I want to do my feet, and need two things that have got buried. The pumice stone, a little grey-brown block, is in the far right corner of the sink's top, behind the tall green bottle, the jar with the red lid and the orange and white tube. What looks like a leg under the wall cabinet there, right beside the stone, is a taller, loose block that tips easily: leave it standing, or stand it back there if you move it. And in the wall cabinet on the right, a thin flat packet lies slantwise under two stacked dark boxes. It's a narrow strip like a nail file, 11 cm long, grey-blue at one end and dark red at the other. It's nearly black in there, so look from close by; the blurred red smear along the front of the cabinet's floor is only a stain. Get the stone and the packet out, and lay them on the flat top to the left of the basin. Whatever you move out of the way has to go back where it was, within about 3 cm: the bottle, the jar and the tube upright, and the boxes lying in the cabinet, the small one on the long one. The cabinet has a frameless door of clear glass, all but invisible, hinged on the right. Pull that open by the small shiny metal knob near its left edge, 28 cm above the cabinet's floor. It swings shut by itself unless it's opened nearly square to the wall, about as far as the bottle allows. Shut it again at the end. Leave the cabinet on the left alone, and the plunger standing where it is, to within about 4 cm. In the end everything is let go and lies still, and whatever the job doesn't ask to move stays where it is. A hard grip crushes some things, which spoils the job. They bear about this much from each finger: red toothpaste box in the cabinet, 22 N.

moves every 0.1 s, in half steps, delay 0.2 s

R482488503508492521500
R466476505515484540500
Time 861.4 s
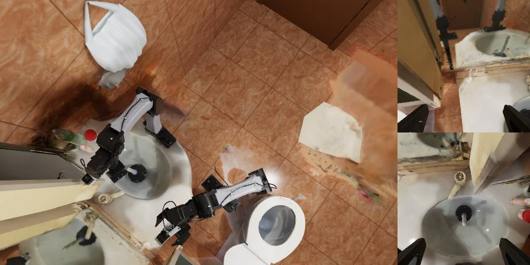C577 R408777273467589468428498570092 L468777211440556443431500572092

R458460503522474560493
R456446501524468572493
R456436501525464581491
R457428507525464583494
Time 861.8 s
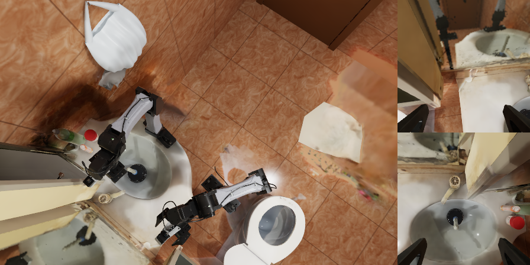C577 R405775272455584471423480560086 L468777211440556443431500572092

R457418510523464586492
R458410508521464588495
R461408505521464588492
R465404504520466589495
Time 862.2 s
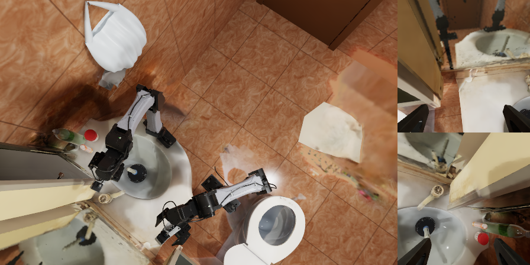C577 R401769272435568468425446538077 L468777211440556443431500572092

R469404505520466589492
R474402509520464589495
R478404510521464588492
R481404513521462588495
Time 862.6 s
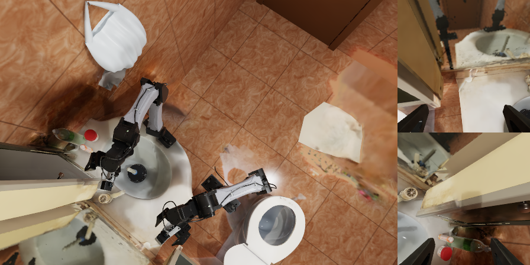C577 R397762272421546458445418514067 L468777211440556443431500572092

R484408512521462588492
R492412506521458588495
R493424505522458584492
R492434506522462578495
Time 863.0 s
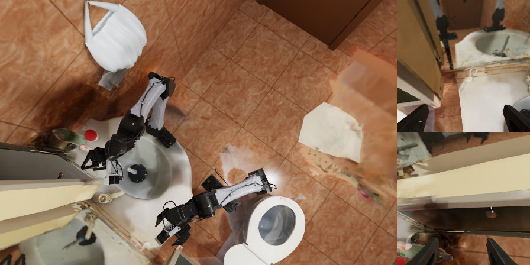C577 R393756276417523449478403493058 L468777211440556443431500572092

R485440505517470566493
R485444502511476555500
R475450483505482537492
R465460467502486525495
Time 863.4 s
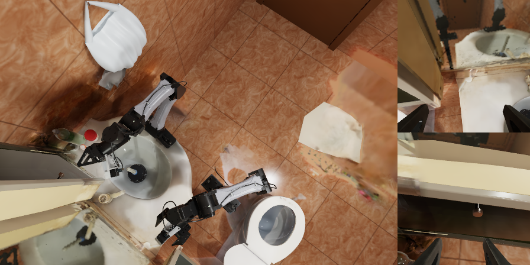C577 R387754279419508442506402479049 L468777211440556443431500572092

R466470462500490516495
R468476467499492510500
R488460484494494510500
R501440498488496514500
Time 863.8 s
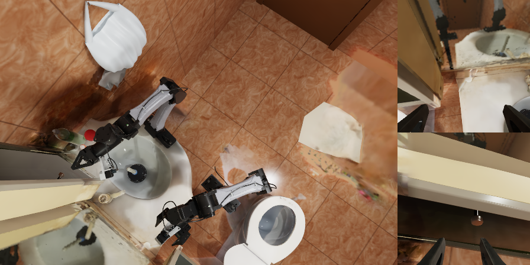C577 R380758273421511439509404472043 L468777211440556443431500572092

R507432504485496517500
R507438504487498515500
R505444504488498514500
R506446505489498512500
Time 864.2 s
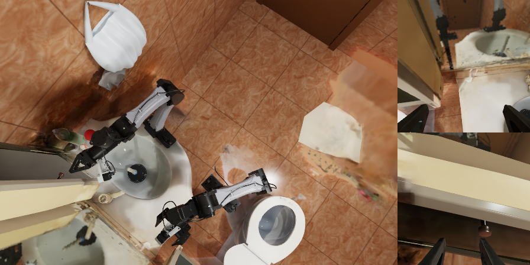C577 R380757273422510438510404473043 L468777211440556443431500572092

R505452504489498512500
R505468504493498508500
R503486503
R503494503
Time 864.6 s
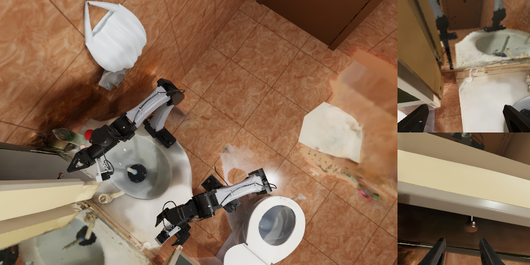C577 R380751273422503437514404477043 L468777211440556443431500572092

R503494503
R503496503
R503498503
hold
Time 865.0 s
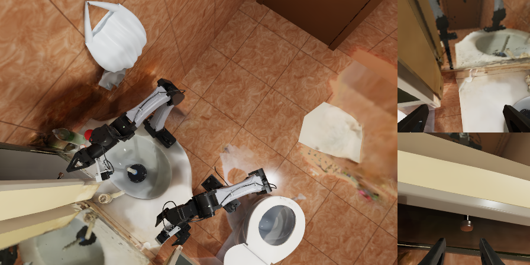C577 R380750273422502437515404478043 L468777211440556443431500572092

hold
R500504500
R500506500
R498506499
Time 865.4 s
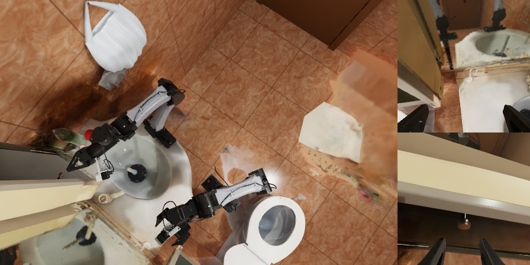C577 R381750273422502437516404478043 L468777211440556443431500572092

R498506499
R500504500
R488498489499500502500
R475490480
R461490471
R452494463
R457500467500500500500
R461502471
R476496482
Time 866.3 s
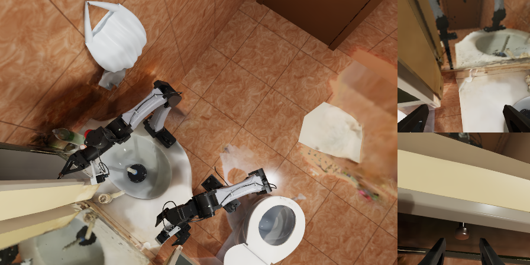C577 R375750269422503437514404477043 L468777211440556443431500572092

R484496488
R491496492
R491498492
R491498492499500502491
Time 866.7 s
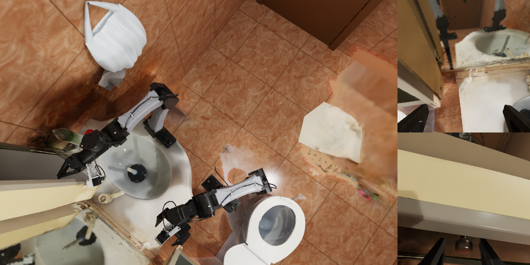C577 R373749268422503438514404477043 L468777211440556443431500572092

R491500492499500502491
R492500493500500500482
R495500496500500500482
R498498499500500500482
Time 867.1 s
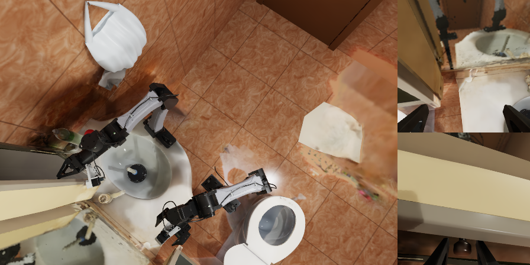C577 R372749267422503437515404477028 L468777211440556443431500572092

R500500500500500500486
R500500500500500500491
R500500500500500500491
R510502501500492500491
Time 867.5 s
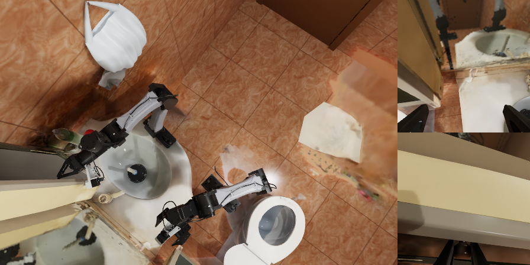C577 R372749267422503437515404478020 L468777211440556443431500572092

R518506500501482498490
R521504513500478497490
R524502524498478499490
R522498535498486499490
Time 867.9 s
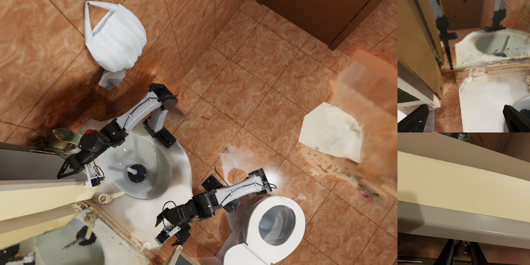C577 R372749267425503434516404479020 L468777211440556443431500572092

R520496547497494500490
R519496546
R518496543
R515496540497508500490
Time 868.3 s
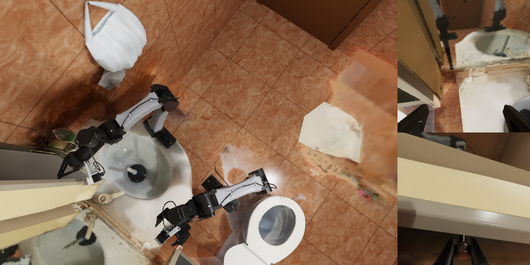C577 R373749267432502427517403481020 L468777211440556443431500572092

R514498539497508500490
R514496539497508500490
R514496539497510500490
R514498539497510500490
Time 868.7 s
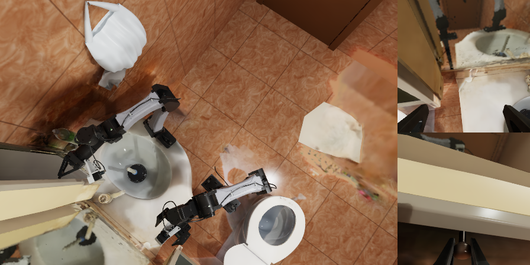C577 R373749268433502426518403481020 L468777211440556443431500572092

R514496539497510500490
R514496539497510500490
R514496539497510500490
R514498539497510500490
R514496539497510500490
R515498537497510500490
R500500500500500500490
hold
hold
R499498504
R500500503
R499500502
R500500500500500500490
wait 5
R503482527496510505490
R505464552493520508490
R508462560492522509490
R513458570491524511490
R511458569491524511490
R513458567491524511490
R513460567491524511490
R513458567491524511490
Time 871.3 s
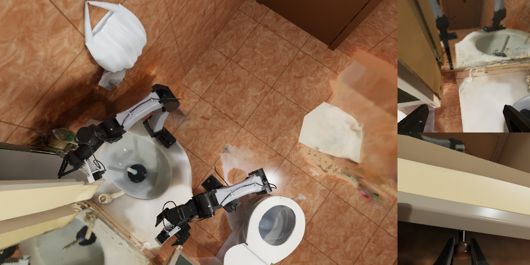C577 R373749268433502426518403481020 L468777211440556443431500572092

R513460567491524511490
R513460567491524511490
R513478552493516505490
R514498536498510499490
R514498536498510499490
R514496536497510500490
R514496536497510500490
R514496536497510500490
R514498536497510500490
R514498536497510500490
R514498536497510500490
R514498536497510500490
R514498536497510500490
R514496536497510500490
R514498536497510500490
R514496536497510500490
R514496536497510500490
R520454563491514511490
R526408589486518522490
R526386619479528530490
R524362646473542537490
R515362652467554540490
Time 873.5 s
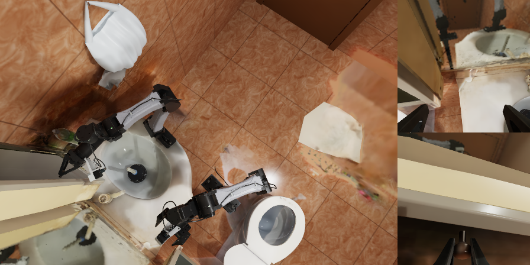C577 R374749271435504424517403481020 L468777211440556443431500572092

R507362658463562545490
R502368664459568547490
R495372669459570547490
R484380672460572545490
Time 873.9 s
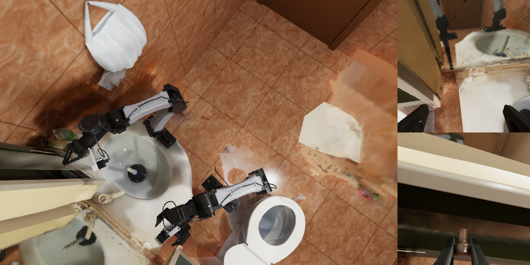C577 R377748281431502428516403482020 L468777211440556443431500572092

R473390676463572542490
R459404683464574538490
R446418689465578533490
R431440700468586525490
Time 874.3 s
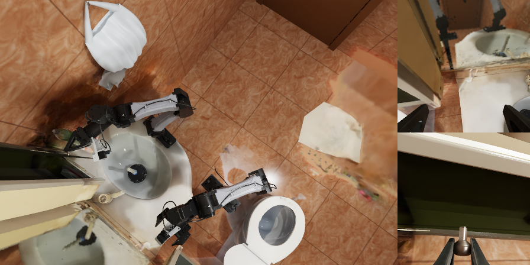C577 R377747294425496434516402488020 L468777211440556443431500572092

R414464710470592516490
R419474698475590513490
R421488684479586508490
R436490646484574510490
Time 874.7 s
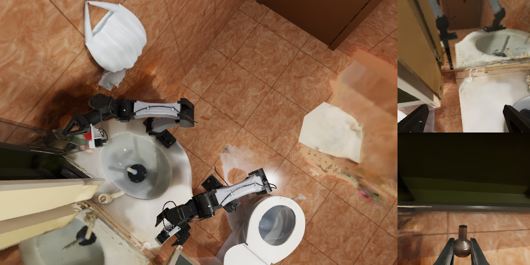C577 R372746311416490447515401494020 L468777211440556443431500572092

R448490620488564508490
R457490601491558508490
R459492598492558509490
R459492598492558509490
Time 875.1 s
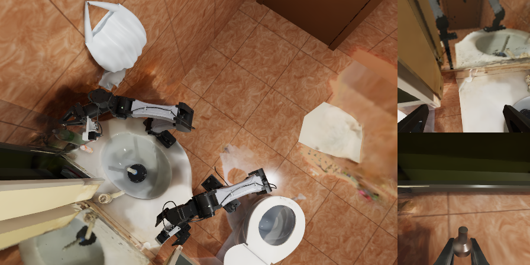C577 R369745317412489454514401497020 L468777211440556443431500572092

R459492598492558509490
R459492598492556509490
R459490598492556509490
R461490596492556509490
R461490596493556508490
R461492596493556508490
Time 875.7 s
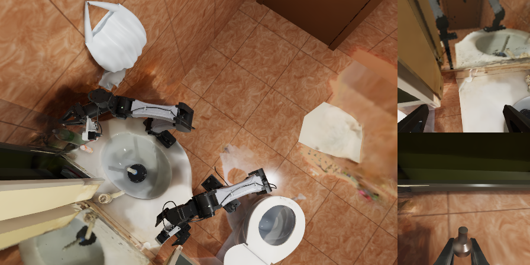C577 R368745317412489454515401497020 L468777211440556443431500572092

R461490596493556508490
R461492593493556508490
R461492593493556508490
R461492593493556508490
R462492595493556508490
R462490595493556508490
R461490593493556508490
R461492593493556508490
R500500500500500500490
hold
R497500503
R498500506
R497500503
R499500502500500500490
R500500500
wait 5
R508476494495478512505
R516452490492456525500
R505458504491448522500
R495464514491448519500
R493462517497454519500
R493462517501458517500
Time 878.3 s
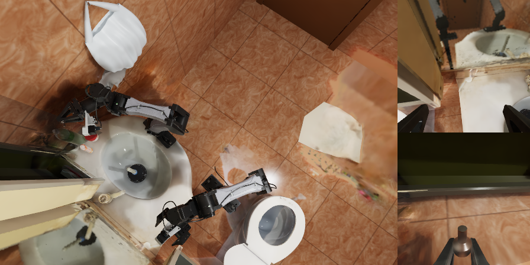C577 R366745321422485439516401504020 L468777211440556443431500572092

R486470519502464510500
R480476520502470507500
R470490522497478497500
R459502528492484491500
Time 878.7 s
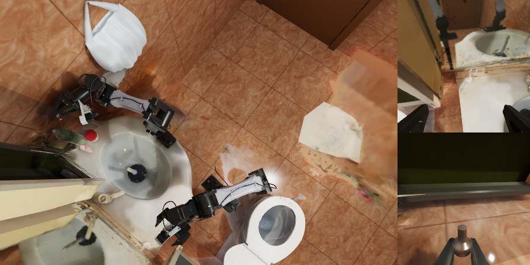C577 R360745326436483425515402509020 L468777211440556443431500572092

R469502520491494489500
R474500514489500491500
R479500511487506491500
R479500511488506492500
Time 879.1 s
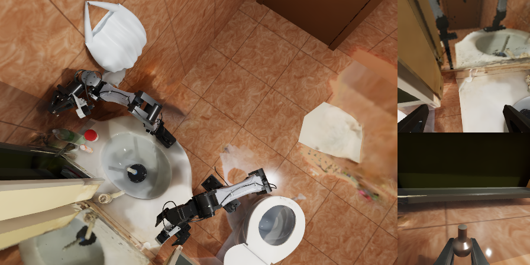C577 R358745328443486419514401508020 L468777211440556443431500572092

R479500511488506492500
R479500511487506491500
R479500511488506492500
R481500510488506492500
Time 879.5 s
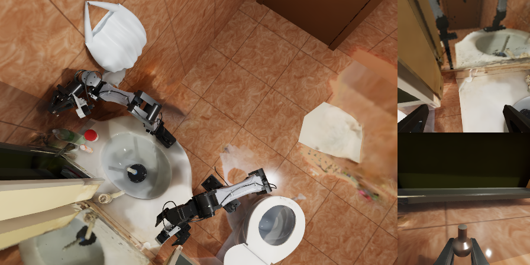C577 R358745328444486419514401508020 L468777211440556443431500572092

R482500511490506494500
R482500511488508492500
R482500511490508494500
R482500511490508494500
R482500511490508494500
R482500511490508494500
R482500511490508494500
R482500511490508494500
R482500511490508494500
R482500511490508494522
R481500513490508494522
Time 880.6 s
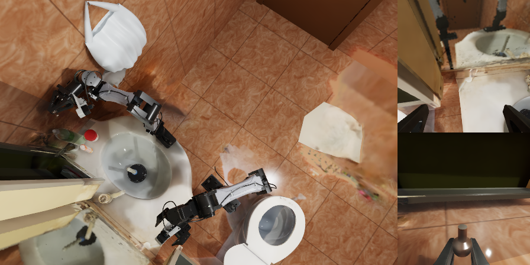C577 R358745328444486418514401508020 L468777211440556443431500572092

R486504509492504493515
R497510500498498493500
R504510495501496496500
R507508492503496497500
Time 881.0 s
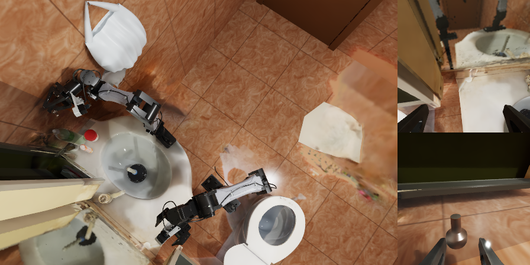C577 R355744330439482423513402513041 L468777211440556443431500572092

R508508494
R509506492
R509504492
R509504492
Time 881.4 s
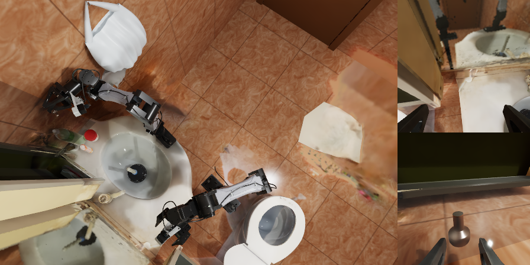C577 R354744330439482423511402514041 L468777211440556443431500572092

R509504492
R508504494
R508502494
R507502495
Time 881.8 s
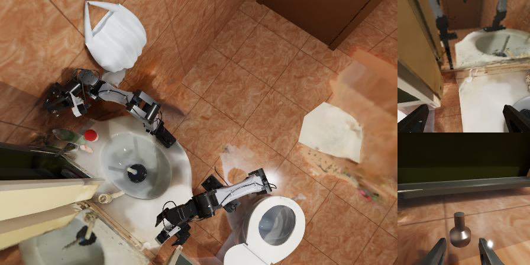C577 R355745330439483422511401513041 L468777211440556443431500572092

R505500497
R504498498
hold
hold
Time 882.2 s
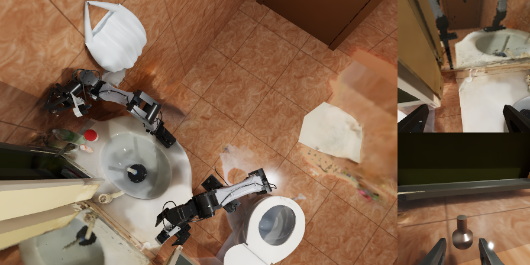C577 R355745330440484422511401512041 L468777211440556443431500572092

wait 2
R490526526492512482500
R481554552482526466500
R498574575480546453500
R510582594482566447500
R541574581488576444500
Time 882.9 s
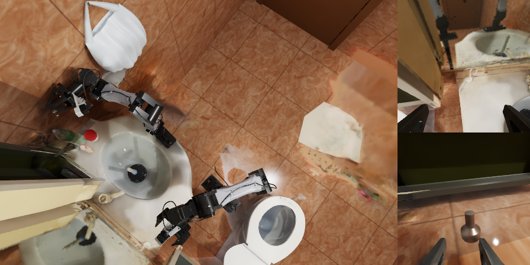C577 R356750334433487427501401516041 L468777211440556443431500572092

R561570561493578441500
R571568525487574433500
R575568502481570425500
R576554489477570426500
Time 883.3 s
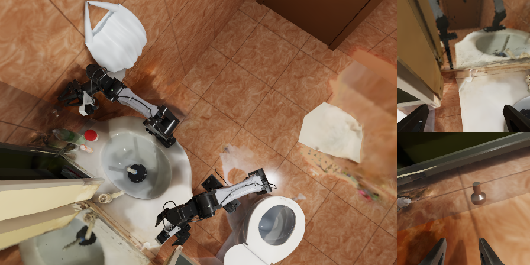C577 R366755341410502456486404523041 L468777211440556443431500572092

R580534485477570429500
R570516469471560440500
R560502459464554450500
R538510456452548455500
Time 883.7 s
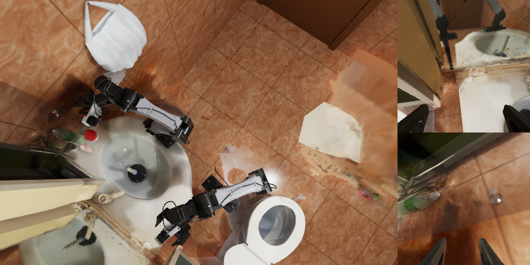C577 R379757332407528477465414537041 L468777211440556443431500572092

R522514466442550460500
R501528477434554460500
R485532471429554459500
R475534462425552461500
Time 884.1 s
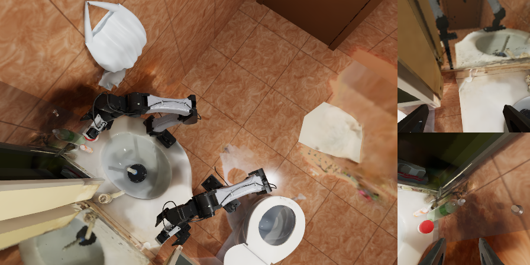C577 R387760319413544478452434558041 L468777211440556443431500572092

R472528456423550464500
R474536466427556462500
R477546475431562458500
R480556472444566451500
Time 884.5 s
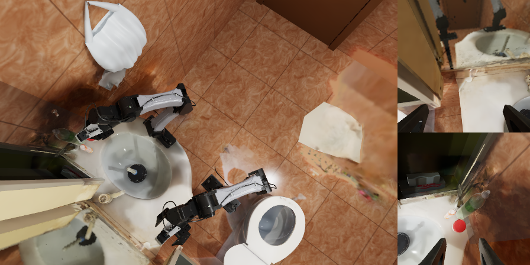C577 R386770311422558478454469583041 L468777211440556443431500572092

R482560463457566446500
R477548453468568445506
R473536449474572448506
R469532451478574446506
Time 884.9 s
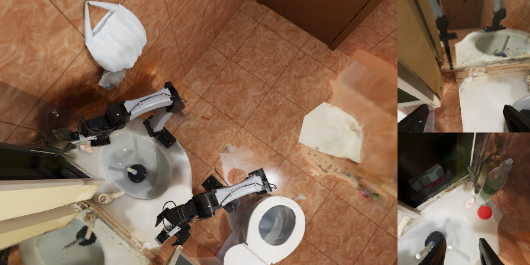C577 R384782304439577484474499596044 L468777211440556443431500572092

R473532452481574446500
R469532451484574446505
R469536444484570446500
R450532432479566457505
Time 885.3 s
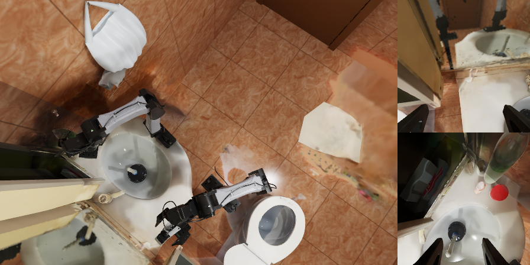C577 R378787296459591496508508599051 L468777211440556443431500572092

R431528424475562468500
R436532425480554477500
R447538433486546482500
R459540437491538486500
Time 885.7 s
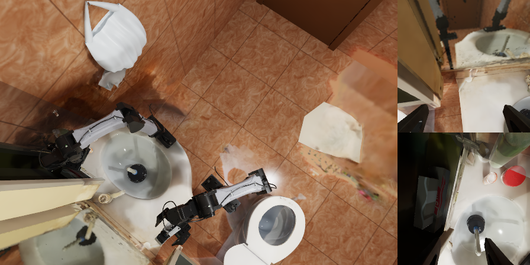C577 R367791284473596496538514591055 L468777211440556443431500572092

R457536433492532491500
R461528442494522495500
R469526454495516496500
R486520474497510495500
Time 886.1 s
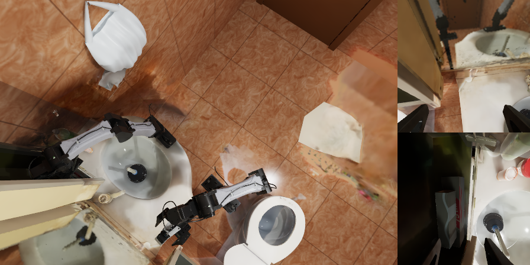C577 R359795276475597496552517584055 L468777211440556443431500572092

R492516482498506496500
R496514486498504496500
R496516486
R496516486
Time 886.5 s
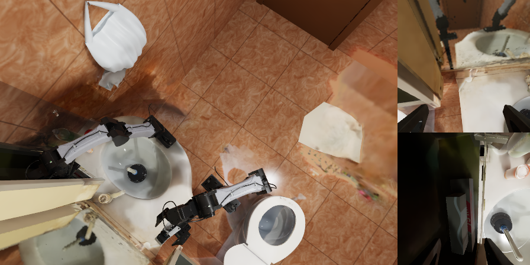C577 R358796274475597496555518581055 L468777211440556443431500572092

R496516486
R496514486
R498512490
R500506497
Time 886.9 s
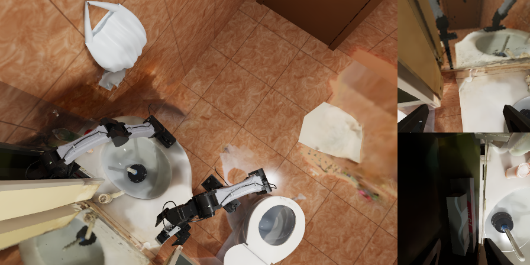C577 R358797273476597495556517581055 L468777211440556443431500572092

hold
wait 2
R484508488496492507500
R466518475490486515500
R472540478492486512500
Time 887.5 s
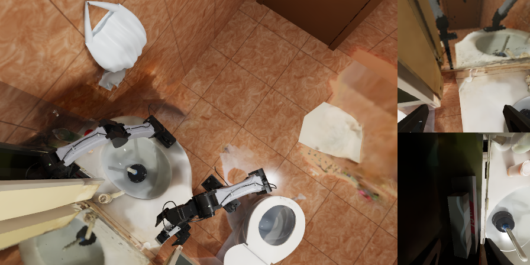C577 R358798272477597495556517581055 L468777211440556443431500572092

R478546483494486510500
R487534491494490510500
R490530494494492510500
R494526498496494507495
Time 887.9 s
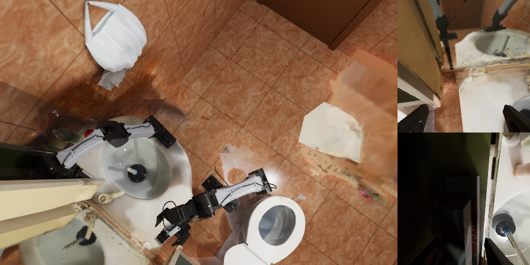C577 R357810271480598496553514583055 L468777211440556443431500572092

R497520497498494506495
R494504498496494507494
R493498496498494509500
R491492495498494509500
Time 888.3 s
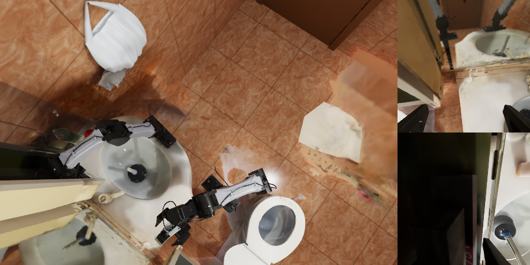C577 R358815272482598496553513584050 L468777211440556443431500572092

R493492496498494509500
R493492496498494509500
R493492496498494509500
R494490498498496506500
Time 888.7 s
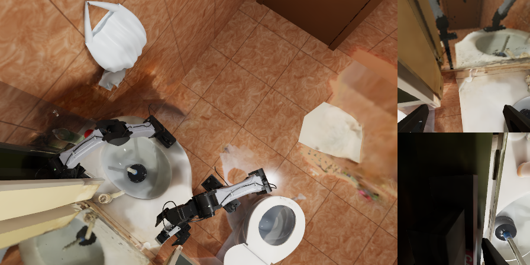C577 R358816271481598496553514584048 L468777211440556443431500572092

R496488499499496504500
R497488500
R497488500
R497488500
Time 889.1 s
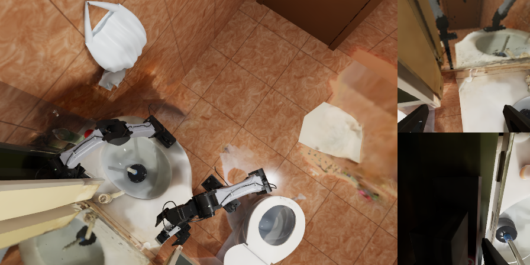C577 R357816271480598495551514585048 L468777211440556443431500572092

R497490500
R500492503
R502494501
R502496501
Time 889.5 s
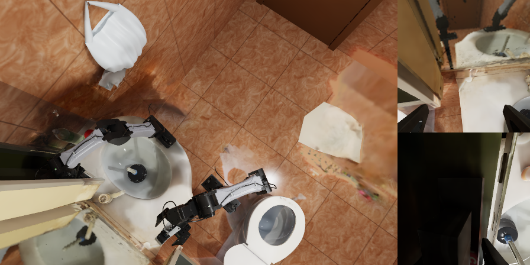C577 R357815271479598494550516585048 L468777211440556443431500572092

hold
hold
R502498501500502500495
R502498501500502500495
R500498503500502500493
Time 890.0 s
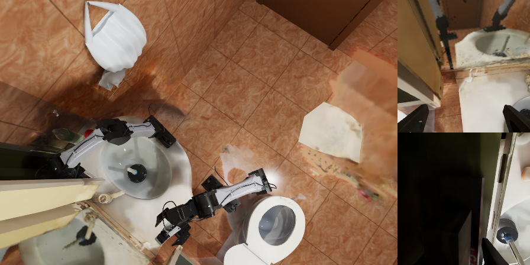C577 R357815271479598494550516585046 L468777211440556443431500572092

R500498503500502500493
R500498500500502500493
R500498500500502500493
R499498502499502502493
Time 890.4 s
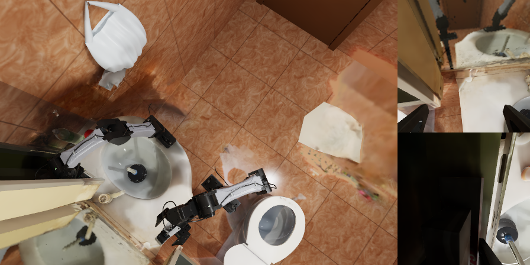C577 R357815271479598494550516585038 L468777211440556443431500572092

R497498500499500502495
hold
hold
hold
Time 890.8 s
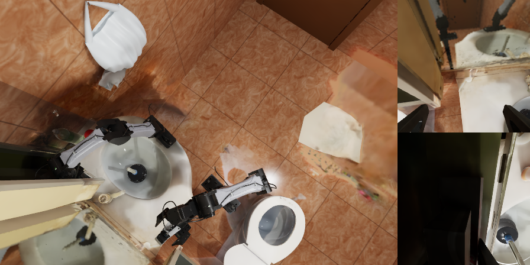C577 R357815271479598494550516585034 L468777211440556443431500572092

R502500501500500500506
hold
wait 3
R503500503
R505500504503500497500
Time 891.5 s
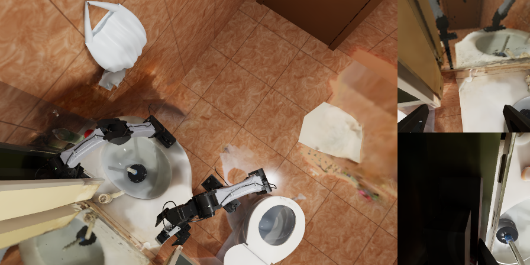C577 R357814271479597494550516585034 L468777211440556443431500572092

R509498508504500495500
R512496511505500494500
R512486511505500494500
R512474511
R500462503499500502500
R490456496498500506500
R490468496
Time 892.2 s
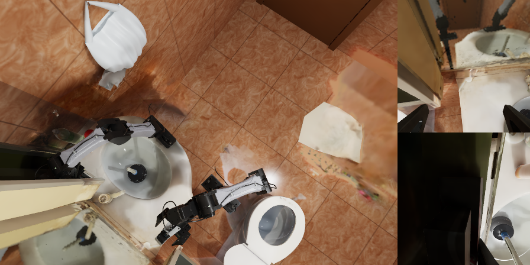C577 R358812272480598495550515585034 L468777211440556443431500572092

R493480499
R499496502
hold
hold
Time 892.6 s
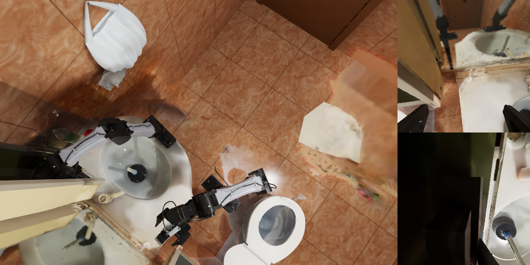C577 R357808271478597493550518585034 L468777211440556443431500572092

hold
R496500499
R496502499
R497508500
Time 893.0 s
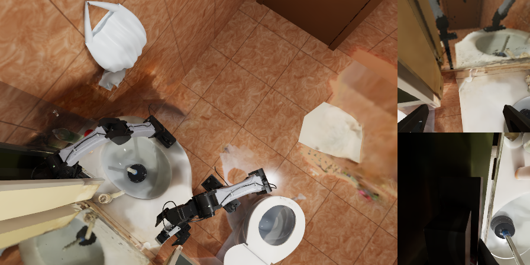C577 R358807271478597493550518585034 L468777211440556443431500572092

R497514500
R497514500
R497514500
R498514499
R498510499
R498506499
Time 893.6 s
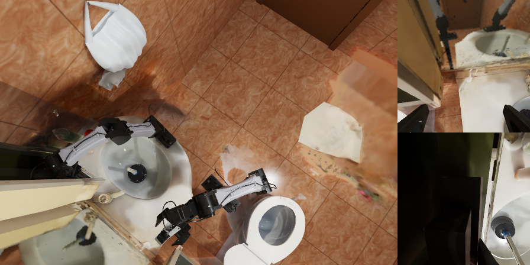C577 R357807271477597494550517585034 L468777211440556443431500572092

hold
hold
hold
R503488505497494503500
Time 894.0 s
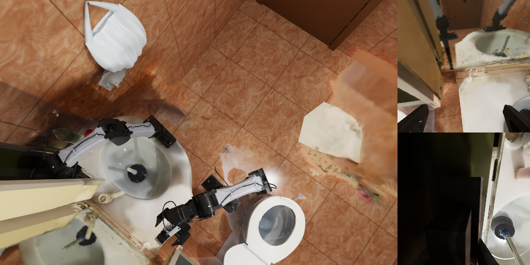C577 R357808271478597494550516585034 L468777211440556443431500572092

R506476511495488506500
R529476539496480505500
R558478567499472502500
R575468590497468503500
R575460593493468505500
R576466575490470505500
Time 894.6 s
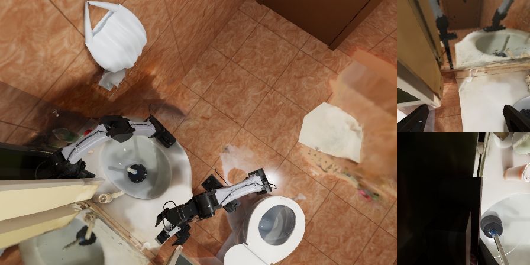C577 R365809281483598498543509590034 L468777211440556443431500572092

R576478559490474505500
R584490531490484505500
R591494511489492504500
R603494474488496505500
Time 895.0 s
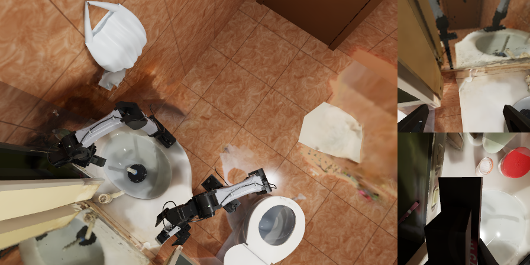C577 R377807294483599497534509594034 L468777211440556443431500572092

R614496440486498507500
R618502414486500507500
R612506406485504508500
R597512399485502508500
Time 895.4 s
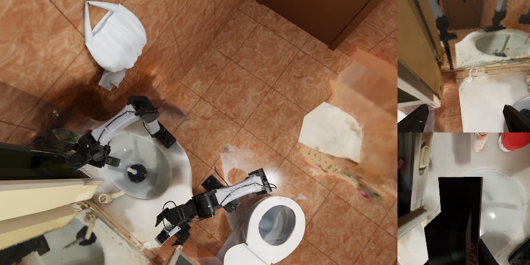C577 R396807287483598494526511596034 L468777211440556443431500572092

R587516392485500508500
R572524385486494507500
R560538377492490503500
R547548371496488502500
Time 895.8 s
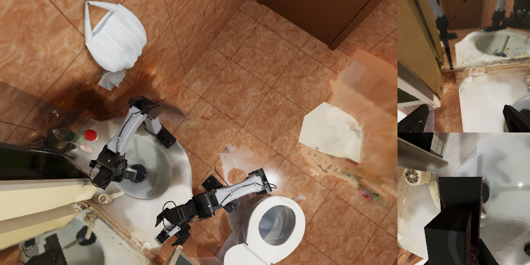C577 R413809270482598488517515597034 L468777211440556443431500572092

R538544363493486502500
R530536356488484505500
R529534352486482504500
R521536361483486504500
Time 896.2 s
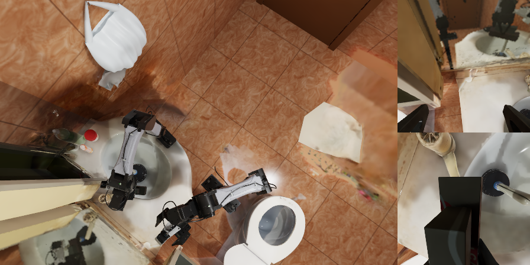C577 R422820251484598490507511599034 L468777211440556443431500572092

R514538372480488504500
R504548410483492504500
R498558439486496504500
R494564471493498502500
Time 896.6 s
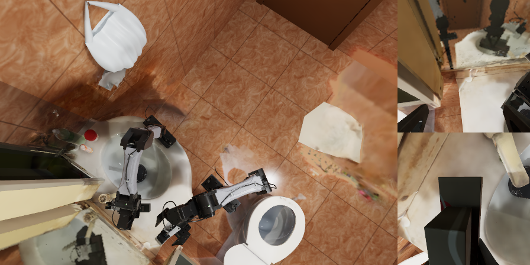C577 R425828233484598485499515599034 L468777211440556443431500572092

R494576495500498500500
R496570505
R496556505
R497542503500498500500
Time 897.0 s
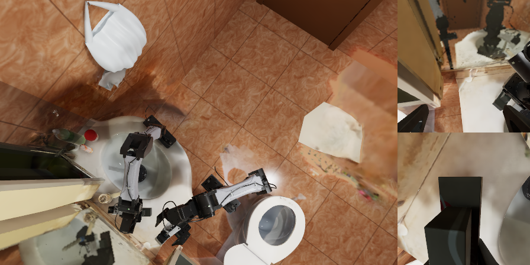C577 R425838231484598485499515599034 L468777211440556443431500572092

R498534506502498501500
R498528506
R499522507
R498516506
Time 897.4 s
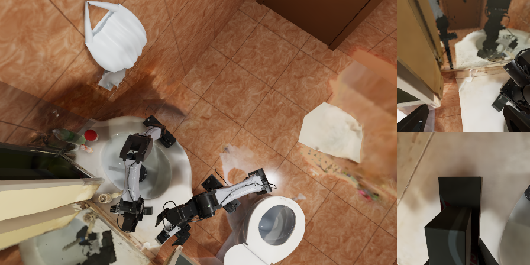C577 R425842231484598486499514599034 L468777211440556443431500572092

R496514507
R496514507
R496514507
R498510506
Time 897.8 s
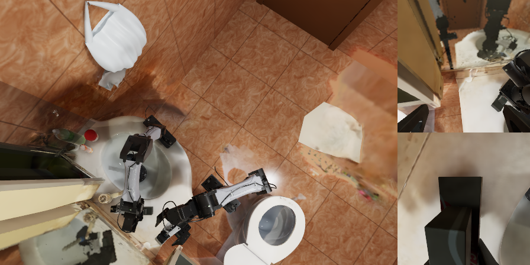C577 R425843231484598486499514599034 L468777211440556443431500572092

R496504502
R497502500
hold
hold
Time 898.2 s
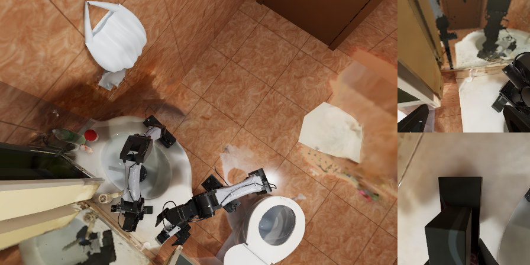C577 R425844231484598486498514599034 L468777211440556443431500572092

hold
hold
R500500500501500498525
R500500500501500498525
R502500501501500498515
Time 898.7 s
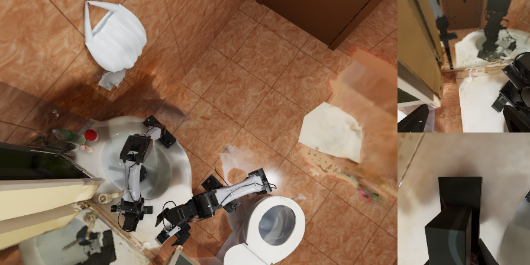C577 R425844231484598486498514599043 L468777211440556443431500572092

R500500500
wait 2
R504482520508500497500
R508464542517500496500
R504434535513500498500
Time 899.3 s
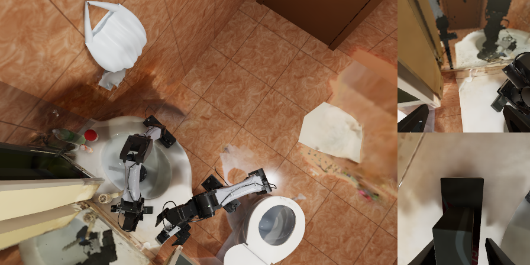C577 R425844232484598486498513599057 L468777211440556443431500572092

R500408524507498501500
R488390516498494511500
R477380520494490519500
R470380564499482531495
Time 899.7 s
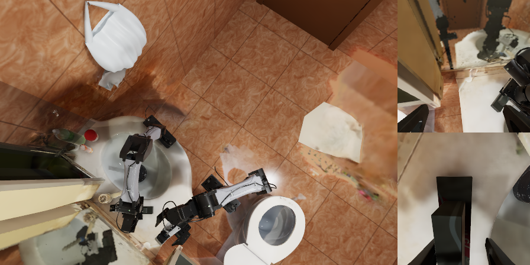C577 R425838233484598491497509600057 L468777211440556443431500572092

R464382599504476538495
R460386627507472546493
R457392640510468552494
R455404623506458551493
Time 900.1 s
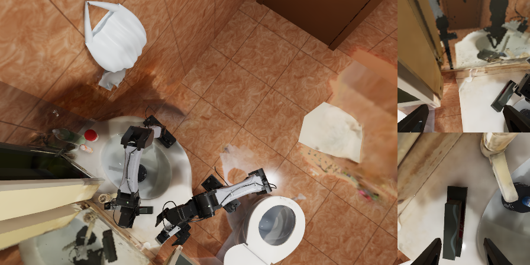C577 R420822242470595486486510599052 L468777211440556443431500572092

R456412605503450548493
R448428593501436538493
R441438582496426531494
R422454583494420522493
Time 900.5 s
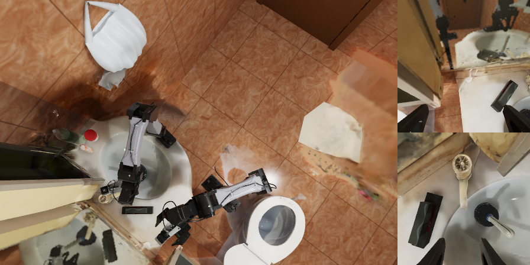C577 R414809261455587480463502593042 L468777211440556443431500572092

R414466579492414515495
R405478571492418512495
R406486561491420511500
R424494526489414506500
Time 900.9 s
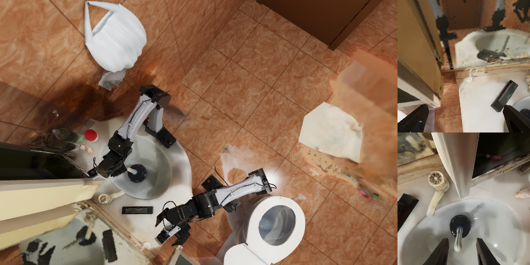C577 R395805282455585472443498582034 L468777211440556443431500572092

R437500496489408504500
R453498453487398499500
R462486434483396501500
R475482425481396497500
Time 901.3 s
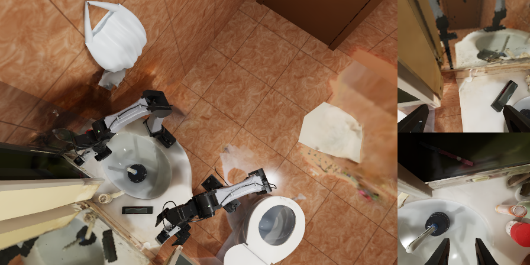C577 R380810291471588462421500561033 L468777211440556443431500572092

R489488424484398491500
R497488425485402487500
R504488429486406485500
R498484429484416491500
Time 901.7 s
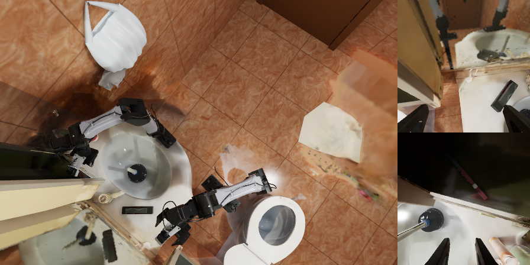C577 R370812282494588452402504519033 L468777211440556443431500572092

R490480427481424497500
R490484430480440501500
R486488437480456504500
R509500460486474495500
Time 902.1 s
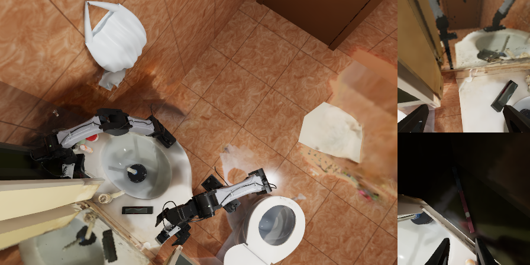C577 R361812273510587452402501483033 L468777211440556443431500572092

R522506472488484489500
R533500478489490485500
R533494478488492487500
R533494478489494485500
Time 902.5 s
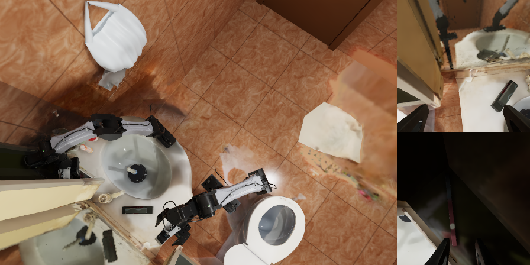C577 R358815270512587452403498474033 L468777211440556443431500572092

R533492478489494485500
R533492478489496485500
R531492480489496485500
R528492480489496488500
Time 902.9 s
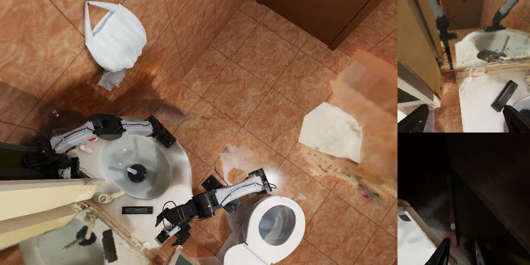C577 R358815270513587452404499473033 L468777211440556443431500572092

R522494484492498491500
R514496491495498493500
R507500495
R503502500
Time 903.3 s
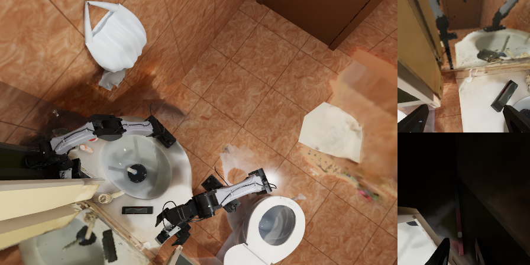C577 R362814268518584448404502471033 L468777211440556443431500572092

hold
hold
hold
hold
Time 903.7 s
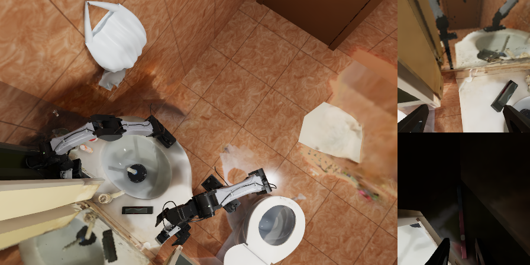C577 R362814267519583448404504471033 L468777211440556443431500572092

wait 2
R494510498499498504500
R491522495498496506500
R491528495498496506500
R490530494498496509500
R494526495498498506500
R497524497499498504500
R495512496
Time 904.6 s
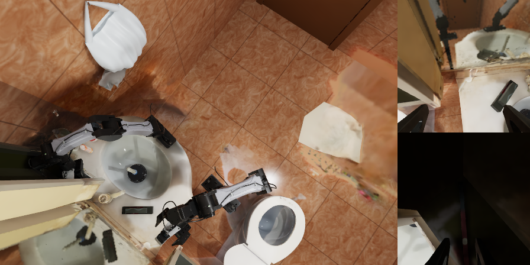C577 R363819268521583449405506470033 L468777211440556443431500572092

R493512499
R493510502503500505500
R493510505503500505500
R493510505503500505500
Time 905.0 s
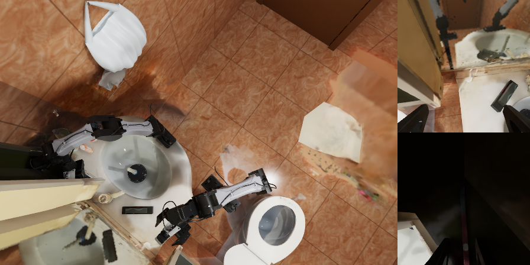C577 R364819267522582447405505469033 L468777211440556443431500572092

R493510505505500507500
R493512505505500507500
R493510505505500507500
R493510505506500505500
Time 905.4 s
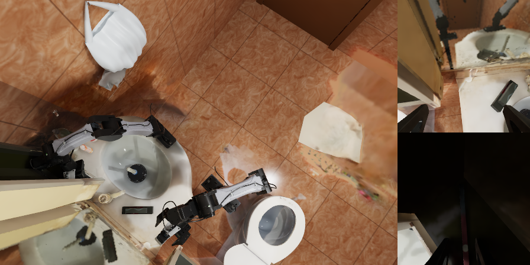C577 R364819267521582446405505469033 L468777211440556443431500572092

R493510505506500505500
R493510505506500505500
R492510506506500505500
R493510505506500505500
R493510505506500505467
R495510506506500505467
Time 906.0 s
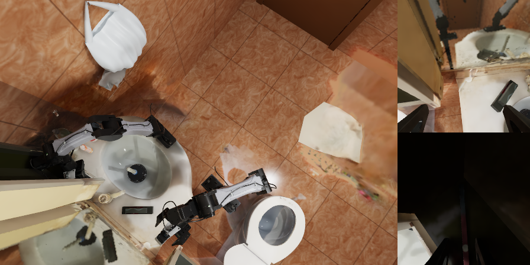C577 R364819267521582446405505469033 L468777211440556443431500572092

R492510506506500505487
R493508508506500505500
R493508508506500502500
R493508508507500504500
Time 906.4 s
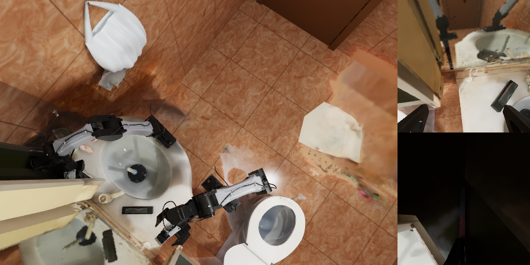C577 R364819266522581446405505469005 L468777211440556443431500572092

R495494514506510502496
R497480521507518501496
R499470526506520502496
R499460528507520504496
R500460524505516504496
R501462520503512503496
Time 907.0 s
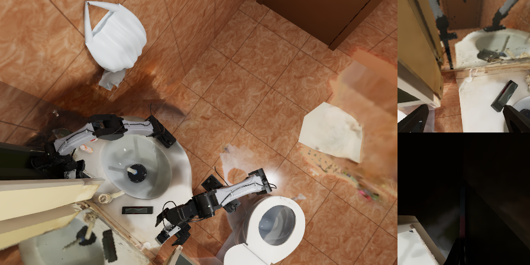C577 R364819267519582446404505473005 L468777211440556443431500572092

R500466516500510503496
R499466513500510503496
R498466514500508503496
R498466514500508503496
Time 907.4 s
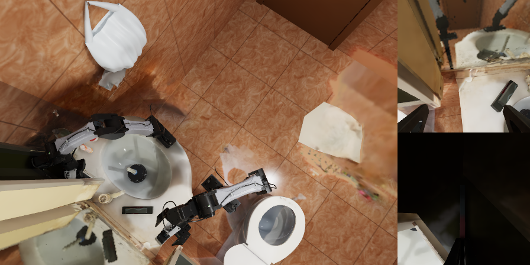C577 R364819268518583447403505475005 L468777211440556443431500572092

R501468511499506502496
R502470507496506502496
R503476500
R504484495
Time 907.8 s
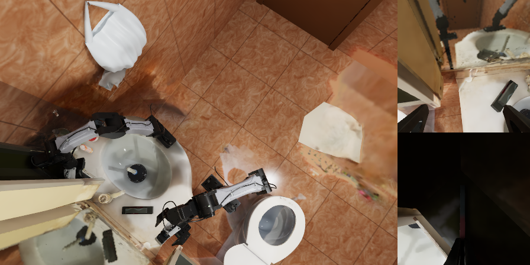C577 R364816270514585449402503478005 L468777211440556443431500572092

R504494495
R502498494
R501498493
R501498493
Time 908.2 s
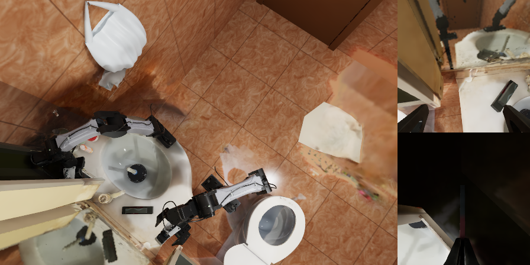C577 R364815271513585448402503479005 L468777211440556443431500572092

R500498494
R500498494
R500498494
R500500497
hold
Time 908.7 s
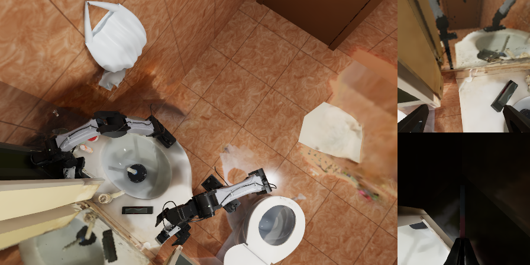C577 R364814270514584447402503479005 L468777211440556443431500572092

hold
hold
R471492496495522509496
R443482495488546519496
R461478517488568516496
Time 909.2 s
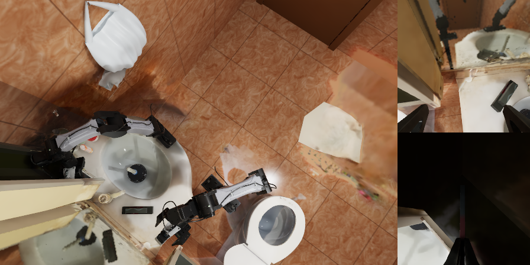C577 R364814270514583447402503481005 L468777211440556443431500572092

R486472541489582512496
R514474563493590508496
R525480575498596506496
R538492584500598503496
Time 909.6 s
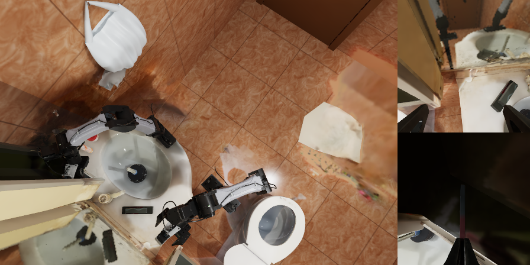C577 R367812275494581442401503514005 L468777211440556443431500572092

R550500589504600501496
R562506581507590501496
R572510569509580502496
R583510541509562505496
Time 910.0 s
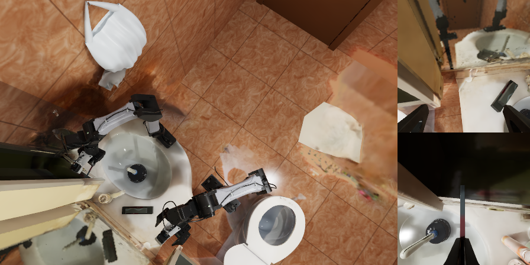C577 R381810288473582450416506554005 L468777211440556443431500572092

R592512525508550507496
R598510501505538510496
R601508485501532511496
R602512457495518512496
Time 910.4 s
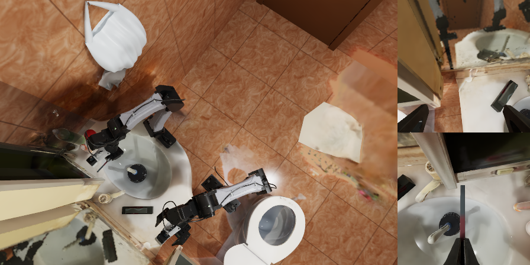C577 R401809288463581455427505568005 L468777211440556443431500572092

R598512440488512514496
R593524425488506511496
R591526412485502511496
R587530398484500512496
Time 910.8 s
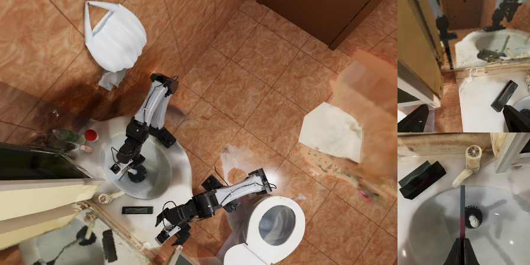C577 R426812278469580449419506558005 L468777211440556443431500572092

R589540389484496512496
R592544392485494511496
R595542392484492510496
R594532391479492508496
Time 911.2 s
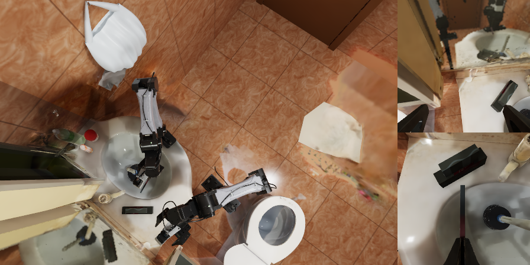C577 R447821265477582448411504546005 L468777211440556443431500572092

R593526388476492509496
R574520392471496506496
R556520400469502505496
R524538428476506509496
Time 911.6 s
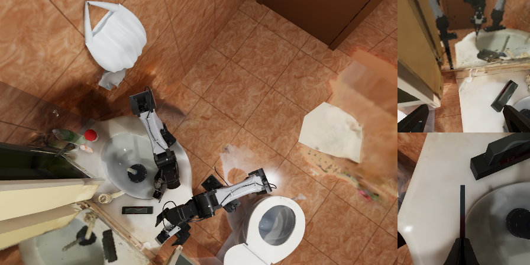C577 R464832254483583447406503535005 L468777211440556443431500572092

R505556451485508511496
R494550465487508512496
R489544477488508514496
R484538488491508513496
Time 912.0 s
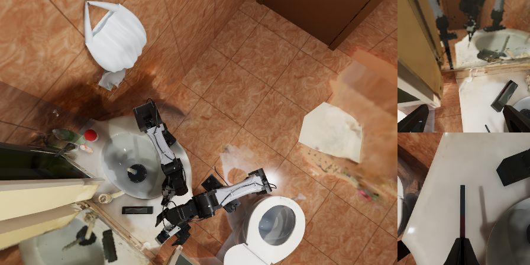C577 R468841248484583446406504534005 L468777211440556443431500572092

R481536494492508515496
R481526497492508515496
R481518497492508515496
R483508493490506515496
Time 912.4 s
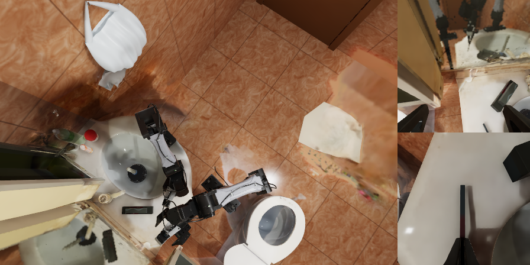C577 R468846249483583447406503535005 L468777211440556443431500572092

R481506491490506515495
R483506493492506515533
R483506493492506515533
R481504494494506513524
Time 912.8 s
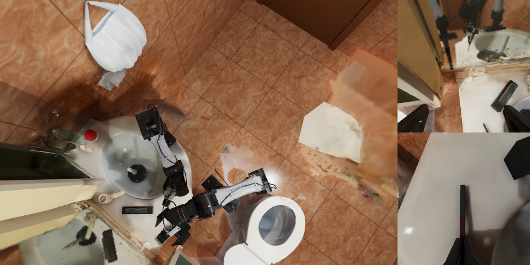C577 R468847249483583446406503535014 L468777211440556443431500572092

R483500495494506510500
R487496497495504509500
R493496496498502506500
hold
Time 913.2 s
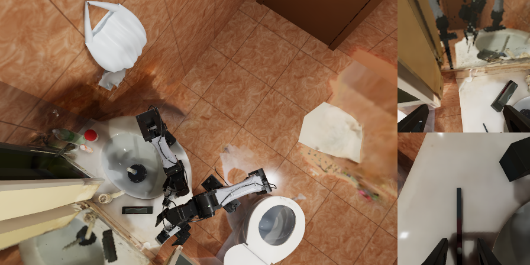C577 R466847248478580445407500537037 L468777211440556443431500572092

hold
hold
hold
hold
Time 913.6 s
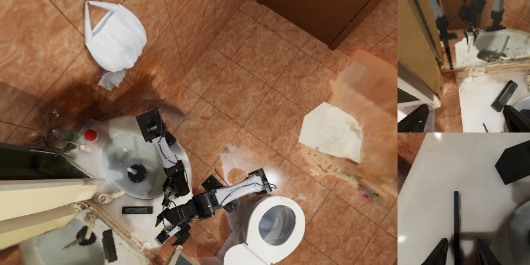C577 R466847248476579444407499537037 L468777211440556443431500572092

R491486519510502504500
R481472537517506507500
R467450538516518506500
R458424527507532504500
R433418518502552501500
R410426517502568501500
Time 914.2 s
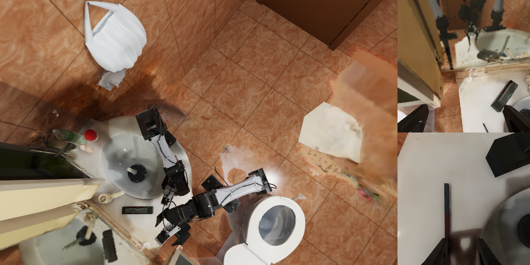C577 R463844252471583451409493541037 L468777211440556443431500572092

R399440515505580497500
R404446512508582491500
R421460511513582477507
R433474516515580465507
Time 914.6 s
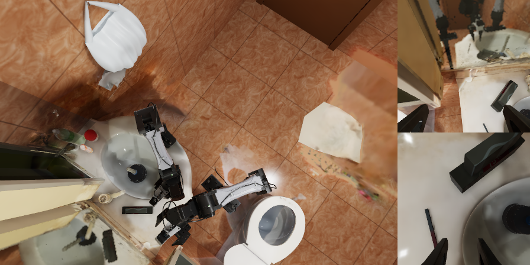C577 R452833249459583461428497570037 L468777211440556443431500572092

R444482518517578454508
R459486517518576444505
R465484501513574442507
R465484491509572441505
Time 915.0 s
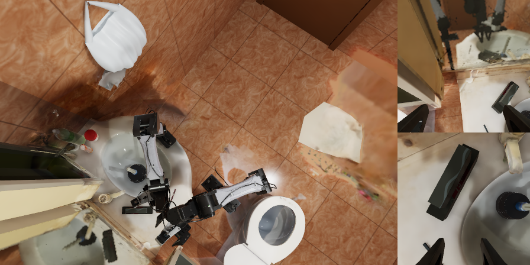C577 R440828245461590479461504592048 L468777211441555442430500571092

R468490482507558450506
R469494475504544459500
R472506468505528470500
R473516461507516477500
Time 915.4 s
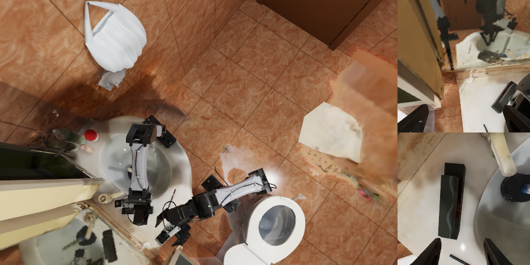C577 R430826238475596487494511599055 L468777211440556442430500572092

R481520467507510483500
R486518477508506485500
R497508497508504488500
R505500507506502490500
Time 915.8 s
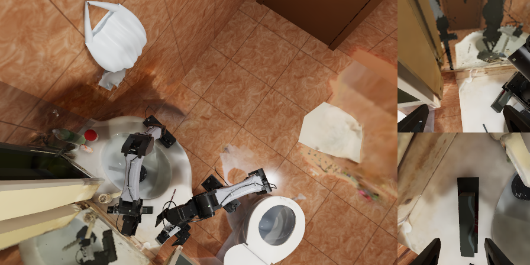C577 R425829230479597489501512599055 L468777211440556442430499572092

R507498514506502490500
R508498515506502490500
R508498515506502490500
R507498514506502490500
R505498512505502491500
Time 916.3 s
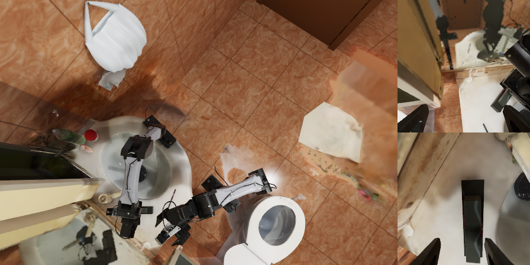C577 R424829229480597490502511599055 L468777211440556443430500572092

R503500508504502493500
R502504507
R503502503
hold
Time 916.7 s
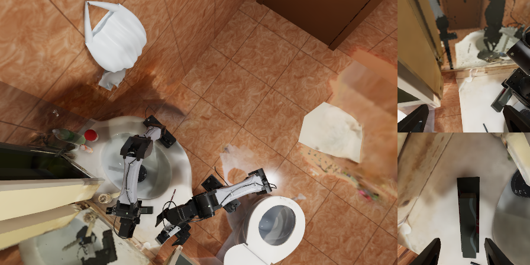C577 R425829231483598492503509600055 L468777211440556443430500572092

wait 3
R495514485492496503500
R492528469483492504500
R493550475486490504500
R495566488492492503500
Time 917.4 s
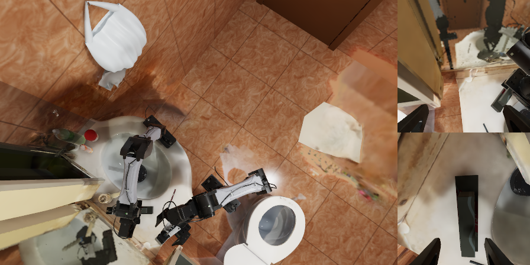C577 R425830230484598490503510599055 L468777211440556443431500572092

R495566496496492502500
R498566499499494502500
R499558504502494501493
R501550508503494500493
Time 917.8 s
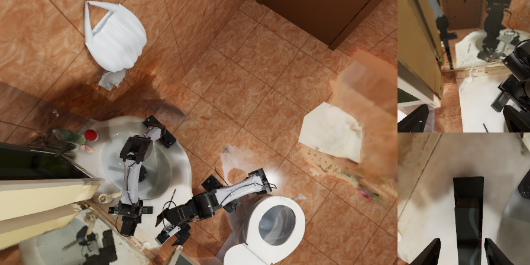C577 R425839230484598490502510599055 L468777211440556443431500572092

R500532506502494501495
R499520502500494500500
R500514500499494502500
R500514500
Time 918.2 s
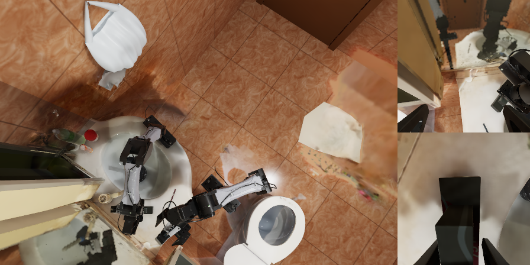C577 R425844231484598492502509600049 L468777211440556443431500572092

R499514502
R500514503
R500510503
R500506500
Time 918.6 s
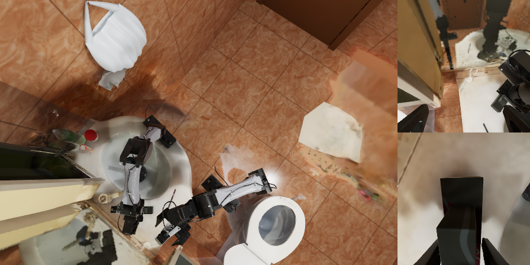C577 R425845232484598491500509600049 L468777211440556443431500572092

hold
hold
hold
hold
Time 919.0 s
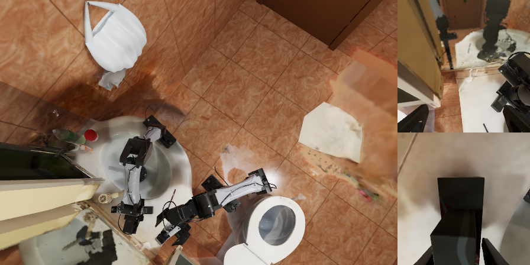C577 R425846231484598491499509600049 L468777211440556443431500572092

R499498502500500500495
R499498502500500500495
R499498502500500500493
R500498500500500500493
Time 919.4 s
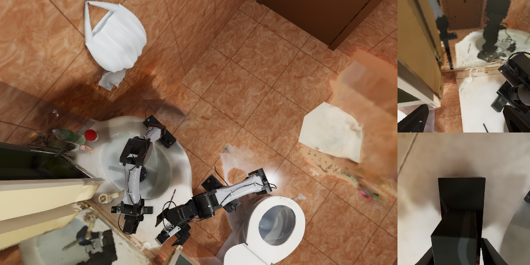C577 R425846231484598491499509600044 L468777211440556443431500572092

R500498500500500500493
R500498500500500500493
R500498500500500500493
R500498500500500500494
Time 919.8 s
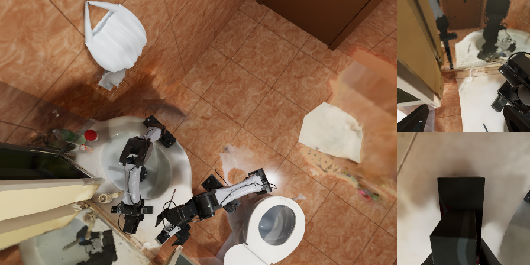C577 R425846231484598491499509600035 L468777211440556443431500572092

hold
hold
hold
hold
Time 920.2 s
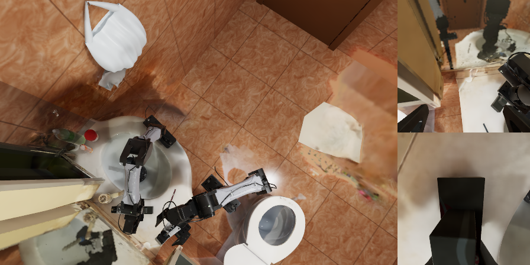C577 R425846231484598491499509600032 L468777211440556443431500572092

R500498500500502500495
R500498500500502500506
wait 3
R500496503
R500494503503500500500
R501490508
R502488513507500498500
R501478514507500498500
R501468514507500498500
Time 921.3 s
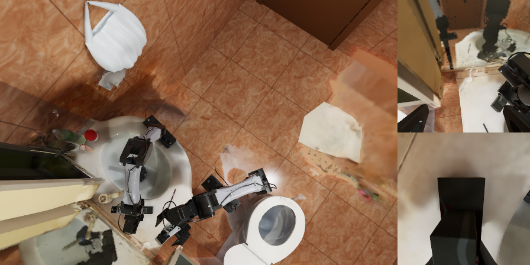C577 R425846232484598491499509600032 L468777211440556443431500572092

R498458499500500500500
R496448483492500501500
R497454482490502502500
R496464486492502501500
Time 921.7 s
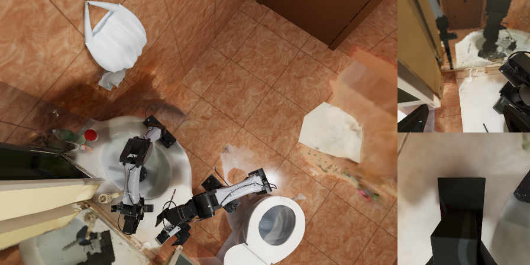C577 R425844233485599495499505600032 L468777211440556443431500572092

R499470492493500502500
R499470492493500502500
R498470490493500502500
R498470490493500502500
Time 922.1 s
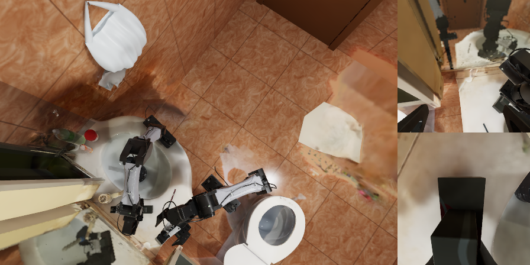C577 R425843233485599494499505600032 L468777211440556443431500572092

R498472490493500502500
R498476493493500502500
R498480496
R500486497
R500494497
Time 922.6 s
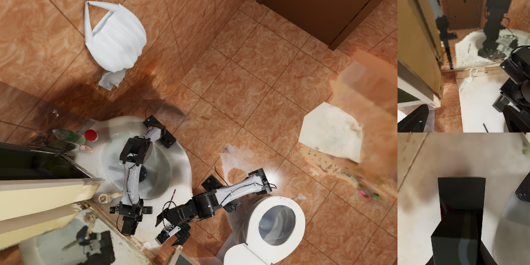C577 R425840232484598492498508600032 L468777211440556443431500572092

hold
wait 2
R503484521507502498500
R507466543513502498500
R506440553507506498500
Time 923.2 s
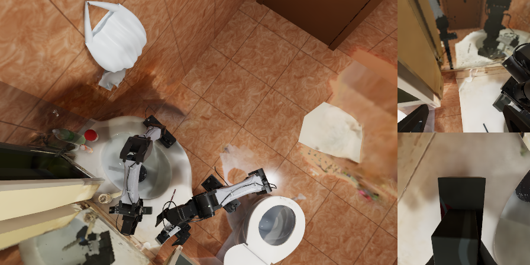C577 R425839232484598492498508600032 L468777211440556443431500572092

R501418557500510500500
R490418590499518502500
R481430627503526500500
R473450658508532499500
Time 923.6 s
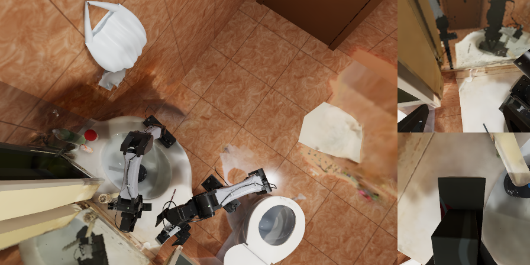C577 R426826238484598490501511599031 L468777211440556443431500572092

R472460668513532498500
R466464651508528497500
R458468639504522498500
R445476620504514498500
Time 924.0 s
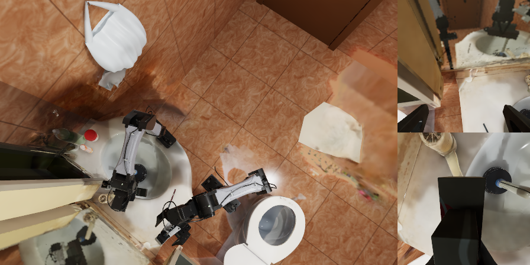C577 R420813261482598490517513598031 L468777211440556443431500572092

R439484606504502498500
R426494590505492497500
R419502580507486495500
R408508574507484492500
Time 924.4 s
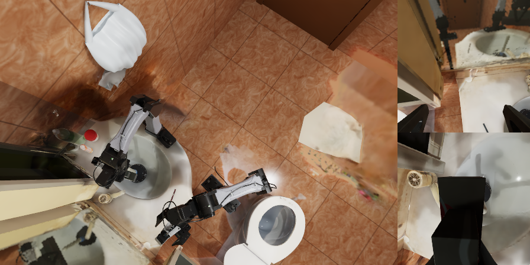C577 R407805279478597489529518594031 L468777211440556443431500572092

R401508564504486493500
R394504542502490494500
R388506521500494494500
R400514492499502492500
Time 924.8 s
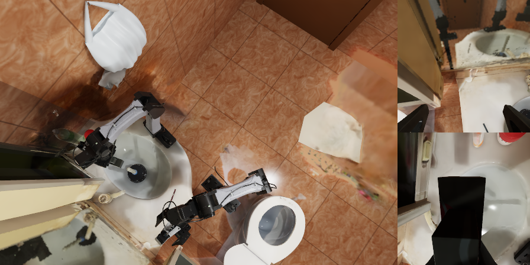C577 R391803294477597492534515593031 L468777211440556443431500572092

R411520475499508492500
R422522453499514492500
R429524438499518492500
R432528426501522490500
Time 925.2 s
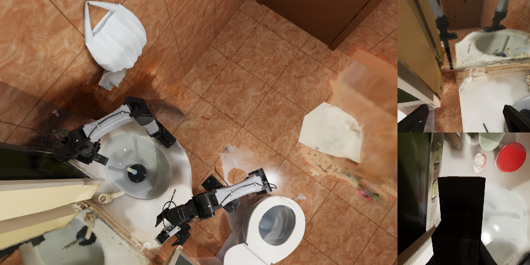C577 R375802293478597493538515591031 L468777211440556443431500572092

R435530416502522491500
R423530409498520499500
R413528408495518506500
R429542429498514506500
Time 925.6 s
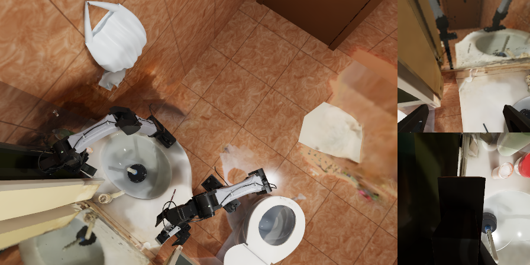C577 R364802280478597492546517587031 L468777211440556443431500572092

R449558449500510503500
R474572472505506497500
R479574479505504497500
R486576488507502495500
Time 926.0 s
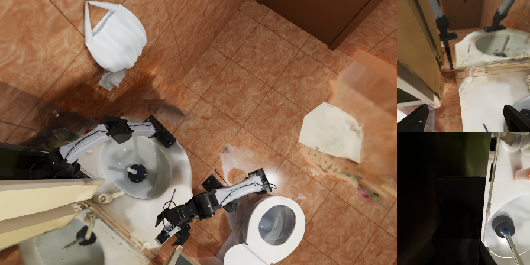C577 R357804272476597491550520584031 L468777211440556443431500572092

R495580493509502492500
R495568493508502494500
R489554491505502497500
R486544488
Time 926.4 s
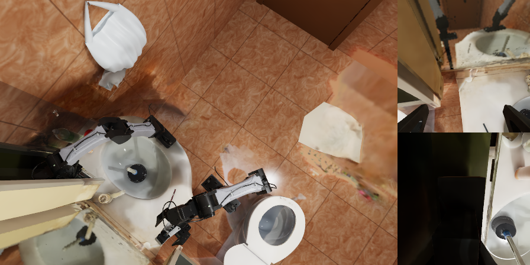C577 R358809273479598493552517584031 L468777211440556443431500572092

R486542488
R488544489
R489544491
R492540491
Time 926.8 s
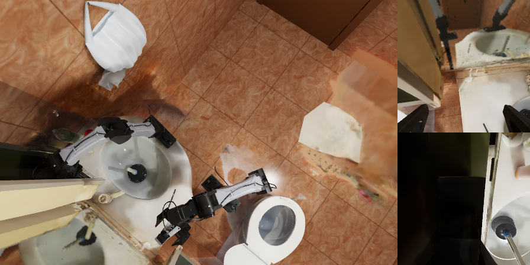C577 R357810272478597493552518584031 L468777211440556443431500572092

R495530493
R495514496
hold
hold
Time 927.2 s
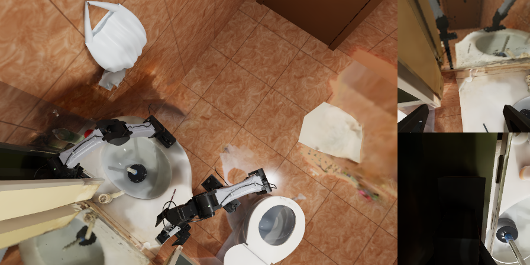C577 R357815271479598495552515584031 L468777211440556443431500572092

hold
R498500499500498500527
R498502499500498500527
R498502499500498500516
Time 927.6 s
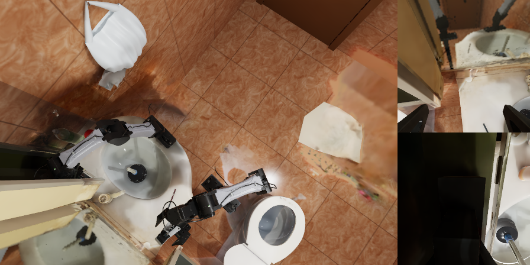C577 R356815271479598496552515584042 L468777211440556443431500572092

hold
hold
hold
R518486513508500491500
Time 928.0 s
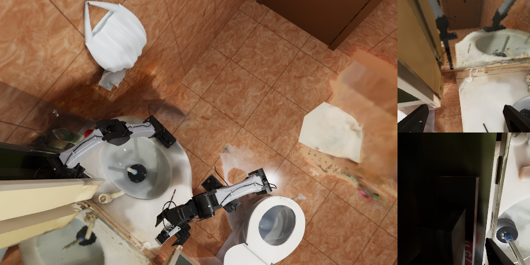C577 R356815271479598496552515584057 L468777211440556443431500572092

R540470527513500482500
R533440523510498485500
R519418514505496494500
R508406509499486504500
R509412511499478510500
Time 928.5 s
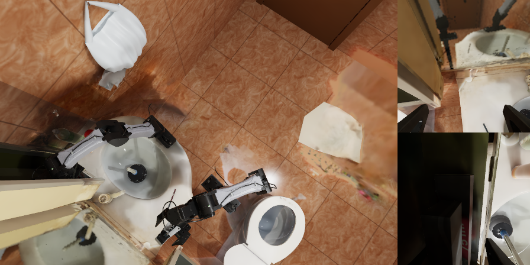C577 R356808272480598497553514584057 L468777211440556443431500572092

R538430547508466509495
R560438577514458512495
R570426593517450526493
R558396591514446544493
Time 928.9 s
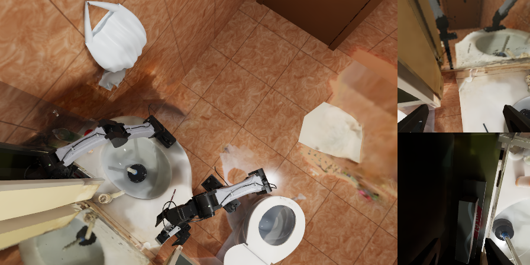C577 R358801273477597495540515590053 L468777211440556443431500572092

R545388582514442560493
R540400575517440566494
R540414570520438565500
R537414564520436568500
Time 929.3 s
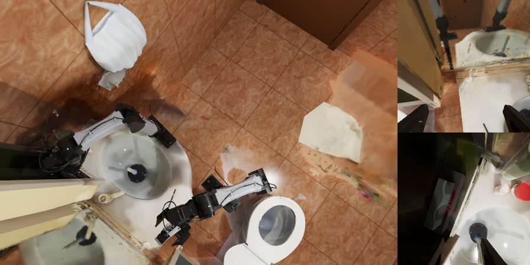C577 R369789286458591491511515598044 L468777211440556443431500572092

R537414561520436568500
R538414566523436568500
R539424577532442563500
R539434585539446558500
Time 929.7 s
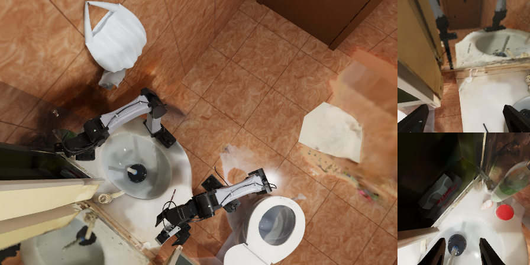C577 R376780296438576483478504597043 L468777211440556443431500572092

R534432567549446554500
R527424548556446552500
R522416527561442551500
R519414524563442553500
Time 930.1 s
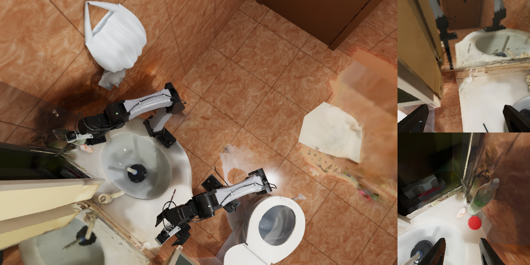C577 R381772310423562484461474589043 L468777211440556443431500572092

R520406526563444558500
R521396521562442563500
R514374515562440575500
R505360510561440585500
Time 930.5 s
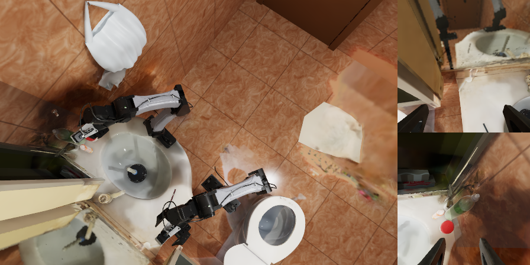C577 R381763317415550484452441565043 L468777211440556443431500572092

R501360514560444595500
R504368517563448601500
R505386518569452600500
R506388511575452603500
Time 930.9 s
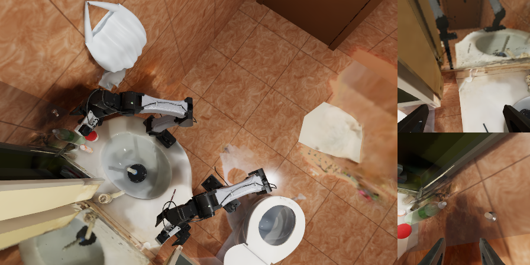C577 R377749328405524481470413539043 L468777211440556443431500572092

R505406497571448595500
R511426488568446586500
R501454472551440566500
R485486468533436545500
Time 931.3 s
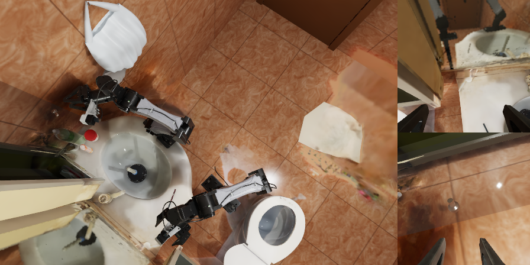C577 R373740337405492471505401511043 L468777211440556443431500572092

R479506460516438522500
R480514459503444508500
R493510462499458502500
R505502461498466499500
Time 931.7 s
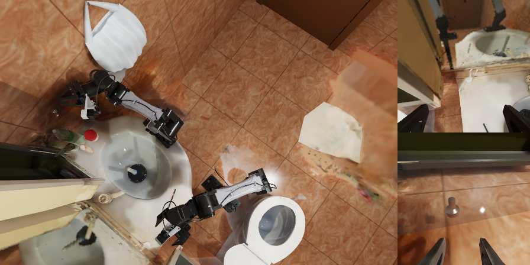C577 R363745338416484448515401508043 L468777211440556443431500572092

R514498469500476497500
R517500478500484497500
R517496480500488497500
R516498485500490497500
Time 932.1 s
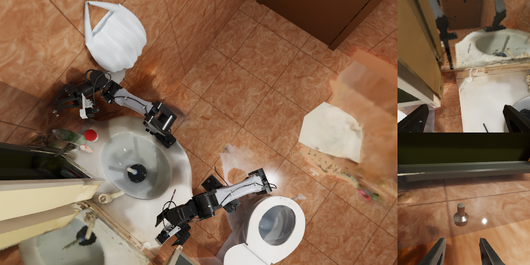C577 R362746335422482440515402510043 L468777211440556443431500572092

R515500486498492496500
R513502485500492494500
R511502488500494494500
R511502491498496496500
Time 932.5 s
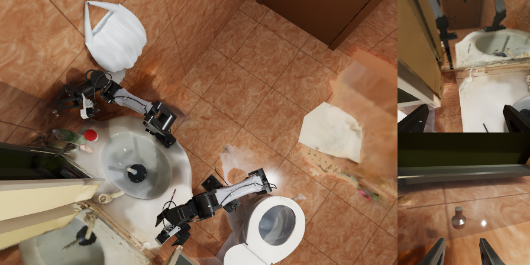C577 R363745334424482438515402510043 L468777211440556443431500572092

R508500494
R507498495
hold
hold
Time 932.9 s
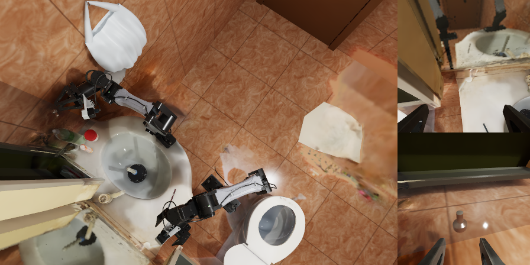C577 R364745333425483436514401510043 L468777211440556443431500572092

hold
hold
hold
hold
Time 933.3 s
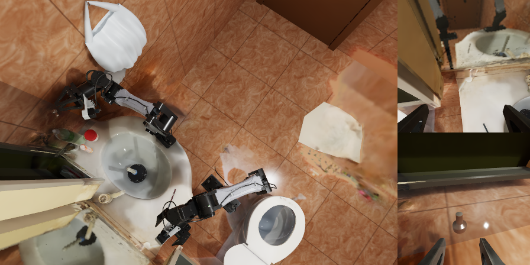C577 R364745333425483436513401511043 L468777211440556443431500572092

R492494485506488505495
R487490467508476509495
R477494466508472507493
R470492474506476505493
R483484485506484508495
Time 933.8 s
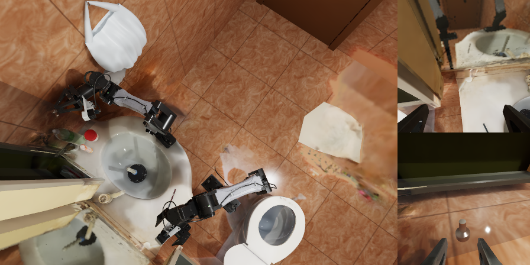C577 R362747329430484430511401512037 L468777211440556443431500572092

R492484491505490507500
R498486496505494507493
R497488497505496507495
R497490497505496507493
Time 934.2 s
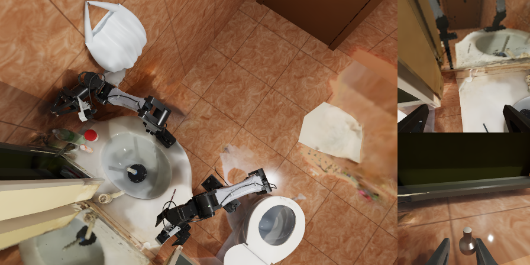C577 R360746328434484427511401512030 L468777211440556443431500572092

R497492497503496505493
R496494499505498504493
R497498500502498501493
R496500502500500500493
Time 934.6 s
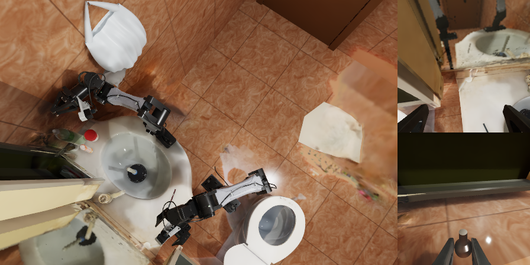C577 R360745327436483425513401511020 L468777211440556443431500572092

R496500502500500500495
R497500503500500500495
R497514497498512493507
R497526495496522486500
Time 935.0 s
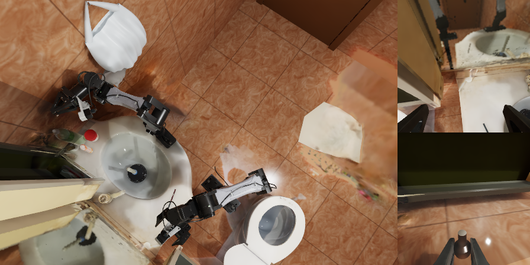C577 R360745327436484425513401511020 L468777211440556443431500572092

R507530483499530486500
R517534475501534487500
R527532457504532490500
R535532443508528494500
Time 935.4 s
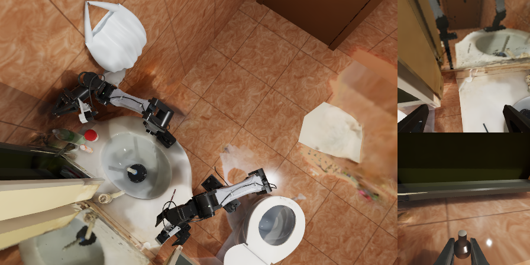C577 R363745325430485430513401508020 L468777211440556443431500572092

R534534428512522495500
R533534417518514497500
R532530400524504500500
R500500500500500500500
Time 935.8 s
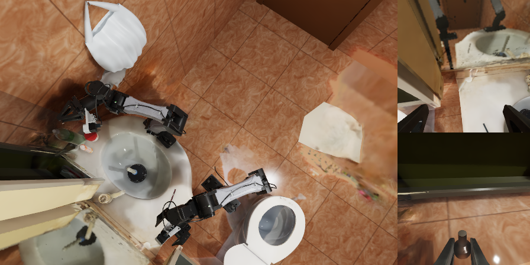C577 R368745318419487443514401503020 L468777211440556443431500572092

R500500500500500500500
R493500523
R494500522
R494500522
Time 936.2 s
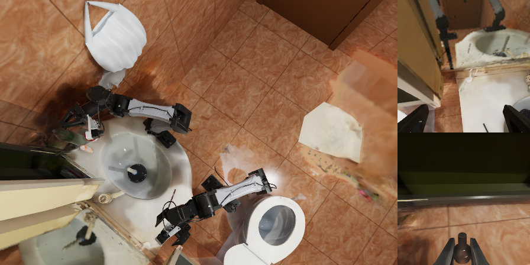C577 R370745314421488440514401501020 L468777211440556443431500572092

R494500516499508502500
R498500506500506500500
R499500502
hold
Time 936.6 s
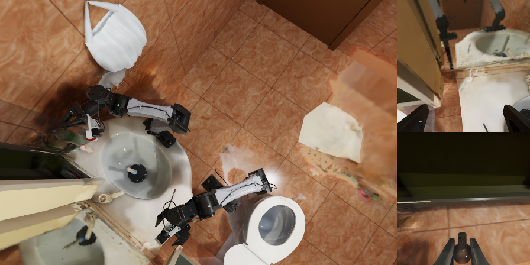C577 R370745314422488438514401502020 L468777211440556443431500572092

R498500506500506500500
R498502506500506500500
R498502506500506500500
R498502506500506500500
R498502506500506500500
R495502506500506500500
R495504506498506499500
R495504506500506497500
R495504506500506497500
R493506508500506497500
R493504508500506497500
R495504506498506499500
R495504506
R495504506
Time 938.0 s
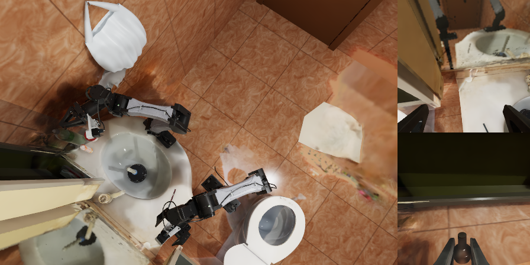C577 R370745314422488438513401502020 L468777211440556443431500572092

R495504506
R495504506
R500510494504506501514
R502516483507508504506
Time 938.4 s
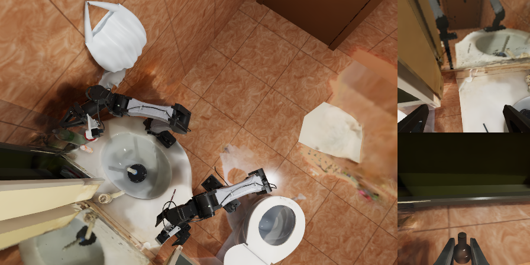C577 R370745314422488439513401502020 L468777211440556443431500572092

R510520461510504504500
R525522445514500505500
R533520420517492505500
R535518408520488504500
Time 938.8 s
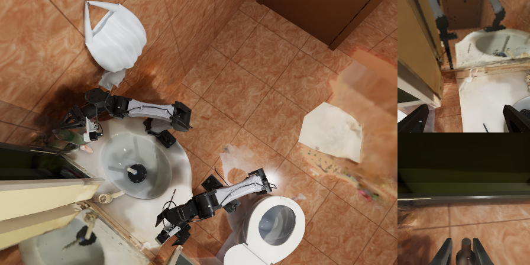C577 R369746311418489443515401498026 L468777211440556443431500572092

R529514403521488503500
R524512404521488503500
R519510400521484500500
R519504394521478503500
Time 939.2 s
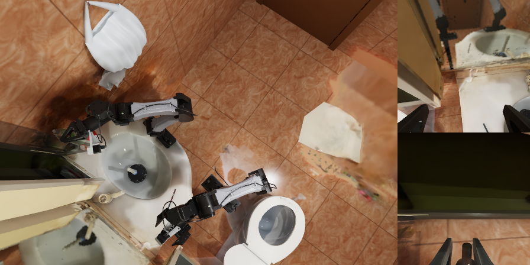C577 R373747297419493441515402491026 L468777211440556443431500572092

R514500393519474503500
R514500393517472502500
R514498408514472502500
R512498423511472502500
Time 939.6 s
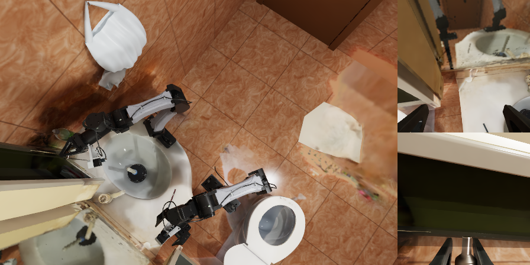C577 R372748283422500438514402483026 L468777211440556443431500572092

R507500434507474501500
R506500442506474502500
R506500444504476501500
R507500447504476501500
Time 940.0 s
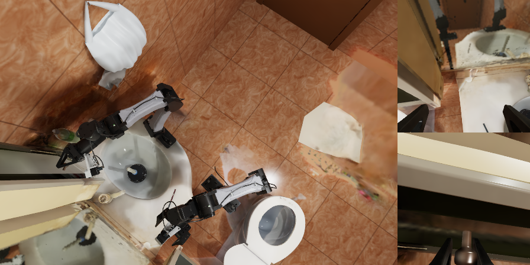C577 R370749275424505435512403478026 L468777211440556443431500572092

R505500449503476503500
R504500450502478501500
R504500450502478501500
R503500452502478501500
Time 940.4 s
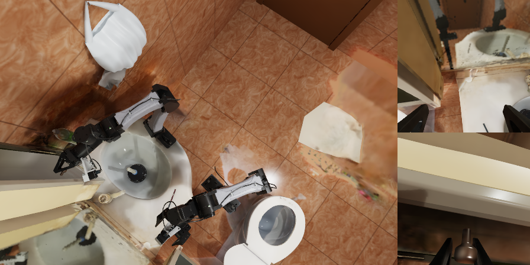C577 R369749271426507433512403477026 L468777211440556443431500572092

R502534443507474492500
R497570431510472485500
R499596419513468479500
R495632405519464472500
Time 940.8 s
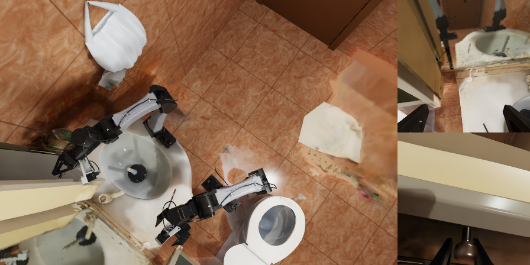C577 R368749269427509433511404476026 L468777211440556443431500572092

R499630411519466472500
R503628418519466472500
R502628419519466472500
R502628419519466472500
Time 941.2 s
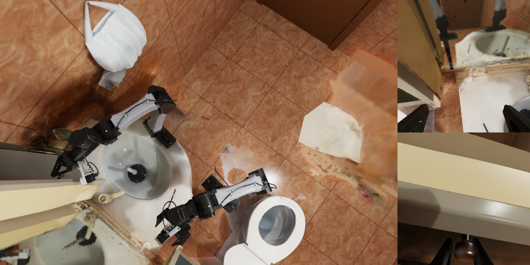C577 R367749268427508432511404476026 L468777211440556443431500572092

R506590433514470481500
R511554448506474490500
R516520464503478497500
R521486479498482506500
R521488479498482506500
R518494476499480504500
R515498474499480504500
R515498474499480504500
R515498474499480504500
R515498474499480504500
R515498474499480504500
R515498474499480504500
R515498474499480504500
R515498474499480504500
R515498474499480504500
R515498474499480504500
R515498474499480504500
R515498474499480504506
R515498474499480504506
R515498474499480504500
R517494472498480506500
R517494472498480506500
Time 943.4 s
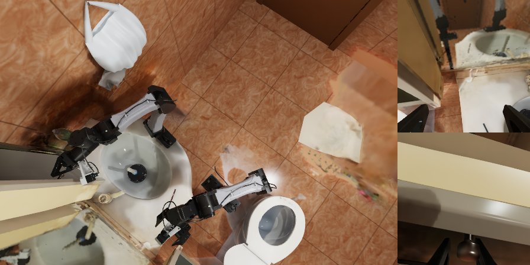C577 R367750268427509432510404475031 L468777211440556443431500572092

R517494472498480506500
R532498485497478503505
R548502497499476502505
R557472526483484507511
R556440557468494515509
R544446571444506509509
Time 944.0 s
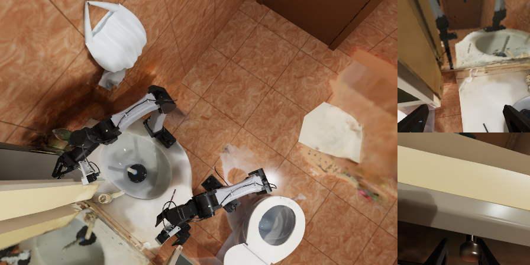C577 R370751268429510430510404475039 L468777211440556443431500572092

R526458573425516501505
R509506569413522487508
R494532577405530478506
R486544586399536475508
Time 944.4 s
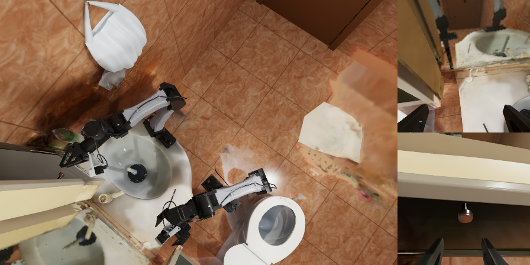C577 R375752278424498435505400497050 L468777211440556443431500572092

R486540592394540476506
R486536592391542479509
R487538590389544477506
R490546584391544476509
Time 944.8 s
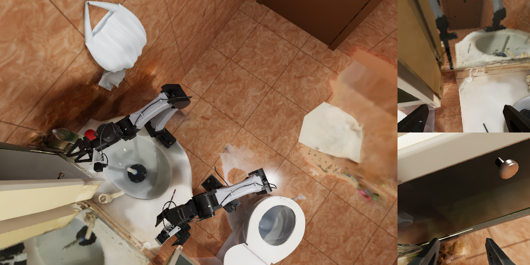C577 R371771289410496456486407535061 L468777211440556443431500572092

R491554583392544474506
R491566580395546474509
R489578576398546471506
R489582570402544469509
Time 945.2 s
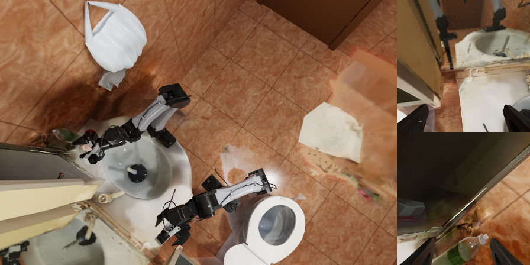C577 R369785300402502480484434573071 L468777211440556443431500572092

R487582569405544472506
R484560561411538480507
R480544557417534488505
R470516543432524502505
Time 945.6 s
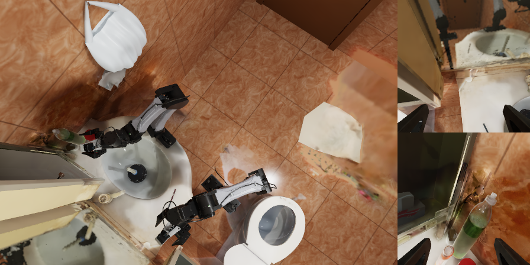C577 R367797308401514499495471596081 L468777211440556443431500572092

R459494531444516512500
R446510525464510508500
R439522518476506506500
R445520511485500505500
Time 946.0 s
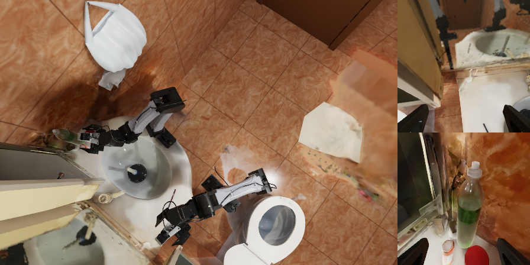C577 R363805316403522511510492599085 L468777211440556443431500572092

R453504502488496508500
R467474495485494517500
R474458490484494521500
R481454488484492521500
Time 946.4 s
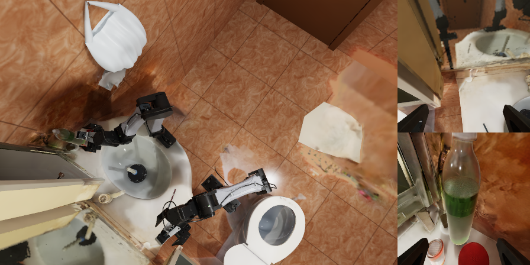C577 R358815319406530515513491599085 L468777211440556443431500572092

R482456490486492519500
R484460491485492517500
R484462491487494515500
R485464492490494515500
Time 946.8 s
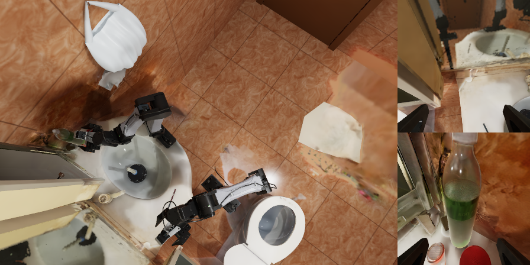C577 R357814318405528514512493599085 L468777211440556443431500572092

R491470492491496513500
R495480496495498509500
R498490499
R500496500
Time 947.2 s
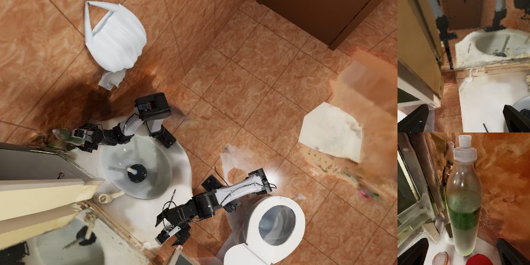C577 R355810317403523511511498599085 L468777211440556443431500572092

hold
hold
hold
R482492503500498503500
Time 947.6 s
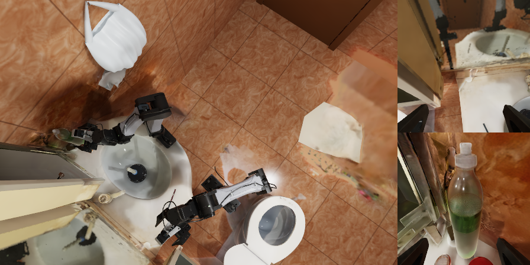C577 R355809317403522510510499599085 L468777211440556443431500572092

R462484504498496506500
R444490506499496504500
R438502504
R439516502504496498500
R442524502505498497500
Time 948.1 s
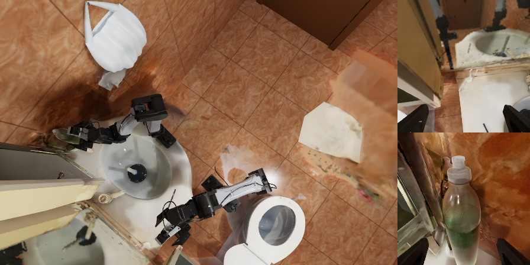C577 R348807319403520511511502599085 L468777211440556443431500572092

R452522500505498497500
R460522503505498497500
R477514501505498497500
R487510499505498497500
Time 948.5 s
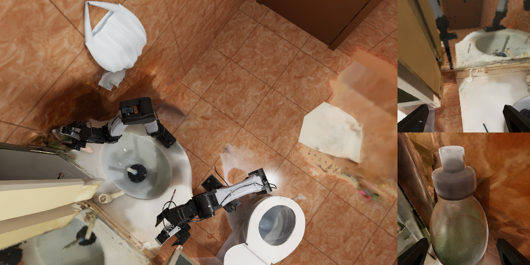C577 R340810320403522511512502599085 L468777211440556443431500572092

R495510496505496497500
R497512497505496497500
R497514497507498495500
R498514499507498495500
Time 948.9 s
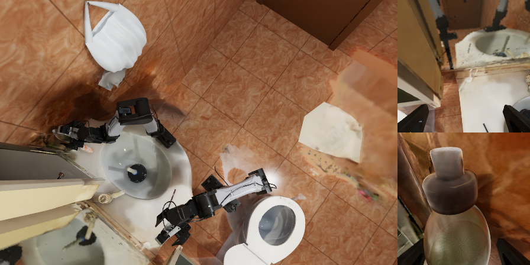C577 R338810320403521511512502599085 L468777211440556443431500572092

R498512499505498497460
R500508500504498498460
R500506500501500498460
R500504500501500498460
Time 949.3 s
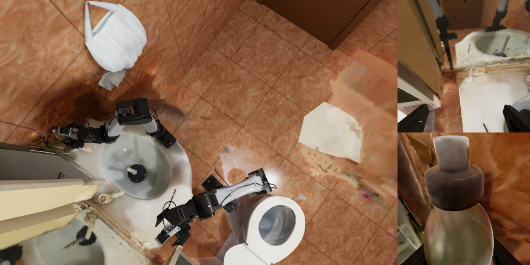C577 R338811320403522511511500599057 L468777211440556443431500572092

R500504500501500498460
R500504500501500498460
R508508499505500486490
R517514502508500470490
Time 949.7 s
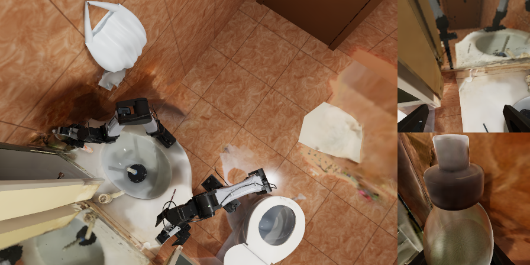C577 R338811320403522511511500599057 L468777211440556443431500572092

R517476499508500473490
R521440497507500480490
R517394496501500496490
R508348497497502513490
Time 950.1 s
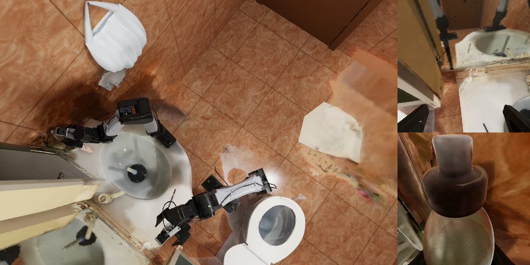C577 R338811320406533510509496599057 L468777211440556443431500572092

R498322496493504529490
R491298495491504543490
R488298495489506552490
R487298497487506558490
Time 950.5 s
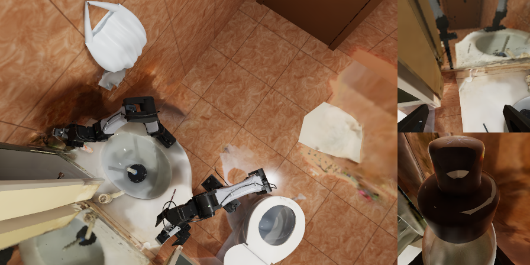C577 R340812319412547510507491599057 L468777211440556443431500572092

R486298498486506562490
R483296498484506563490
R482296500486506565490
R482296500486506565490
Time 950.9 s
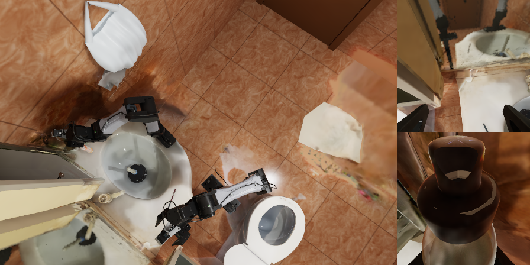C577 R341812319414549510506490599057 L468777211440556443431500572092

R480298498484508566490
R476300500484508566490
R470304503483508568490
R471322506483508565490
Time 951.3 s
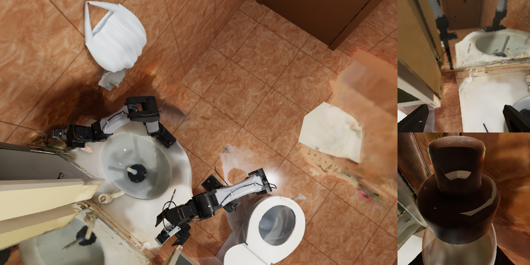C577 R342809318414550509505489599057 L468777211440556443431500572092

R475356507485508556490
R478398504487506545490
R479434500489502533490
R480454496490500526490
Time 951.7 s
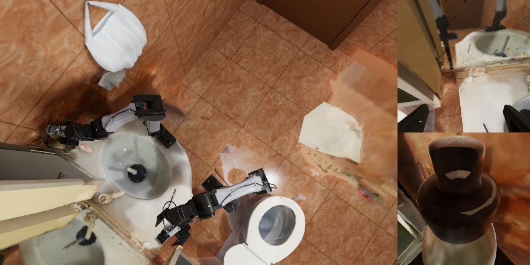C577 R341793319407535512510493599057 L468777211440556443431500572092

R481456494492498525490
R481456491492498525490
R481456491492498525490
R481456491492498525490
R481456491492498525490
R481454491492498525490
R481454491492498525490
R483454493492498525490
R481454491492498525490
R500500500500500500490
hold
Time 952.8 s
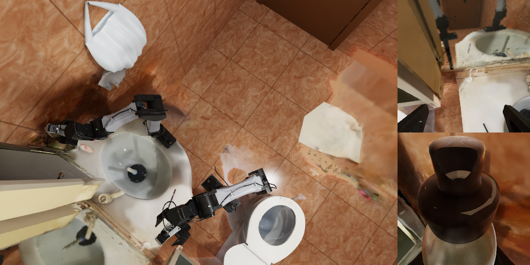C577 R340792319407534512510493599057 L468777211440556443431500572092

R499496502
R494482500498500509490
R491476498498500511490
R494484498499500507490
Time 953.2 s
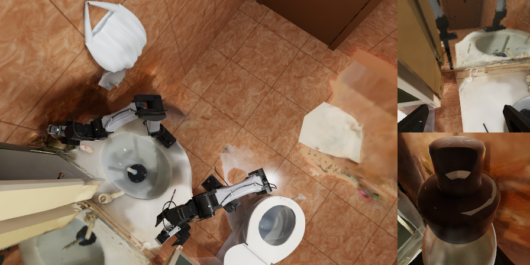C577 R342797319410542512509491599057 L468777211440556443431500572092

R497492500499500504490
R496488502498502506490
R493482502498502509490
R489474501497502513490
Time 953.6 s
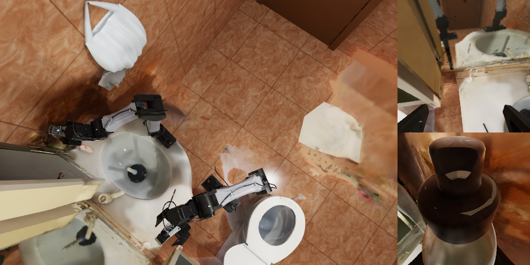C577 R343800319411545512508490599057 L468777211440556443431500572092

R487470502498502514490
R487470499498502514490
R487470499498502514490
R487470499497502516490
R487470502497504516490
R487470502497502516490
R487470502498502514490
R486470501498502514490
R487470499497502516490
R487470499497502516490
R487470499497502516490
R483442495491500522490
R478416491488498529490
R471370491481496542490
R465326491477496554490
R471312482477492554490
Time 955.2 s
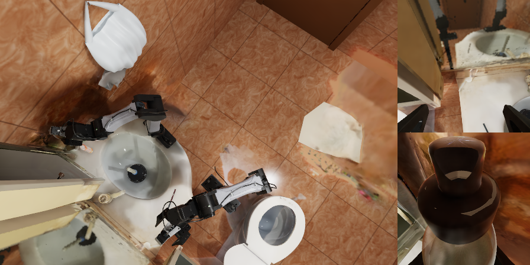C577 R344800319412546511508490599057 L468777211440556443431500572092

R480308472478486552490
R510326453480474547490
R537348437483464538490
R572370422485456532490
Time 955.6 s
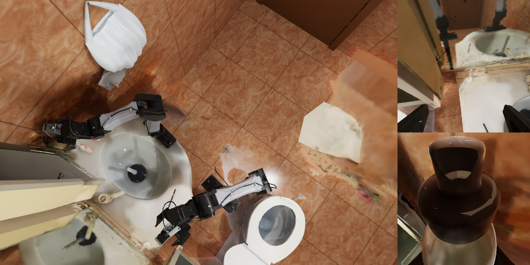C577 R340787318407537509508495600057 L468777211440556443431500572092

R592384405488448529490
R610400397488442529490
R621418399486442528490
R626440405487444523490
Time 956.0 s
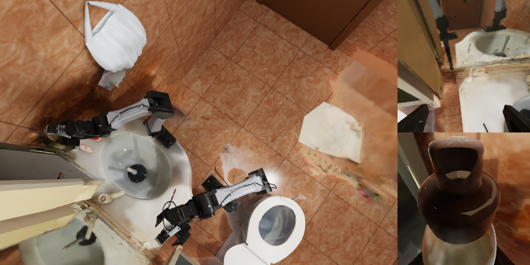C577 R351778309406534492491498600057 L468777211440556443431500572092

R623458411488446519490
R618462412488448519490
R615458409486450519490
R613450399482450521490
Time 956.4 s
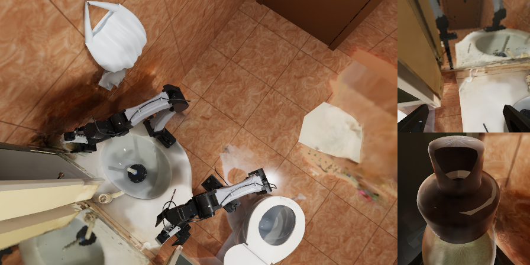C577 R371774298410531471469500595057 L468777211440556443431500572092

R608440398475452523490
R605438395469454520490
R601438397466456518490
R601438392463456515490
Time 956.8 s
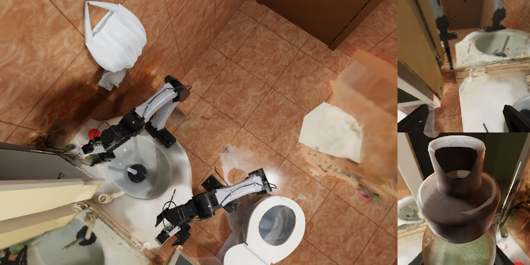C577 R391774282421529446443499582057 L468777211440556443431500572092

R600434386460454513490
R582432386457460513490
R560428383453466512490
R539438377454476510490
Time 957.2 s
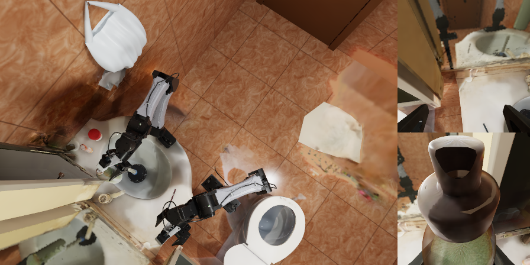C577 R409774266439528426423500564056 L468777211440556443431500572092

R532448373454480507490
R521462370457482507490
R514472369459482507490
R504474381459484507490
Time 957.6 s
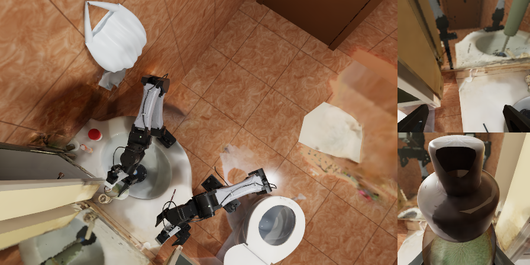C577 R415779248447527419416500555056 L468777211440556443431500572092

R502472392458484508490
R507472416457484507490
R509474436455486509490
R510484458459488507490
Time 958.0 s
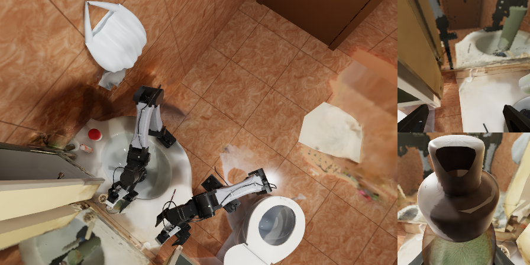C577 R413790234449530419415500553056 L468777211440556443431500572092

R509496468465488506490
R511488475466488505490
R511476475465488506490
R514462475462488507490
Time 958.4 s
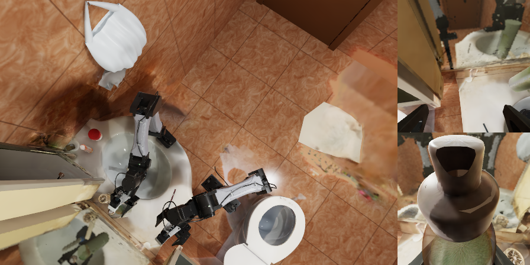C577 R413801231449531419415499553056 L468777211440556443431500572092

R514454475459488507490
R513458477462488507490
R513468479468488506490
R513474482475488504490
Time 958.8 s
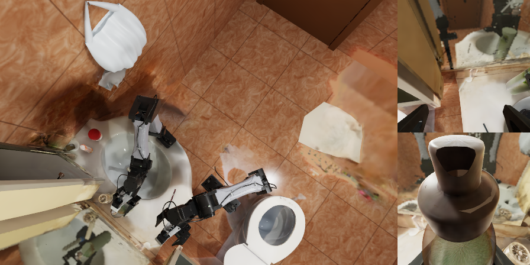C577 R413806231450531419415499553056 L468777211440556443431500572092

R516478485480488504490
R516488488487488502490
R518500492494488500490
R517512496500488497490
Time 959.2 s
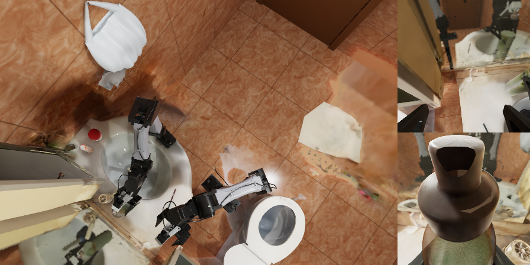C577 R413809232450532420415499553056 L468777211440556443431500572092

R517524499505488497490
R517514496501488498490
R517506493497488497490
R517506493497488497490
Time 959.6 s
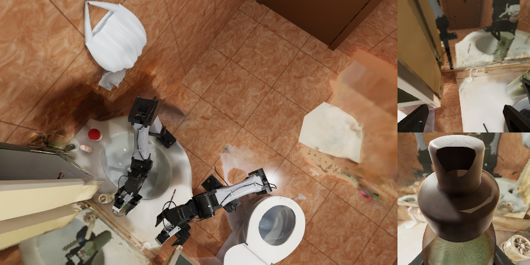C577 R413812233450536421415497553056 L468777211440556443431500572092

R517506493497488497490
R517506493497488497490
R517506493497488497490
R517506493497488497490
R514506493497490497490
R512504495497492497490
R511504496497494497490
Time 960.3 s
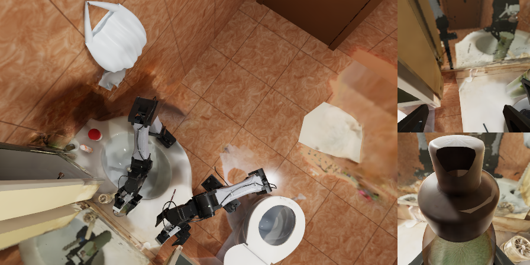C577 R414812232452536420414496551056 L468777211440556443431500572092

R510504498497496497490
R507504498
R507504498
R507504498
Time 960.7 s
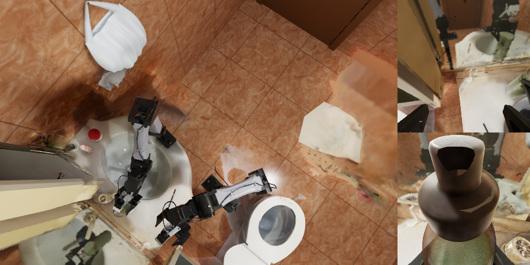C577 R414812232452536420414497550056 L468777211440556443431500572092

R507504498
R507504498
R507504498
R505502497
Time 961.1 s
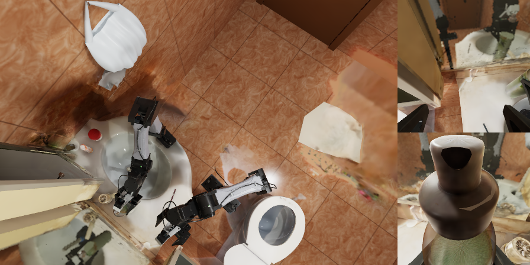C577 R414812232452535420414497550056 L468777211440556443431500572092

R505504497
R505504497
R505504497
R505502497
R504504498
R504502498
R504502498500498497528
R504504498500498497528
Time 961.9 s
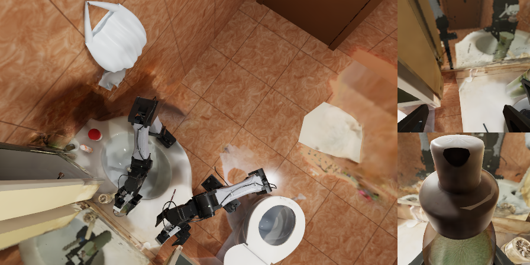C577 R414812232452535420414497550056 L468777211440556443431500572092

R504504498500498497525
R490538518520506504500
R486554522529508504500
R485558524530508505500
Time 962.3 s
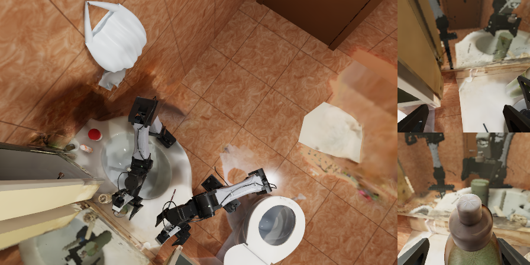C577 R416805229457524413411507546084 L468777211440556443431500572092

R486558525530508505500
R498572551541508502500
R507588580551510497500
R521570609546512496500
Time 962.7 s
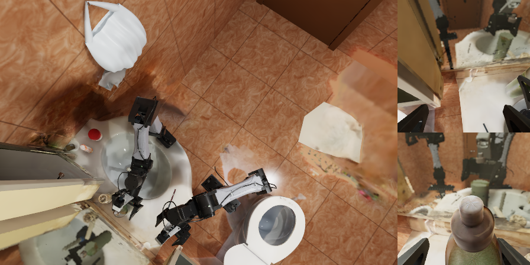C577 R416806229456526414411504546084 L468777211440556443431500572092

R531556628541514496500
R512556638538524493500
R485564641539534492500
R448574646539550489500
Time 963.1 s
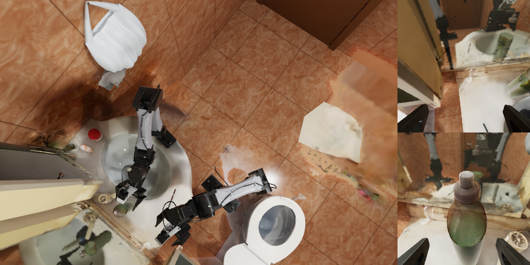C577 R421802243454530417413501548084 L468777211440556443431500572092

R428578655537558488500
R405568659530570487500
R394556663522578484500
R396560651517582483493
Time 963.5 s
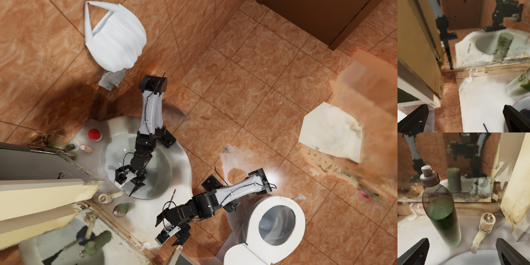C577 R412801261438533429426502567084 L468777211440556443431500572092

R403564641514584481493
R409576631514584478486
R412582625511586475490
R414584622511586475486
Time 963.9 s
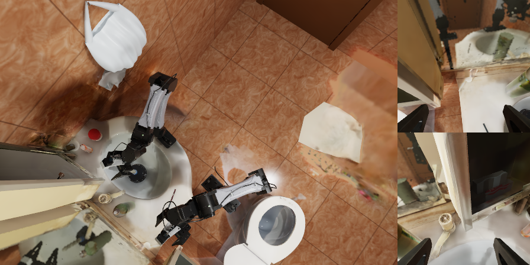C577 R396801279417535457457509590073 L468777211440556443431500572092

R417586619514586475490
R420560597507574483487
R421538574502564489492
R428526554498546496494
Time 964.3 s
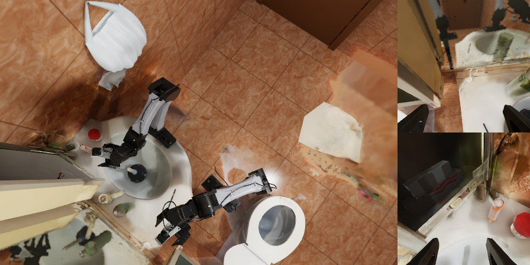C577 R381812294411545494497509600056 L468777211440556443431500572092

R432524541497532500500
R445548545505522497500
R453570547512516489500
R473584543519510482500
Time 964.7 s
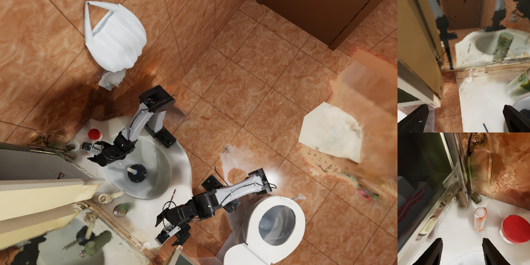C577 R369813300411544509517514598050 L468777211440556443431500572092

R490592539521504476500
R506578529518500476500
R514564523516500479500
R518554519514500481500
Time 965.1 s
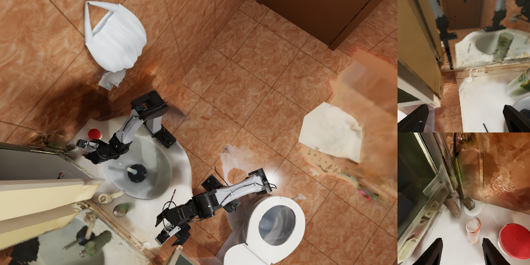C577 R363819304412545515522511597050 L468777211440556443431500572092

R518554519514500481500
R520554520516500479500
R520556520516500479500
R520550520514500481500
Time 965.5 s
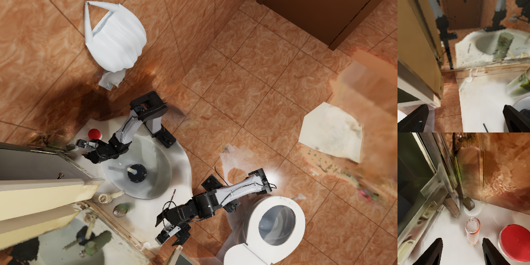C577 R362819304412545514521511597050 L468777211440556443431500572092

R517540517513500485500
R511524512509500489500
R508512507505500494500
R503504505
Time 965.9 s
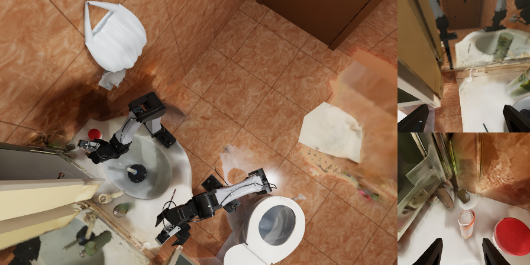C577 R365825306415550516522505598050 L468777211440556443431500572092

hold
hold
hold
R498496499
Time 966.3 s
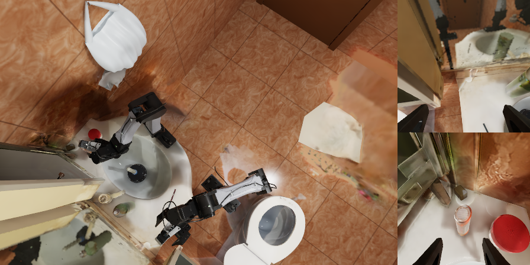C577 R365826306416552517522503598050 L468777211440556443431500572092

R498496499
R498496499
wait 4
R480496496495498506500
R460496491491496511500
R449506495492498512500
R447516496495496509500
R452518497498496506500
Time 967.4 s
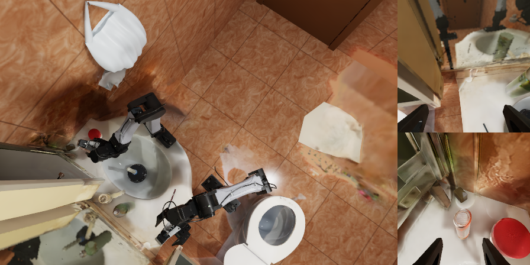C577 R362827307416551517522504597050 L468777211440556443431500572092

R453516499496498505500
R460514500497498503500
R463512500499500502500
R468496494498498506500
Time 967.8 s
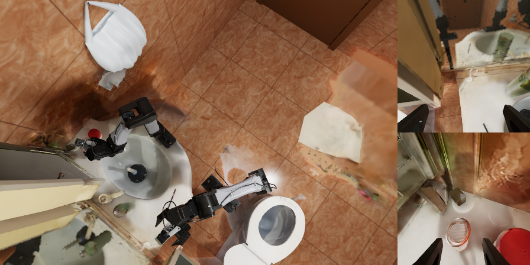C577 R357834310417553518523502597050 L468777211440556443431500572092

R471486488496498507500
R475480486495498509500
R477480487495498509500
R479482487495500509500
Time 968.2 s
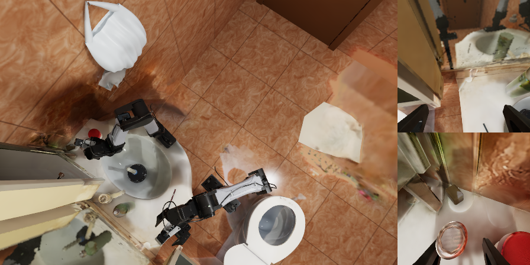C577 R356836310418554518523501597050 L468777211440556443431500572092

R481482488495500509500
R484484491496500507500
R490490494
R495496496
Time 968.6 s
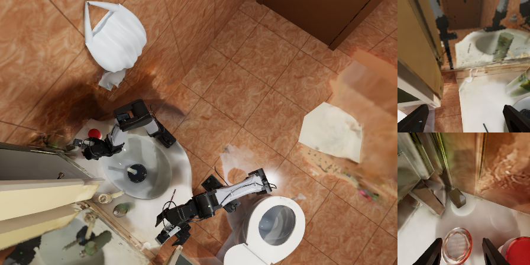C577 R354834309416552517522503597050 L468777211440556443431500572092

hold
hold
hold
R500500500500500500494
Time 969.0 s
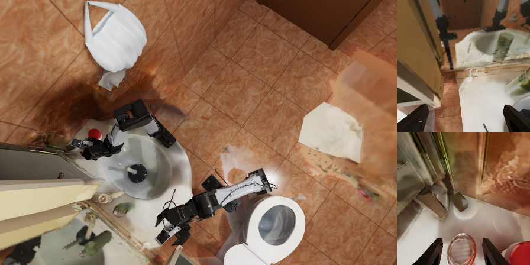C577 R353833309416551517522504597050 L468777211440556443431500572092

R500500500500500500494
R500500500500500500488
R500500500500500500488
R500500500500500500488
R500500500500500500488
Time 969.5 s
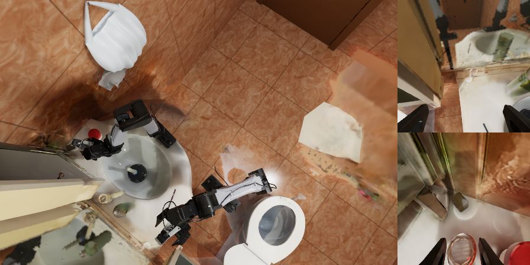C577 R353833309416551517522504597035 L468777211440556443431500572092

R500500500500500500488
R500500500500500500488
R500500500500500500488
R500500500500500500494
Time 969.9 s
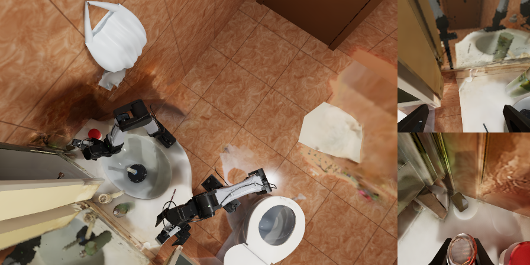C577 R353833309416551517522504597027 L468777211440556443431500572092

R500500500500500500494
R504494501501500496494
R509486505504500493504
R506472502501500496500
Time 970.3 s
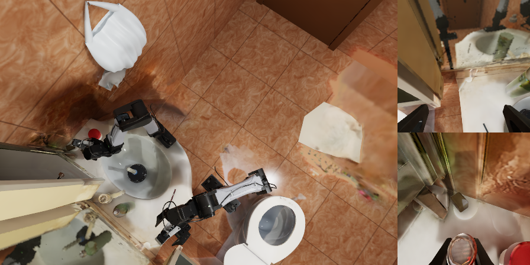C577 R353833309416551517522504597027 L468777211440556443431500572092

R502458501499500502500
R500460500
R502470501
R504482501
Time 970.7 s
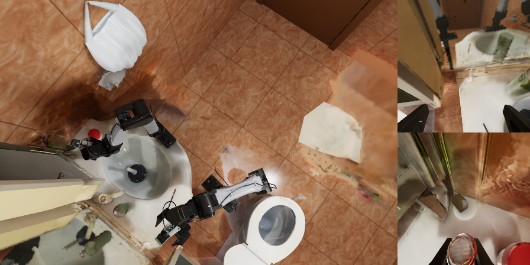C577 R352830309416552517522503597027 L468777211440556443431500572092

R506486502
R506484502
R506482502
R504484501
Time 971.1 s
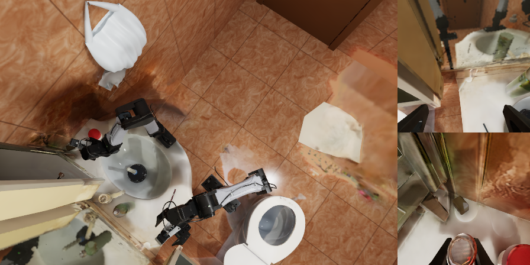C577 R353830309416552517522503597027 L468777211440556443431500572092

R502490501
hold
hold
hold
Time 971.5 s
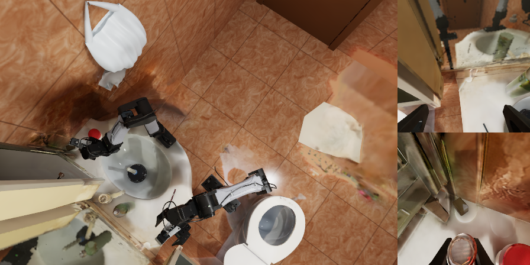C577 R353828309416551517522504597027 L468777211440556443431500572092

hold
hold
R502494470499478502500
R506490439497456503500
R522492418499438502500
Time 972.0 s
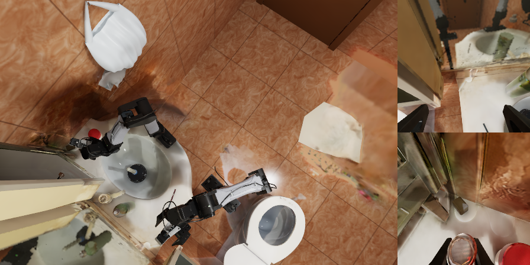C577 R353828308416552516521504598027 L468777211440556443431500572092

R537500413502428501500
R543504418503432503500
R539500422500438506500
R523496438496452510500
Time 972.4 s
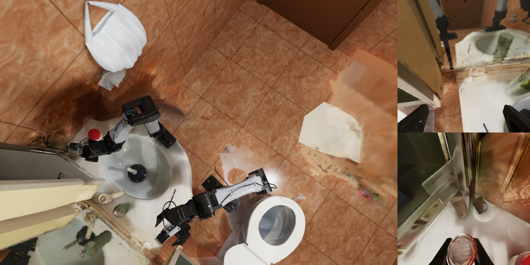C577 R356826298415552491493505600027 L468777211440556443431500572092

R514494451495464514500
R512516468498476509500
R512538481499486504500
R515556489503490497500
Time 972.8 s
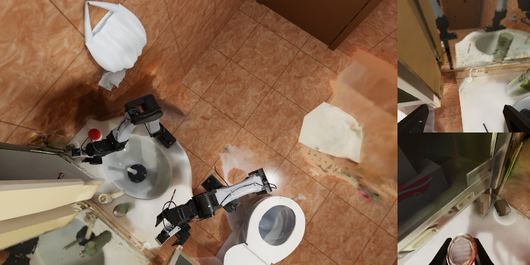C577 R358825292416549476475506597027 L468777211440556443431500572092

R518570495505492491500
R517554496505494494500
R512534495503494497500
R508524494
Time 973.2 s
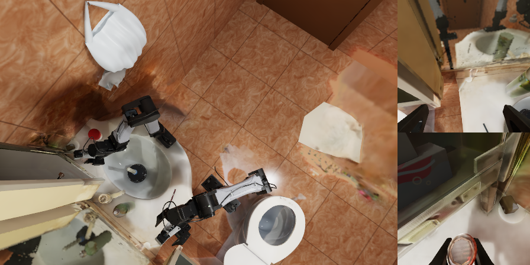C577 R359831292418551475474505596027 L468777211440556443431500572092

R508522494
R510522495
R510524495
R510522495
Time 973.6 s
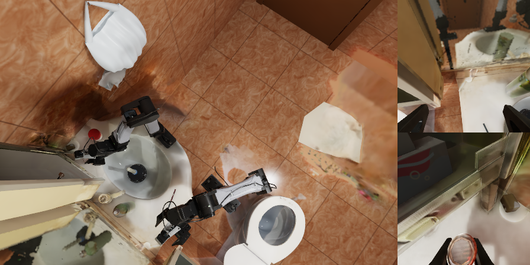C577 R359831291418551474473505596027 L468777211440556443431500572092

R507514495
R504504495
R503504497
R501502498
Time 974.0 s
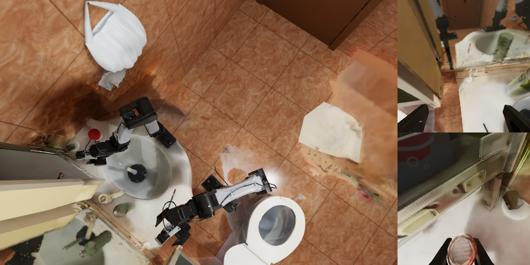C577 R360833291419551473471505596027 L468777211440556443431500572092

hold
hold
hold
R502502501501502498528
R502502501501502498528
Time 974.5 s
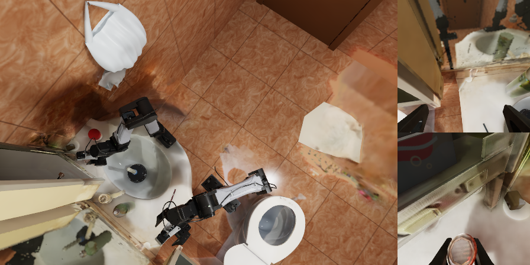C577 R360833291418551473471505596027 L468777211440556443431500572092

R500502503501502498518
R499502504
R499502504
R499502504
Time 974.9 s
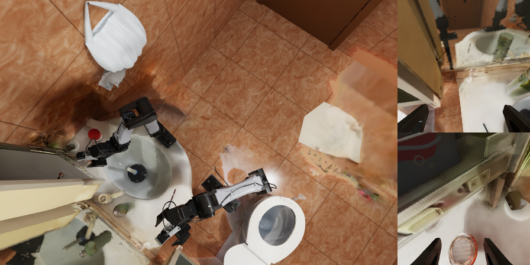C577 R361833290419551472470505595053 L468777211440556443431500572092

R532516521508502485500
R566530537517504472500
R581494529512496481500
R582456516504488495500
R548444518500484500500
R517454523501480498500
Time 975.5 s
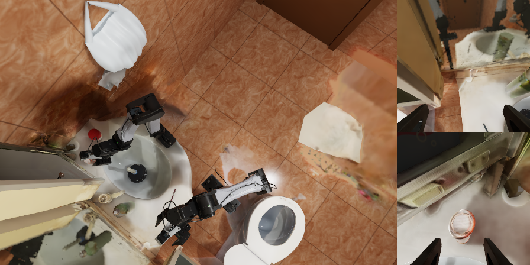C577 R369831293422556472468504595053 L468777211440556443431500572092

R472482544509480487494
R436486561510482482494
R405472566508482485492
R399472563508480488495
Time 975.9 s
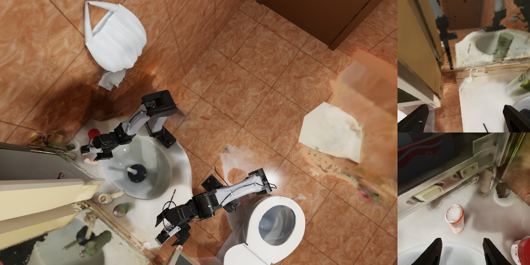C577 R366825301425559471466503594048 L468777211440556443431500572092

R398466552505480497494
R396460542503482505500
R415474524502486510500
R428492512501488508500
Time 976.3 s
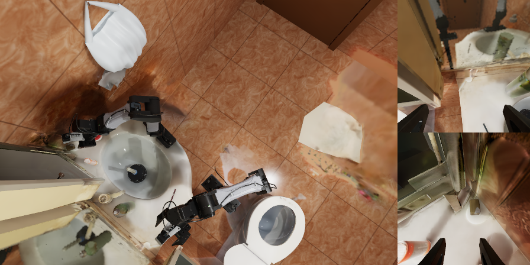C577 R347821313428563471464501593041 L468777211440556443431500572092

R449520498499490504500
R451530495499492504500
R459530496499494504500
R463522494497496503500
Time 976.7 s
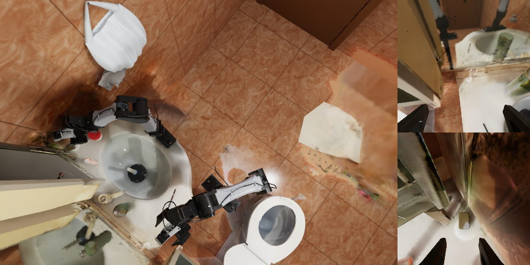C577 R340827314431565470461502592041 L468777211440556443431500572092

R467498495498496506500
R471482496496496510500
R477474496498496511500
R481476497498496511500
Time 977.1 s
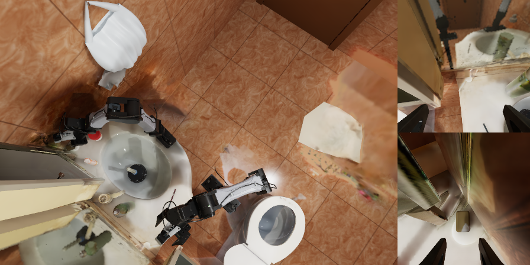C577 R337832314433567470461502592041 L468777211440556443431500572092

R484480497498496509500
R484480497498496509500
R486482498498498509500
R490488499498498506500
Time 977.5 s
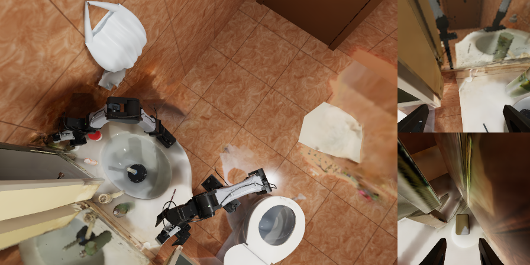C577 R336831314432566469460502592041 L468777211440556443431500572092

R494494500
hold
hold
R502504501
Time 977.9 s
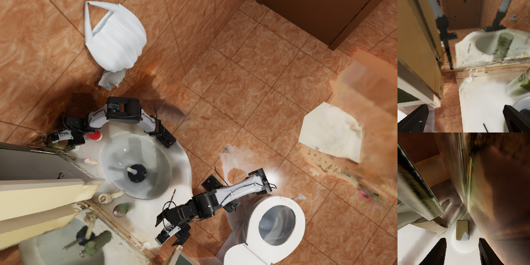C577 R335829313430563467459502591041 L468777211440556443431500572092

R502504501
R502504501
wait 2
R490506499499502504500
R479512497499502510500
R479526497498502509500
R486536495
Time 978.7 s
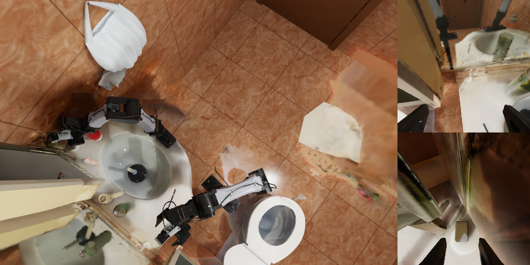C577 R333830313429562467459501591041 L468777211440556443431500572092

R492536493
R497538492
R499540489
R501542490
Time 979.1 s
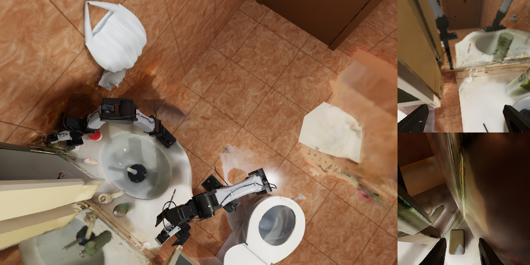C577 R330834313427560467459500591041 L468777211440556443431500572092

R501542490500504497500
R501540490
R504544493501504493500
R508546494501504490500
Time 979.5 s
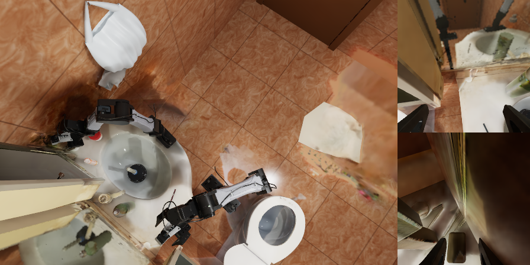C577 R329839312428560466458501591041 L468777211440556443431500572092

R510536495501506493500
R508522497500506494500
R505512497500506497500
R507512498501506496500
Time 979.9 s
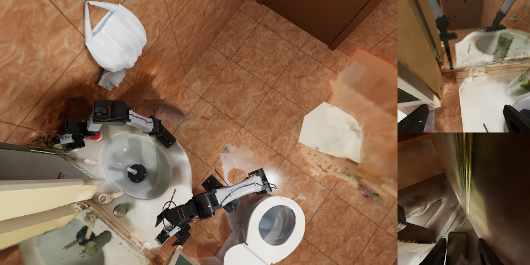C577 R329844311429562465457502590041 L468777211440556443431500572092

R507512498501506496500
R507512498501506496500
R507512498501504496500
R508512499
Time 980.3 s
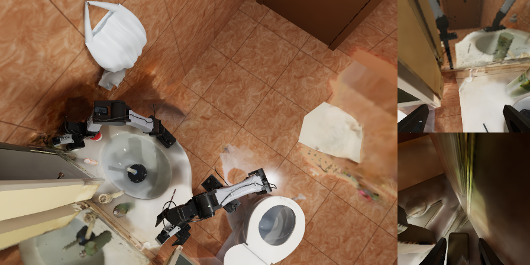C577 R329844311429561466458502591041 L468777211440556443431500572092

R507512501
R507510501
R504506501
hold
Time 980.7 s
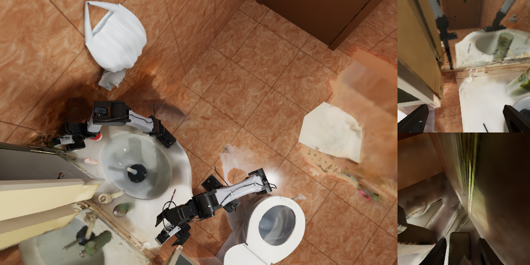C577 R329845311429563467459502591041 L468777211440556443431500572092

hold
hold
R501500498500500500460
R501500498500500500460
R501500498500500500476
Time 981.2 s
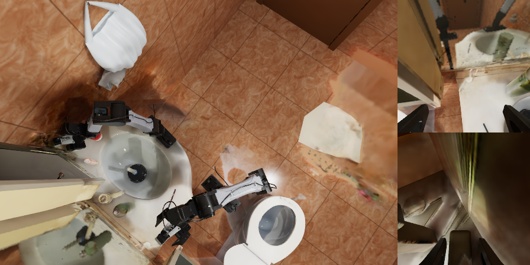C577 R330845311429563467459502591025 L468777211440556443431500572092

R501500498500500500476
R501500498500500500476
R510486504500500497490
R520474507500500494490
R526456512
R531438516
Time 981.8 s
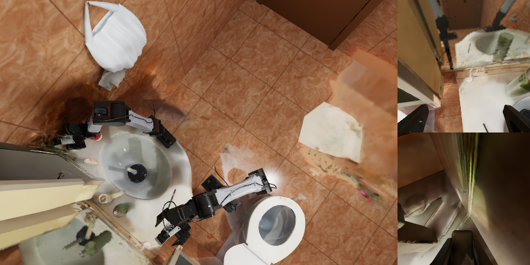C577 R330845311430563467459502591025 L468777211440556443431500572092

R525420520
R520412523500500503490
R516416524500500506490
R511422521499500507490
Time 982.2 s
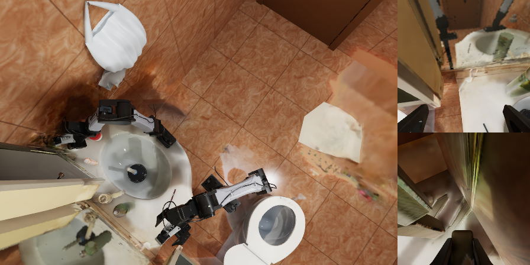C577 R334838312431565468460503592025 L468777211440556443431500572092

R505438512499498507490
R502452507500496506490
R499460507500496506490
R496460507499496507490
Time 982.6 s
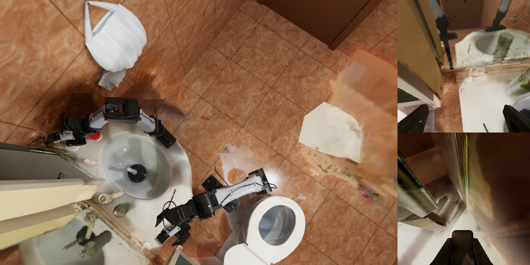C577 R336833314431565469461503592025 L468777211440556443431500572092

R492456506499496510490
R492454506499496510490
R492456501499496510490
R491464498498496509490
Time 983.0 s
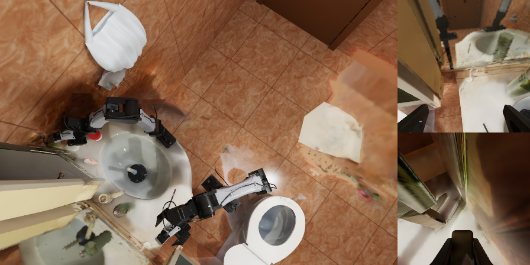C577 R336833315431566469462503592025 L468777211440556443431500572092

R493480496499496504490
R498496499
hold
R501504498
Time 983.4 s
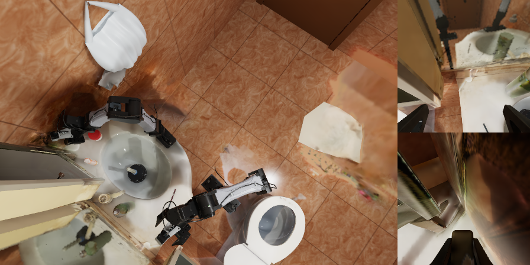C577 R335828315429563467460502591025 L468777211440556443431500572092

hold
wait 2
R521498500501502493490
R544496499499504486490
R560470492501502490490
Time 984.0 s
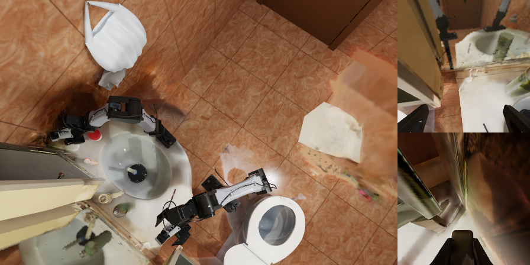C577 R336828315430564467459503591025 L468777211440556443431500572092

R570450484500502497490
R596468470501498496490
R622498455502496489490
R641526448503494481490
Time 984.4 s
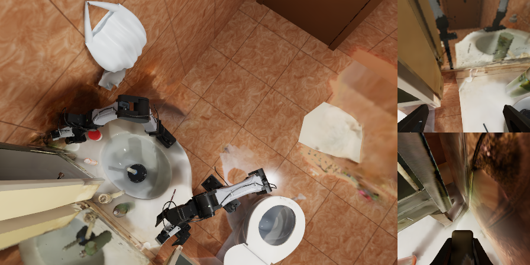C577 R343816313428561465458501591025 L468777211440556443431500572092

R646534450504496480490
R644532448506494484490
R643530447506494487490
R635530446506492490490
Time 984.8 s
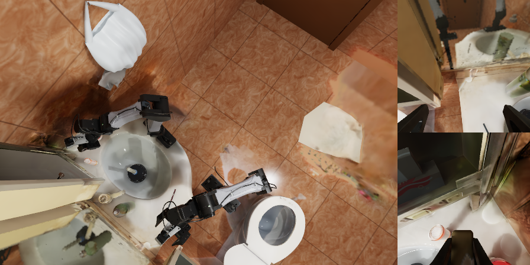C577 R365814301434562458448503586025 L468777211440556443431500572092

R626530448505492491490
R617532449505490494490
R613534447504490495490
R610532442503488497490
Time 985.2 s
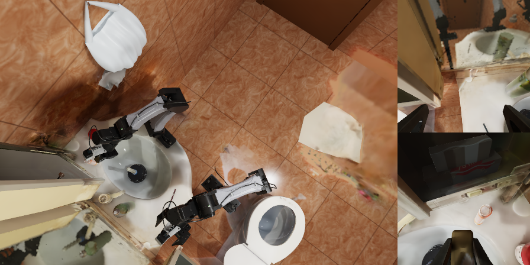C577 R387812288440560448435502576025 L468777211440556443431500572092

R606528436501488498490
R605522430498488499490
R603518425497486500490
R601518421494486500490
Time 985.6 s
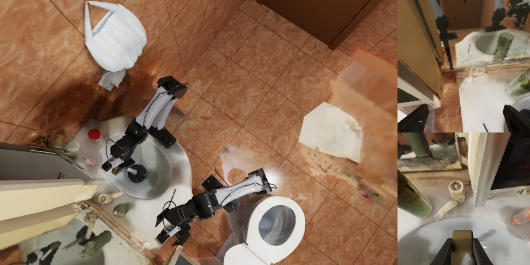C577 R409812272453559435420503561025 L468777211440556443431500572092

R596516412493486502490
R593518403493486502490
R594512396490486502490
R589502389487486502490
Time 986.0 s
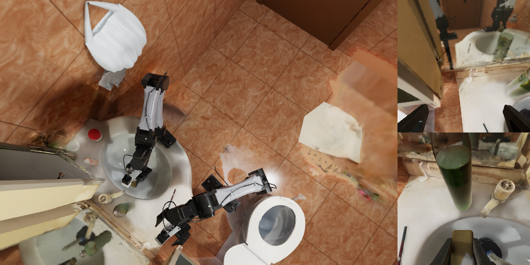C577 R431817259469561428409503542025 L468777211440556443431500572092

R590494382483484501490
R587502380485484502490
R587514382489482504490
R585512385489484504490
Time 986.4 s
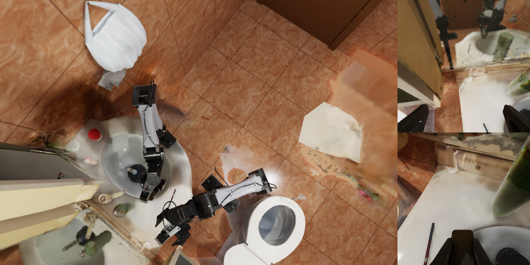C577 R449822243481563425404503526025 L468777211440556443431500572092

R583506384486484501490
R569506398482488500490
R555514413482492500490
R535548448489496501490
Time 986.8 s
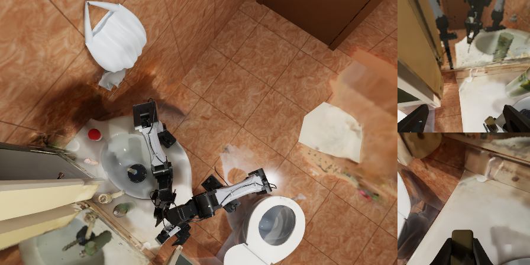C577 R462825226489562422401503516025 L468777211440556443431500572092

R524574470497498503490
R515576486
R511572496502500504490
R507560504
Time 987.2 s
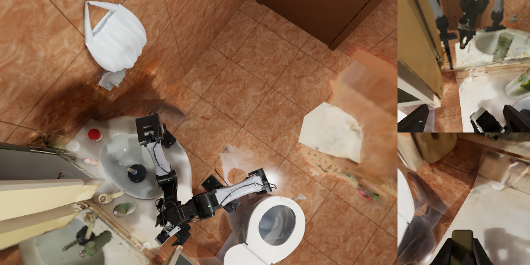C577 R466833220491561421401504514025 L468777211440556443431500572092

R505558507
R501562514503500505490
R500568518508500507490
R500556518508500507490
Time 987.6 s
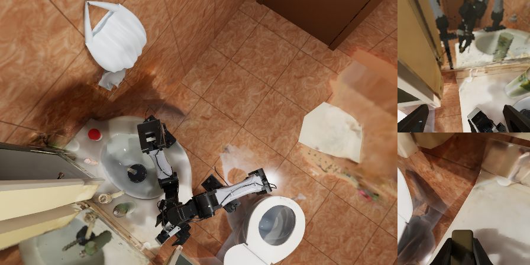C577 R467838219492560421401504513025 L468777211440556443431500572092

R500544516506500505490
R501534514
R501532514
R500534516
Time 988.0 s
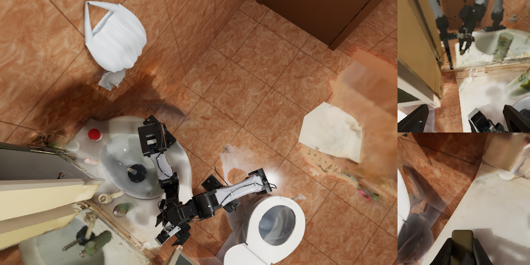C577 R466841220491562422401503513025 L468777211440556443431500572092

R500534516
R499530513
R499518507
R497504500
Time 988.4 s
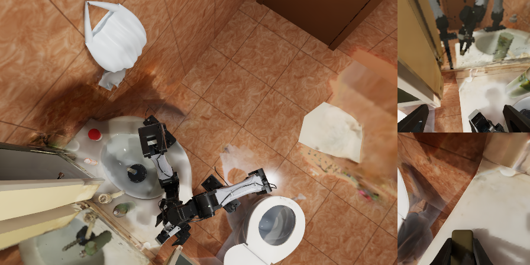C577 R467845222491563423401502513025 L468777211440556443431500572092

R496498499
R494500500
R493502502
R495502503
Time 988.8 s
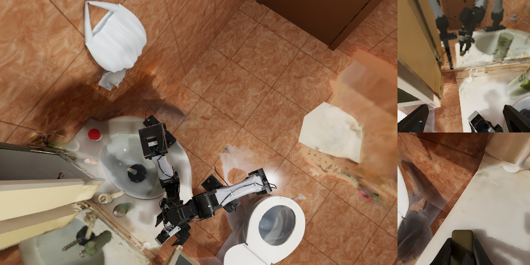C577 R467845221492563423401502512025 L468777211440556443431500572092

R496500502
hold
hold
hold
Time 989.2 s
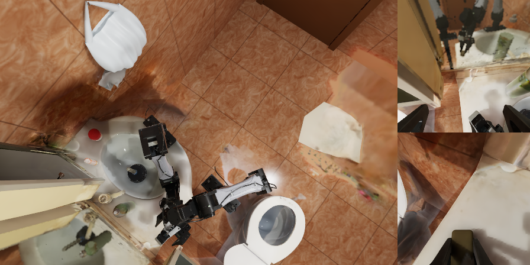C577 R466845222490563423401501513025 L468777211440556443431500572092

R500500500500500500520
R500500500500500500520
R500500500500500500517
hold
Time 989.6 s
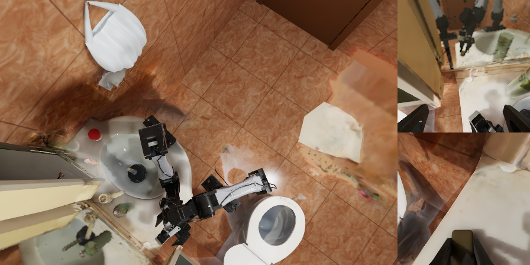C577 R466845222490563423401501513043 L468777211440556443431500572092

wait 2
R497496519509500502500
R492490536519500506500
R488442529506504505500
R484384512487508502500
R459366522473514503510
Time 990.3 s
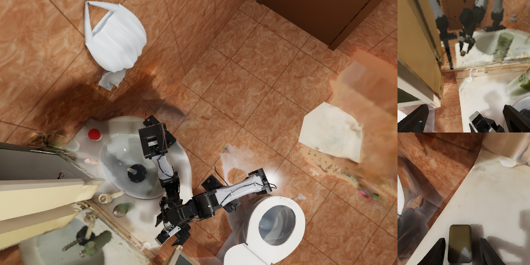C577 R466846225489567427401498513043 L468777211440556443431500572092

R436382545473520506510
R409412577478526510515
R391428588482530514510
R382424588480534514516
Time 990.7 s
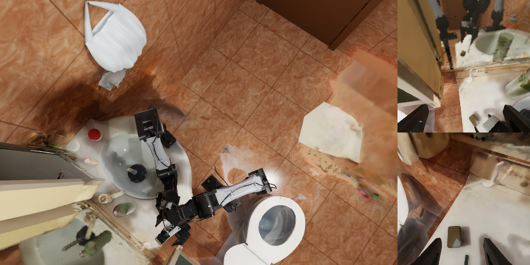C577 R460827230483555418402499520057 L468777211440556443431500572092

R384418587477532514511
R394412578472530510514
R404412570469526508509
R421422548471518506510
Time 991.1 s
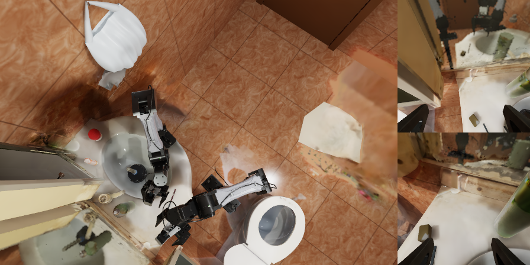C577 R443814243466542415407498536076 L468777211440556443431500572092

R434434530473512506506
R438466501485508505500
R439488481493504502500
R452504473500500500500
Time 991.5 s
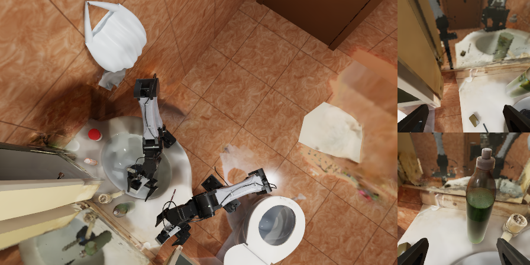C577 R429805249454530416412499548086 L468777211440556443431500572092

R467512474501496498500
R490490475496492499500
R500474479490492499500
R505466483489492498500
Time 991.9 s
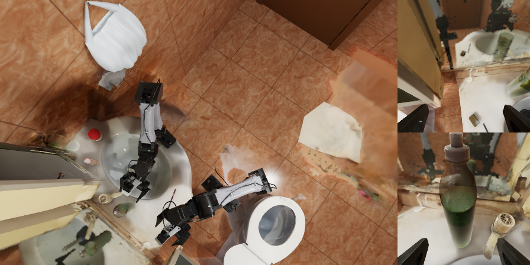C577 R421811248450535421415496552086 L468777211440556443431500572092

R505466483489492498500
R505468486489492498500
R503468484489494498500
R503470487490494499500
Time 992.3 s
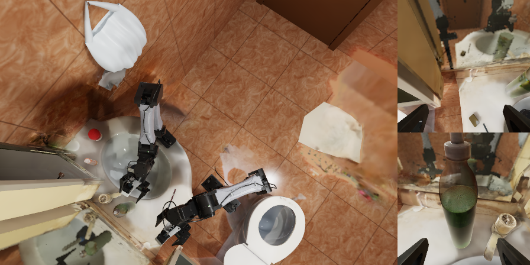C577 R421811247451534420414496551086 L468777211440556443431500572092

R501474490492496501500
R501484496
R500492500
R502496501
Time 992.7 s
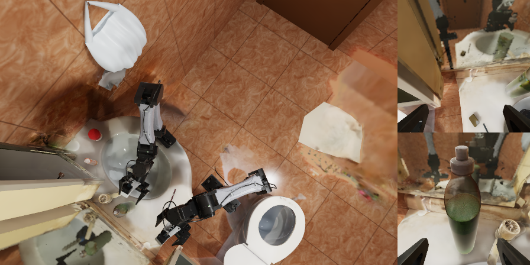C577 R422808245453531417413499549086 L468777211440556443431500572092

R500496500
R499496502
R499496502
R499496502
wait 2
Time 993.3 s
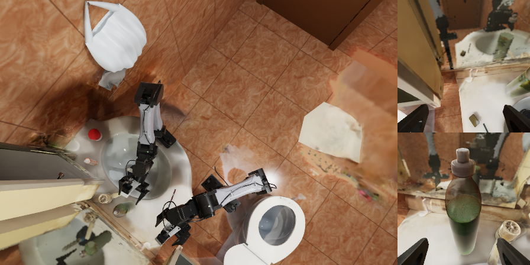C577 R422807245454531417412499548086 L468777211440556443431500572092

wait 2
R492494482494500500500
R485486463489498501500
R475498449492498501500
R474516442
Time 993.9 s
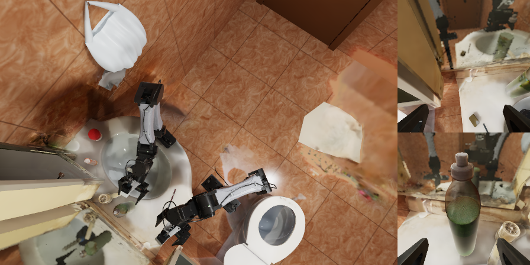C577 R420805244453528416413500549086 L468777211440556443431500572092

R475530446503496500500
R477534448504496498500
R482532457506498500500
R485532463507498498500
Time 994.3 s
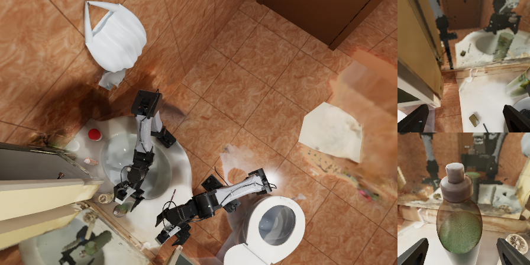C577 R415808236453528417413500549086 L468777211440556443431500572092

R493528478504498498500
R498524487
R501520496
R501522496504498498500
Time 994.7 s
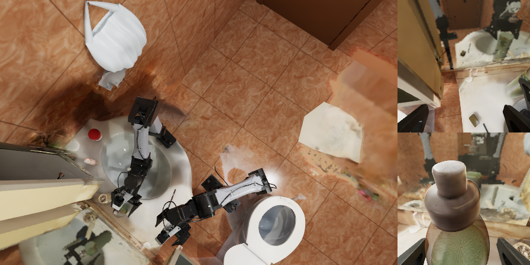C577 R413809232453529417413500549086 L468777211440556443431500572092

R503524497507498498500
R503526497507498498500
R501524498507498498460
R501516498504498498460
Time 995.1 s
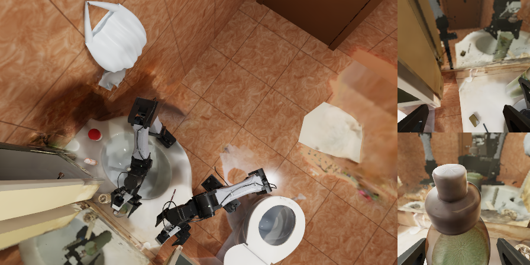C577 R413810231453529417413500549086 L468777211440556443431500572092

R500508500503500500460
R502508501503500500460
R502508501503500500460
R502506501503500500460
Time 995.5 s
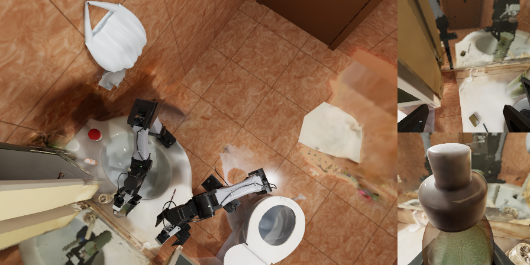C577 R413811231453530417413499549057 L468777211440556443431500572092

R502506501
R502506501
R502506501
R502506501
R502506501
R500506500
R500506500
R499506502
R499506502
R499506502
R502506501
R502506501
R502506501
R499506502
R497468495487500502490
R495430485473500506490
R496412489478500504490
R498394493480500504490
R500362497478500504490
R502328504473500506490
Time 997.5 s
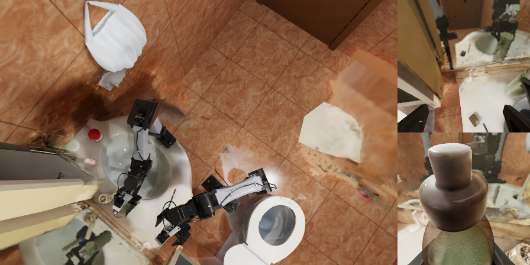C577 R413811231454532417413499549057 L468777211440556443431500572092

R500310518468504506490
R496290529461506508490
R496272550454512510490
R499254565444514512490
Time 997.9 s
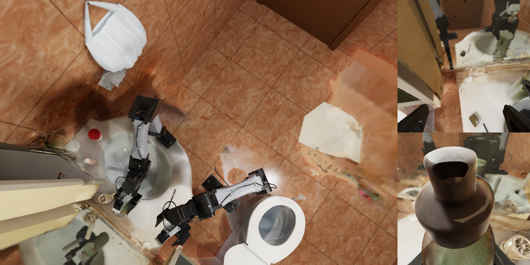C577 R415811235456546423412495547057 L468777211440556443431500572092

R500234582433516516490
R494210585419518519490
R476190585404526525490
R457190588398532528490
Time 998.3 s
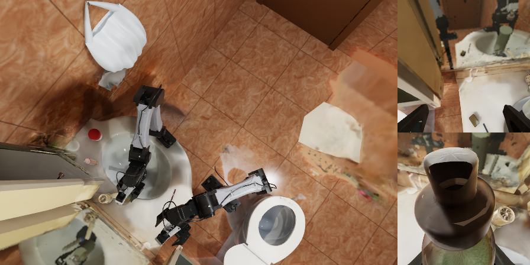C577 R419810251459559431411491545057 L468777211440556443431500572092

R435204586399538531490
R419216589402544533490
R401226591405548539490
R393224592405550547490
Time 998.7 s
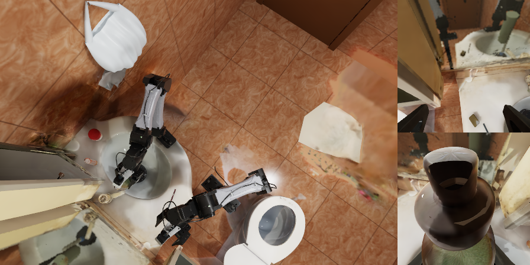C577 R414799265450553431417493555057 L468777211440556443431500572092

R381218595407552557490
R379212596411550568490
R378208593417550576490
R378202587422548586490
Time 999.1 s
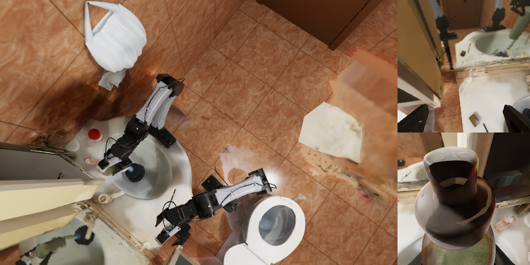C577 R396797282432552448437496578057 L468777211440556443431500572092

R375198576428548594490
R367192567434546599490
R359186563439548606490
R347178568443552610490
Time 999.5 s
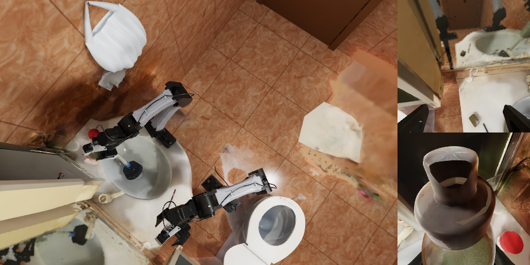C577 R379800298422554470462496592057 L468777211440556443431500572092

R336174574445556614490
R321176588449564615490
R312186601452570615490
R307194610455574618490
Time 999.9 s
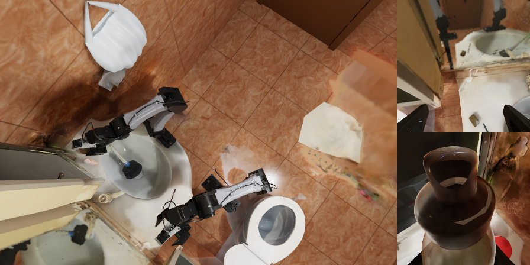C577 R368800302419554479473496596057 L468777211440556443431500572092

R317204602457570619490
R329212595458566620490
R349224581458556623490
R367236572460548624490
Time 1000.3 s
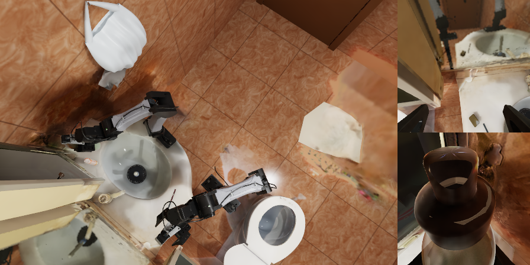C577 R354803309416553493488493599057 L468777211440556443431500572092

R384256563461542623490
R396276558462538621490
R407304551465534616490
R414334547467530610490
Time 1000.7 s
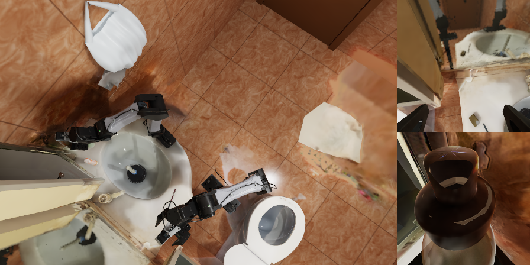C577 R347806313414551500496493600057 L468777211440556443431500572092

R421348545469530605490
R429360544470528604490
R436372542471526600490
R440376541472526598490
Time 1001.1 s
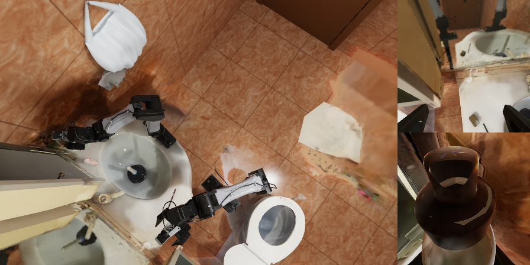C577 R343807313412547501498494600057 L468777211440556443431500572092

R446376537472524595490
R446374535475524592490
R453392533477522581490
R462408531480520568490
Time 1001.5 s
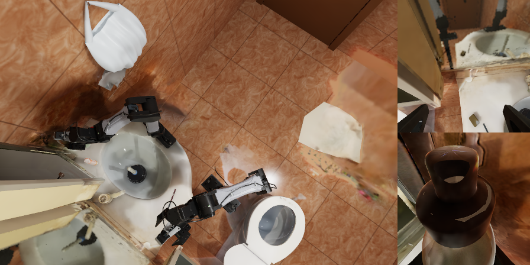C577 R341811315410543503501495600057 L468777211440556443431500572092

R476436527485516548490
R491466522492512525490
R500488521494510510490
R506510521497510500490
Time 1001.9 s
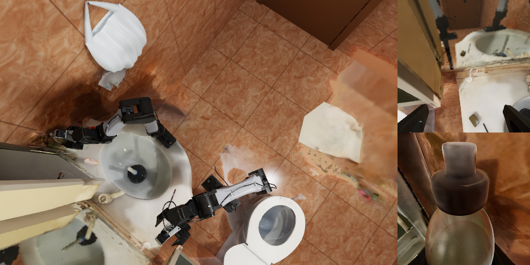C577 R338811316405532506505498600057 L468777211440556443431500572092

R507510519497510500490
R506508521496510502490
R506508521496510502490
R506508521496510502490
R506508521496510502490
R506508521496510502490
R507508519497510500490
R505508518497510500490
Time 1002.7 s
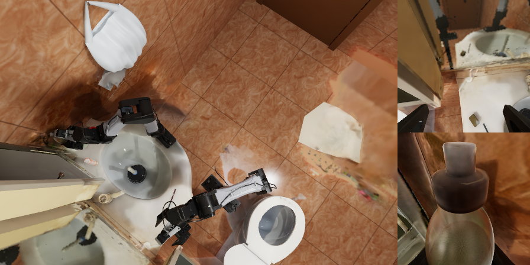C577 R338811316405531506505498600057 L468777211440556443431500572092

R505508518497510500490
R505508518498508499490
R505508515498506499490
R504508514500506497490
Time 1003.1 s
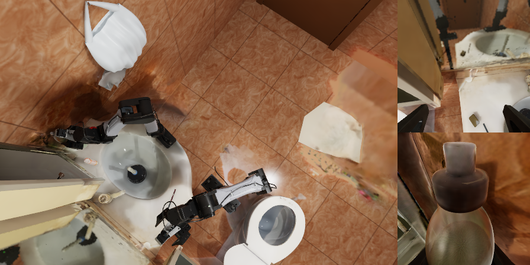C577 R338811317405530507507499600057 L468777211440556443431500572092

R504508514
R504508511
R504508511
R504508511
R504508511
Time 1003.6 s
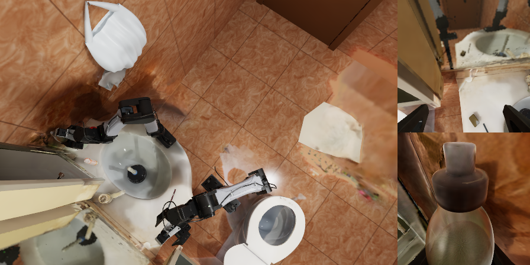C577 R338811317405530507508500600057 L468777211440556443431500572092

R504508511
R505508510
R503508508
R503508508
R503508508
R503508508
R503508508
R505508507
R505508507
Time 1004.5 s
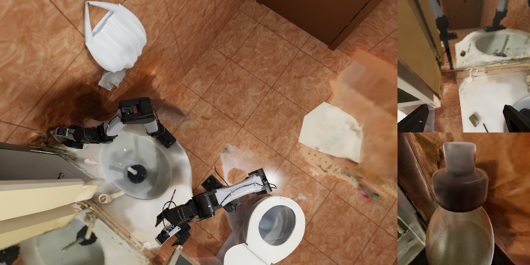C577 R338811318405530508509501600057 L468777211440556443431500572092

R505508507
R503508505
R503508505
R503508505
R503508505
R503508505
R503508505
R503506505
R503506505
R502504504
R502504504
R502504504
R502504504
R502504504
R493454502497502516490
R483402498491502535490
R482356500486504552490
R480312501483504568490
R489266509483506586490
R498218517483508605490
R504210520483508607490
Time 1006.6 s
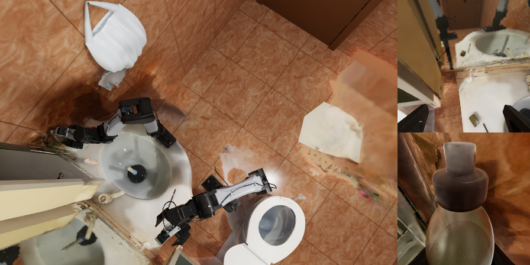C577 R338811318405529508509502600057 L468777211440556443431500572092

R505204518484506609490
R505200510484502609490
R506198500483498610490
R501208487480494605490
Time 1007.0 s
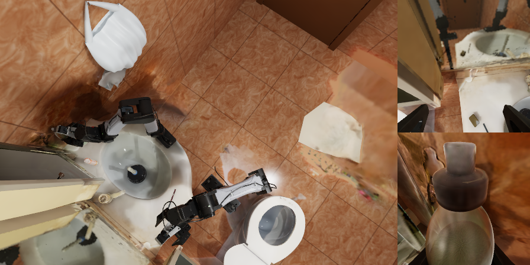C577 R339811323405528514514498599057 L468777211440556443431500572092

R497218479478492601490
R499222480476492606490
R502228480475492611490
R499236480475492611490
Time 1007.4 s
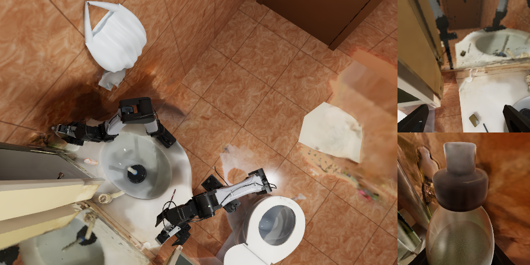C577 R339811323405527515515497599057 L468777211440556443431500572092

R496246478476490606490
R490262475478490601490
R486280474478490595490
R481274473479490591490
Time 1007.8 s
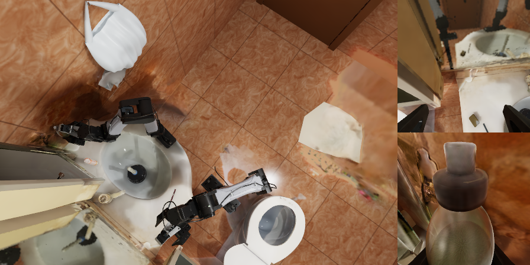C577 R340811324404523516516498599057 L468777211440556443431500572092

R481270470479488588490
R481312467483486571490
R477352466485486556490
R478392465488486540490
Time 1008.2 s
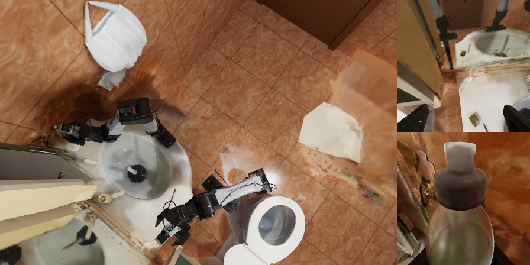C577 R340811324404521517517498599057 L468777211440556443431500572092

R479430463492484527490
R485468463494484513490
R491506465497484497490
R491504465497484500490
R489502464497484500490
R489502464497484500490
R489502464497484500490
R489502464497484500490
R489502464497484500490
R489502464497484500490
R489502464497484500490
R491502465497484500490
R489502464497484500490
R491502465497484500490
R491502465497484500490
R491502465497484500490
R501502477497490500490
R511500491497496500490
R509500489497496500530
R508498488497496500530
R506496487497496500526
R493460475491490513500
R484442470489488522500
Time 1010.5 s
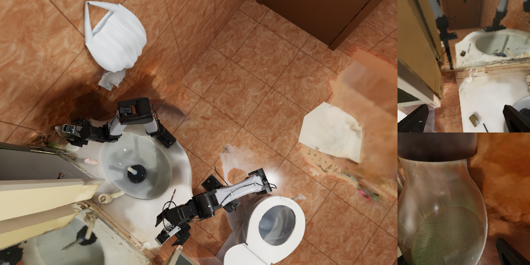C577 R343818327407530521520493598085 L468777211440556443431500572092

R482442469489488522500
R484442470489488522500
R508456475491492513500
R533470481495496506500
R571478477496496499500
R601502477498496490500
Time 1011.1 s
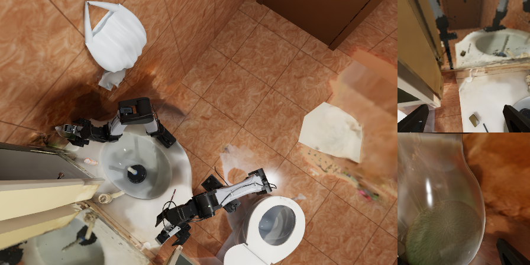C577 R344814326406527520519494598085 L468777211440556443431500572092

R615534466500488476500
R615554457503482466500
R605558441499470462486
R599554433496462459486
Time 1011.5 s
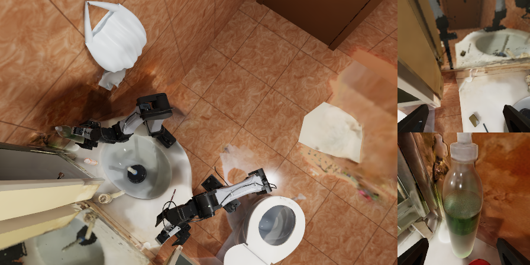C577 R359812319405530512510495599085 L468777211440556443431500572092

R588540421492456464480
R582532407487448467488
R558512407484452478486
R536488414480458490491
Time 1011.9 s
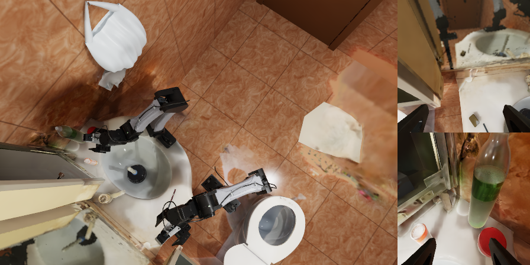C577 R373815309410543493490496599061 L468777211440556443431500572092

R508476424479470500493
R488468428476476509500
R475500443483484504500
R465526456490488499500
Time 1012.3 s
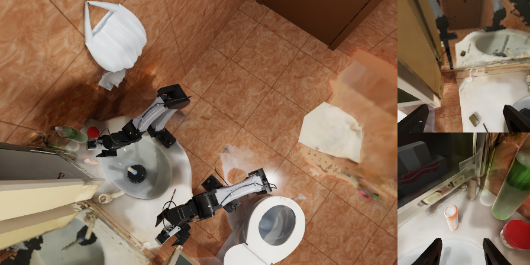C577 R377817300415547477475502597051 L468777211440556443431500572092

R470538468494492495500
R477542477498494493500
R485514484494496500500
R489500485493496502500
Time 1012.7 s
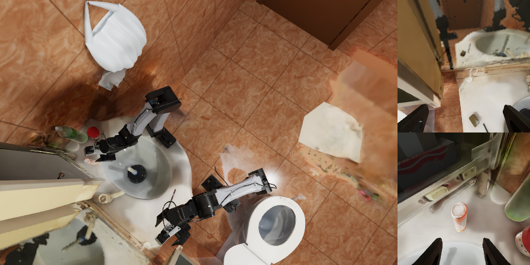C577 R373826296419553476473502596051 L468777211440556443431500572092

R492492488492496503500
R494492489492496503500
R494492489493496505500
R495494488493496505500
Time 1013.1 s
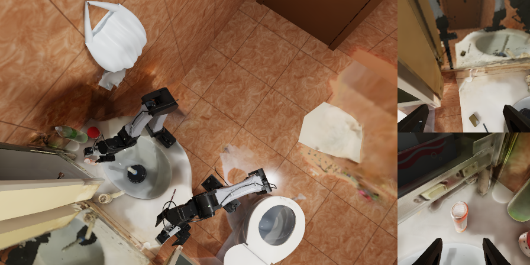C577 R373827296419554476473502596051 L468777211440556443431500572092

R496496489495496503500
R500500494
R501502498
R503504500
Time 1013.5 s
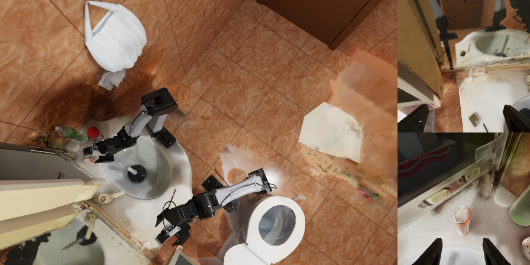C577 R372825294418551473471504596051 L468777211440556443431500572092

R503506503
R503506503
R502504501
hold
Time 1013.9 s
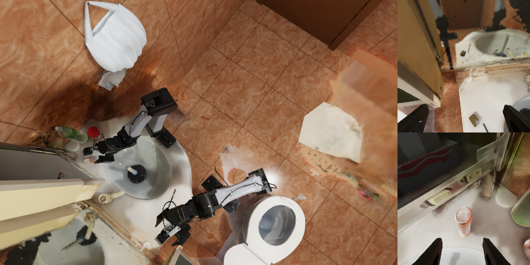C577 R372826294419551472470505595051 L468777211440556443431500572092

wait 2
R480494490498500506500
R461490481495500512500
R452500479496500510500
R448496478496500510500
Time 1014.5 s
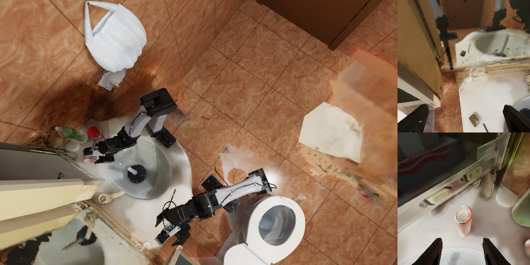C577 R371828294419552473471505596051 L468777211440556443431500572092

R445492478496498510500
R443490477496498510500
R451494480499498507500
R459498483500498506500
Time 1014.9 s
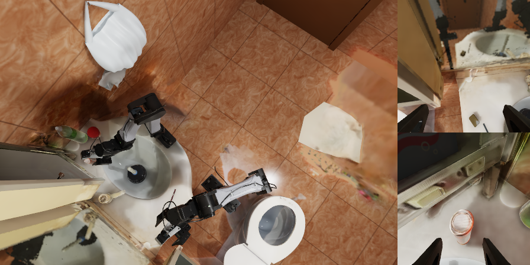C577 R365833292419553474472505596051 L468777211440556443431500572092

R469490486500498506500
R477482487499498507500
R481476488499498507500
R482476490499498507500
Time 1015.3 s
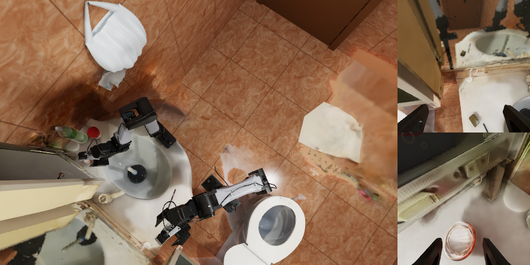C577 R363836291420554474472504596051 L468777211440556443431500572092

R484478491499498507500
R484480491499498507500
R487482494
R491490495
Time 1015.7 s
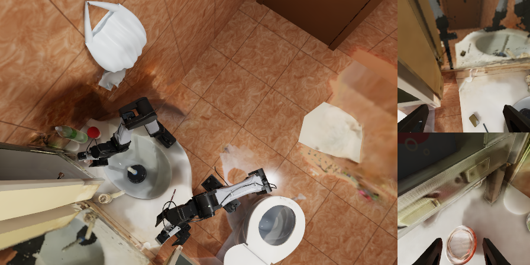C577 R361835291419553474472504596051 L468777211440556443431500572092

R497498497
R500500500
hold
R500500500500500500494
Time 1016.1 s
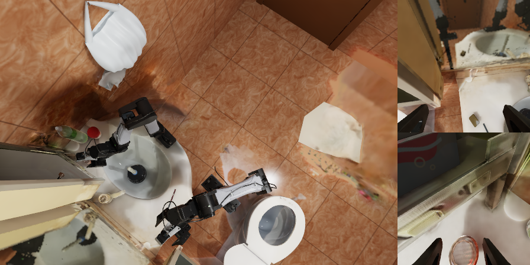C577 R360833290418551473471504596051 L468777211440556443431500572092

R500500500500500500494
R500500500500500500488
R502500501500500500488
R500500500500500500488
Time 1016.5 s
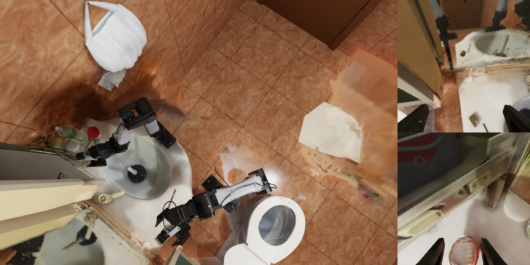C577 R360833290418551473471504596042 L468777211440556443431500572092

R500500500500500500488
R502500501500500500488
R500500500500500500488
R500500500500500500488
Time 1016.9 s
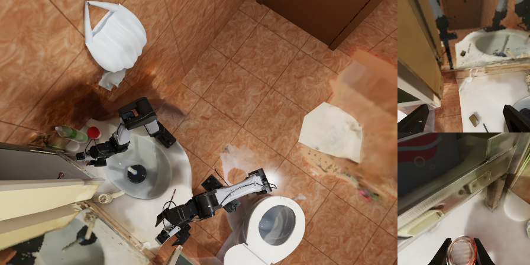C577 R360833290418551473471504596027 L468777211440556443431500572092

R502500501500500500494
R500500500500500500494
R505496504502500494494
R509490505505500491504
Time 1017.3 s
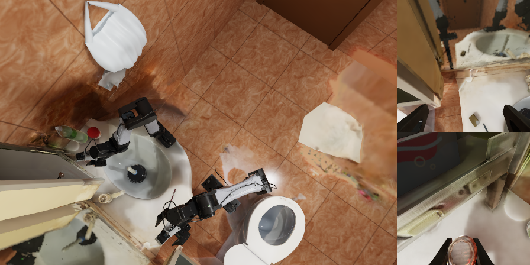C577 R360833290418551473471504596027 L468777211440556443431500572092

R506474502502500494500
R502458501499500502500
R500462500
R500474500
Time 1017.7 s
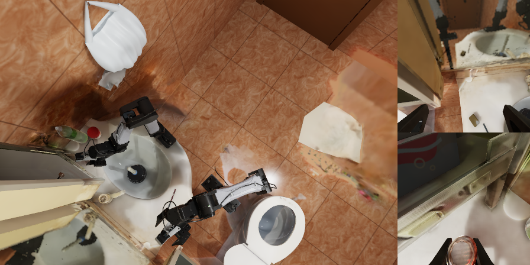C577 R360831290419553474471503596027 L468777211440556443431500572092

R502486501
R502488501
R502486501
R500486500
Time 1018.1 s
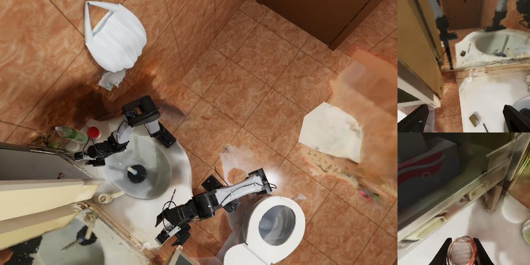C577 R360830290419552473471504596027 L468777211440556443431500572092

R500486500
R500488500
R500494500
hold
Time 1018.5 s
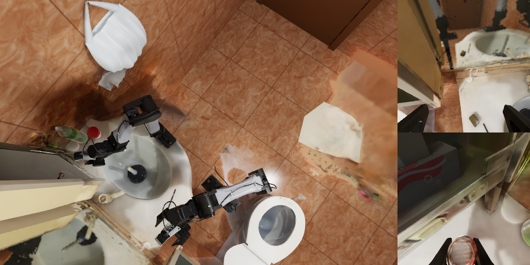C577 R360828290419552473471504596027 L468777211440556443431500572092

hold
hold
R495506530501522498500
R490510560502544494500
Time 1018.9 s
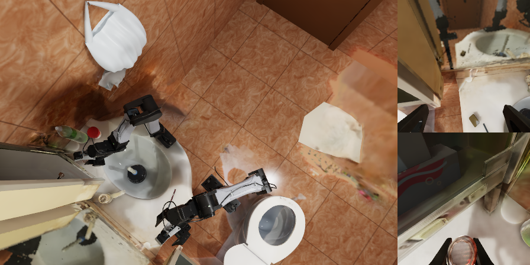C577 R360828290419552473471504596027 L468777211440556443431500572092

R483508583504564495500
R476504596503576497500
R469496593500574503500
R467496583499568504500
R470504564498554506500
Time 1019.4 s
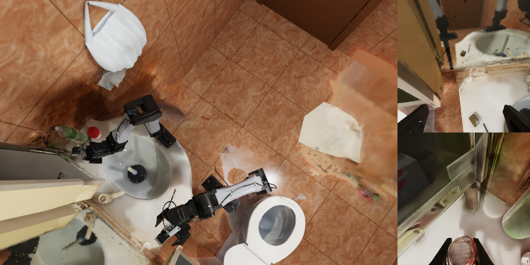C577 R356826299415552495497505600027 L468777211440556443431500572092

R475510547499542507500
R490532536500528503500
R496546529503520500500
R502552525504516498500
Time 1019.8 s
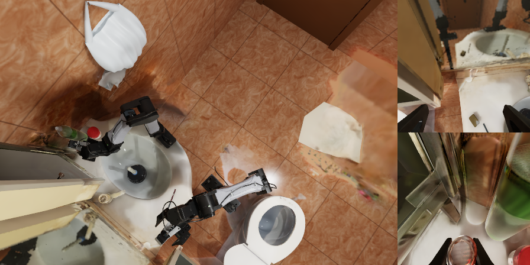C577 R352825305414550510515506599027 L468777211440556443431500572092

R510558525508514494500
R514552526508512494500
R516542524507512495500
R513534522505512497500
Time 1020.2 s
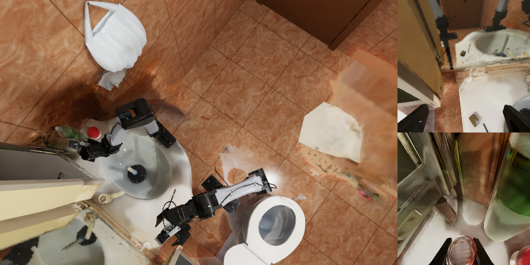C577 R351829306415551512517505598027 L468777211440556443431500572092

R513530522505512497500
R513532522505512497500
R511532521505510497500
R511528518505508497500
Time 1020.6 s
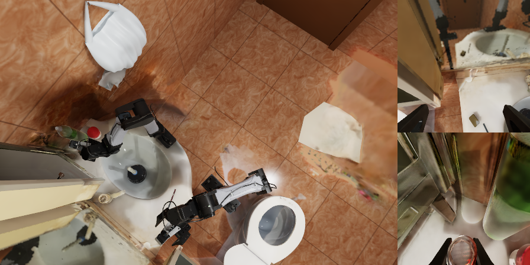C577 R352830306415551513518505598027 L468777211440556443431500572092

R506516511501506498500
R502502504
hold
hold
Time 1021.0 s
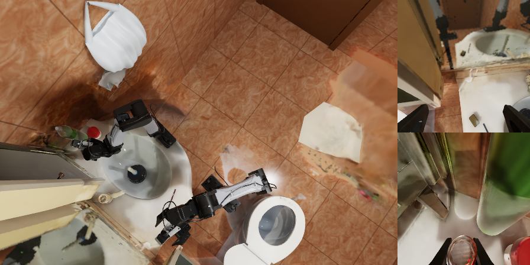C577 R353833308416551517522503597027 L468777211440556443431500572092

hold
hold
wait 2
R501502498501498498530
R501502498501498498530
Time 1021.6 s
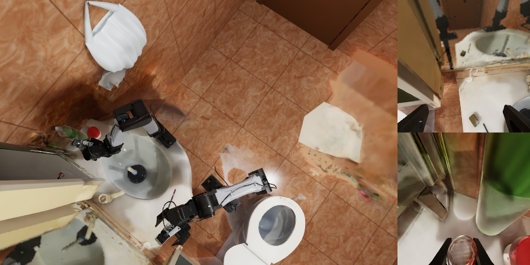C577 R353833309416551518523504597027 L468777211440556443431500572092

R500502500501498498519
hold
hold
hold
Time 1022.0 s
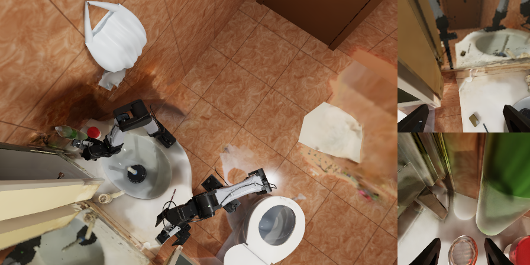C577 R353833309416551518523504597055 L468777211440556443431500572092

R532506506506502490500
R562512517513506479500
R586500512515502476500
R595476501514496481500
R601462501513486479500
R605462507517480475500
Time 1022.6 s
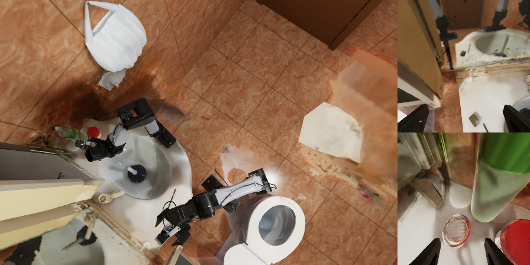C577 R361833308420556518520497598055 L468777211440556443431500572092

R600444505513476479500
R593428497506470484500
R576420487501470490500
R557412478495470496500
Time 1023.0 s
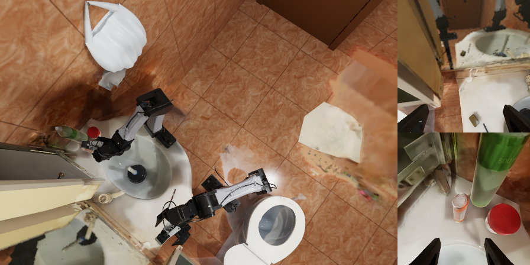C577 R374822307420559511510495599055 L468777211440556443431500572092

R538428478496474499500
R528446480496480499500
R520466486498484499500
R515476489500488497500
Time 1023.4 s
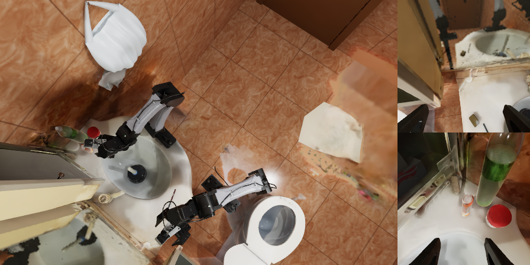C577 R380811305418558501500499600055 L468777211440556443431500572092

R511478491498490499500
R508476491497492500500
R508474491496492502500
R508474491496492502500
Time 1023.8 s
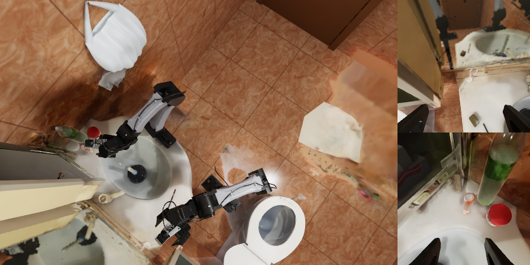C577 R381811304419559500498497600055 L468777211440556443431500572092

R505478491496494502500
R505488494
R503500497
hold
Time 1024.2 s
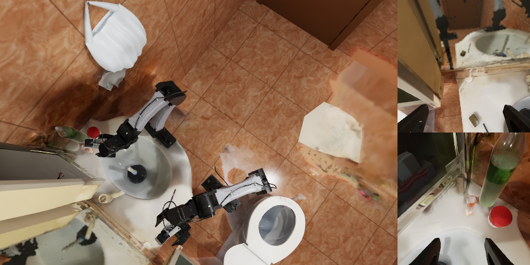C577 R381807303419558496495500600055 L468777211440556443431500572092

hold
hold
hold
hold
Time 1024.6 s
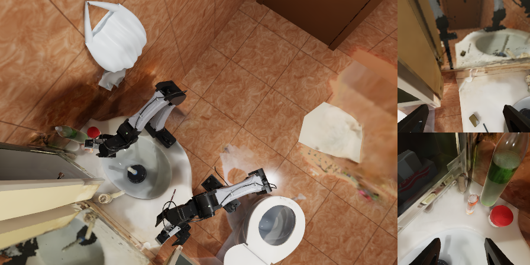C577 R382808303419559496495499600055 L468777211440556443431500572092

hold
hold
hold
hold
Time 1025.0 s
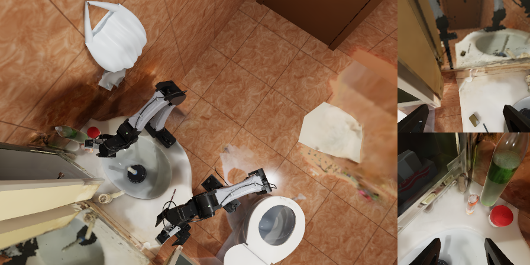C577 R382808303419559496495499600055 L468777211440556443431500572092

hold
hold
hold
hold
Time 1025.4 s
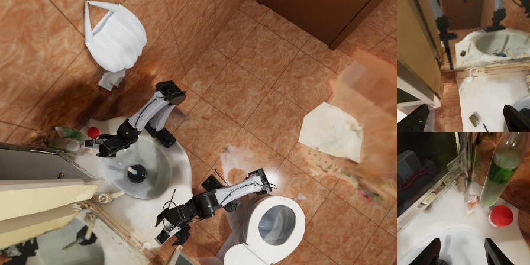C577 R382808303419559496495499600055 L468777211440556443431500572092

hold
hold
hold
hold
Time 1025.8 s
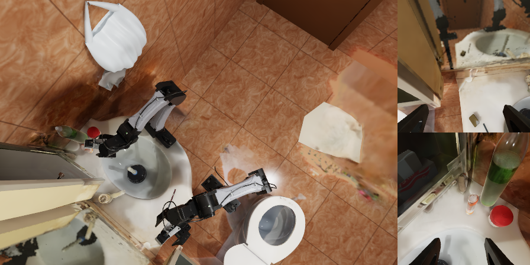C577 R382808303419559496495499600055 L468777211440556443431500572092

done
